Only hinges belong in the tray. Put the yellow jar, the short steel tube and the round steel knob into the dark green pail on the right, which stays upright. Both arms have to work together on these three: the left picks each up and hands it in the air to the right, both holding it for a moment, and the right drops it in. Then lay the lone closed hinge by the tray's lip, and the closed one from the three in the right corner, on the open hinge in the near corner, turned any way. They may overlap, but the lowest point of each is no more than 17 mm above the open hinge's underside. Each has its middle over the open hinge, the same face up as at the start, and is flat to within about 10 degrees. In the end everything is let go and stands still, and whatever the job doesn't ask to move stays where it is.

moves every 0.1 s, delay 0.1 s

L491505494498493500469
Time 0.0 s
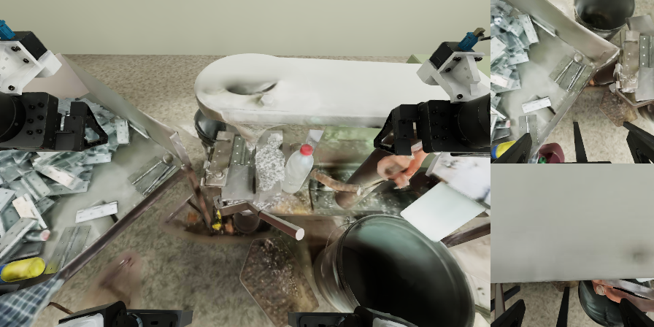C555 R569563305499588547600501500095 L432563303502588547600498501095

L482510488496485500469
L474516484494479499483
L469517481494475499500
L468519483493474499500
L468520485493474499500
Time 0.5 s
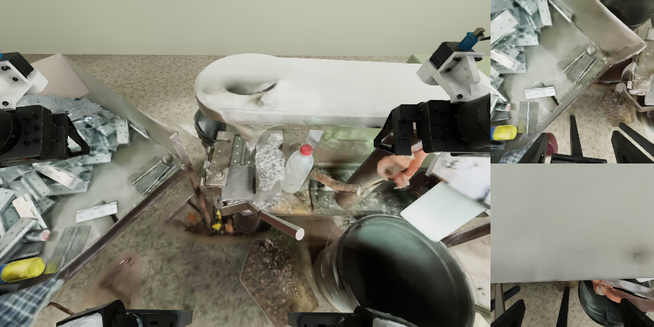C555 R569563305499588547600501500095 L424570298494592539597496523064

L467522486493474499500
L466524487492474499500
L467524486492474499500
L467523486492474500500
L468522485492474500500
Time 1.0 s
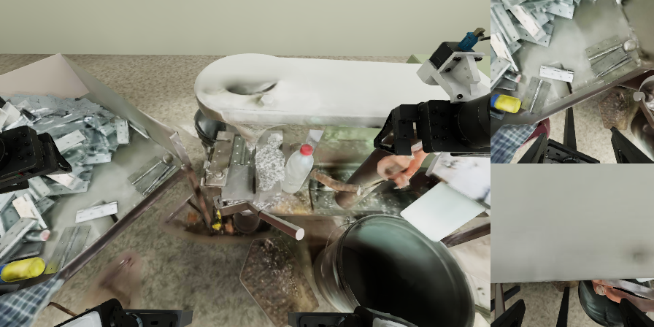C555 R569563305499588547600501500095 L414578292487596527587498550064

L467522484492474500500
L468523483491474500500
L468523482491474500500
L469523481491474500500
L469522480491474500500
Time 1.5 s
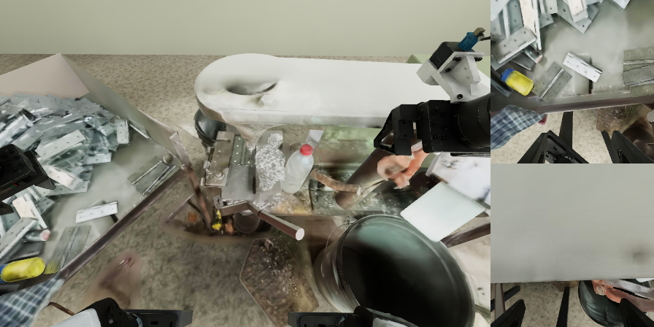C555 R569563305499588547600501500095 L401588286483598509564503577064

L470522479491474500500
L470522479491474500500
L471522478490474500500
L471522478490474500500
L470520479491474500500
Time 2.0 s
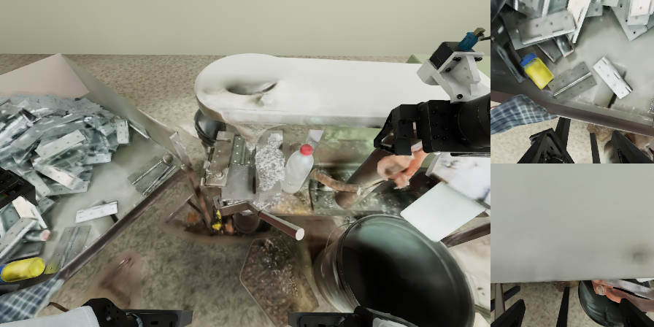C555 R569563305499588547600501500095 L391596280485599495540510591064

L469517479491474501500
L469517479491474502500
L469516479491474502500
L470517478491474502500
L470518478490473502500
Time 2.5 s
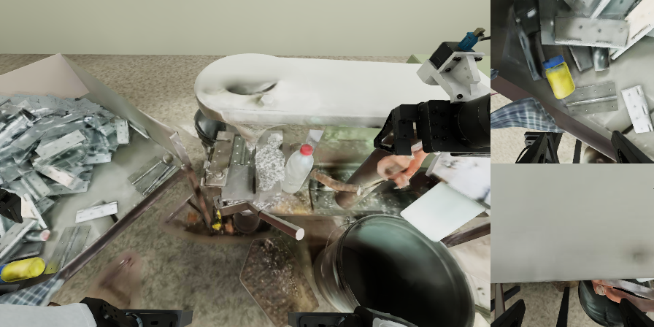C555 R569563305499588547600501500095 L379607272492598480507520598064

L475521478491477501500
L481522480492482501500
L487520482493487500500
L492518484494491500500
L497518485494495499500
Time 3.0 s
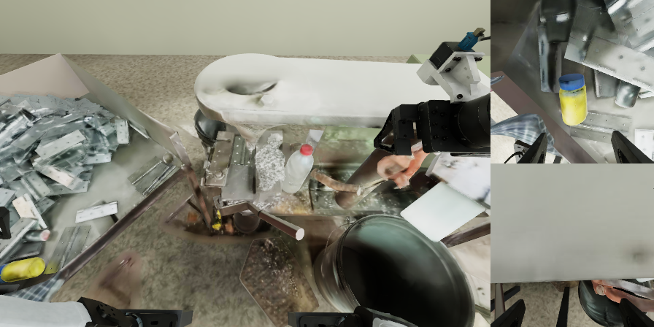C555 R569563305499588547600501500095 L372615267497596473486526596064

L500517486494497499500
L500514488495498499500
L499512488495498499500
L499510488495498499500
L500507489495498499500
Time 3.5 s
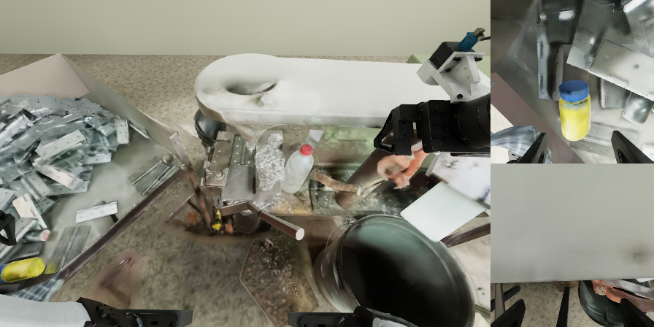C555 R569563305499588547600501500095 L371620266498596472484527595064

L501504490495499499500
L502502494497500498500
L503501496498500497500
L504500498499501497500
L504500498498501497500
L504500497498500497500
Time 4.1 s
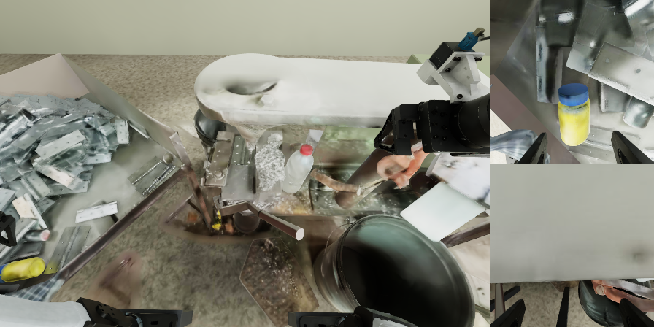C555 R569563305499588547600501500095 L371621266497596473484526595064

L504500497498500497500
L504500497498500497500
L504500497498500497500
L504500497498501497500
L504500497498501497500
L504500497498500497500
L503500497498500498500
L504500497498500497500
L503500497498501498500
L503500497498501498500
L503500497498500498500
L504504497505501499500
L504508497513501501500
L505513494515501501500
L502510494514501503500
L498511499510502503500
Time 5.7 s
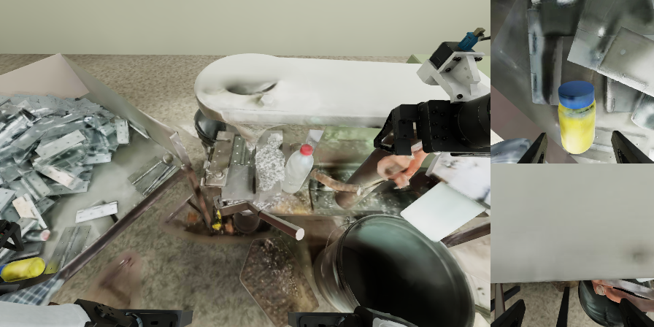C555 R569563305499588547600501500095 L373625263499598481483518597064

L498514500505502502500
L498514500
L498509499501501500500
L499509497
L500510496
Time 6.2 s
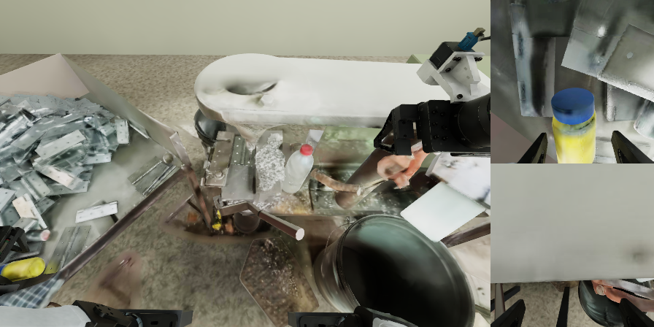C555 R569563305499588547600501500095 L373629263497599488484511598064

L502512495
L503513494
L503510495
L502507496
L502505497
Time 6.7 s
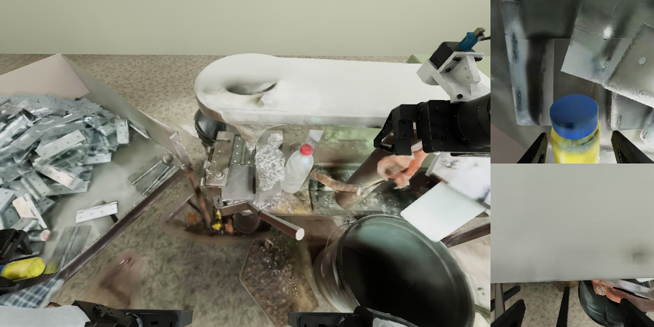C555 R569563305499588547600501500095 L373632263496599488483511598064

L503502496497500498500
L503500494496499499500
L503500494496499499500
L503499494496499499500
L503499494496499499500
L503500494496499498500
L503500494497499498500
L503499494497499499500
L503499495497499499500
L503499495497499499500
L503499495497499499500
L503499494497499499500
L503499495497499499500
L503499494497499499500
L503499495497499499500
L503499495497499499460
L503499495497499499460
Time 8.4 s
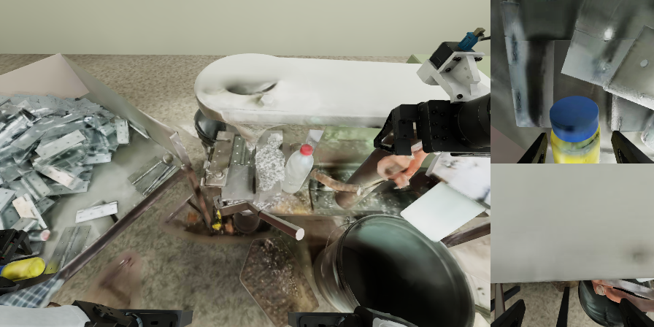C555 R569563305499588547600501500095 L372632263496599488483511598055

L503499495497499499460
L503499494497499499460
L502499495497499499460
L502499495497499499490
R494496497503496501500 L502484497498500499490
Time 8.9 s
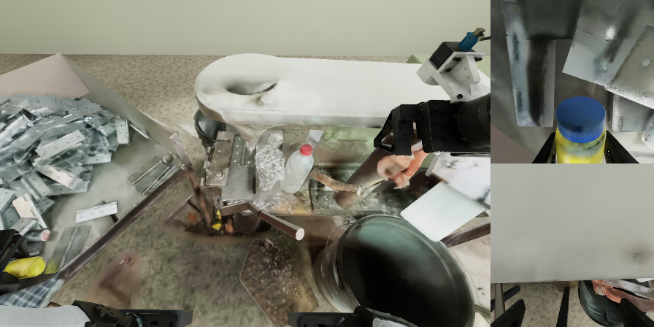C555 R569563305499588547600501500095 L372632263496599487483512598046

R488492494506493502500 L502469498500500500490
R485490492508491503500 L501461499
R481486489510489503500 L509455503503504500490
R479486489510488504500 L518454506505508498490
R478487489510487504500 L526454507506511495490
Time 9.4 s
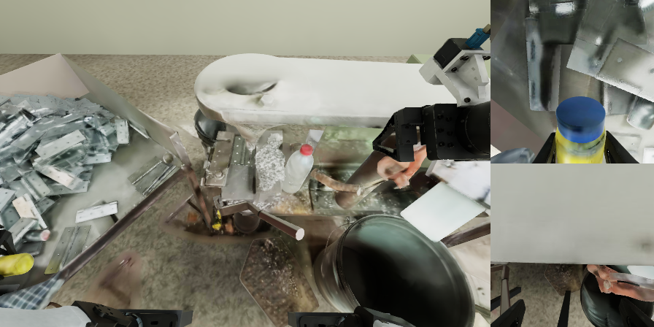C555 R565561302494585552600503506095 L372623263495599489483510598046

R475488488512485504500 L535463511508516494490
R471487486513483504500 L541472514510519494490
R469487485515481505500 L547479515512521494490
R467487485515480505500 L549483514512521493490
R467491487515479505500 L549486514512521493490
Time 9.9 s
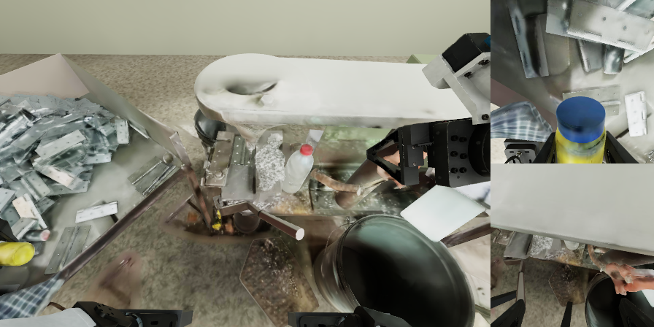C555 R556556295480575563597505525095 L385610268498600502504498600046

R467492489515479505500 L549487515513520493490
R466494491515478505500 L550489514513520492490
R465495491515477506500 L551489513514520492490
R466496492515477506500 L551490514514520492490
R465497492515477506500 L551491514514520492490
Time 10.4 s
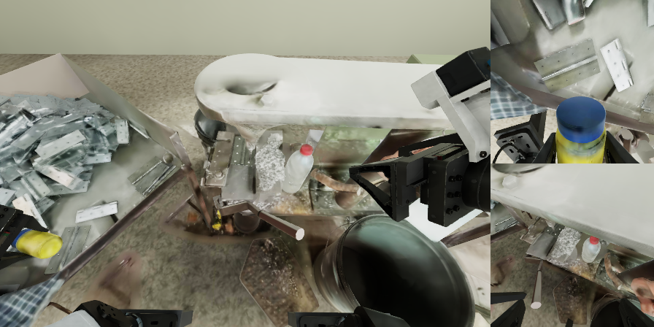C555 R546557289462564567589506546095 L402606273506598516526483595046

R466497493515477506500 L551492514515519491490
R467497493515477506500 L551493513515519491490
R469498493515477507500 L552493512516519490490
R470500493514477507500 L552492512516519490490
R470501493514477507500 L551492513517519490490
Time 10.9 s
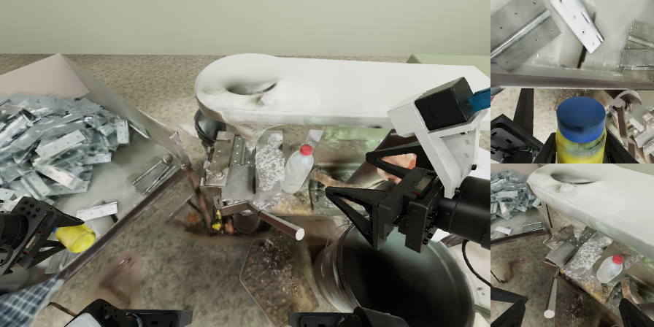C555 R537559286444552564577503564095 L417605277518594528543467584046

R470499492515477507500 L551491513517519490490
R471499491515477507500 L549490515519519490490
R473499491515478508500 L546489517521519491490
R474500490514478508500 L547488515521519490490
R474501489514478508500 L548486514521519489490
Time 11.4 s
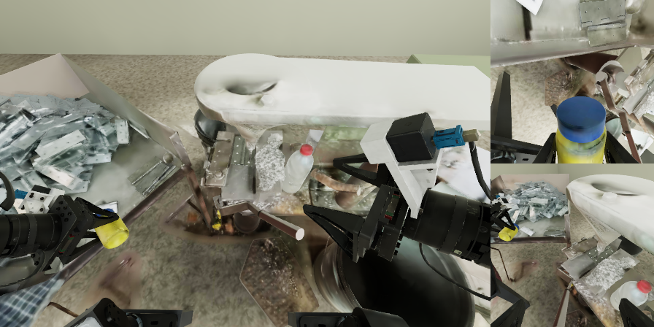C555 R528563284426540555560500580095 L435603280535586537556449566046

R475500488514477508500 L549484513520519487490
R476500487514477508500 L549482511520518485490
R477501488513478509500 L549481510519518484490
R477503488512478509500 L550479508518517483490
R479503487511478509500 L550475506518518482490
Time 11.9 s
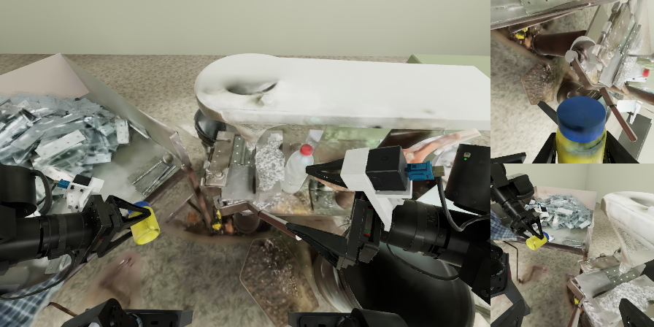C555 R521567281412528539539494592095 L453600282555573541560431541046

R480500486512478509500 L549473505518518482490
R481500485512479509500 L547470504517519481490
R481500483511479509500 L546469502517520481490
R482499484509481509500 L545467501515520481490
R483498486506483509500 L544466499514521482490
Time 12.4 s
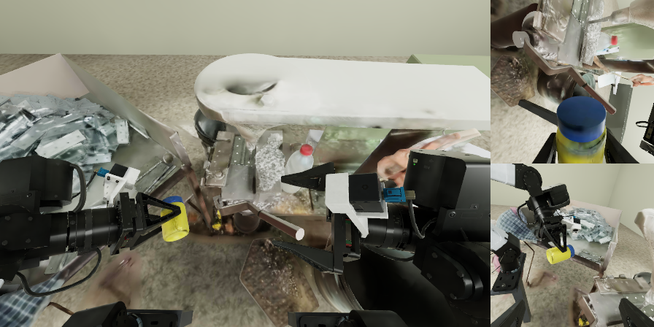C555 R513571277403517518516486598095 L472593282577554534553416513046

R487499492505490505500 L543461498515521482490
R490499497504496502500 L541458498515521483490
R494497500503499501500 L529463500513515486490
R494500502 L529461498512515486490
R493501502 L530458496512517486490
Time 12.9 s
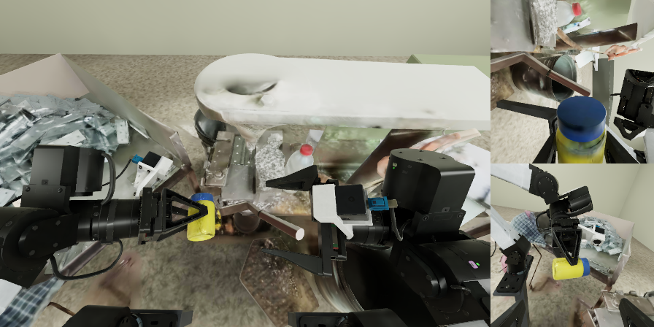C555 R509572276401513511509482598095 L484586281589540521541409495046

R493502501 L529460494512517487490
R494502501 L527461493512516488490
R495502501 L523464493511514489490
R495503500 L520466493510513490490
R497502500 L513472496509509491490
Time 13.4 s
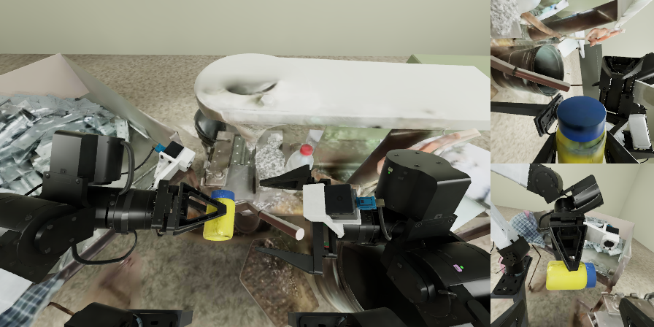C555 R507572276401513511509482598095 L493579278594532508533407485046

R498501500 L508477498508506492490
L504485498506504495490
L502492497504503497490
R500502498 L502496497503502498490
R500502498498499500500 L501498497502502499490
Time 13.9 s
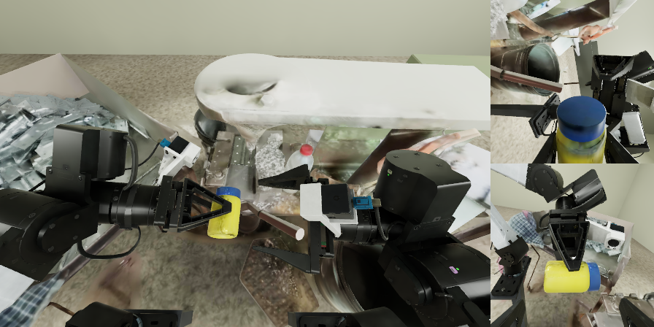C555 R507572276401513512509482598095 L495577279595530506530406482046

R500502498 L500501497502501499490
R500501498 L500504497501501500490
R500501498 L500506498501501501490
R500501498 L500503498
R500501498
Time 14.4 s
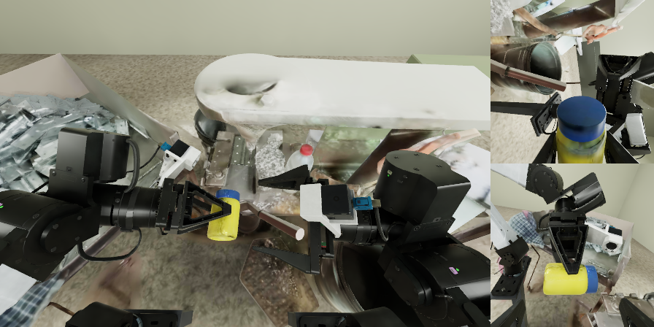C555 R507572276401513512509482598095 L494579278595531506532406485046

R500500498 L501499498503501499490
R500500497 L501498498503502499490
R500500497 L501498498503502498490
R500500498 L501496498504502498490
L501496499504502498490
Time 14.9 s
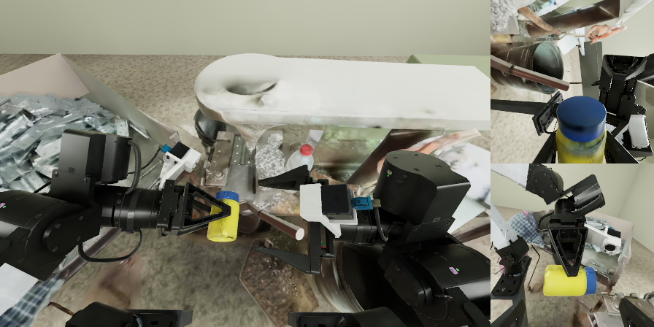C555 R507573276402513512509482598095 L494580278594533506533407487046

R500501498 L501496499504502498490
R500500498 L501496498504502498490
R500500498 L502496498504502498490
R500500498 L502496498504502498490
R500500498 L501495499504502498490
R500500498 L502495498504502498490
R500500498 L502495498504502498490
R500500498 L502495498504502498490
R496502502499500501500 L502494498504502497490
R492504507498503501500 L502494498504502497490
R486505508499503502500 L502494498504502497490
R484503510500503502500 L502494499504502497490
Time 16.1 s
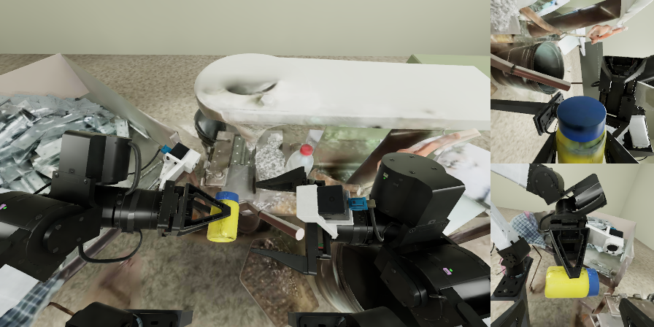C555 R505574276401513510508484598095 L494581278594533507534407487046

R482502511500503503500 L502494499504502497490
R481502512501504503500 L502494499503502498490
R480504511501504503500 L502494498503502498490
R482502510502504502500 L502494498503502498490
R485500510502505502500 L502494499503502498490
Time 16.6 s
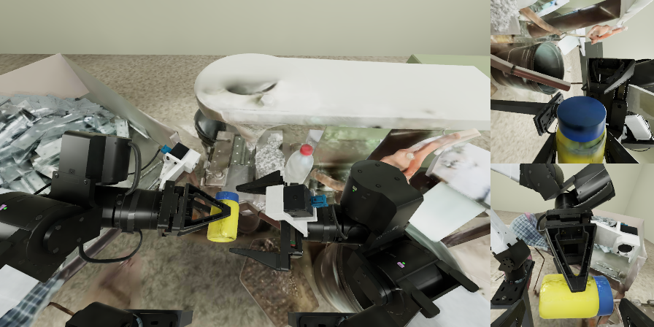C555 R497578277401512508507489599095 L494581278594533507534407486046

R488498509503504502500 L502494499503502498490
R490499508503504501500 L502494499503502498490
R491501507502503501500 L502494498503502498490
R492501506502503501500 L502494499503502498490
R493501506501503501500 L502494499503502498490
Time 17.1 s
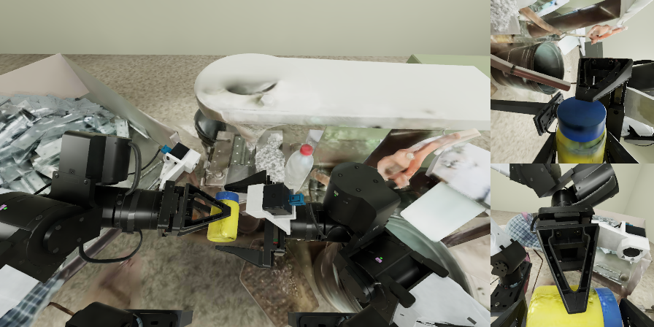C555 R492579278401512509507488599095 L494581278594533507534407486046

R495500505501503501500 L501494499503502498490
R497499505502503501500 L501494499503502498490
R499497502502501501500 L501494499503502498490
R500497500502500501500 L501494499503502498490
R500498500 L501494499503502498490
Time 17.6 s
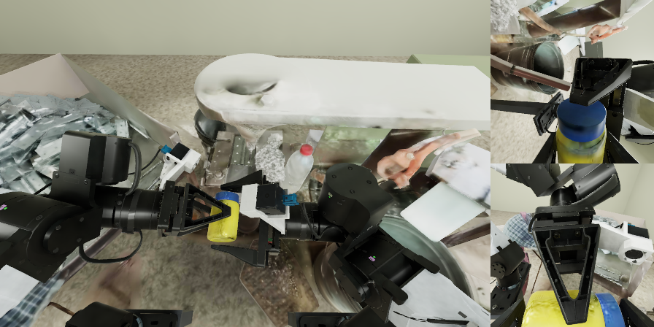C555 R491580278401512509508488599095 L494581278594533507534407486046

R500498500 L501494499503502498490
R500498500 L501494499502502498490
R500498500 L501495499502501498490
R500498500 L501495500
R500498500 L501496500
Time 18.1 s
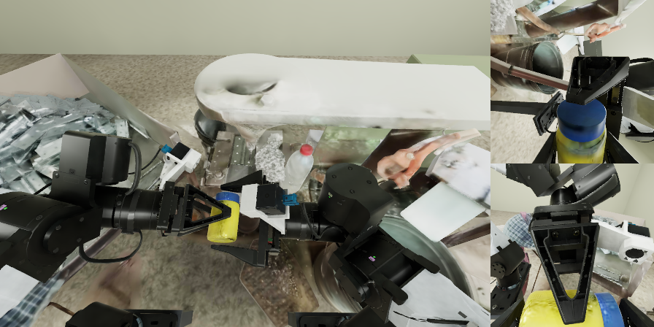C555 R491580278401512509508488599095 L494580278594532506533407484046

R500498500 L501496500
R500498500 L501496500
L501496500
L501496500
L501496500
L501497500
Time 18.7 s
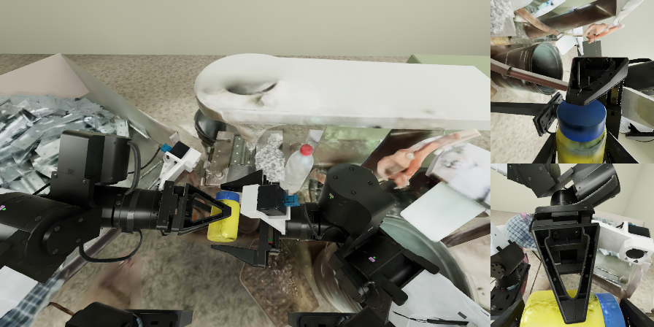C555 R491579278401511509508487599095 L494580278595532506532407483046

L500499500
hold
hold
R500500501500500500464
R500500501500500500464
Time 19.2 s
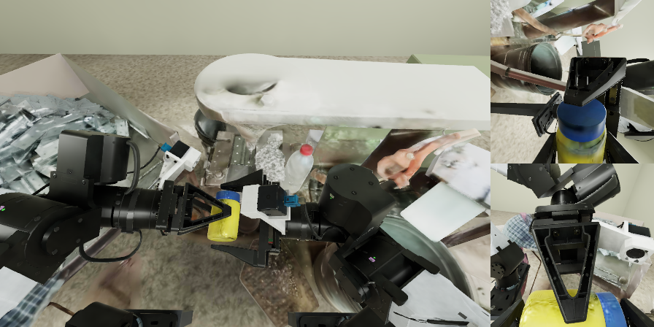C555 R491579278401511509508487599078 L495579278595531506532407483046

R500500501500500500480
R500500501500500500482
R500500501500500500482
R500500501500500500482
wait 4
L500500499500500500519
L500500499500500500519
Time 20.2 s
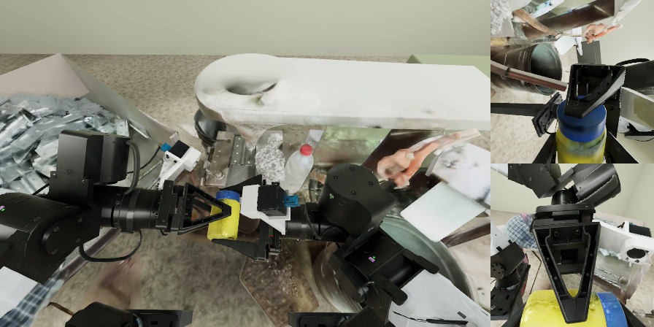C555 R491579278401511509507487599077 L495579278595531506532407483046

L500500499500500500517
L500500500
hold
hold
R511491493503497501490 L495503498498500501500
R522484487506494502490 L491504495496501501500
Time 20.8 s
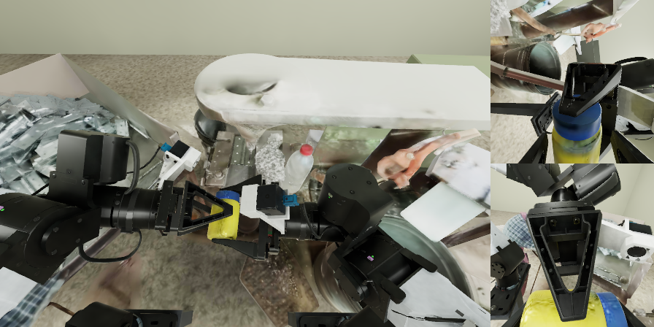C555 R491580278401511508507487599077 L495579278595530506531406483063

R532481489504498502490 L487502493496501500500
R535482493499501501490 L484500493496501500500
R533486499493507500490 L484499492497501500500
R531489504487513499490 L486497492497502500500
R530494504485517499490 L486498491
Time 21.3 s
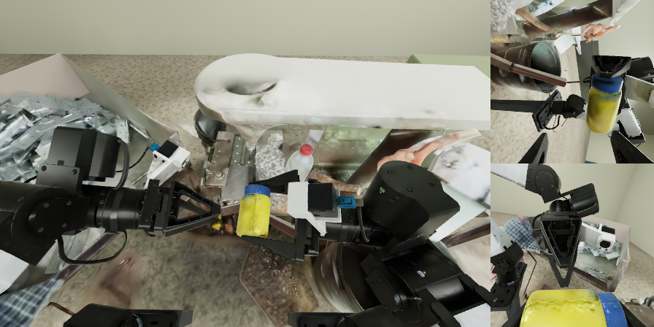C555 R505572278402508518516484597077 L489578277595530505531406484063

R530496504483519499490 L486499492497501500500
R530499505483521500490 L478508495495495506500
R531502506482523500490 L470515497494490511500
R531506506482524500490 L464522499492486515500
R532507505483525501490 L461527500489484518500
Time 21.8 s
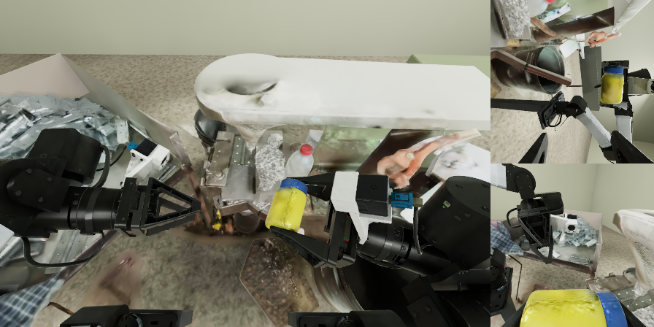C555 R517570280410512542542496591077 L480579279592535515537408489063

R531508502484525501490 L460530498487484519500
R531510501485525501490 L459530497487483520500
R531512500485526501490 L459529496485483518500
R531513500486526501490 L459527496483482517500
R532515499486527500490 L459527495481482515500
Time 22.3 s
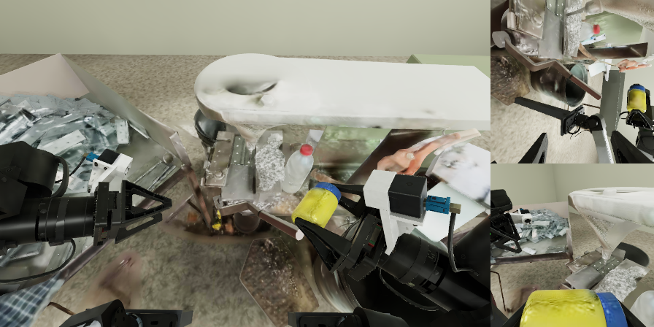C555 R528572281426518565567507574077 L465586282579553531553416508063

R532516498487527500490 L458527495480482513500
R533518497487527500490 L457527496481481513500
R533519496488527499490 L456526496482481513500
R533519496488527499490 L456524495483482513500
R533519495488526498490 L454524496484482513500
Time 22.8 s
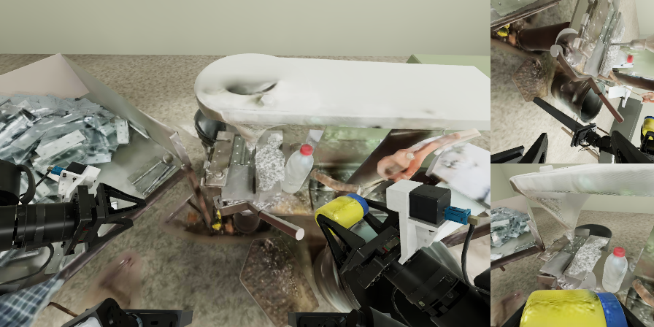C555 R541578281452528583588514545077 L449594283561569539560428535063

R536519494488527498490 L453523496484482513500
R538520493488527498490 L452523495485481513500
R538521492488527498490 L451521495485481513500
R537521491488525497490 L451520493485480512500
R538522490487524498490 L451520493484480512500
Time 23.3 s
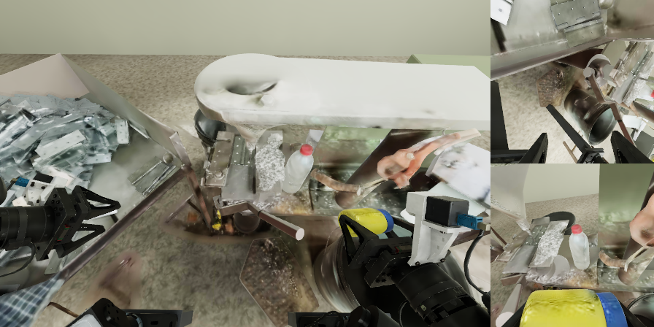C555 R556586280486542590598517507077 L430601283539583540557444560063

R541525489486524498490 L451519492485480512500
R543526489485524499490 L451518491485480512500
R542526489485521499490 L450518491485479511500
R542527488486520500490 L449517490485479511500
R543527487486520500490 L449517490486479511500
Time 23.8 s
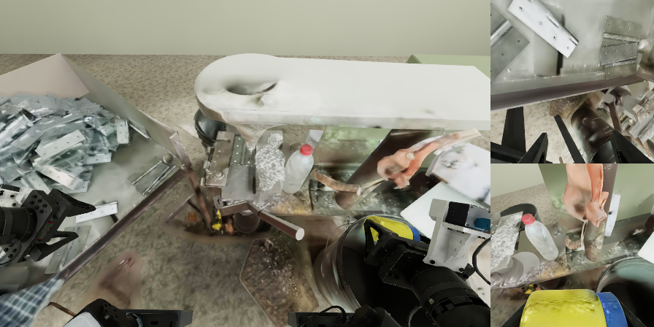C555 R572594278514556582595515474077 L414607283520591535547460578063

R543525487487518499490 L449516489486478512500
R543522488488517498490 L449515489486478512500
R545521488489516497490 L448514489487478512500
R545521488489516496490 L447514488487478513500
R546521487490516496490 L448514487487477513500
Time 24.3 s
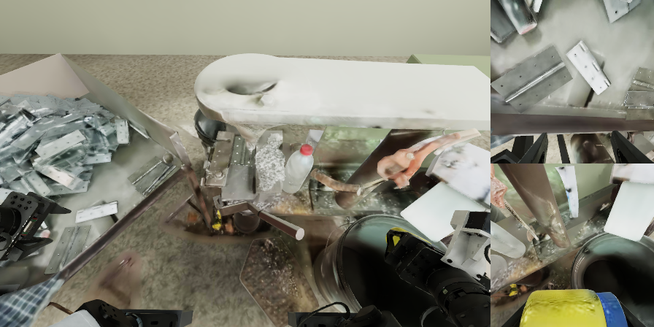C555 R586603274527568568587512453077 L398612282503596528533473590063

R546520487490516496490 L448514487487477513500
R547520486491517496490 L447514487487476514500
R546520486491517496490 L447514487487476514500
R546521486492517495490 L450517488488478513500
R544520486493517495490 L455520489489481512500
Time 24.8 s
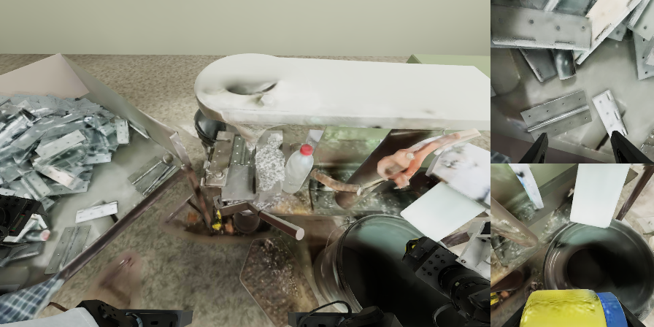C555 R601613270538576552577505436077 L382617281486598516514486598063

R534513489496513495490 L466516489491486510500
R527509491497511495490 L478519489492490506500
R520508492497509496490 L485520488492492504500
R517508493497508497490 L491525486492494502500
R513510493497507499490 L495526484492494500500
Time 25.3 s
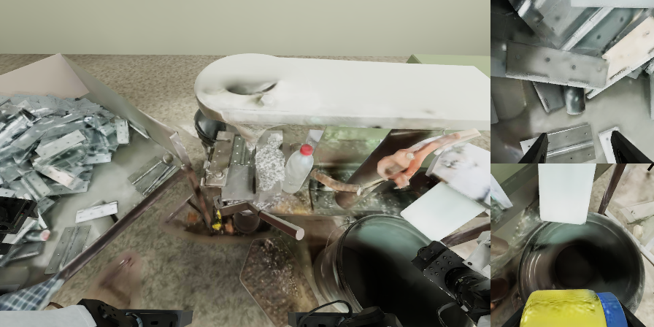C555 R610620267545579542568500427077 L372623282477597510504491600063

R510507494498505499490 L498521484492495500500
R507504495499504498490 L497515485493495500500
R505502495499503498490 L498511485493496501500
R500504496499502500490 L499508488494497500500
R497506496498501502490 L500507489495498500500
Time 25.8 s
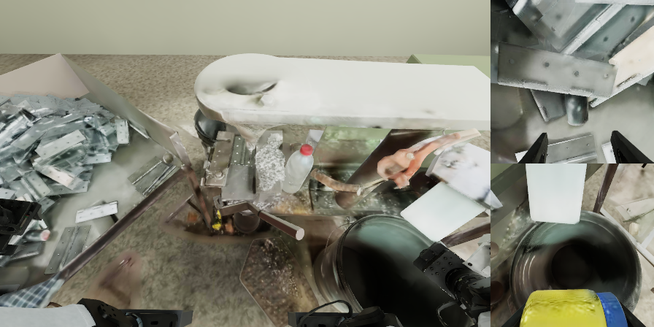C555 R613622267546579540566499425077 L371626282477597509503492600063

R495508496498501503490 L500505491496498500500
R493509496498500504490 L500504494497499500500
R491511496498500505490 L500502495
R489512496497499506490 L500501497498500500500
R490511497498499505490 L500501497
R491509497498499504490 L499501496
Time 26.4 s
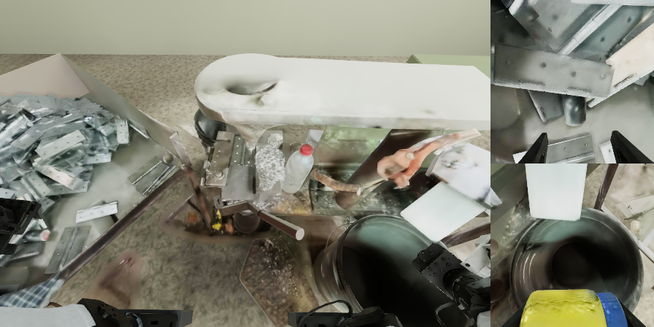C555 R611623266544581539566500425077 L371626283477597511503490599063

R493507498498499503490 L498501495497499500500
R494506498499499503490 L498501494497499501500
R495506498 L498501493497499501500
R495506498 L499502493496499501500
R494505498 L499502493496499501500
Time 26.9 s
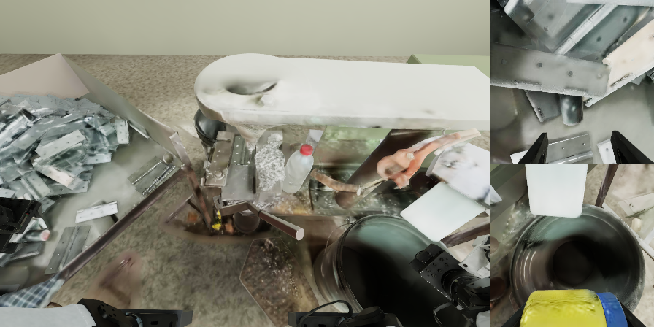C555 R611624266543582539566500425077 L371626283477597512503489599063

R494505498 L499502493496499501500
R494505498 L499502492496499501500
R495505498 L498502492496499501500
R495505498 L499502493496499501500
R495505498 L499502493496499501500
R495505498 L499502493496499501500
R495505498 L499502493496499501500
R495505499 L499502493496499501500
R496503499 L499502493496499500500
R498502500 L500502494497499500500
L501502496
L501502496
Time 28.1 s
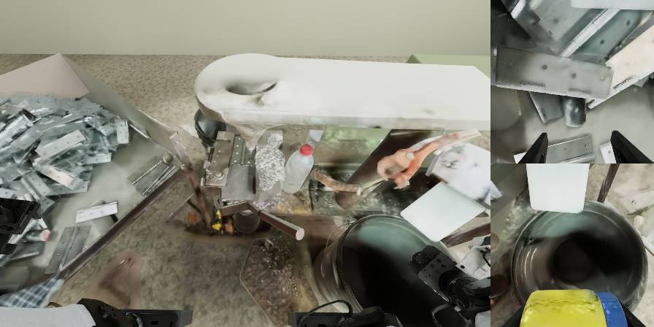C555 R610625265542582538567501425077 L371626282476597510503491600063

L501502497
L501502497
L501502497
L502502497
L501502497
L502502497
L502502497
L502502497
R499500500500500500519 L499511498498495500477
R500500500500500500519 L497518498498491501476
R500500500500501500515 L496520498498490501486
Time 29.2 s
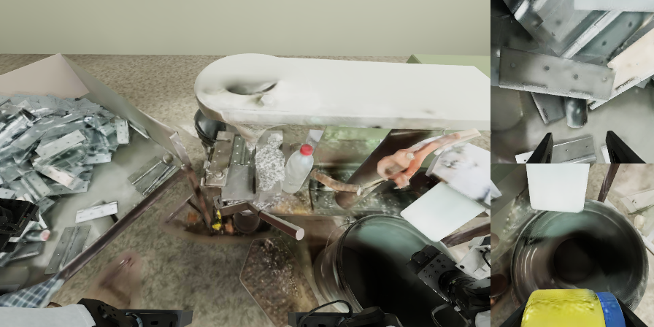C555 R610625265541583538567501426094 L370627282475597508501492600041

L497522498499492500500
L498520500500494500500
L499517501500496500500
L499516500
L499514500
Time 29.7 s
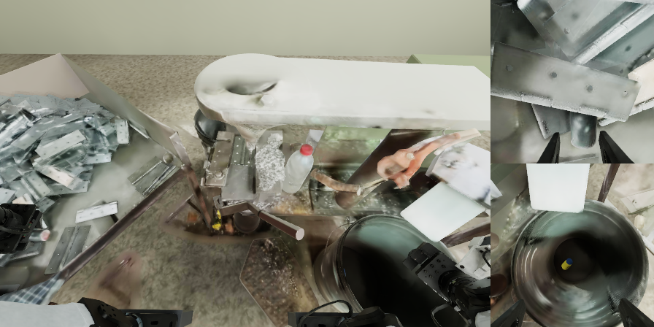C555 R610625266541583538567501426094 L369632281475597505495493600040

L500515500499499500500
L500515499
L501512498
L502509499
L502506500501500499500
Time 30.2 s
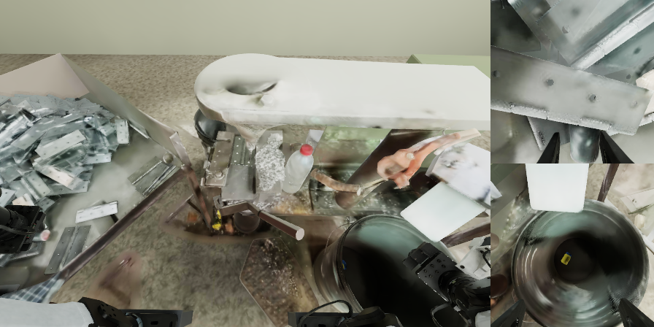C555 R610625265541583538566501425094 L368635281474597505494494600040

L503504501501501498500
L503504501
L504504502
L504504502
L504504502
L503504501
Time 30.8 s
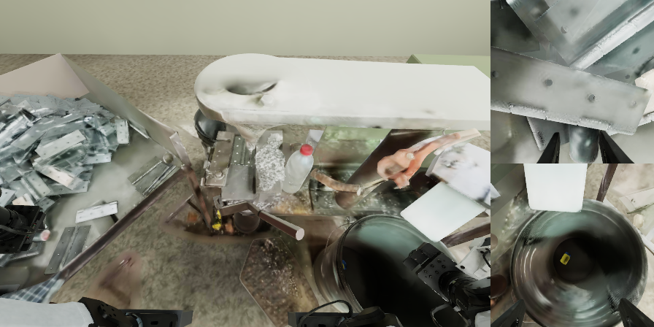C555 R610625265542583538566501425094 L368635282474597505495493600040

L503504501
L503504501
L503504501
L503504501
L503504501
L502504500
L502504500
L502504500
L503504500
L502504500
R500500500500499500486 L502504500500500498460
R500500500500499500486 L503504500500500498460
R500499500500500500492 L502503498499499499473
L503503497499499499474
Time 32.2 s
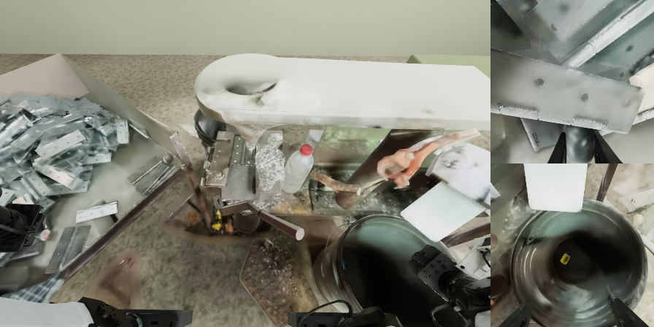C555 R610625265542583538566501425081 L368635283475597507496492600027

L503503497499499499474
L502503497
R489492504502494501500 L505498498500501494490
R478484509505489501500 L507493499501502489490
R467476513508485502500 L515491500501500490490
R460473516509482503500 L522492501501498494490
R463478515508484504500 L523492501501497498490
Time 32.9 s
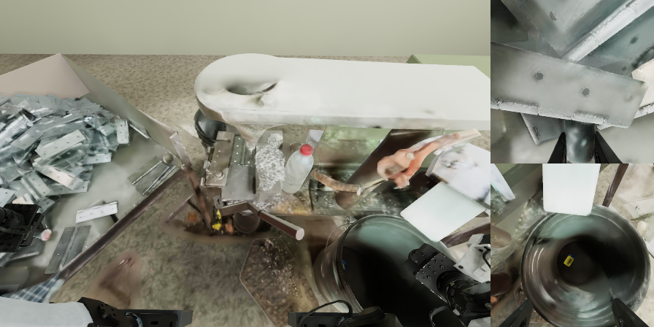C555 R605620267541580544571503430081 L370635283482598508495491600027

R462477515509484503500 L524486498499496500490
R460476514509483502500 L522480495497496501490
R465477512509485502500 L516479492497496502490
R470478511508487501500 L517472494499500501490
R473481510507488502500 L521466497500504498490
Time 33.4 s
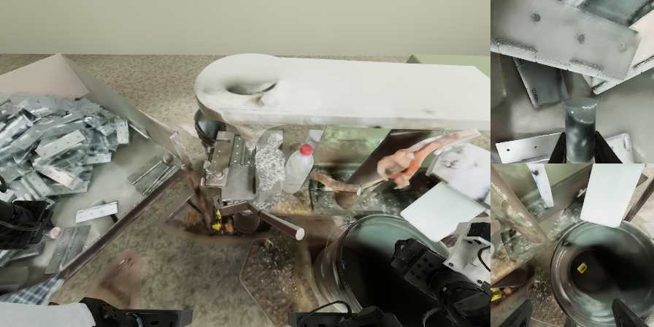C555 R592611271533573560583508445081 L379630283484598507495492600027

R474480510507488500500 L525459501502508496490
R481483508506491500500 L519466503503506497490
R476481509507489500500 L525470503505511496490
R470478510508487499500 L534476501507515494490
R464472512510483498500 L543476502509519492490
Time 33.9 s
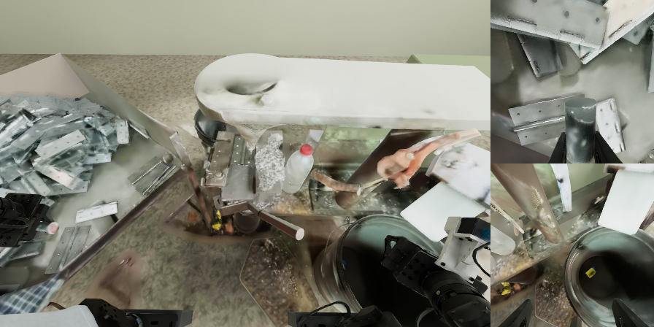C555 R585607273528569567588510454081 L385621284489599512502488599027

R461471512511482499500 L549478503510520491490
R460473511511482501500 L550480503511520491490
R459474510512482501500 L551481503511520491490
R459473508512482502500 L550481502511519491490
R459472507512483504500 L550480503512519491490
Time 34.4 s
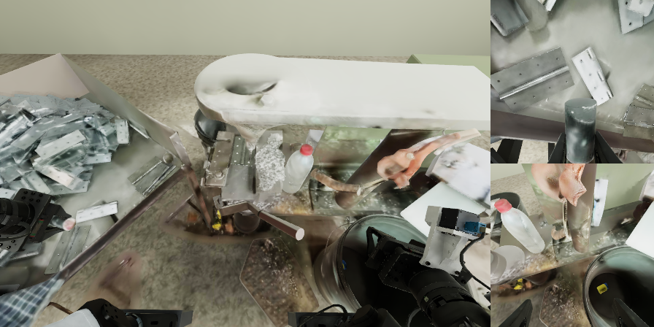C555 R571598277513557581597510478081 L403613285503596526525474593027

R459471506512482504500 L551481503512519491490
R458471506512480504500 L551481503513519491490
R462468505513480502500 L551481503513519491490
R464465506514479500500 L551482502513518491490
R465464505515478500500 L551482502514518490490
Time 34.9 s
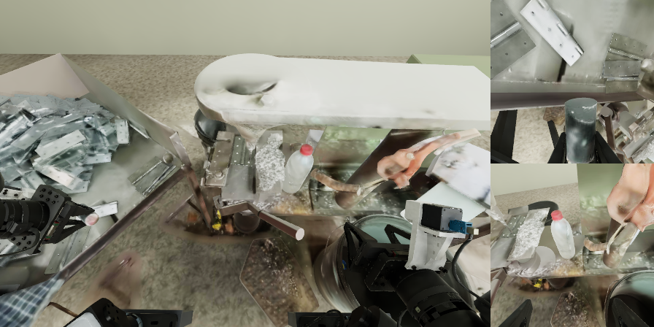C555 R556590279490547588599514505081 L420607286519591538542458580027

R465463505515477500500 L551482501514518490490
R466465504514477501500 L551481501515518489490
R467466504513477502500 L551480501515518489490
R467467503513476502500 L551480501515518489490
R468468502512477502500 L550479500515519489490
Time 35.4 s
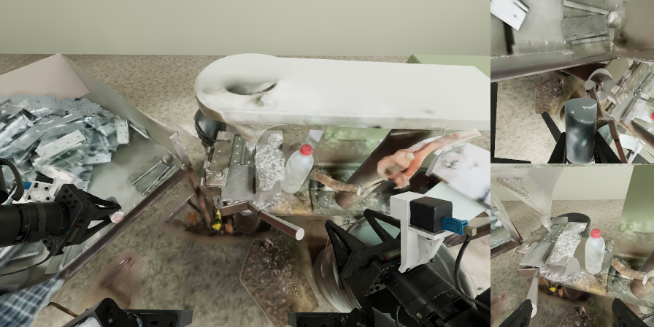C555 R544582280463535586593512535081 L437601287537581545553442562027

R468470502512476502500 L549478502517519489490
R468473501512476502500 L547476503519519489490
R471475501511476502500 L547475502519519488490
R471479501511476503500 L546474502518519487490
R470481500511476502500 L546473500517519486490
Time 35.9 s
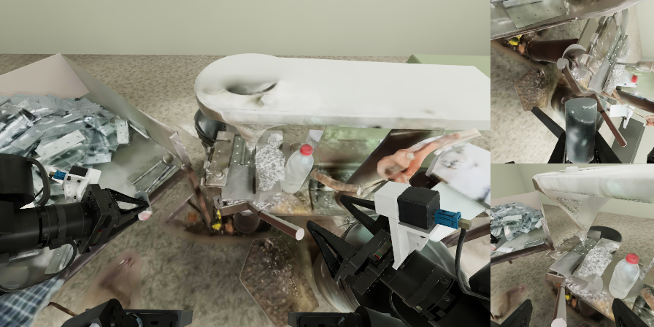C555 R533575280438525574578509562081 L454596287556568547557427537027

R469482498512475502500 L547473498515519484490
R470484497512475501500 L546471496514519484490
R472485497513476501500 L546470495514520484490
R472489495514476500500 L545470494514521484490
R471490493517475500500 L544470493513521483490
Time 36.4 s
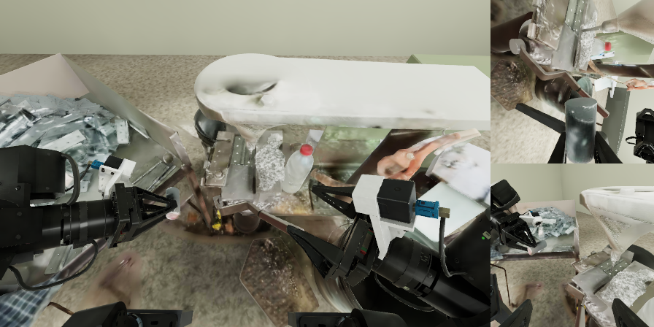C555 R521571278417517554555503584081 L471589284577553537552416513027

R472492492517476500500 L543470492512522483490
R473493491517476501500 L543470491511522483490
R476497497512483501500 L541470490510522484490
R480500502509489501500 L536472489509520486490
R485501505506494501500 L528475491508516488490
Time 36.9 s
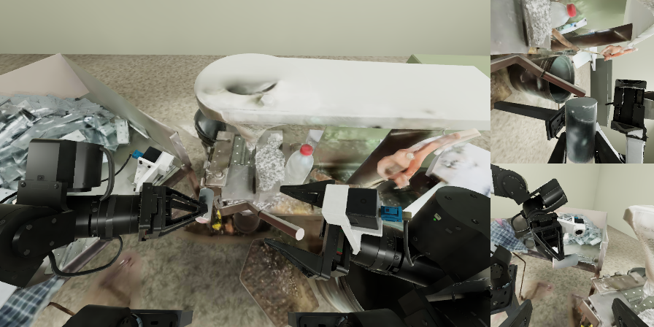C555 R512572276406511533532492594081 L486583281590539519541409493027

R489501507504499501500 L523477492507513489490
R491501507 L519478492507512490490
R492501506501501501500 L517480492506511491490
R493502507 L515482493505510492490
R496502508 L511483495505507493490
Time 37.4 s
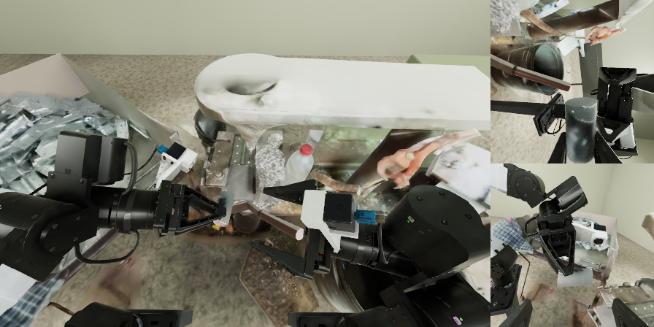C555 R507573276404509527526489596081 L494580278594532507533407486027

R498501506 L507484496505505494490
R500500505 L504485497505503495490
R501500503 L502489498504502496490
R501500502499500500500 L501492498503502498490
R500500500 L500495499503501499490
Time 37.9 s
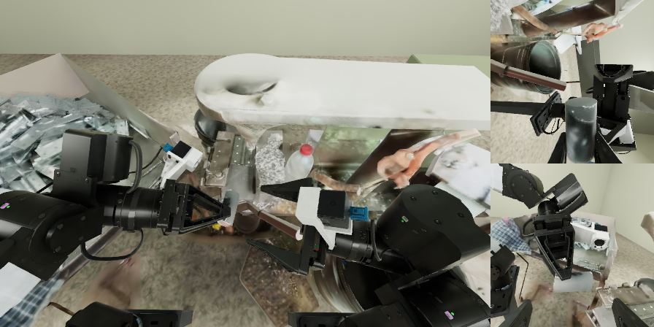C555 R506573277404509528527489596081 L495579278595531505531406485027

R500500499500499500500 L499498499503500500490
L499498500503500500490
L499497499503500500490
L500496499503500500490
L500496499503500499490
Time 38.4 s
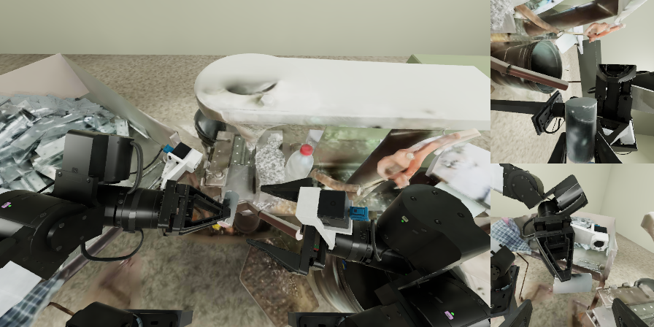C555 R506573277404509528527489596081 L495580278595532505532406486027

L500495499504501499490
L500494499504501499490
L501494499504501499490
L501494499504501498490
L500494499504501498490
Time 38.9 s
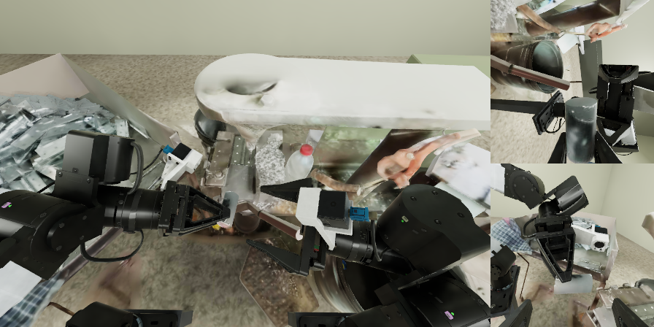C555 R506573276404509527526489596081 L495581278594533505533407486027

L500494500504501498490
L501494499504501498490
L501494499504501498490
L501494499504501498490
L501494499504501498490
R496502506499502501500 L501494499504501498490
R491505511498504502500 L501493499504501498490
R485508514498504502500 L500493499504501498490
R483510515497504503500 L500493499504501498490
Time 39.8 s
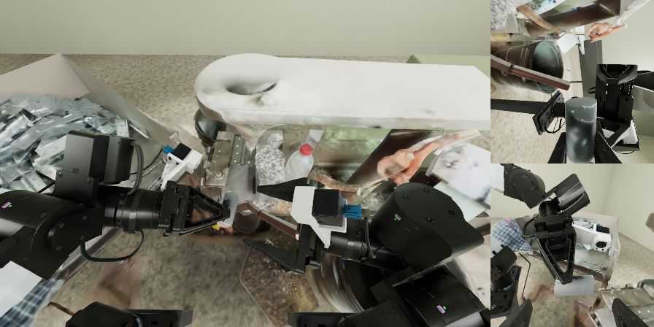C555 R504575277404509526525491596081 L495581278594533505533407486027

R489503514499505503500 L501493499504501498490
R490500513501506503500 L501493499504501498490
R490497511503505503500 L501493499504501498490
R489498509503504502500 L500493499504501498490
R492498509503504502500 L501493499504501498490
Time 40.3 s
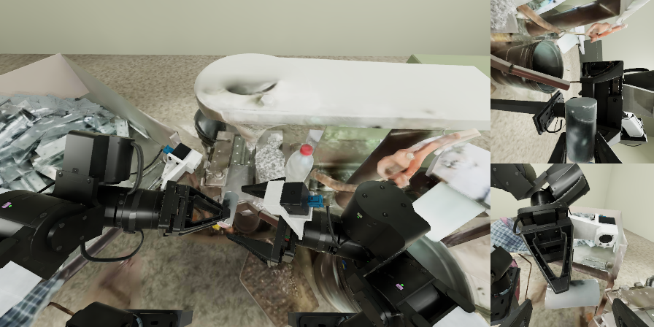C555 R498579280404511526525495597081 L495581278594533505533407486027

R493498508502504502500 L501493499503501498490
R493499507502503502500 L501493499504501498490
R493500506501503502500 L501493499504501498490
R495499505501503502500 L501493499504501498490
R498496504502503502500 L501493499504501498490
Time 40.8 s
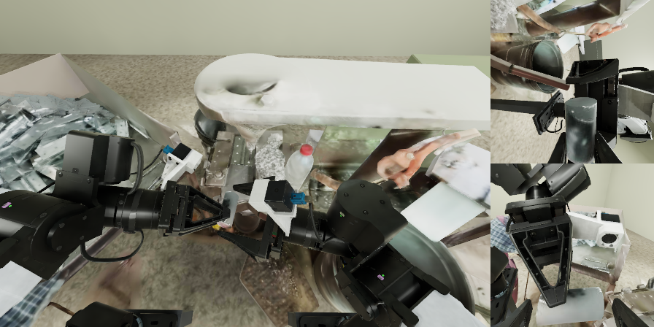C555 R494581281404511526526495597081 L495581278594533505533407486027

R500496504502503502500 L500493500504501498490
R500496502502502502500 L500493500504501498490
R500496500502500501500 L501493499504501498490
R500497500 L501493499503501498490
R500497501 L501493499503501498490
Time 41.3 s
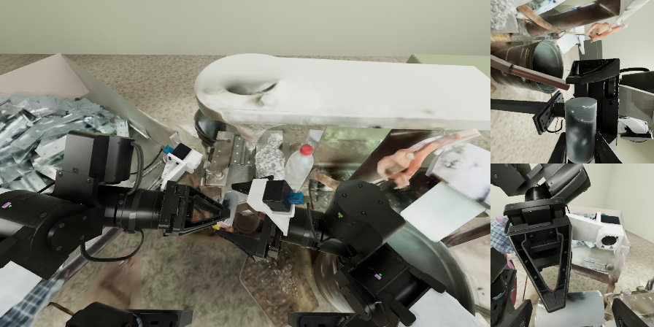C555 R494581282404511526526495596081 L495581278594533505533407486027

R501497501 L501493499503501498490
R501497501 L501493499503501498490
R500497501 L501494499503501498490
R500497500 L500493499503501498490
R500497500 L501493499503501498490
R500497501 L501494499503501498490
R500496501 L501494499503501498490
R500497501 L501493499503501498490
R500496500 L501493499503501498490
R500496501 L501493499503501498490
R500496501 L500494499503501498490
R501496501501501501460 L500493499503501498490
R501496501501501501460 L501494499503501498490
R501496501501501501476 L501494499503501498490
R501496502502502501485 L501494498503501498490
R501496502502502501485 L501494499503501498490
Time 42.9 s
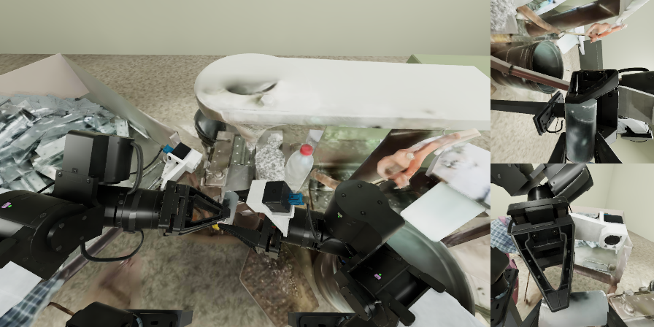C555 R493581281404511525525495597054 L495581278594532505533407485027

R501496502501502501485 L501494499503501498490
R501496502 L501494499503501498490
R501496502 L501494499503501498490
R501497502 L501494499503501498490
R501497503 L500494499503501498490
R501497503 L500495499
R501498503 L501495499
R501498503 L501496499
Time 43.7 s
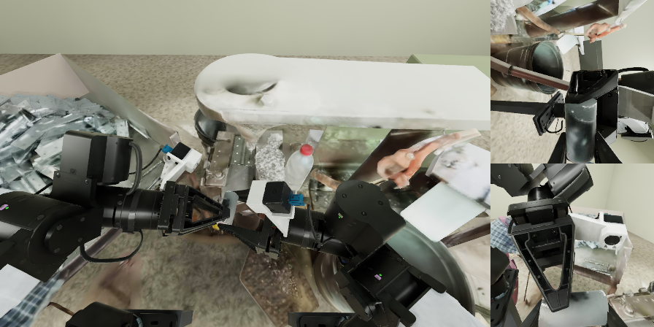C555 R493581281404510525524494597054 L495580278594532506533407484027

R501498503 L501496499
R501498503 L501496499
R501498503 L501496499
R501498503 L501496499
R502498503 L501496500
R502498503 L501496499
R501499503 L501496500
R501499503 L501497499
R501499503 L501497499
R501499503 L501497499
R501499503 L501497500
R501499503 L501497500
R501499503 L501497499
R501499503 L501497499
R501500503 L501497499
R501500503 L501497500
R501500503 L501497499
R501500502 L501498499500501499521
R501500502 L501497499500501499521
L500498499500501499519
R499500497
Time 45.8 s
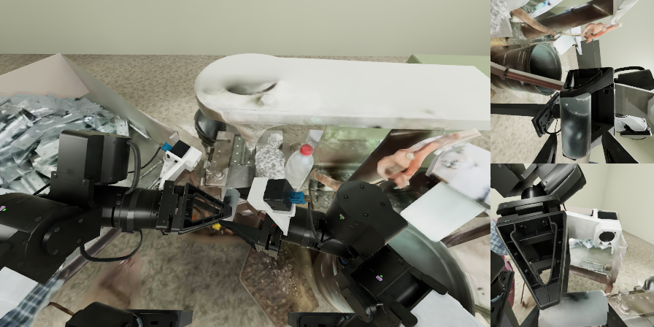C555 R494580282405510529528495596054 L495579278595530506531407481046

R498499495501496500490 L500502500
R498499494502495500490 L500502501
R507497485502492500490 L496503499497499502500
R516495476503489500490 L491504497496500502500
R527490477501492500490 L488503495496500501500
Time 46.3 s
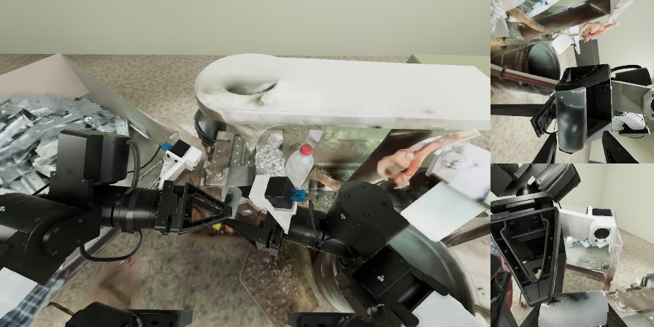C555 R496580283405510531531495595054 L495578278595529505530406481046

R530488479498493500490 L486500494496501501500
R529492487491499500490 L487499493496501501500
R528490492487503500490 L487498493496501501500
R527489495485507501490 L487498493496501501500
R528492496484510502490 L488498493495501501500
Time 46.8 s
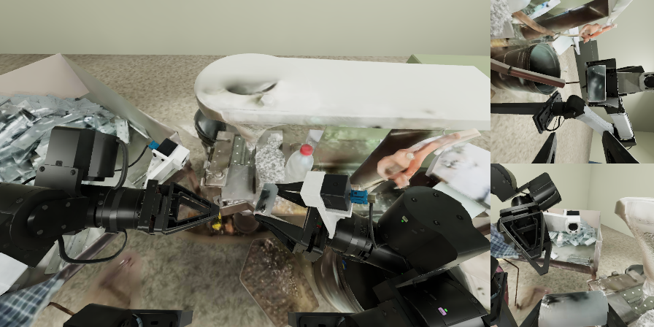C555 R510575283410510542542499591054 L490577278596529506530406481046

R528497495484513503490 L486502497498500503500
R528500495484514503490 L484506500500499504500
R528502494485515503490 L481514508504496506500
R528503495485517503490 L479520515507495508500
R527506493486517503490 L478526520509494510500
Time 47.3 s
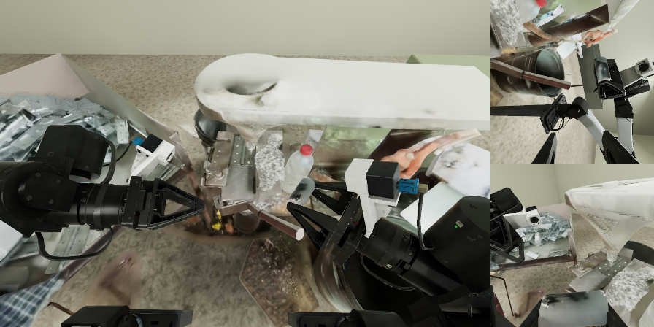C555 R525574285424517563565515574054 L484578281595530511532408477046

R526507491487517503490 L477532524510493512500
R527509491488518503490 L476535526511493513500
R526510491489518502490 L475534527511493514500
R525512490490518501490 L474531527511493514500
R525513490491518500490 L474529526511494513500
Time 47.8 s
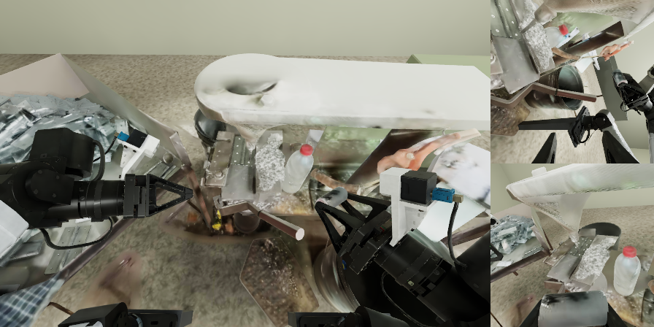C555 R539579285448527581585526546054 L475586290589537526544417465046

R526513490491519499490 L474529525511494513500
R526513490492519499490 L474529524510494513500
R525514489492518499490 L473528523510495513500
R524515488492517500490 L472527523510495513500
R524519488490517500490 L471527523509495513500
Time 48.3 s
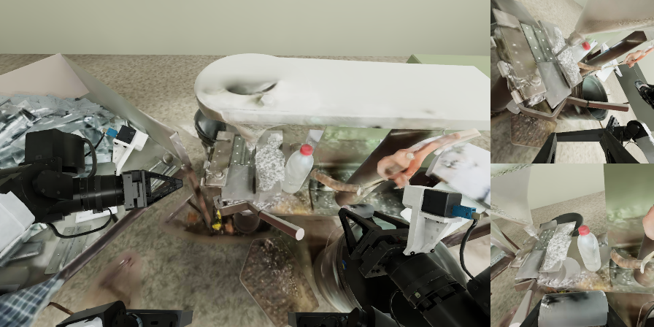C555 R554587283481540590595530507054 L465593302581541541557432455046

R523522489490516501490 L472528522509496513500
R524523489489515501490 L472527522509496514500
R527525488488516501490 L472528521509496514500
R528525488488515501490 L471528521509496514500
R528525488488514501490 L471528522508496515500
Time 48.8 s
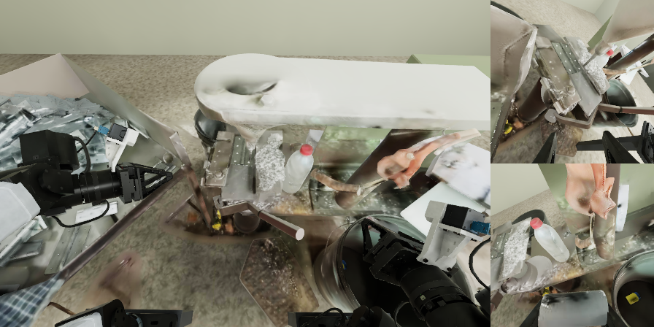C555 R567595279506552585592530475054 L456599310574544550567446448046

R529522489489512499490 L470526524508497515500
R531519490490511498490 L470524524509497516500
R533517491491510496490 L469522527510497516500
R536515493491509495490 L468518530511497517500
R537513493492508494490 L469518531510498517500
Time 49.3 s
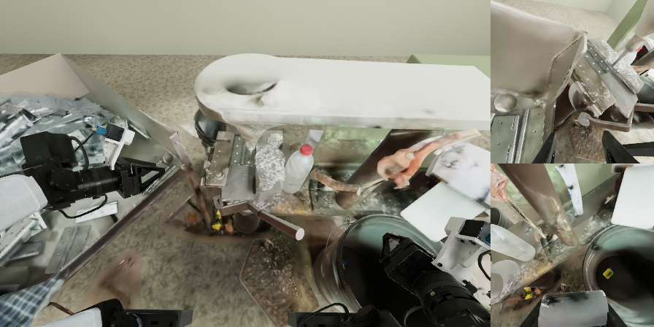C555 R582605273527567569581523446054 L446607319566547559575466444046

R538512493492507494490 L469518531510498518500
R538513493492506493490 L470520531509498518500
R538514493491505493490 L471522530509497517500
R538514494491504493490 L476523532508498516500
R539514494491504493490 L481523533507499516500
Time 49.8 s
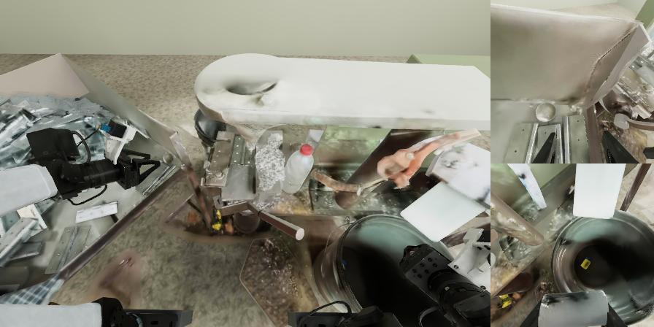C555 R596613268538576553572512432054 L439612329558549565579485440046

R528507498495501493490 L486517525505499513500
R525507499496500493490 L490517523503498510500
R523508500497500494490 L495519520501498507500
R522509500497499495490 L496523520499497505500
R519510501497499497490 L498524515497497503500
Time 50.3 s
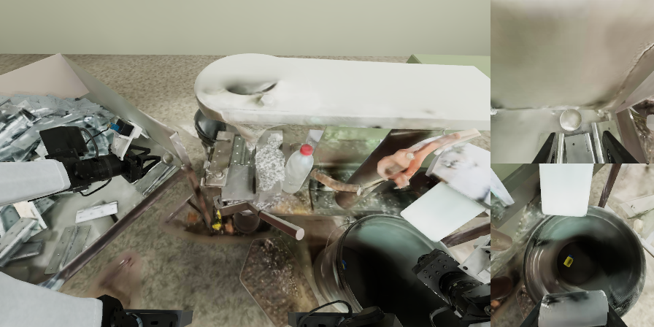C555 R606619265545580541566502425054 L435618337553550569579499439046

R514509502498498497490 L498521511496496502500
R511507504499497497490 L499518509496496501500
R510503505500496497490 L500517507495496501500
R508503505500496498490 L500517505495496500500
R504501506501495498490 L499516503494496500500
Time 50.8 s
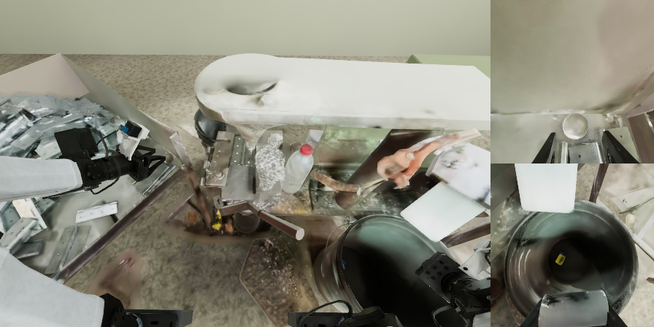C555 R611624263546582533563497422054 L436622341553550569580500439046

R502499506502495498490 L497515502494496500500
R498499508503494500490 L498513500495498500500
R494501509504494503490 L498511499495499500500
R491503510504494504490 L499509499496500500500
R490503510504494505490 L499509499496500499500
R490502510504494504490 L499509499496500499500
R491502509504494504490 L499509499496499500500
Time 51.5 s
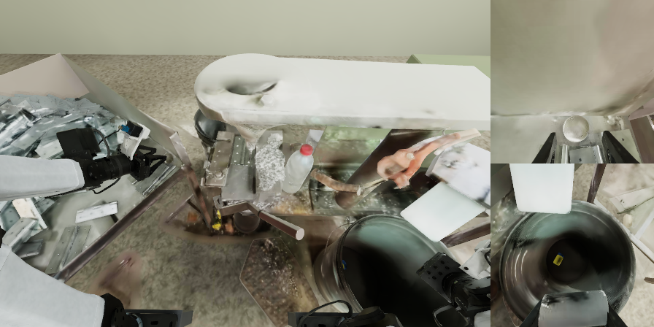C555 R612624263547582532563495422054 L437622341553549569580500440046

R491502509504494504490 L499509499496499500500
R492502509504494504490 L499510499496499500500
R491502509504494504490 L498510499496499500500
R491502509504494504490 L498510499496499500500
R491502509504494504490 L498510499496499500500
R492501510504494504490 L499510499496499500500
R492501510504494504490 L499510499496499500500
R493501509504494503490 L499509499496499500500
R494500508504495502490 L498509499496499500500
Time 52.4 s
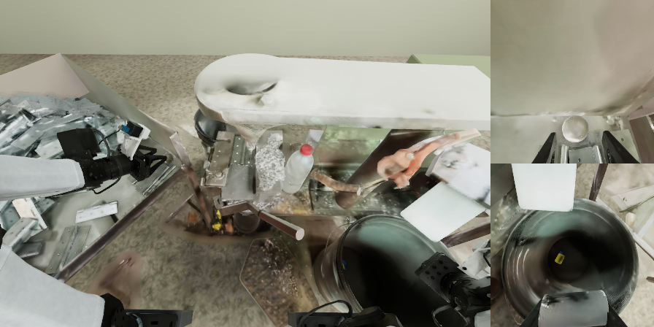C555 R611625263545583533563497422054 L437622341553549569580500439047

R494500508504495502490 L498509499496499500500
R494500508503495502490 L498509499496499500500
R494500508503495502490 L499509499496499500500
R495500508503495502490 L499508499496499500500
R495500507503496502490 L499507499496499500500
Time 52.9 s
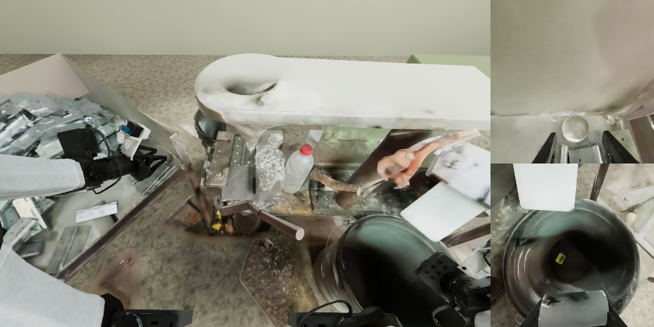C555 R611625264545583534563497423054 L437622341553550569580499439047

R495500507503496502490 L498506499497499500500
R495500507503496502490 L498506499497499500500
R495500506503496502490 L498506499497499500500
R495500506503496502490 L499506499497499500500
R495500506503496502490 L499506499497499500500
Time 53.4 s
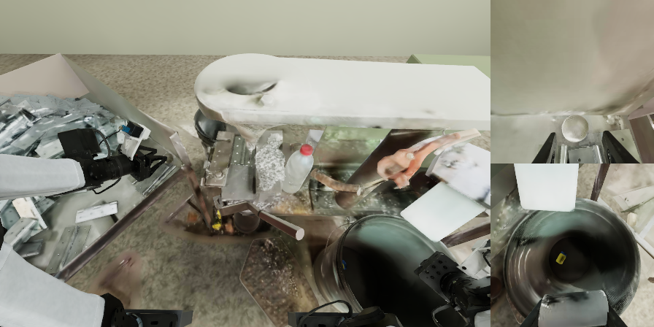C555 R611625264544583534564498423054 L437623341553550569580499439047

R496500506503496501490 L499506499497499500500
R496500506502496501490 L499506499497499500500
R496500505502496501490 L499506499497499500500
R496500505502496501490 L499506499497499500500
R496500504502497501490 L498504499
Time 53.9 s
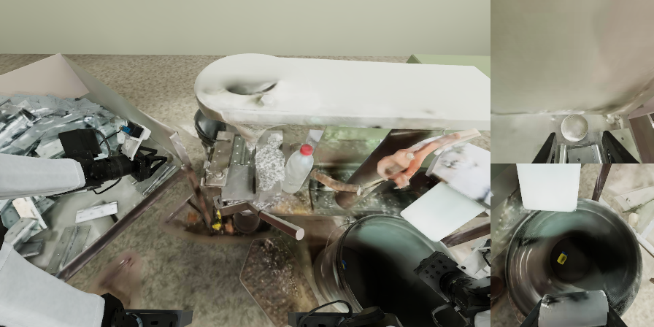C555 R611625264544583535564498423054 L437623341553550568580498439047

R496500505502496501490 L498503500
R496500505502496501490 L498502500
R496500505502496501490
R496500505502496501490
R496500505502496501490
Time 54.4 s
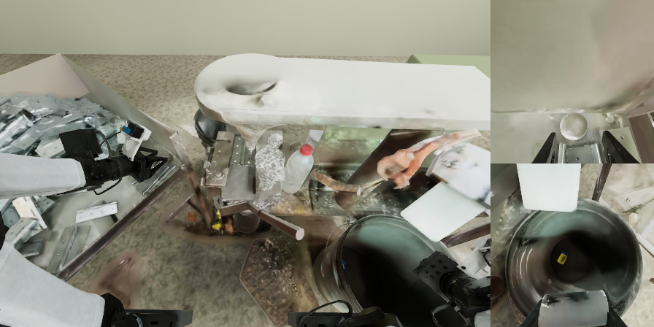C555 R611625264544583535564499423054 L437624341553551568580497440047

R497500504502497501490
R497500504501497501490
R497500503
R497500503
R498500503
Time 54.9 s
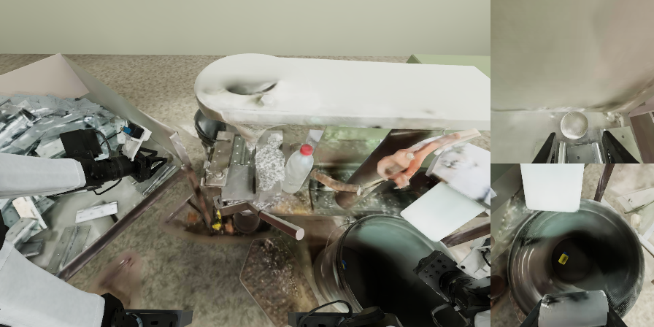C555 R610625265543583536565499424054 L437624341553552568580497440047

R498500503
R498500503
R498500503
R498500503
R498500502501498501528 L501503509501499501500
R498500502501498501528 L501506516501498502500
R498500502501498501520 L500506517502498502500
R498500502 L503505515
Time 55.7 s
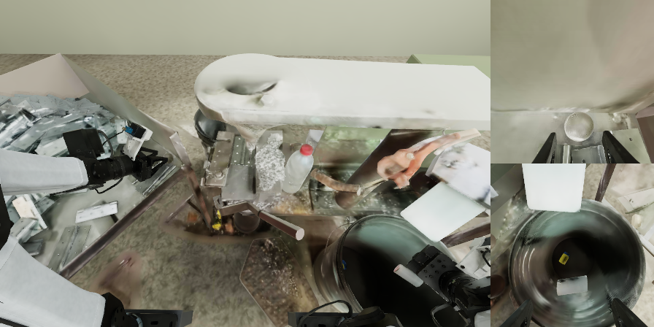C555 R610625265543583537566500424080 L436626343552553567580498441047

R498500502 L504504512
R498500502 L503501510
R499500502 L504501509
R499500501 L503501509
L504502509
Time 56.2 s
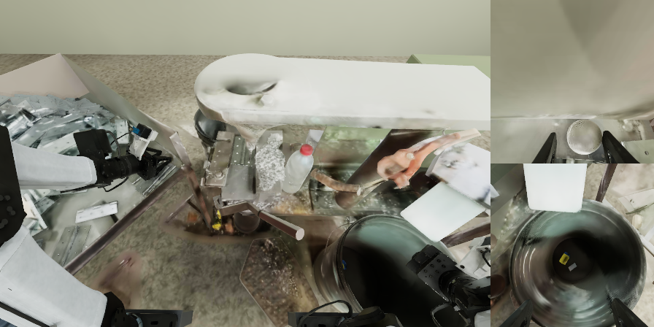C555 R610625265542583537566500425080 L437630346551553568581499441047

R498500502 L504501508
R499500501 L503498506
L501496505
L502497502501500499500
L502498499501501498500
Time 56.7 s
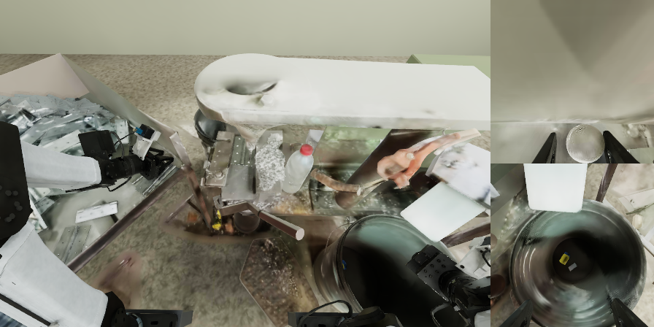C555 R610625265542583537566500425080 L438631347551553568581499441047

L503499498
L503499498
L504499498
L503499498
L503499498
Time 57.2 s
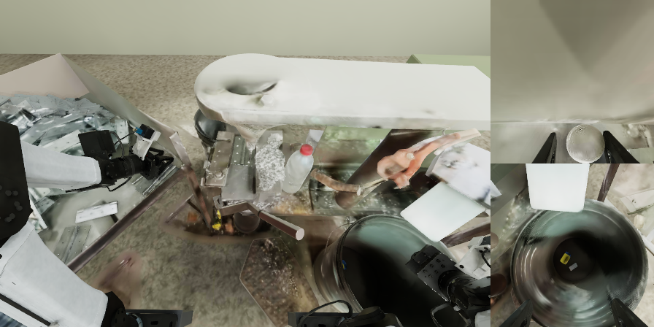C555 R610625265541583538567501426080 L438631347551553568581499441047

L503499498
L503499498
L503499497
L502500497
L502500497
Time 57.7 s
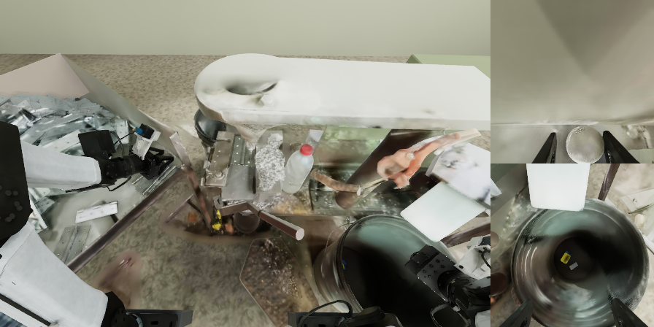C555 R609625265541583538567501426080 L438631347551552568580499440047

L502500497
L502500497
L502500497
L502500498
R500500500500500499482 L502500498499501498460
R500500500500500500482 L502500497499501498460
R500500500500500500490 L502500498499501499466
L503500498499501499466
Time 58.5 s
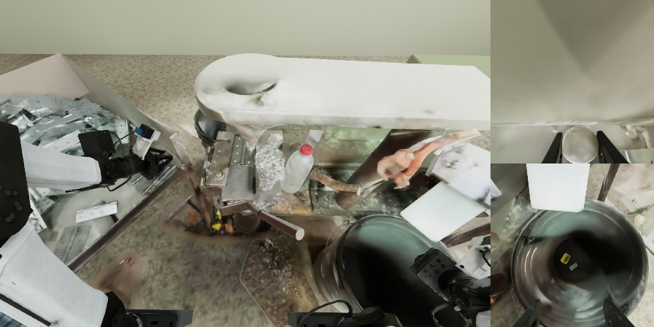C555 R610625265541583538567501426063 L439630347551552568580499440035

L503500498499501498466
L502500497
R488492505503495500500 L500485499501501499490
R476485509506490501500 L499471501503501500490
R475484510506489501500 L499468502503502500490
R469483512507487502500 L496462497505502500490
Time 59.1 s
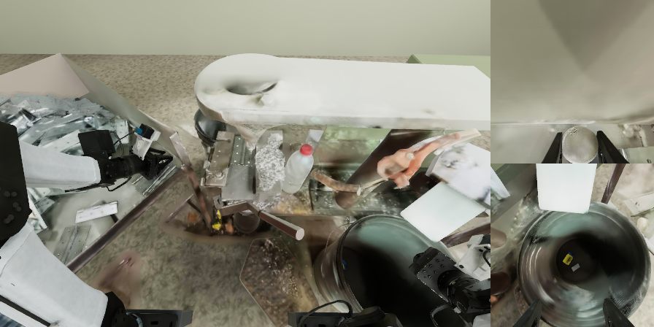C555 R607622266541581542570502428063 L439630346552553567580497440035

R463484512507486503500 L493460492506503500490
R462486511507486503500 L493464488505503500490
R461481513508485501500 L494467478503503497490
R462480514508485501500 L496470469500503495490
R460480514509484501500 L501470464497501490490
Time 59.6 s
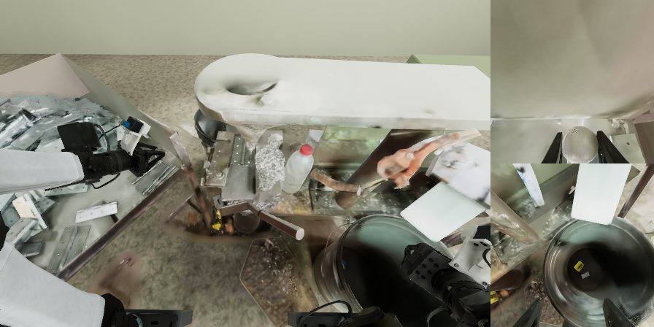C555 R596613270536574556580507440063 L436620342552552568580498440035

R458480513509484501500 L506471463494498486490
R458481512509483501500 L514473464493498483490
R457480513509483501500 L518475464492498482490
R457480511510483502500 L520476465492499482490
R457480511510483503500 L522476466492499482490
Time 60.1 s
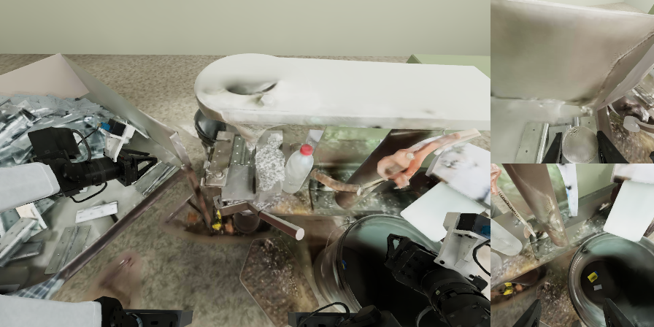C555 R582603275525566571591510459063 L437612330557549566581483444035

R458480509510484504500 L526476467492500482490
R458479509510484505500 L529477467491501482490
R459478507510483505500 L531477468490501482490
R460478506510483504500 L531478469490501482490
R461477505510482503500 L533479469489502483490
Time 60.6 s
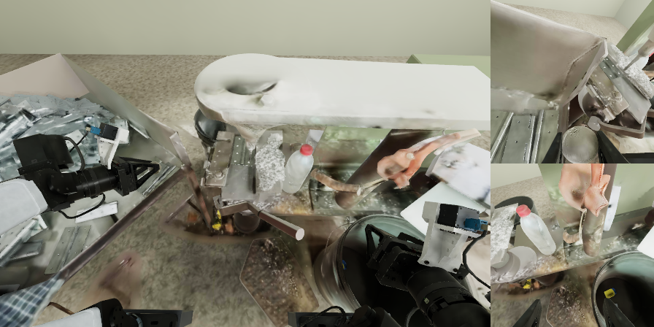C555 R567594278507556583597514482063 L445606319563545563578463449035

R460476504510480503500 L533480469489503483490
R463472504511480502500 L532481469488503483490
R464470505512479501500 L533482469488503483490
R462470505512477501500 L533482469487503483490
R464469504513478501500 L533482470487504484490
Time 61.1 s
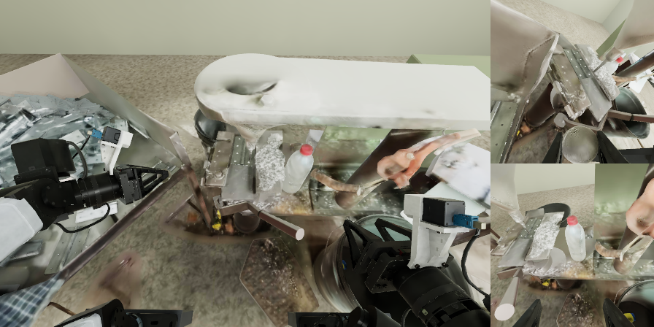C555 R552585279482546587598516512063 L455599310571542557570445454035

R466470504513479502500 L532482470486504484490
R467472504512479502500 L532483470486505485490
R468475504512478503500 L532483469485505485490
R467477504511478503500 L532483470485505486490
R467480503511478503500 L531481471486506486490
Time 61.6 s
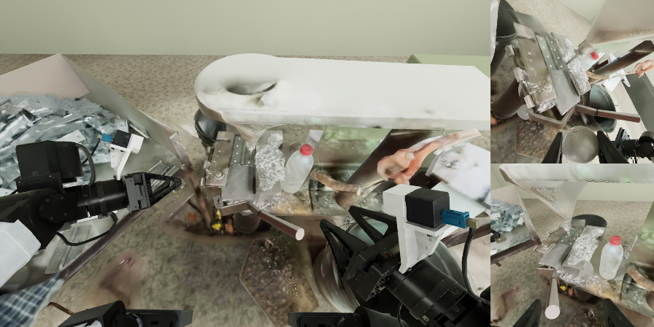C555 R538577278454535582589514544063 L467594301579539547559430460035

R464482501511477503500 L530479472486507487490
R466485501512479503500 L529478472486507488490
R467489501512480503500 L529476472486508489490
R468491501513482503500 L528473473488508489490
R470491501514483504500 L528471474488509489490
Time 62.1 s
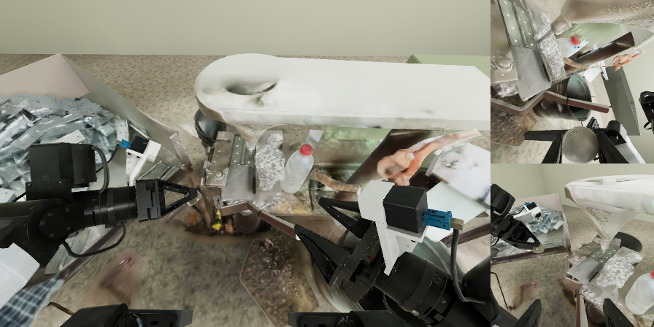C555 R523571275427523564567507574063 L479588291587536532546417469035

R470493498515484504500 L528472474488510490490
R470494495515484505500 L528471473488510490490
R468498494514485505500 L527472474488511491490
R472500497512489505500 L525473476490511492490
R481500502509495505500 L518476483493508494490
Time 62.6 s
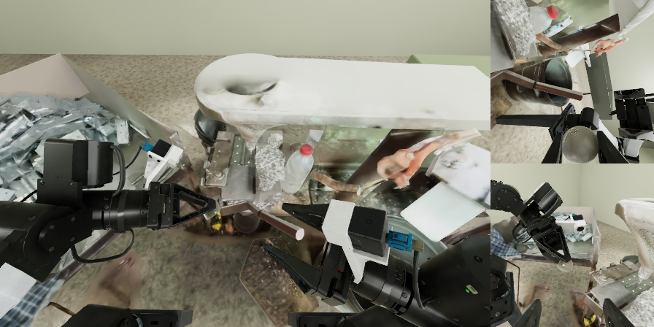C555 R510571270411511544544498590063 L490582282593532515535409478035

R486501508506500504500 L515479487495507494490
R489503510504502503500 L513480490497507495490
R489505509502502502500 L514480491498507495490
R492506509500503502500 L511480493501506495490
R497503508500504502500 L507482495502504495490
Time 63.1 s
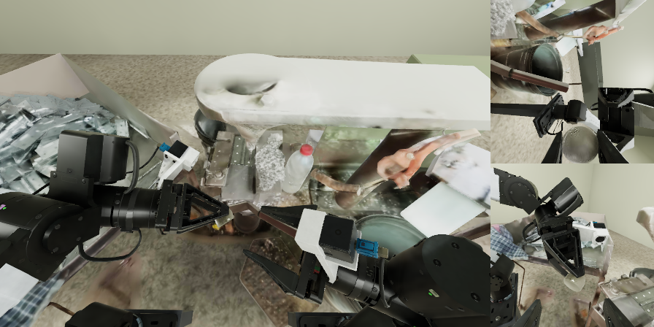C555 R505572270409508540539495592063 L494580279595531506532407483035

R500502507501504502500 L504484497503503496490
R500503505500503501500 L502488498503502497490
R500505503 L501491498503502498490
R500505502500501500500 L500494498503501499490
R500506501 L500497498
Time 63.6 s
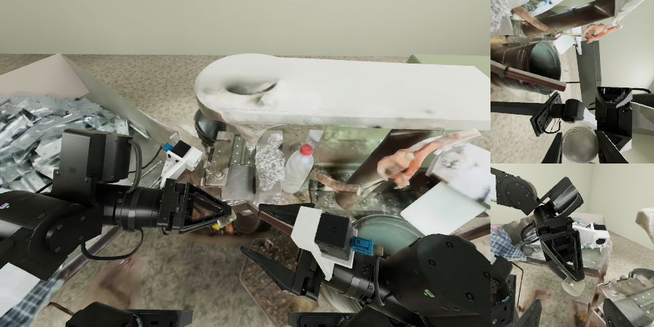C555 R504572271409508541540494591063 L495579278595531505531406485035

R500506501499500500500 L499499498503500500490
R500506501 L499499498
R500506501 L499499498
R499506500 L499499498
R499506501 L499499498
R500506501 L499499498
R500506502 L499499498
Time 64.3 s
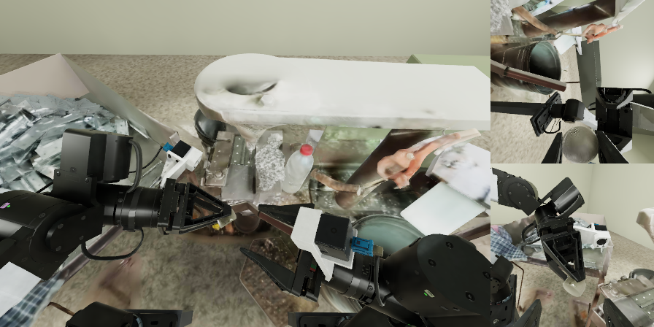C555 R504572271409508540540494591063 L495579278595531505531406485035

R500506501 L499499498
R499506501 L499499498
R499506501 L500499497
R499506501 L500499497
R500506501 L499499498
R500507501 L499499498
R500506501 L499499498
R500506501 L500499498
R495507507499502501500 L500499498
R491507512498504503500 L500499498
R485512516497504503500 L499499498
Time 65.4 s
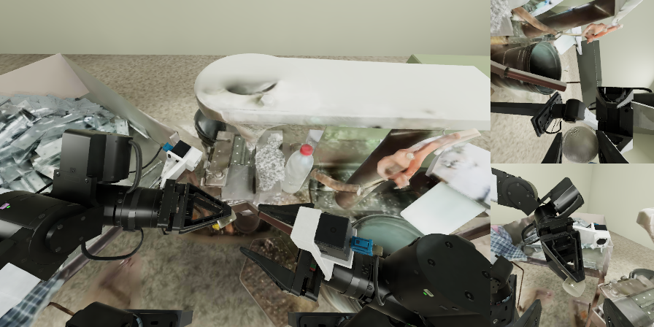C555 R504572271409508540540495592063 L495579278595531505531406484035

R483515517497505504500 L499499498
R489509515499505504500 L499499498
R490504513501505504500 L500499498
R491499512503505505500 L500499498
R490501510502504504500 L500499498
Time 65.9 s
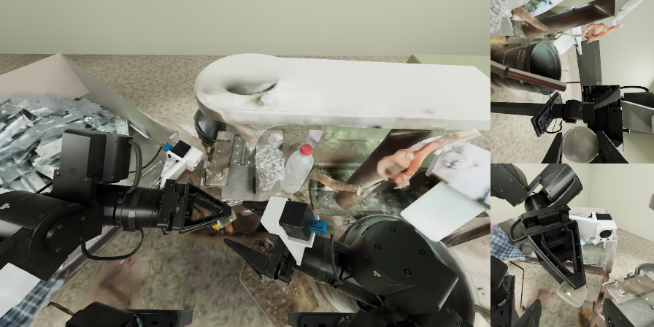C555 R497578275409510540540499592063 L495579278595531505531406484035

R491504509501503503500 L499499498
R493503508501503503500 L499499499
R494502506501503503500
R494503504501503503500
R496503503501503502500
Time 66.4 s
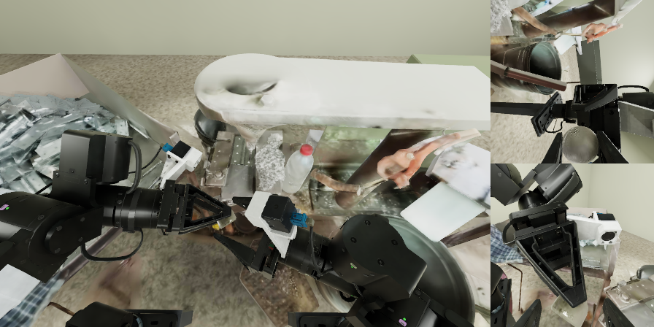C555 R493579277409510540540499591063 L495579278595531505531406484035

R499502503501503502500
R501502503500503502500
R501500502501501502500
R501499500501500501500
hold
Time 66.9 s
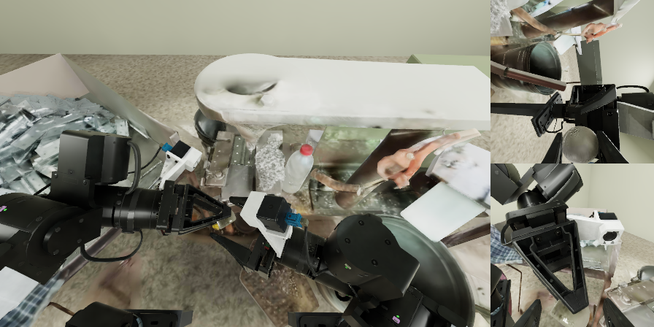C555 R492579277409510540541499591063 L495579278595530506531407483035

hold
hold
hold
R500499500501501501460
R500500501501501501460
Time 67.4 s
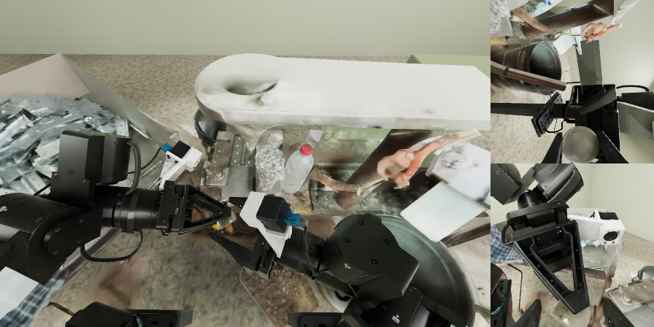C555 R492579277409510540540499592053 L495579278595530506531407482035

R500500501501501501467
R500500501501501501480
R500499501501501501480
R501499501501501501480
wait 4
L500500499499500500520
L500500500499500500520
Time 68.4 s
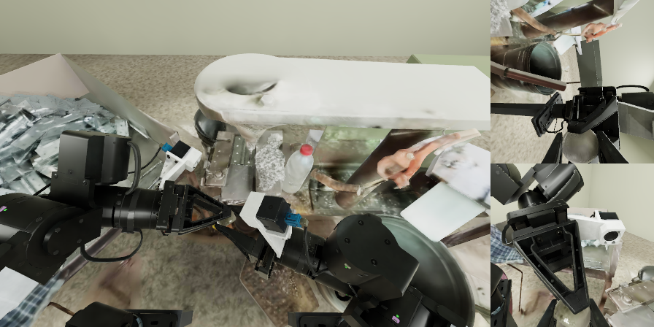C555 R492579277409510540540499592031 L495579278595531506531407482035

L500500500499500500519
R500497501
R500495501
R500495501
R500495501
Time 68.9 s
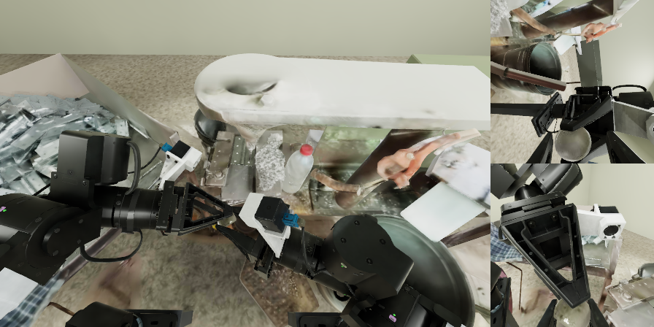C555 R492581277409511540541500591031 L495579278595530506531407482054

R507494494502498501490 L496499497498501500500
R513492487502496500490 L492499494497502499500
R522488484501496500490 L488497493497502499500
R526489483499496499490 L486493492
R528494491491501498490 L486491492
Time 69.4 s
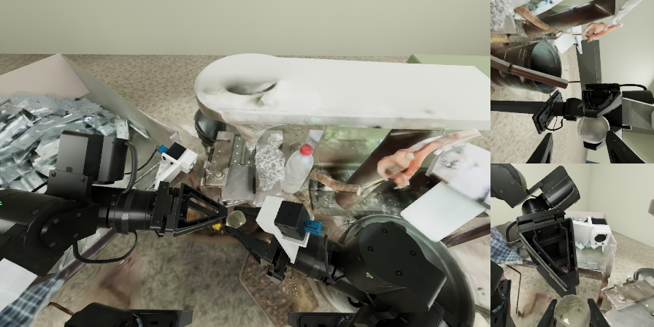C555 R498577276409507542542497591031 L492580278595530505531406484054

R528494497485505499490 L487491492
R529495503482510499490 L487492492499502498500
R532497506480513500490 L487493491
R534499505481515500490 L481500496494496502500
R536501504482516500490 L476506500490491506500
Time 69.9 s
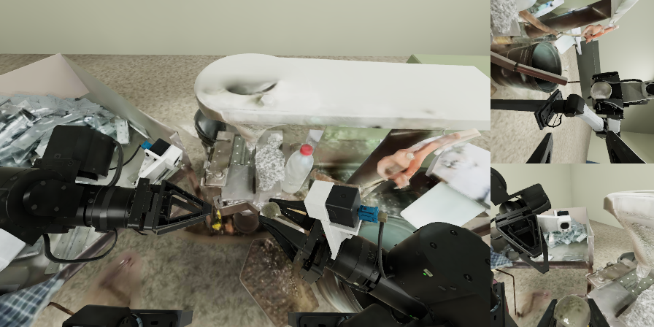C555 R513573280419514557559509581031 L486577278595530507531406485054

R535503500483516500490 L472512504487486509500
R535505497484516500490 L471516505484484511500
R533507494486516499490 L471519506482482511500
R532509492488516498490 L470519506481482511500
R531510490489516498490 L469520507479481511500
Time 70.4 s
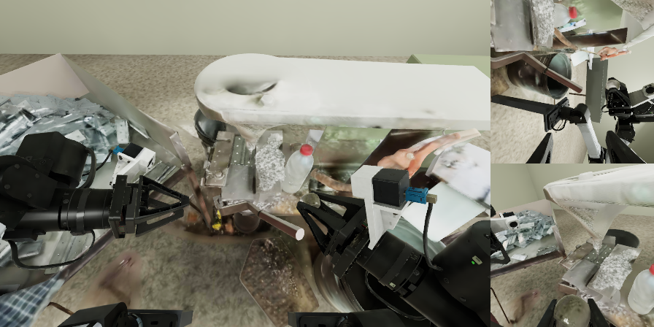C555 R527575283437524574578519560031 L476582282589540521540409502054

R531511490489517498490 L468521506479480510500
R531513490489518498490 L467521507478480510500
R530514489489518498490 L466521507478479510500
R531516488490519498490 L465521508478479510500
R533517488490521497490 L464521508479478510500
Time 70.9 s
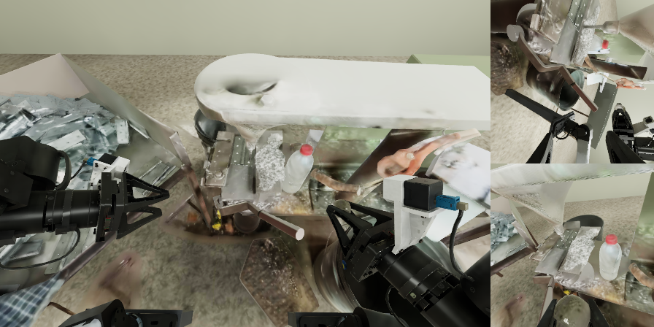C555 R542581283462536585592523532031 L463589286577555532546417532054

R532519487490520497490 L461520509480478510500
R531520487489520497490 L459520510480477511500
R532522488488520497490 L457519510481476511500
R531524488488519498490 L457519509481476511500
R532526487487518498490 L456519508481476510500
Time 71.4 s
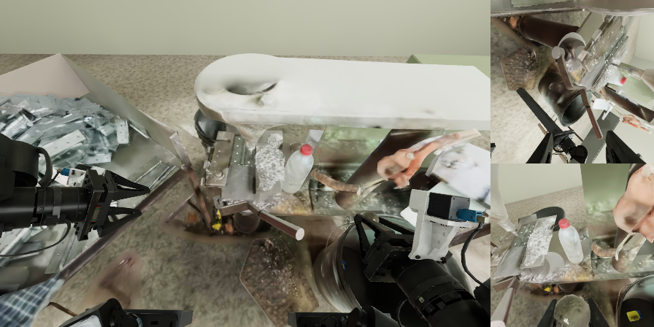C555 R558588281491547588598521498031 L449596291561570537541432560054

R534529487486519499490 L457518507481476510500
R533531487486517500490 L457518505481476509500
R532529487487515500490 L457516504481476509500
R534526487488515499490 L456516504482476509500
R535524488488514499490 L455516503482476510500
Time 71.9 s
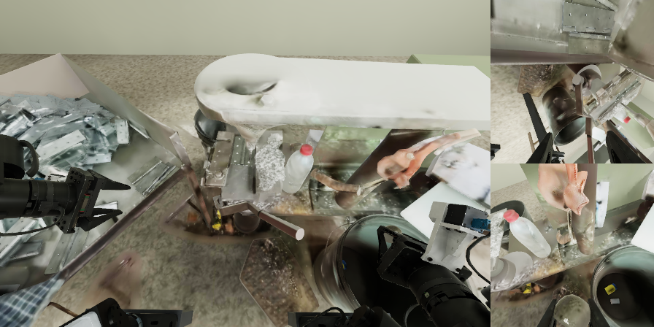C555 R575598277519561577592516465031 L433603295542583536526451583054

R536522489489513498490 L455516502482475510500
R538519490491513497490 L455515502482475510500
R539518488491513496490 L455515501482474510500
R538517488492512496490 L455515501482474510500
R537517488492511497490 L455516500482474510500
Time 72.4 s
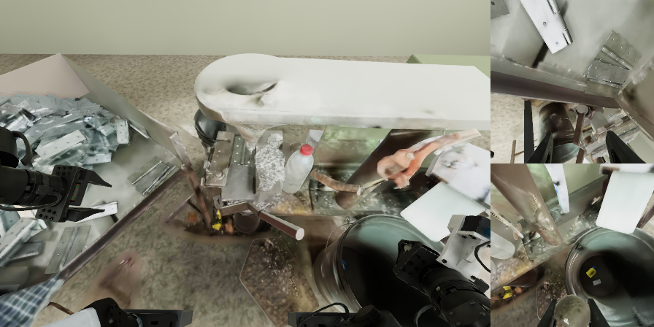C555 R589608272533571562583509445031 L419608298525593528506469595054

R536517488492511497490 L455515499482474510500
R536517488492511498490 L456516498482474511500
R536518489492512498490 L456515497482474511500
R536519488493512499490 L460519497483476510500
R533520489494513499490 L464522497485479510500
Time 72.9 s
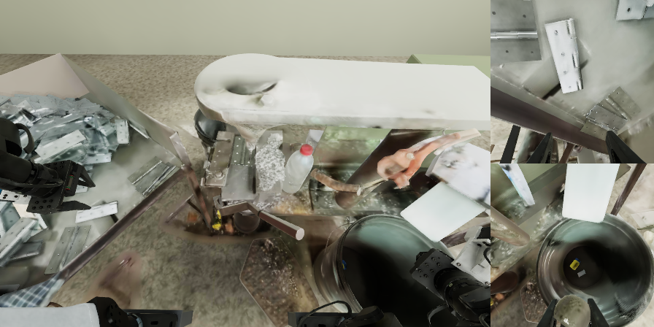C555 R602616268541577549574503433031 L406614301511598518485484598054

R524512492497510499490 L474518495488484508500
R518508495498507499490 L483518491490489506500
R514504496499506499490 L489517490492492504500
R511506497499505500490 L493520489493495502500
R507507497499504501490 L497523487492496501500
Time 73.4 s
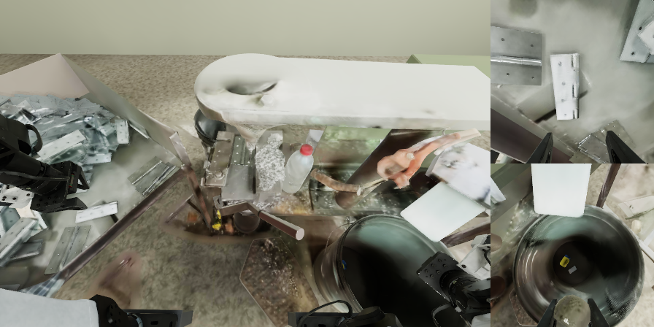C555 R610622266544581539567499426031 L399620302503599512473489596054

R505506497499503501490 L498522485492496500500
R503505497 L498516487492496501500
R501503498 L497510488493497501500
R499502498 L497508488493497501500
R496502500 L499505489494498501500
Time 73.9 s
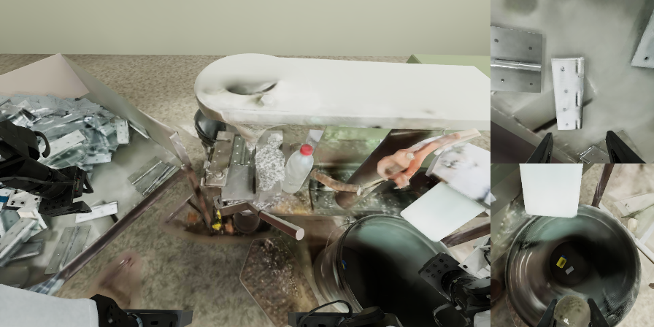C555 R612624265546581537565498424031 L399624302503599511472491595054

R494503500500500503490 L500504491495499500500
R493503501500499504490 L501502493496499500500
R492503501501498504490 L502500495497500499500
R491503501500498505490 L502499497
R491503502501498505490 L502499496
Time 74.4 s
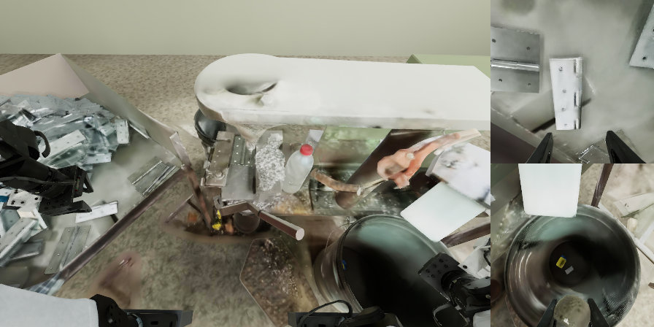C555 R612624265546581536565497424031 L399624302503599512472490595054

R491503502501498505490 L501500495497500500500
R492503502501498505490 L500500494497500500500
R491503502501498505490 L500501493496500500500
R491503503501497505490 L500501493496500500500
R491503503501497504490 L500501493496500500500
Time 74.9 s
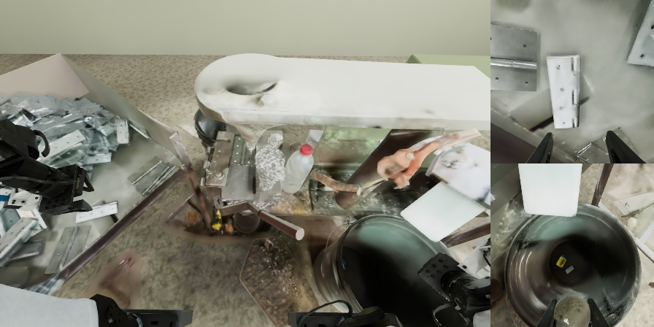C555 R612624265546581536565498424031 L399624303504599513472489595054

R492502502501498504490 L500500493496499500500
R492503502501498504490 L500501493496500500500
R492503502501498504490 L500501493496500500500
R491503502501498504490 L500501493496500500500
R492503502501498504490 L500501493496500500500
R492502502501498504490 L500501493496500500500
R492503502501498504490 L500501493496499500500
R492503502501498504532 L494511491496500502500
R492503502501498504532 L488520488496500504500
R492503502501498504524 L488520487496500504500
R492502502501498504500 L490523485494500503500
R492503502500498504500 L493522486494500502500
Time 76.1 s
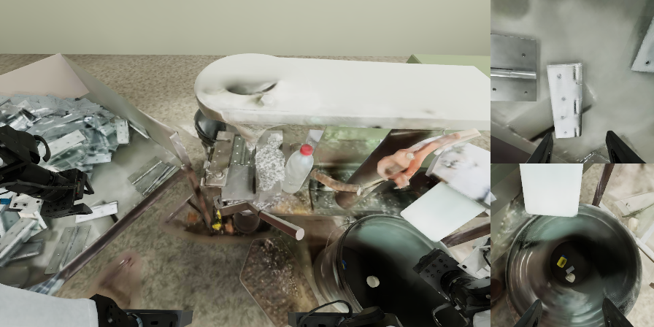C555 R612624265545581537565498424061 L398627302503599513473488596054

R493503501500498504500 L495524487494499502500
R494502500500499503500 L496524487494499501500
R494502499499499503500 L496518489495499501500
R494502500499499503500 L496516490495499502500
R494502499499499503500 L497514490495499502500
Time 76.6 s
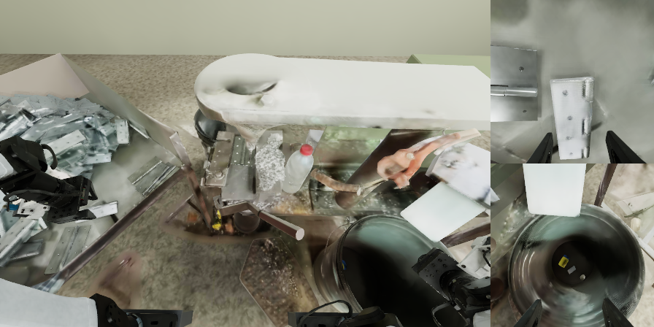C555 R611624266544581538566499425061 L397633301503599512473489596054

R495502499499500503500 L499516489495499501500
R495502499 L499515489495499500500
R496502499 L499512489495499500500
R496502499 L499509490495499501500
R495502499 L501506491495499500500
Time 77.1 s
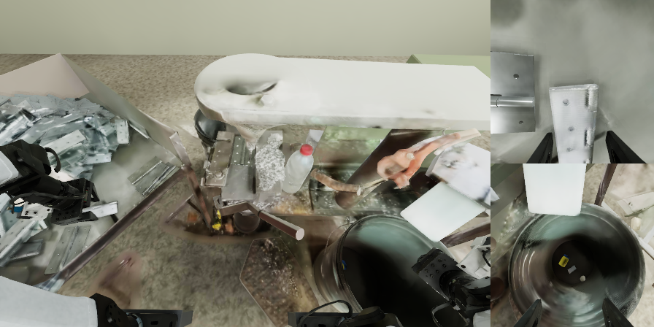C555 R611625266544581538566500425061 L397636301502599512473489596054

R495502499 L504504492496498498500
R496502499 L505503493496498497500
R496502499 L505503493496498498500
R496502499 L505503493496498498500
R495502499 L504503492496498498500
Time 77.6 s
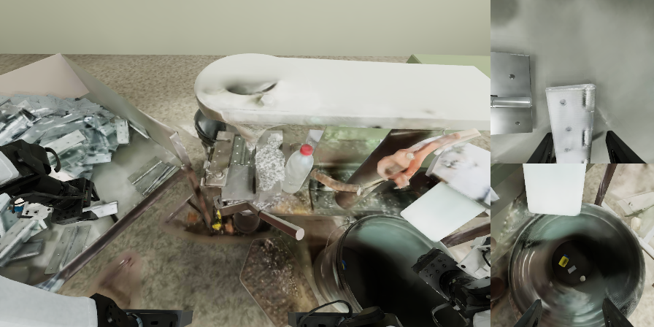C555 R611625266544581538566500425061 L397636301502599513473488596054

R496502499 L503503492496498498500
R496501499 L503503492496498498500
R497501499 L503503492495498498500
R497501499 L503503492495498499500
R497500499 L503503492495498499500
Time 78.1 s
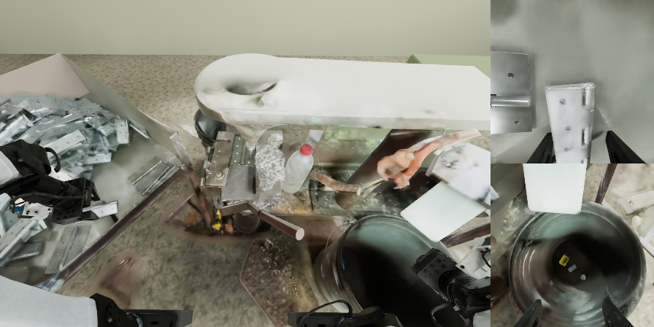C555 R610625265543582537566500425061 L397636301503599513473488596054

R497500500 L503503492495498499500
R498500500 L502503491495498499500
L502503491495498499500
L502503491495498499500
R498500500 L502503491495498499500
L502503491495498499500
L501503492496498499500
L500503494497499500500
L500502496
L500502496
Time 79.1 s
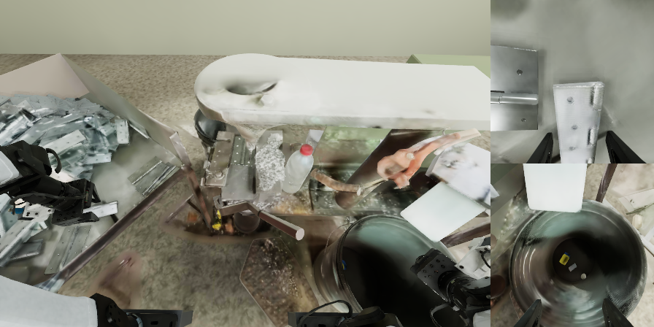C555 R610625265542583537566500425061 L398636300504599511472490596054

L500502496
L500502496
L500502496
L500502496
L500502496
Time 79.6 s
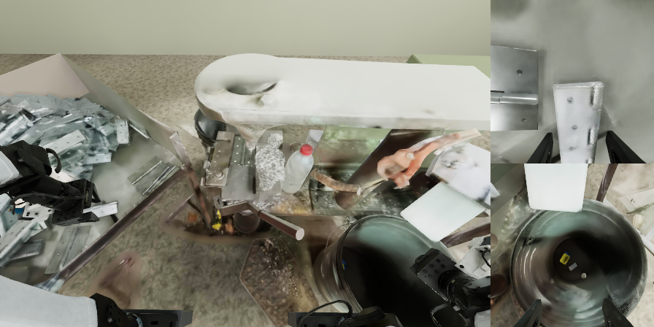C555 R610625265542583537566500425061 L398636300504599511472490596054

L500502497
L500502497
L500502497
L500502496498499500460
L500502496498499500460
L500501498499499500463
L501501498499500500463
L501501498499500500463
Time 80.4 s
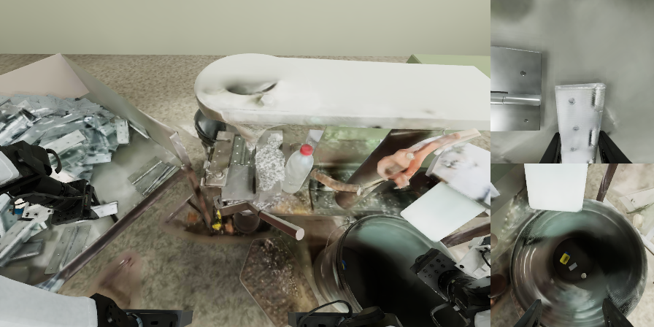C555 R610625265542583537566500425061 L397636300503599510472491596038

L501501498
L500501498
L500501498
L500501498
L501483498500502499490
L502465498501503499490
L499465496502512499490
L494468498506520501490
L491479496507526501490
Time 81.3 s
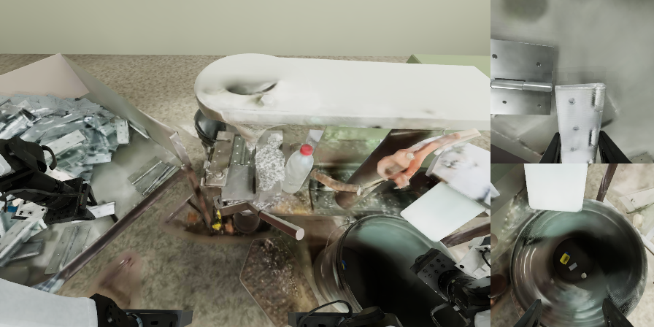C555 R610625265542583537566500425061 L398632298505600507476494597038

L492486495507529500490
L492488497507531500490
L491488499508532500490
L491489500509533500490
L490491501509534500490
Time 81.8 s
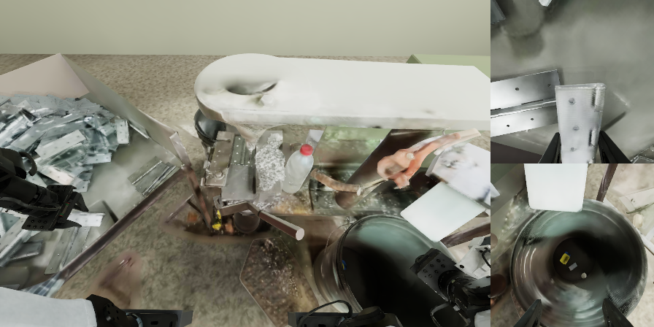C555 R610625265542583537566500425061 L394630292508599506510493599038

L490493500508534499490
L491494500508533499490
L491494498507532499490
L491493497507532500490
L490493496506532500490
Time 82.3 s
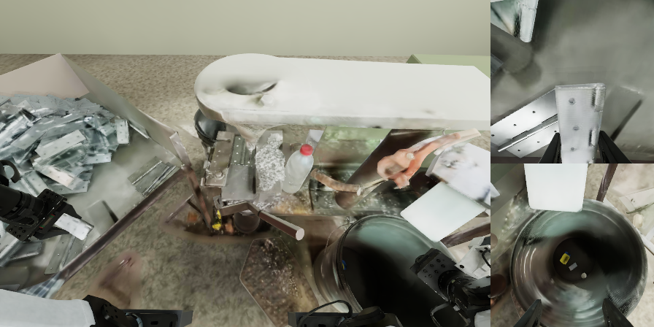C555 R610625265542583537566500425061 L391630288512599505541490591038

L490494495506532501490
L489495492504531501490
L489496489503531502490
L489496489503531501490
L490496489504531501490
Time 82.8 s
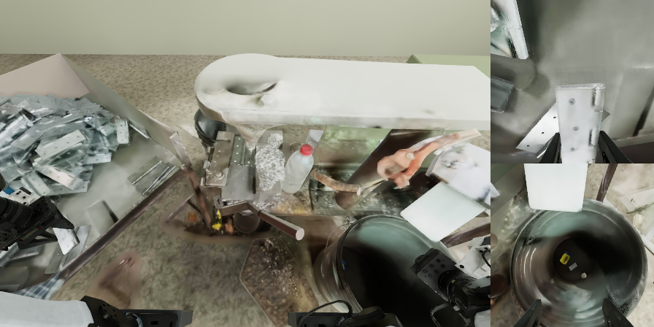C555 R610625265542583537566500425061 L388630282514599502569489571038

L491496490504531500490
L491496491505531500490
L492496492505530500490
L492496492505529499490
L492497492505529499490
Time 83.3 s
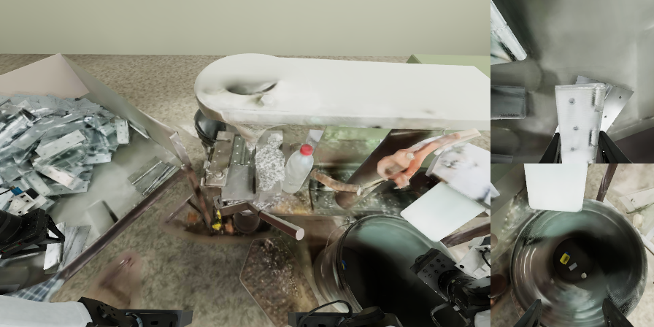C555 R610625265542583537566500425061 L385631276514599497589488544038

L493497491505529499490
L492501494505526500490
L493505496505522501490
L495505500505516500490
L497508502505510500490
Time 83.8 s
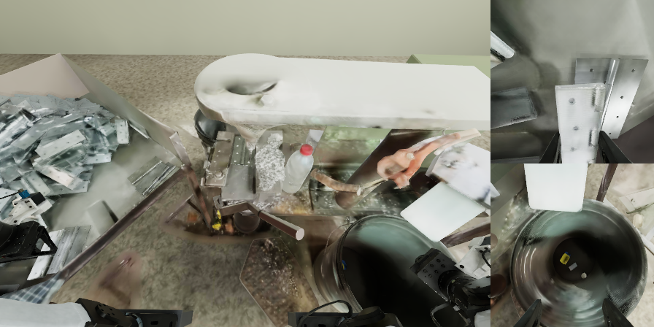C555 R610625265542583537566500425061 L383632271514599494598487517038

L497508504505505500490
L497509505505502501490
L497509506505501501490
L496507506505501501490
L496504506504501501490
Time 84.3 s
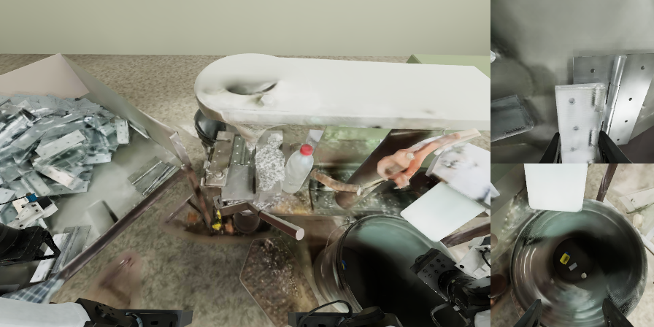C555 R610625265542583537566500425061 L383635270514599494598487512038

L497502506504501500490
L499501508505500500490
L500500511506499499490
L500500510506499499490
L500500510506499499490
L500500510506499499490
L500500510506499499490
L500500510506499499490
L500500510506499499490
L500500509505500499490
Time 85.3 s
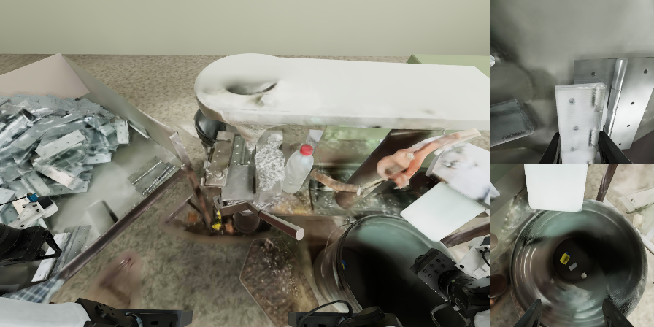C555 R610625265542583537566500425061 L383635271514599495598486512038

L500500506503500499490
L500499504
L499499503
L499498503
L499498503
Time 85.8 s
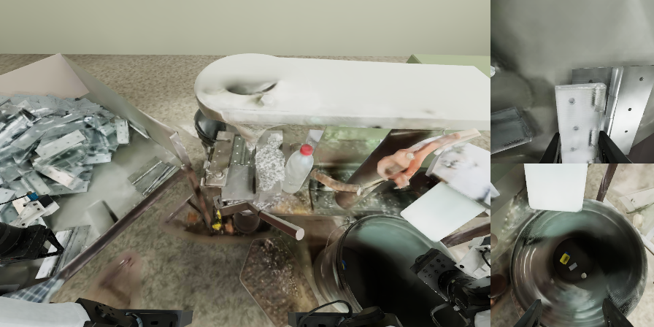C555 R610625265542583537566500425061 L383636272516599498598485512038

L499498502
L499498502
L499498502
L499498503
L499498503
L499498502
L499498502501500500514
L499498502
L499498502
L498498502501500501492
L498498502501500501491
L498498501500500501494
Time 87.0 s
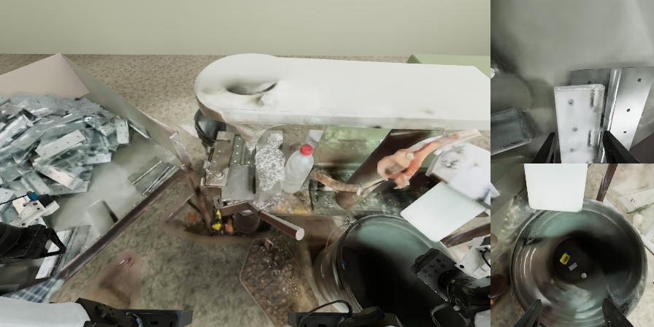C555 R610625265542583537566500425061 L384636272516599498598484512045

L498498501
L498498501
L498498501
L498498501
L498498500
L503484497499500499500
L507471494497500498500
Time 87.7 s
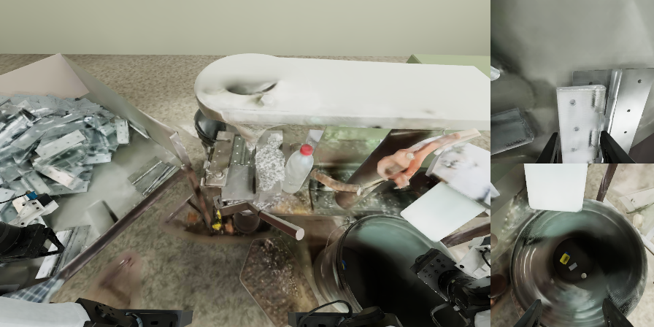C555 R610625265542583537566500425061 L383635273516599498598485512042

L513459501497503501500
L518452509497505505500
L525458517499508505500
L528466522500509504500
L529476522502508502500
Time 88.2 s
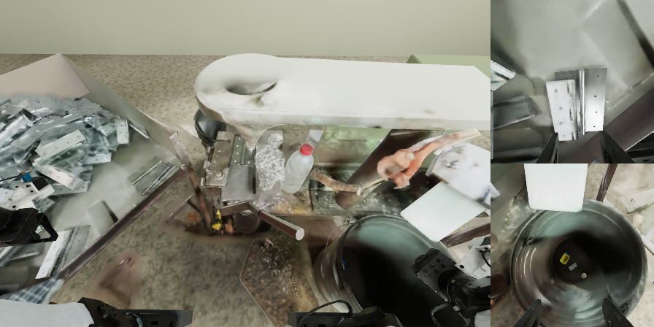C555 R610625265542583537566500425061 L387622278511599498599489505042

L528479524505508501500
L528480528508508500500
L528480532510508499500
L528483535512508497500
L528486537513508496500
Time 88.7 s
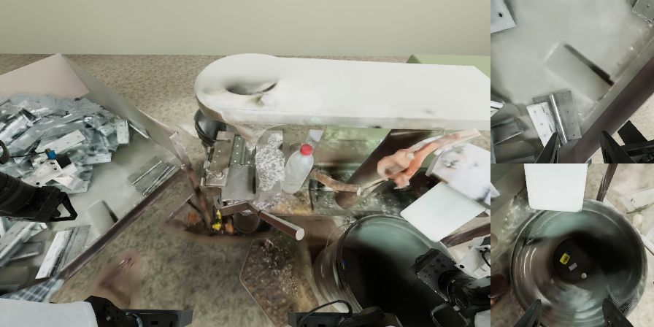C555 R610625265542583537566500425061 L399615291511599504599489490042

L528488538513508495500
L527490541514509495500
L527493543514510495500
L527497543513510495500
L528502542511511496500
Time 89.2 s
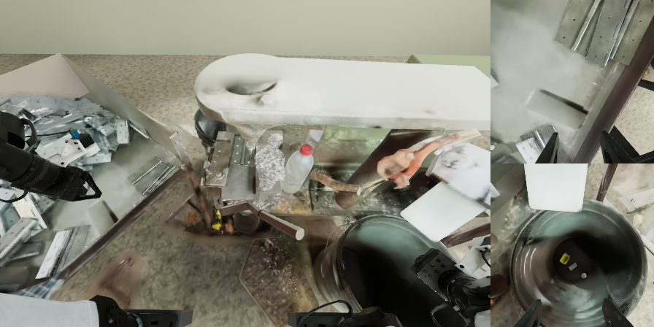C555 R610625265542583537566500425061 L409613303518597514596485477042

L528504542510512496500
L528507540509512499500
L527509539508513501500
L523516531505511503500
L518520523503509505500
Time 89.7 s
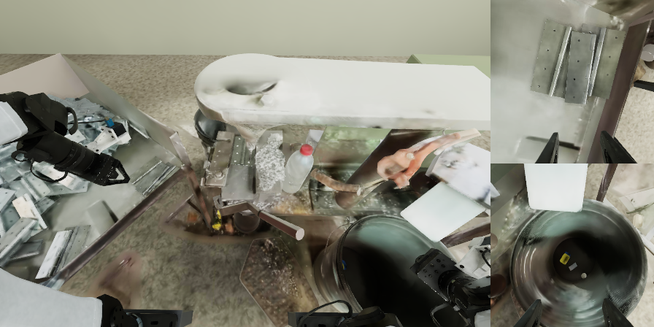C555 R610625265542583537566500425061 L421616316524596517590484460042

L511521516502507506500
L506521510501504505500
L503522506500503504500
L502521504500502503500
L502518503
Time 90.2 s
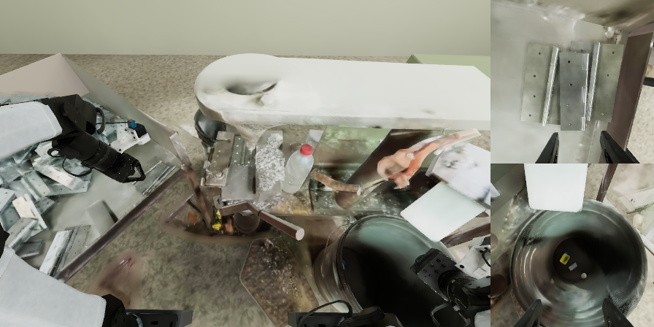C555 R610625265542583537566500425062 L426623321523596516587487453042

L502515503
L502514503
L501512502
L500510501
L500505499500501501500
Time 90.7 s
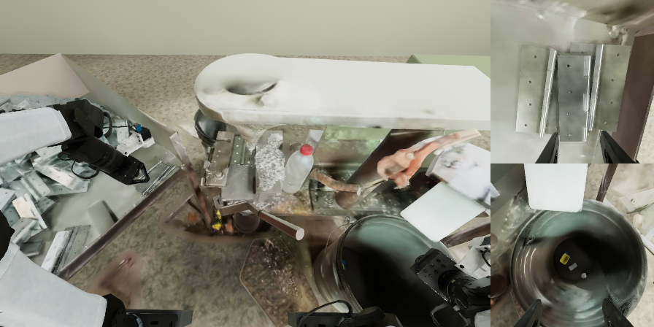C555 R610625265542583537566500425062 L427625322522596516587488452042

L501502498500502500500
L501502497
L501502498
L501502499
L501502499
L501502499
L501502499
L501502499
L501502499
L501502498
L501501498
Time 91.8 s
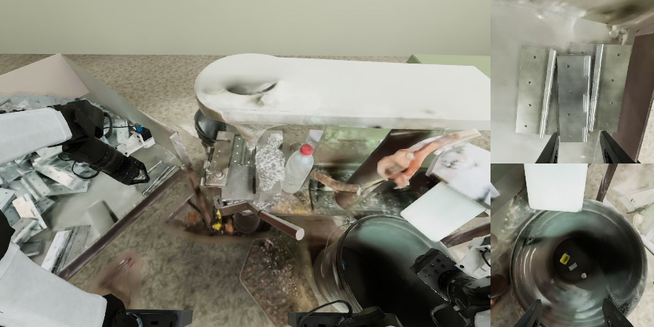C555 R610625265542583537566500425062 L427626321522596516587488451042

hold
hold
hold
L501507503501502499507
L501513505502502498507
L502517507503503498500
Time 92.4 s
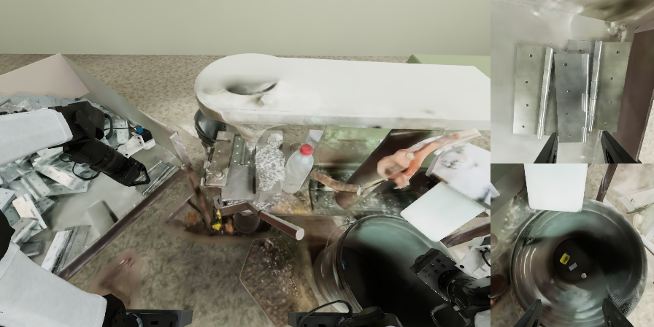C555 R610625265542583537566500425062 L428627321523596516586488450048

L501516507503502498500
L501514506502502498500
L501511506
L501512505
L501513503
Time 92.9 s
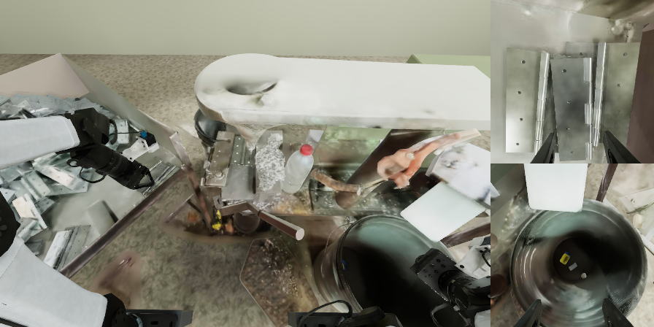C555 R610625265542583537566500425062 L428631322525595517584487448048

L501511502
L501507502
L501505503
L499502502499499500500
L497501501498498501500
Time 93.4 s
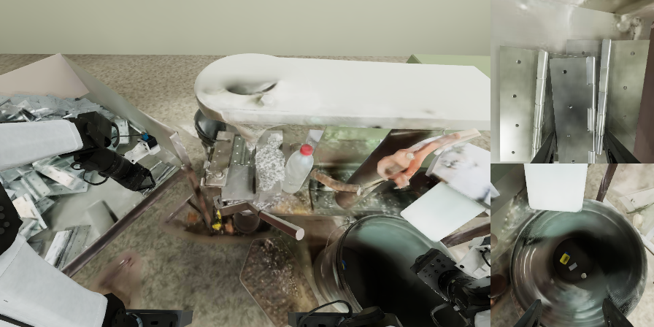C555 R610625265542583537566500425062 L428633322525595517584487448048

L497501501498498501500
L497501502499498501500
L497501502
L497501502
L497501502
L497501502
L497501502
L497501502
L497501503
L497500502
L498500502
L498500501
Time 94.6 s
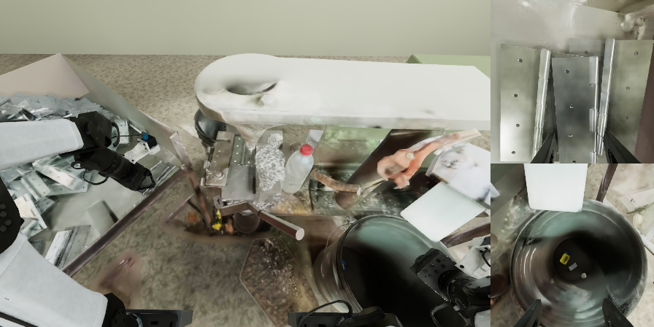C555 R610625265542583537566500425062 L428634322524596516585487449048

L498500501
L498500501
L498500501
L498500501
L498500501
L498500501
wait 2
L499500501500500501460
L499500501500500501460
L498501502500500501463
L498501501500500501462
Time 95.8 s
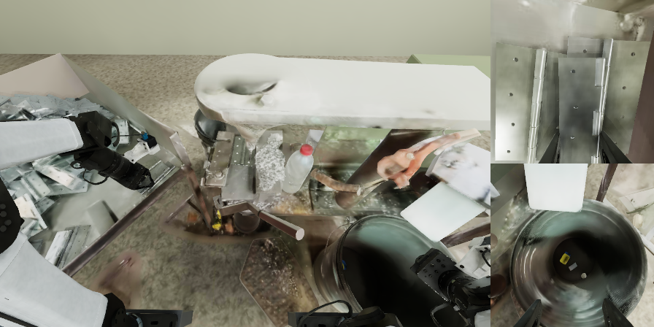C555 R610625265542583537566500425062 L428633322524596516585487449038

L498501501500500501462
hold
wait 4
L498483498500498500490
L496466495500497500490
L487468487501492501490
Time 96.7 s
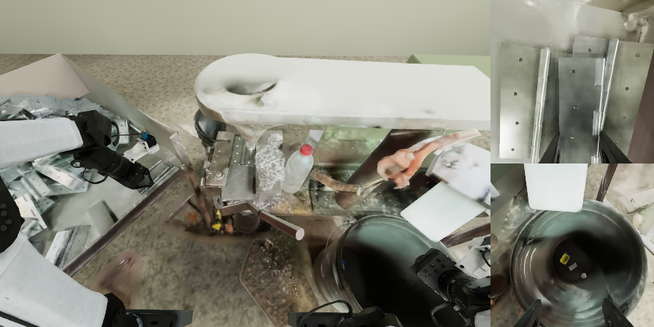C555 R610625265542583537566500425062 L427633322523596515586488450038

L480475479503488502490
L474484470503485502490
L475492466502485502490
L477494468502486501490
L477493471503487501490
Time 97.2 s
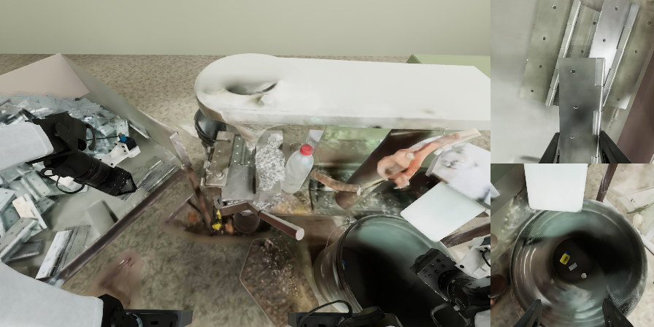C555 R610625265542583537566500425062 L418628313517597517593490464038

L477492472504488502490
L477492470504488502490
L479493468503489502490
L480494468503490502490
L482496467503491502490
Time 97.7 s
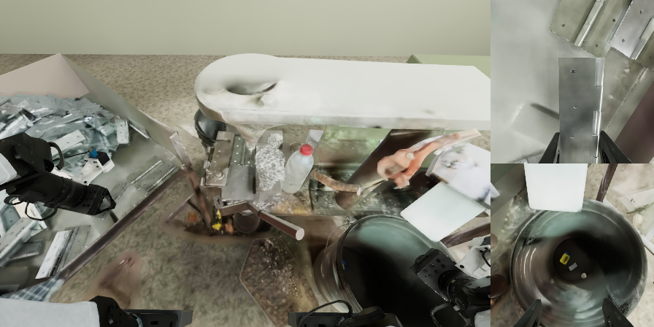C555 R610625265542583537566500425062 L408628300511598519598492482038

L484497466503491502490
L485497466503491502490
L486497466503490502490
L485498466503490502490
L486498468502491502490
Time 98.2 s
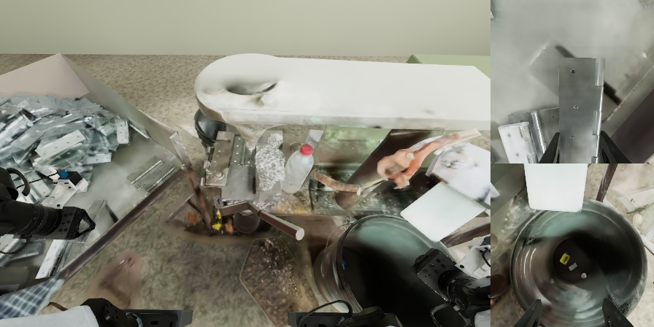C555 R610625265542583537566500425062 L401629285507598520600493500038

L491497478502495502490
L493499483503496502490
L495501486503497502490
L496502487503497502490
L498504493503499502490
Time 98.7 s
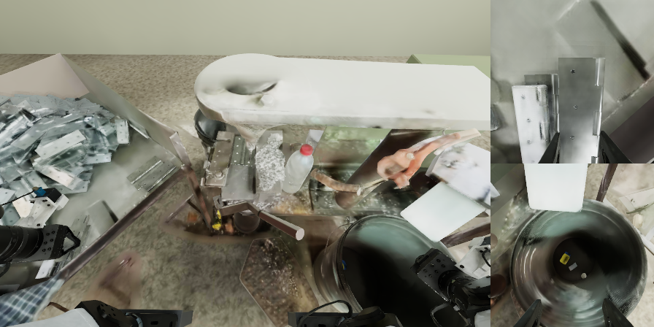C555 R610625265542583537566500425062 L395630275503598519599494512038

L500505498503500501490
L501506500503501501490
L502507501
L503508500
L503506500
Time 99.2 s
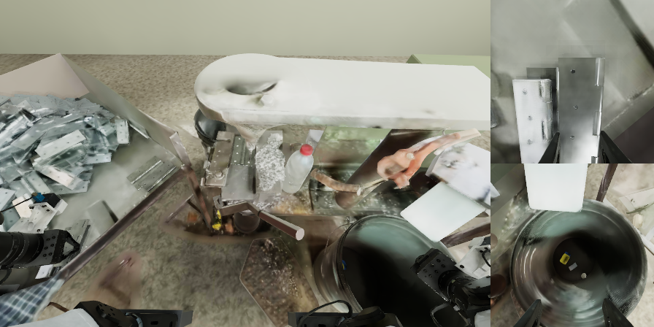C555 R610625265542583537566500425062 L395632274502598519599496513038

L502502501
L505500502502501498490
L509500502503500496490
L510500502503500496490
L509498502503500496490
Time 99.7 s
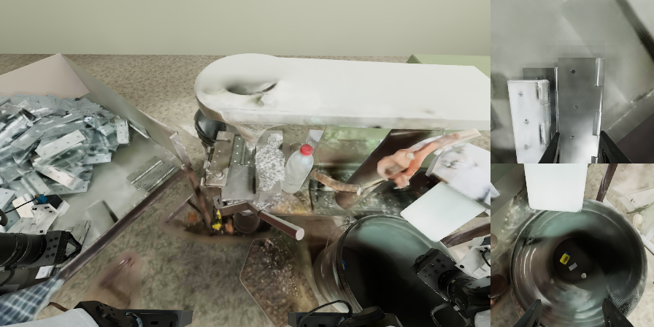C555 R610625265542583537566500425062 L395634274502598519599495513038

L509498503503500496490
L508498503503500497490
L508498503503500497490
L508498503503500497490
L508498503503500497490
L507498503503500497490
L507498503503500497490
L507498502503500497490
L507498503503500497490
L507498503503501497490
L508498503503501497490
L507498503503501497490
L511496502504499496490
L514495502505498495490
L517495502505497494490
L516495502505497495490
L514495501505498495490
L512495502505499496490
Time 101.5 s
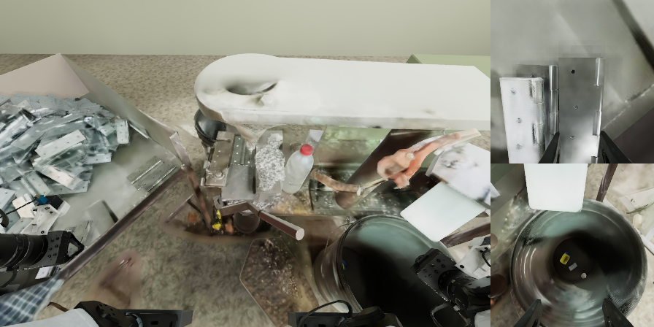C555 R610625265542583537566500425062 L397634274504598520598493516038

L508497501503500498490
L505498501502501499490
L502499500501501500490
L502499500
L502498500
L503498500
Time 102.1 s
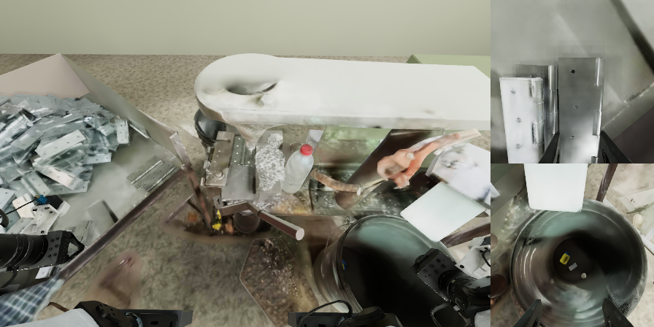C555 R610625265542583537566500425062 L397634274504598520598493516038

L503498501
L503498501
L503498501
L503498501
L503498501
L503498501
L503498501
L503498501
L503498501
L503499501
L502499500
L502500500
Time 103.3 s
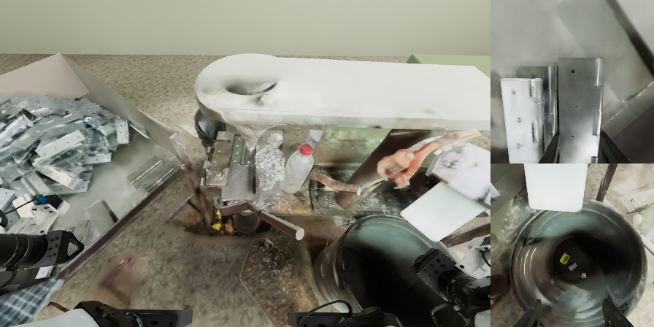C555 R610625265542583537566500425062 L397633274504598521599493515038

L502501499
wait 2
L501501500500500500514
L501500500
hold
L504502497499500498492
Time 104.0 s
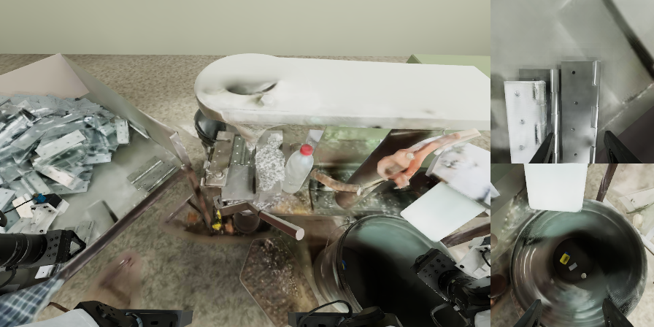C555 R610625265542583537566500425062 L396633274503597522599494515050

L503503497499500498491
L503502497499500499494
L502503498
L502503498
L502503498
L502502498
L502502498
L504491496498500498500
L507479493497499497500
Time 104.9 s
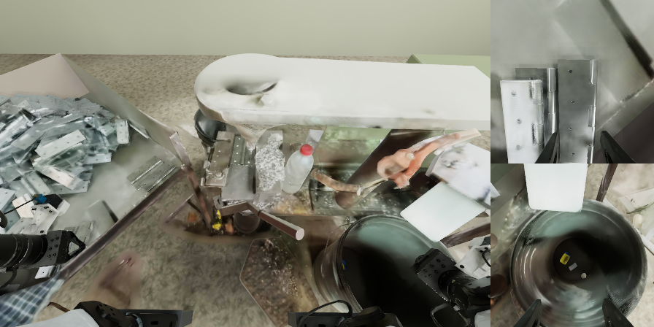C555 R610625265542583537566500425062 L397633274504597522599493514043

L506464495497499497500
L501453498497499497500
L497454501498499499500
L497459502
L502476498497499498500
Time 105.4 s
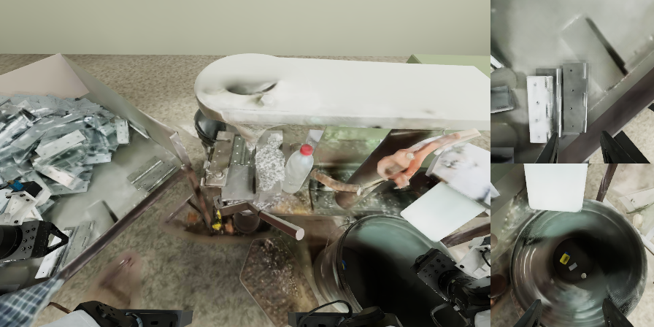C555 R610625265542583537566500425062 L396618275503597523599493514042

L503488497497499498500
L502499497
L497502500499499500500
L496502501
L496501501
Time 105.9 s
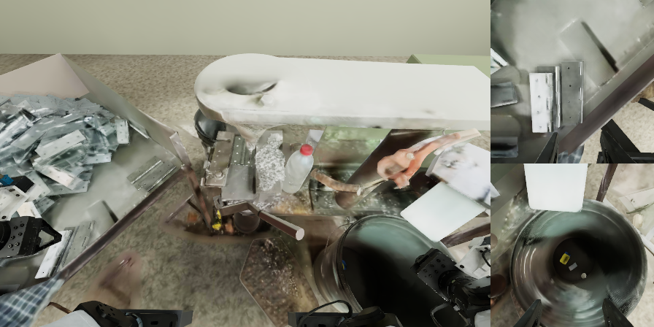C555 R610625265542583537566500425062 L396614275505598522599492515042

L497502501
L497502501
L497502501
L497502501
L497502501
L497502501
L497502501
L497501500
L498501500
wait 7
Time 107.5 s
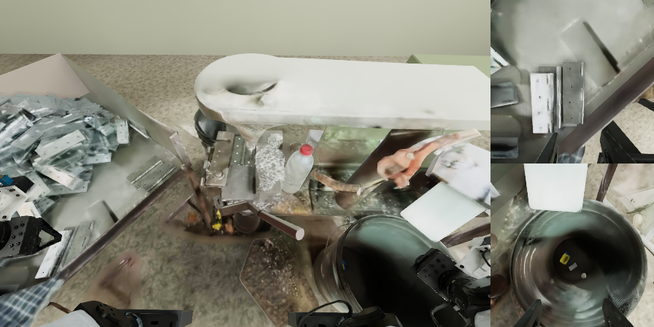C555 R610625265542583537566500425062 L396615275505598521598492515042

hold
hold
hold
hold
hold
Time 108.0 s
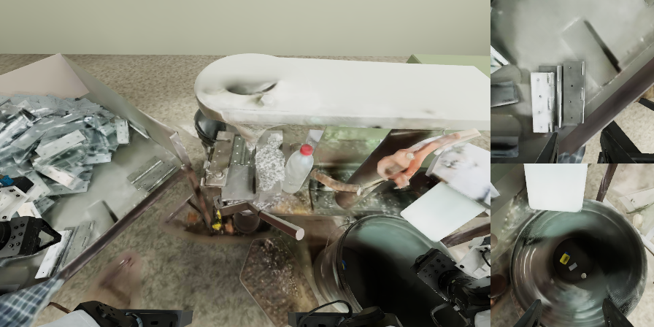C555 R610625265542583537566500425062 L396615275505598521598492515042

hold
hold
hold
hold
hold
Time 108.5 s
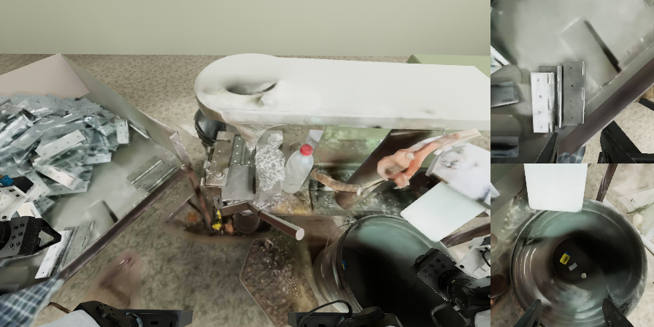C555 R610625265542583537566500425062 L396615275505598521598492515042

done
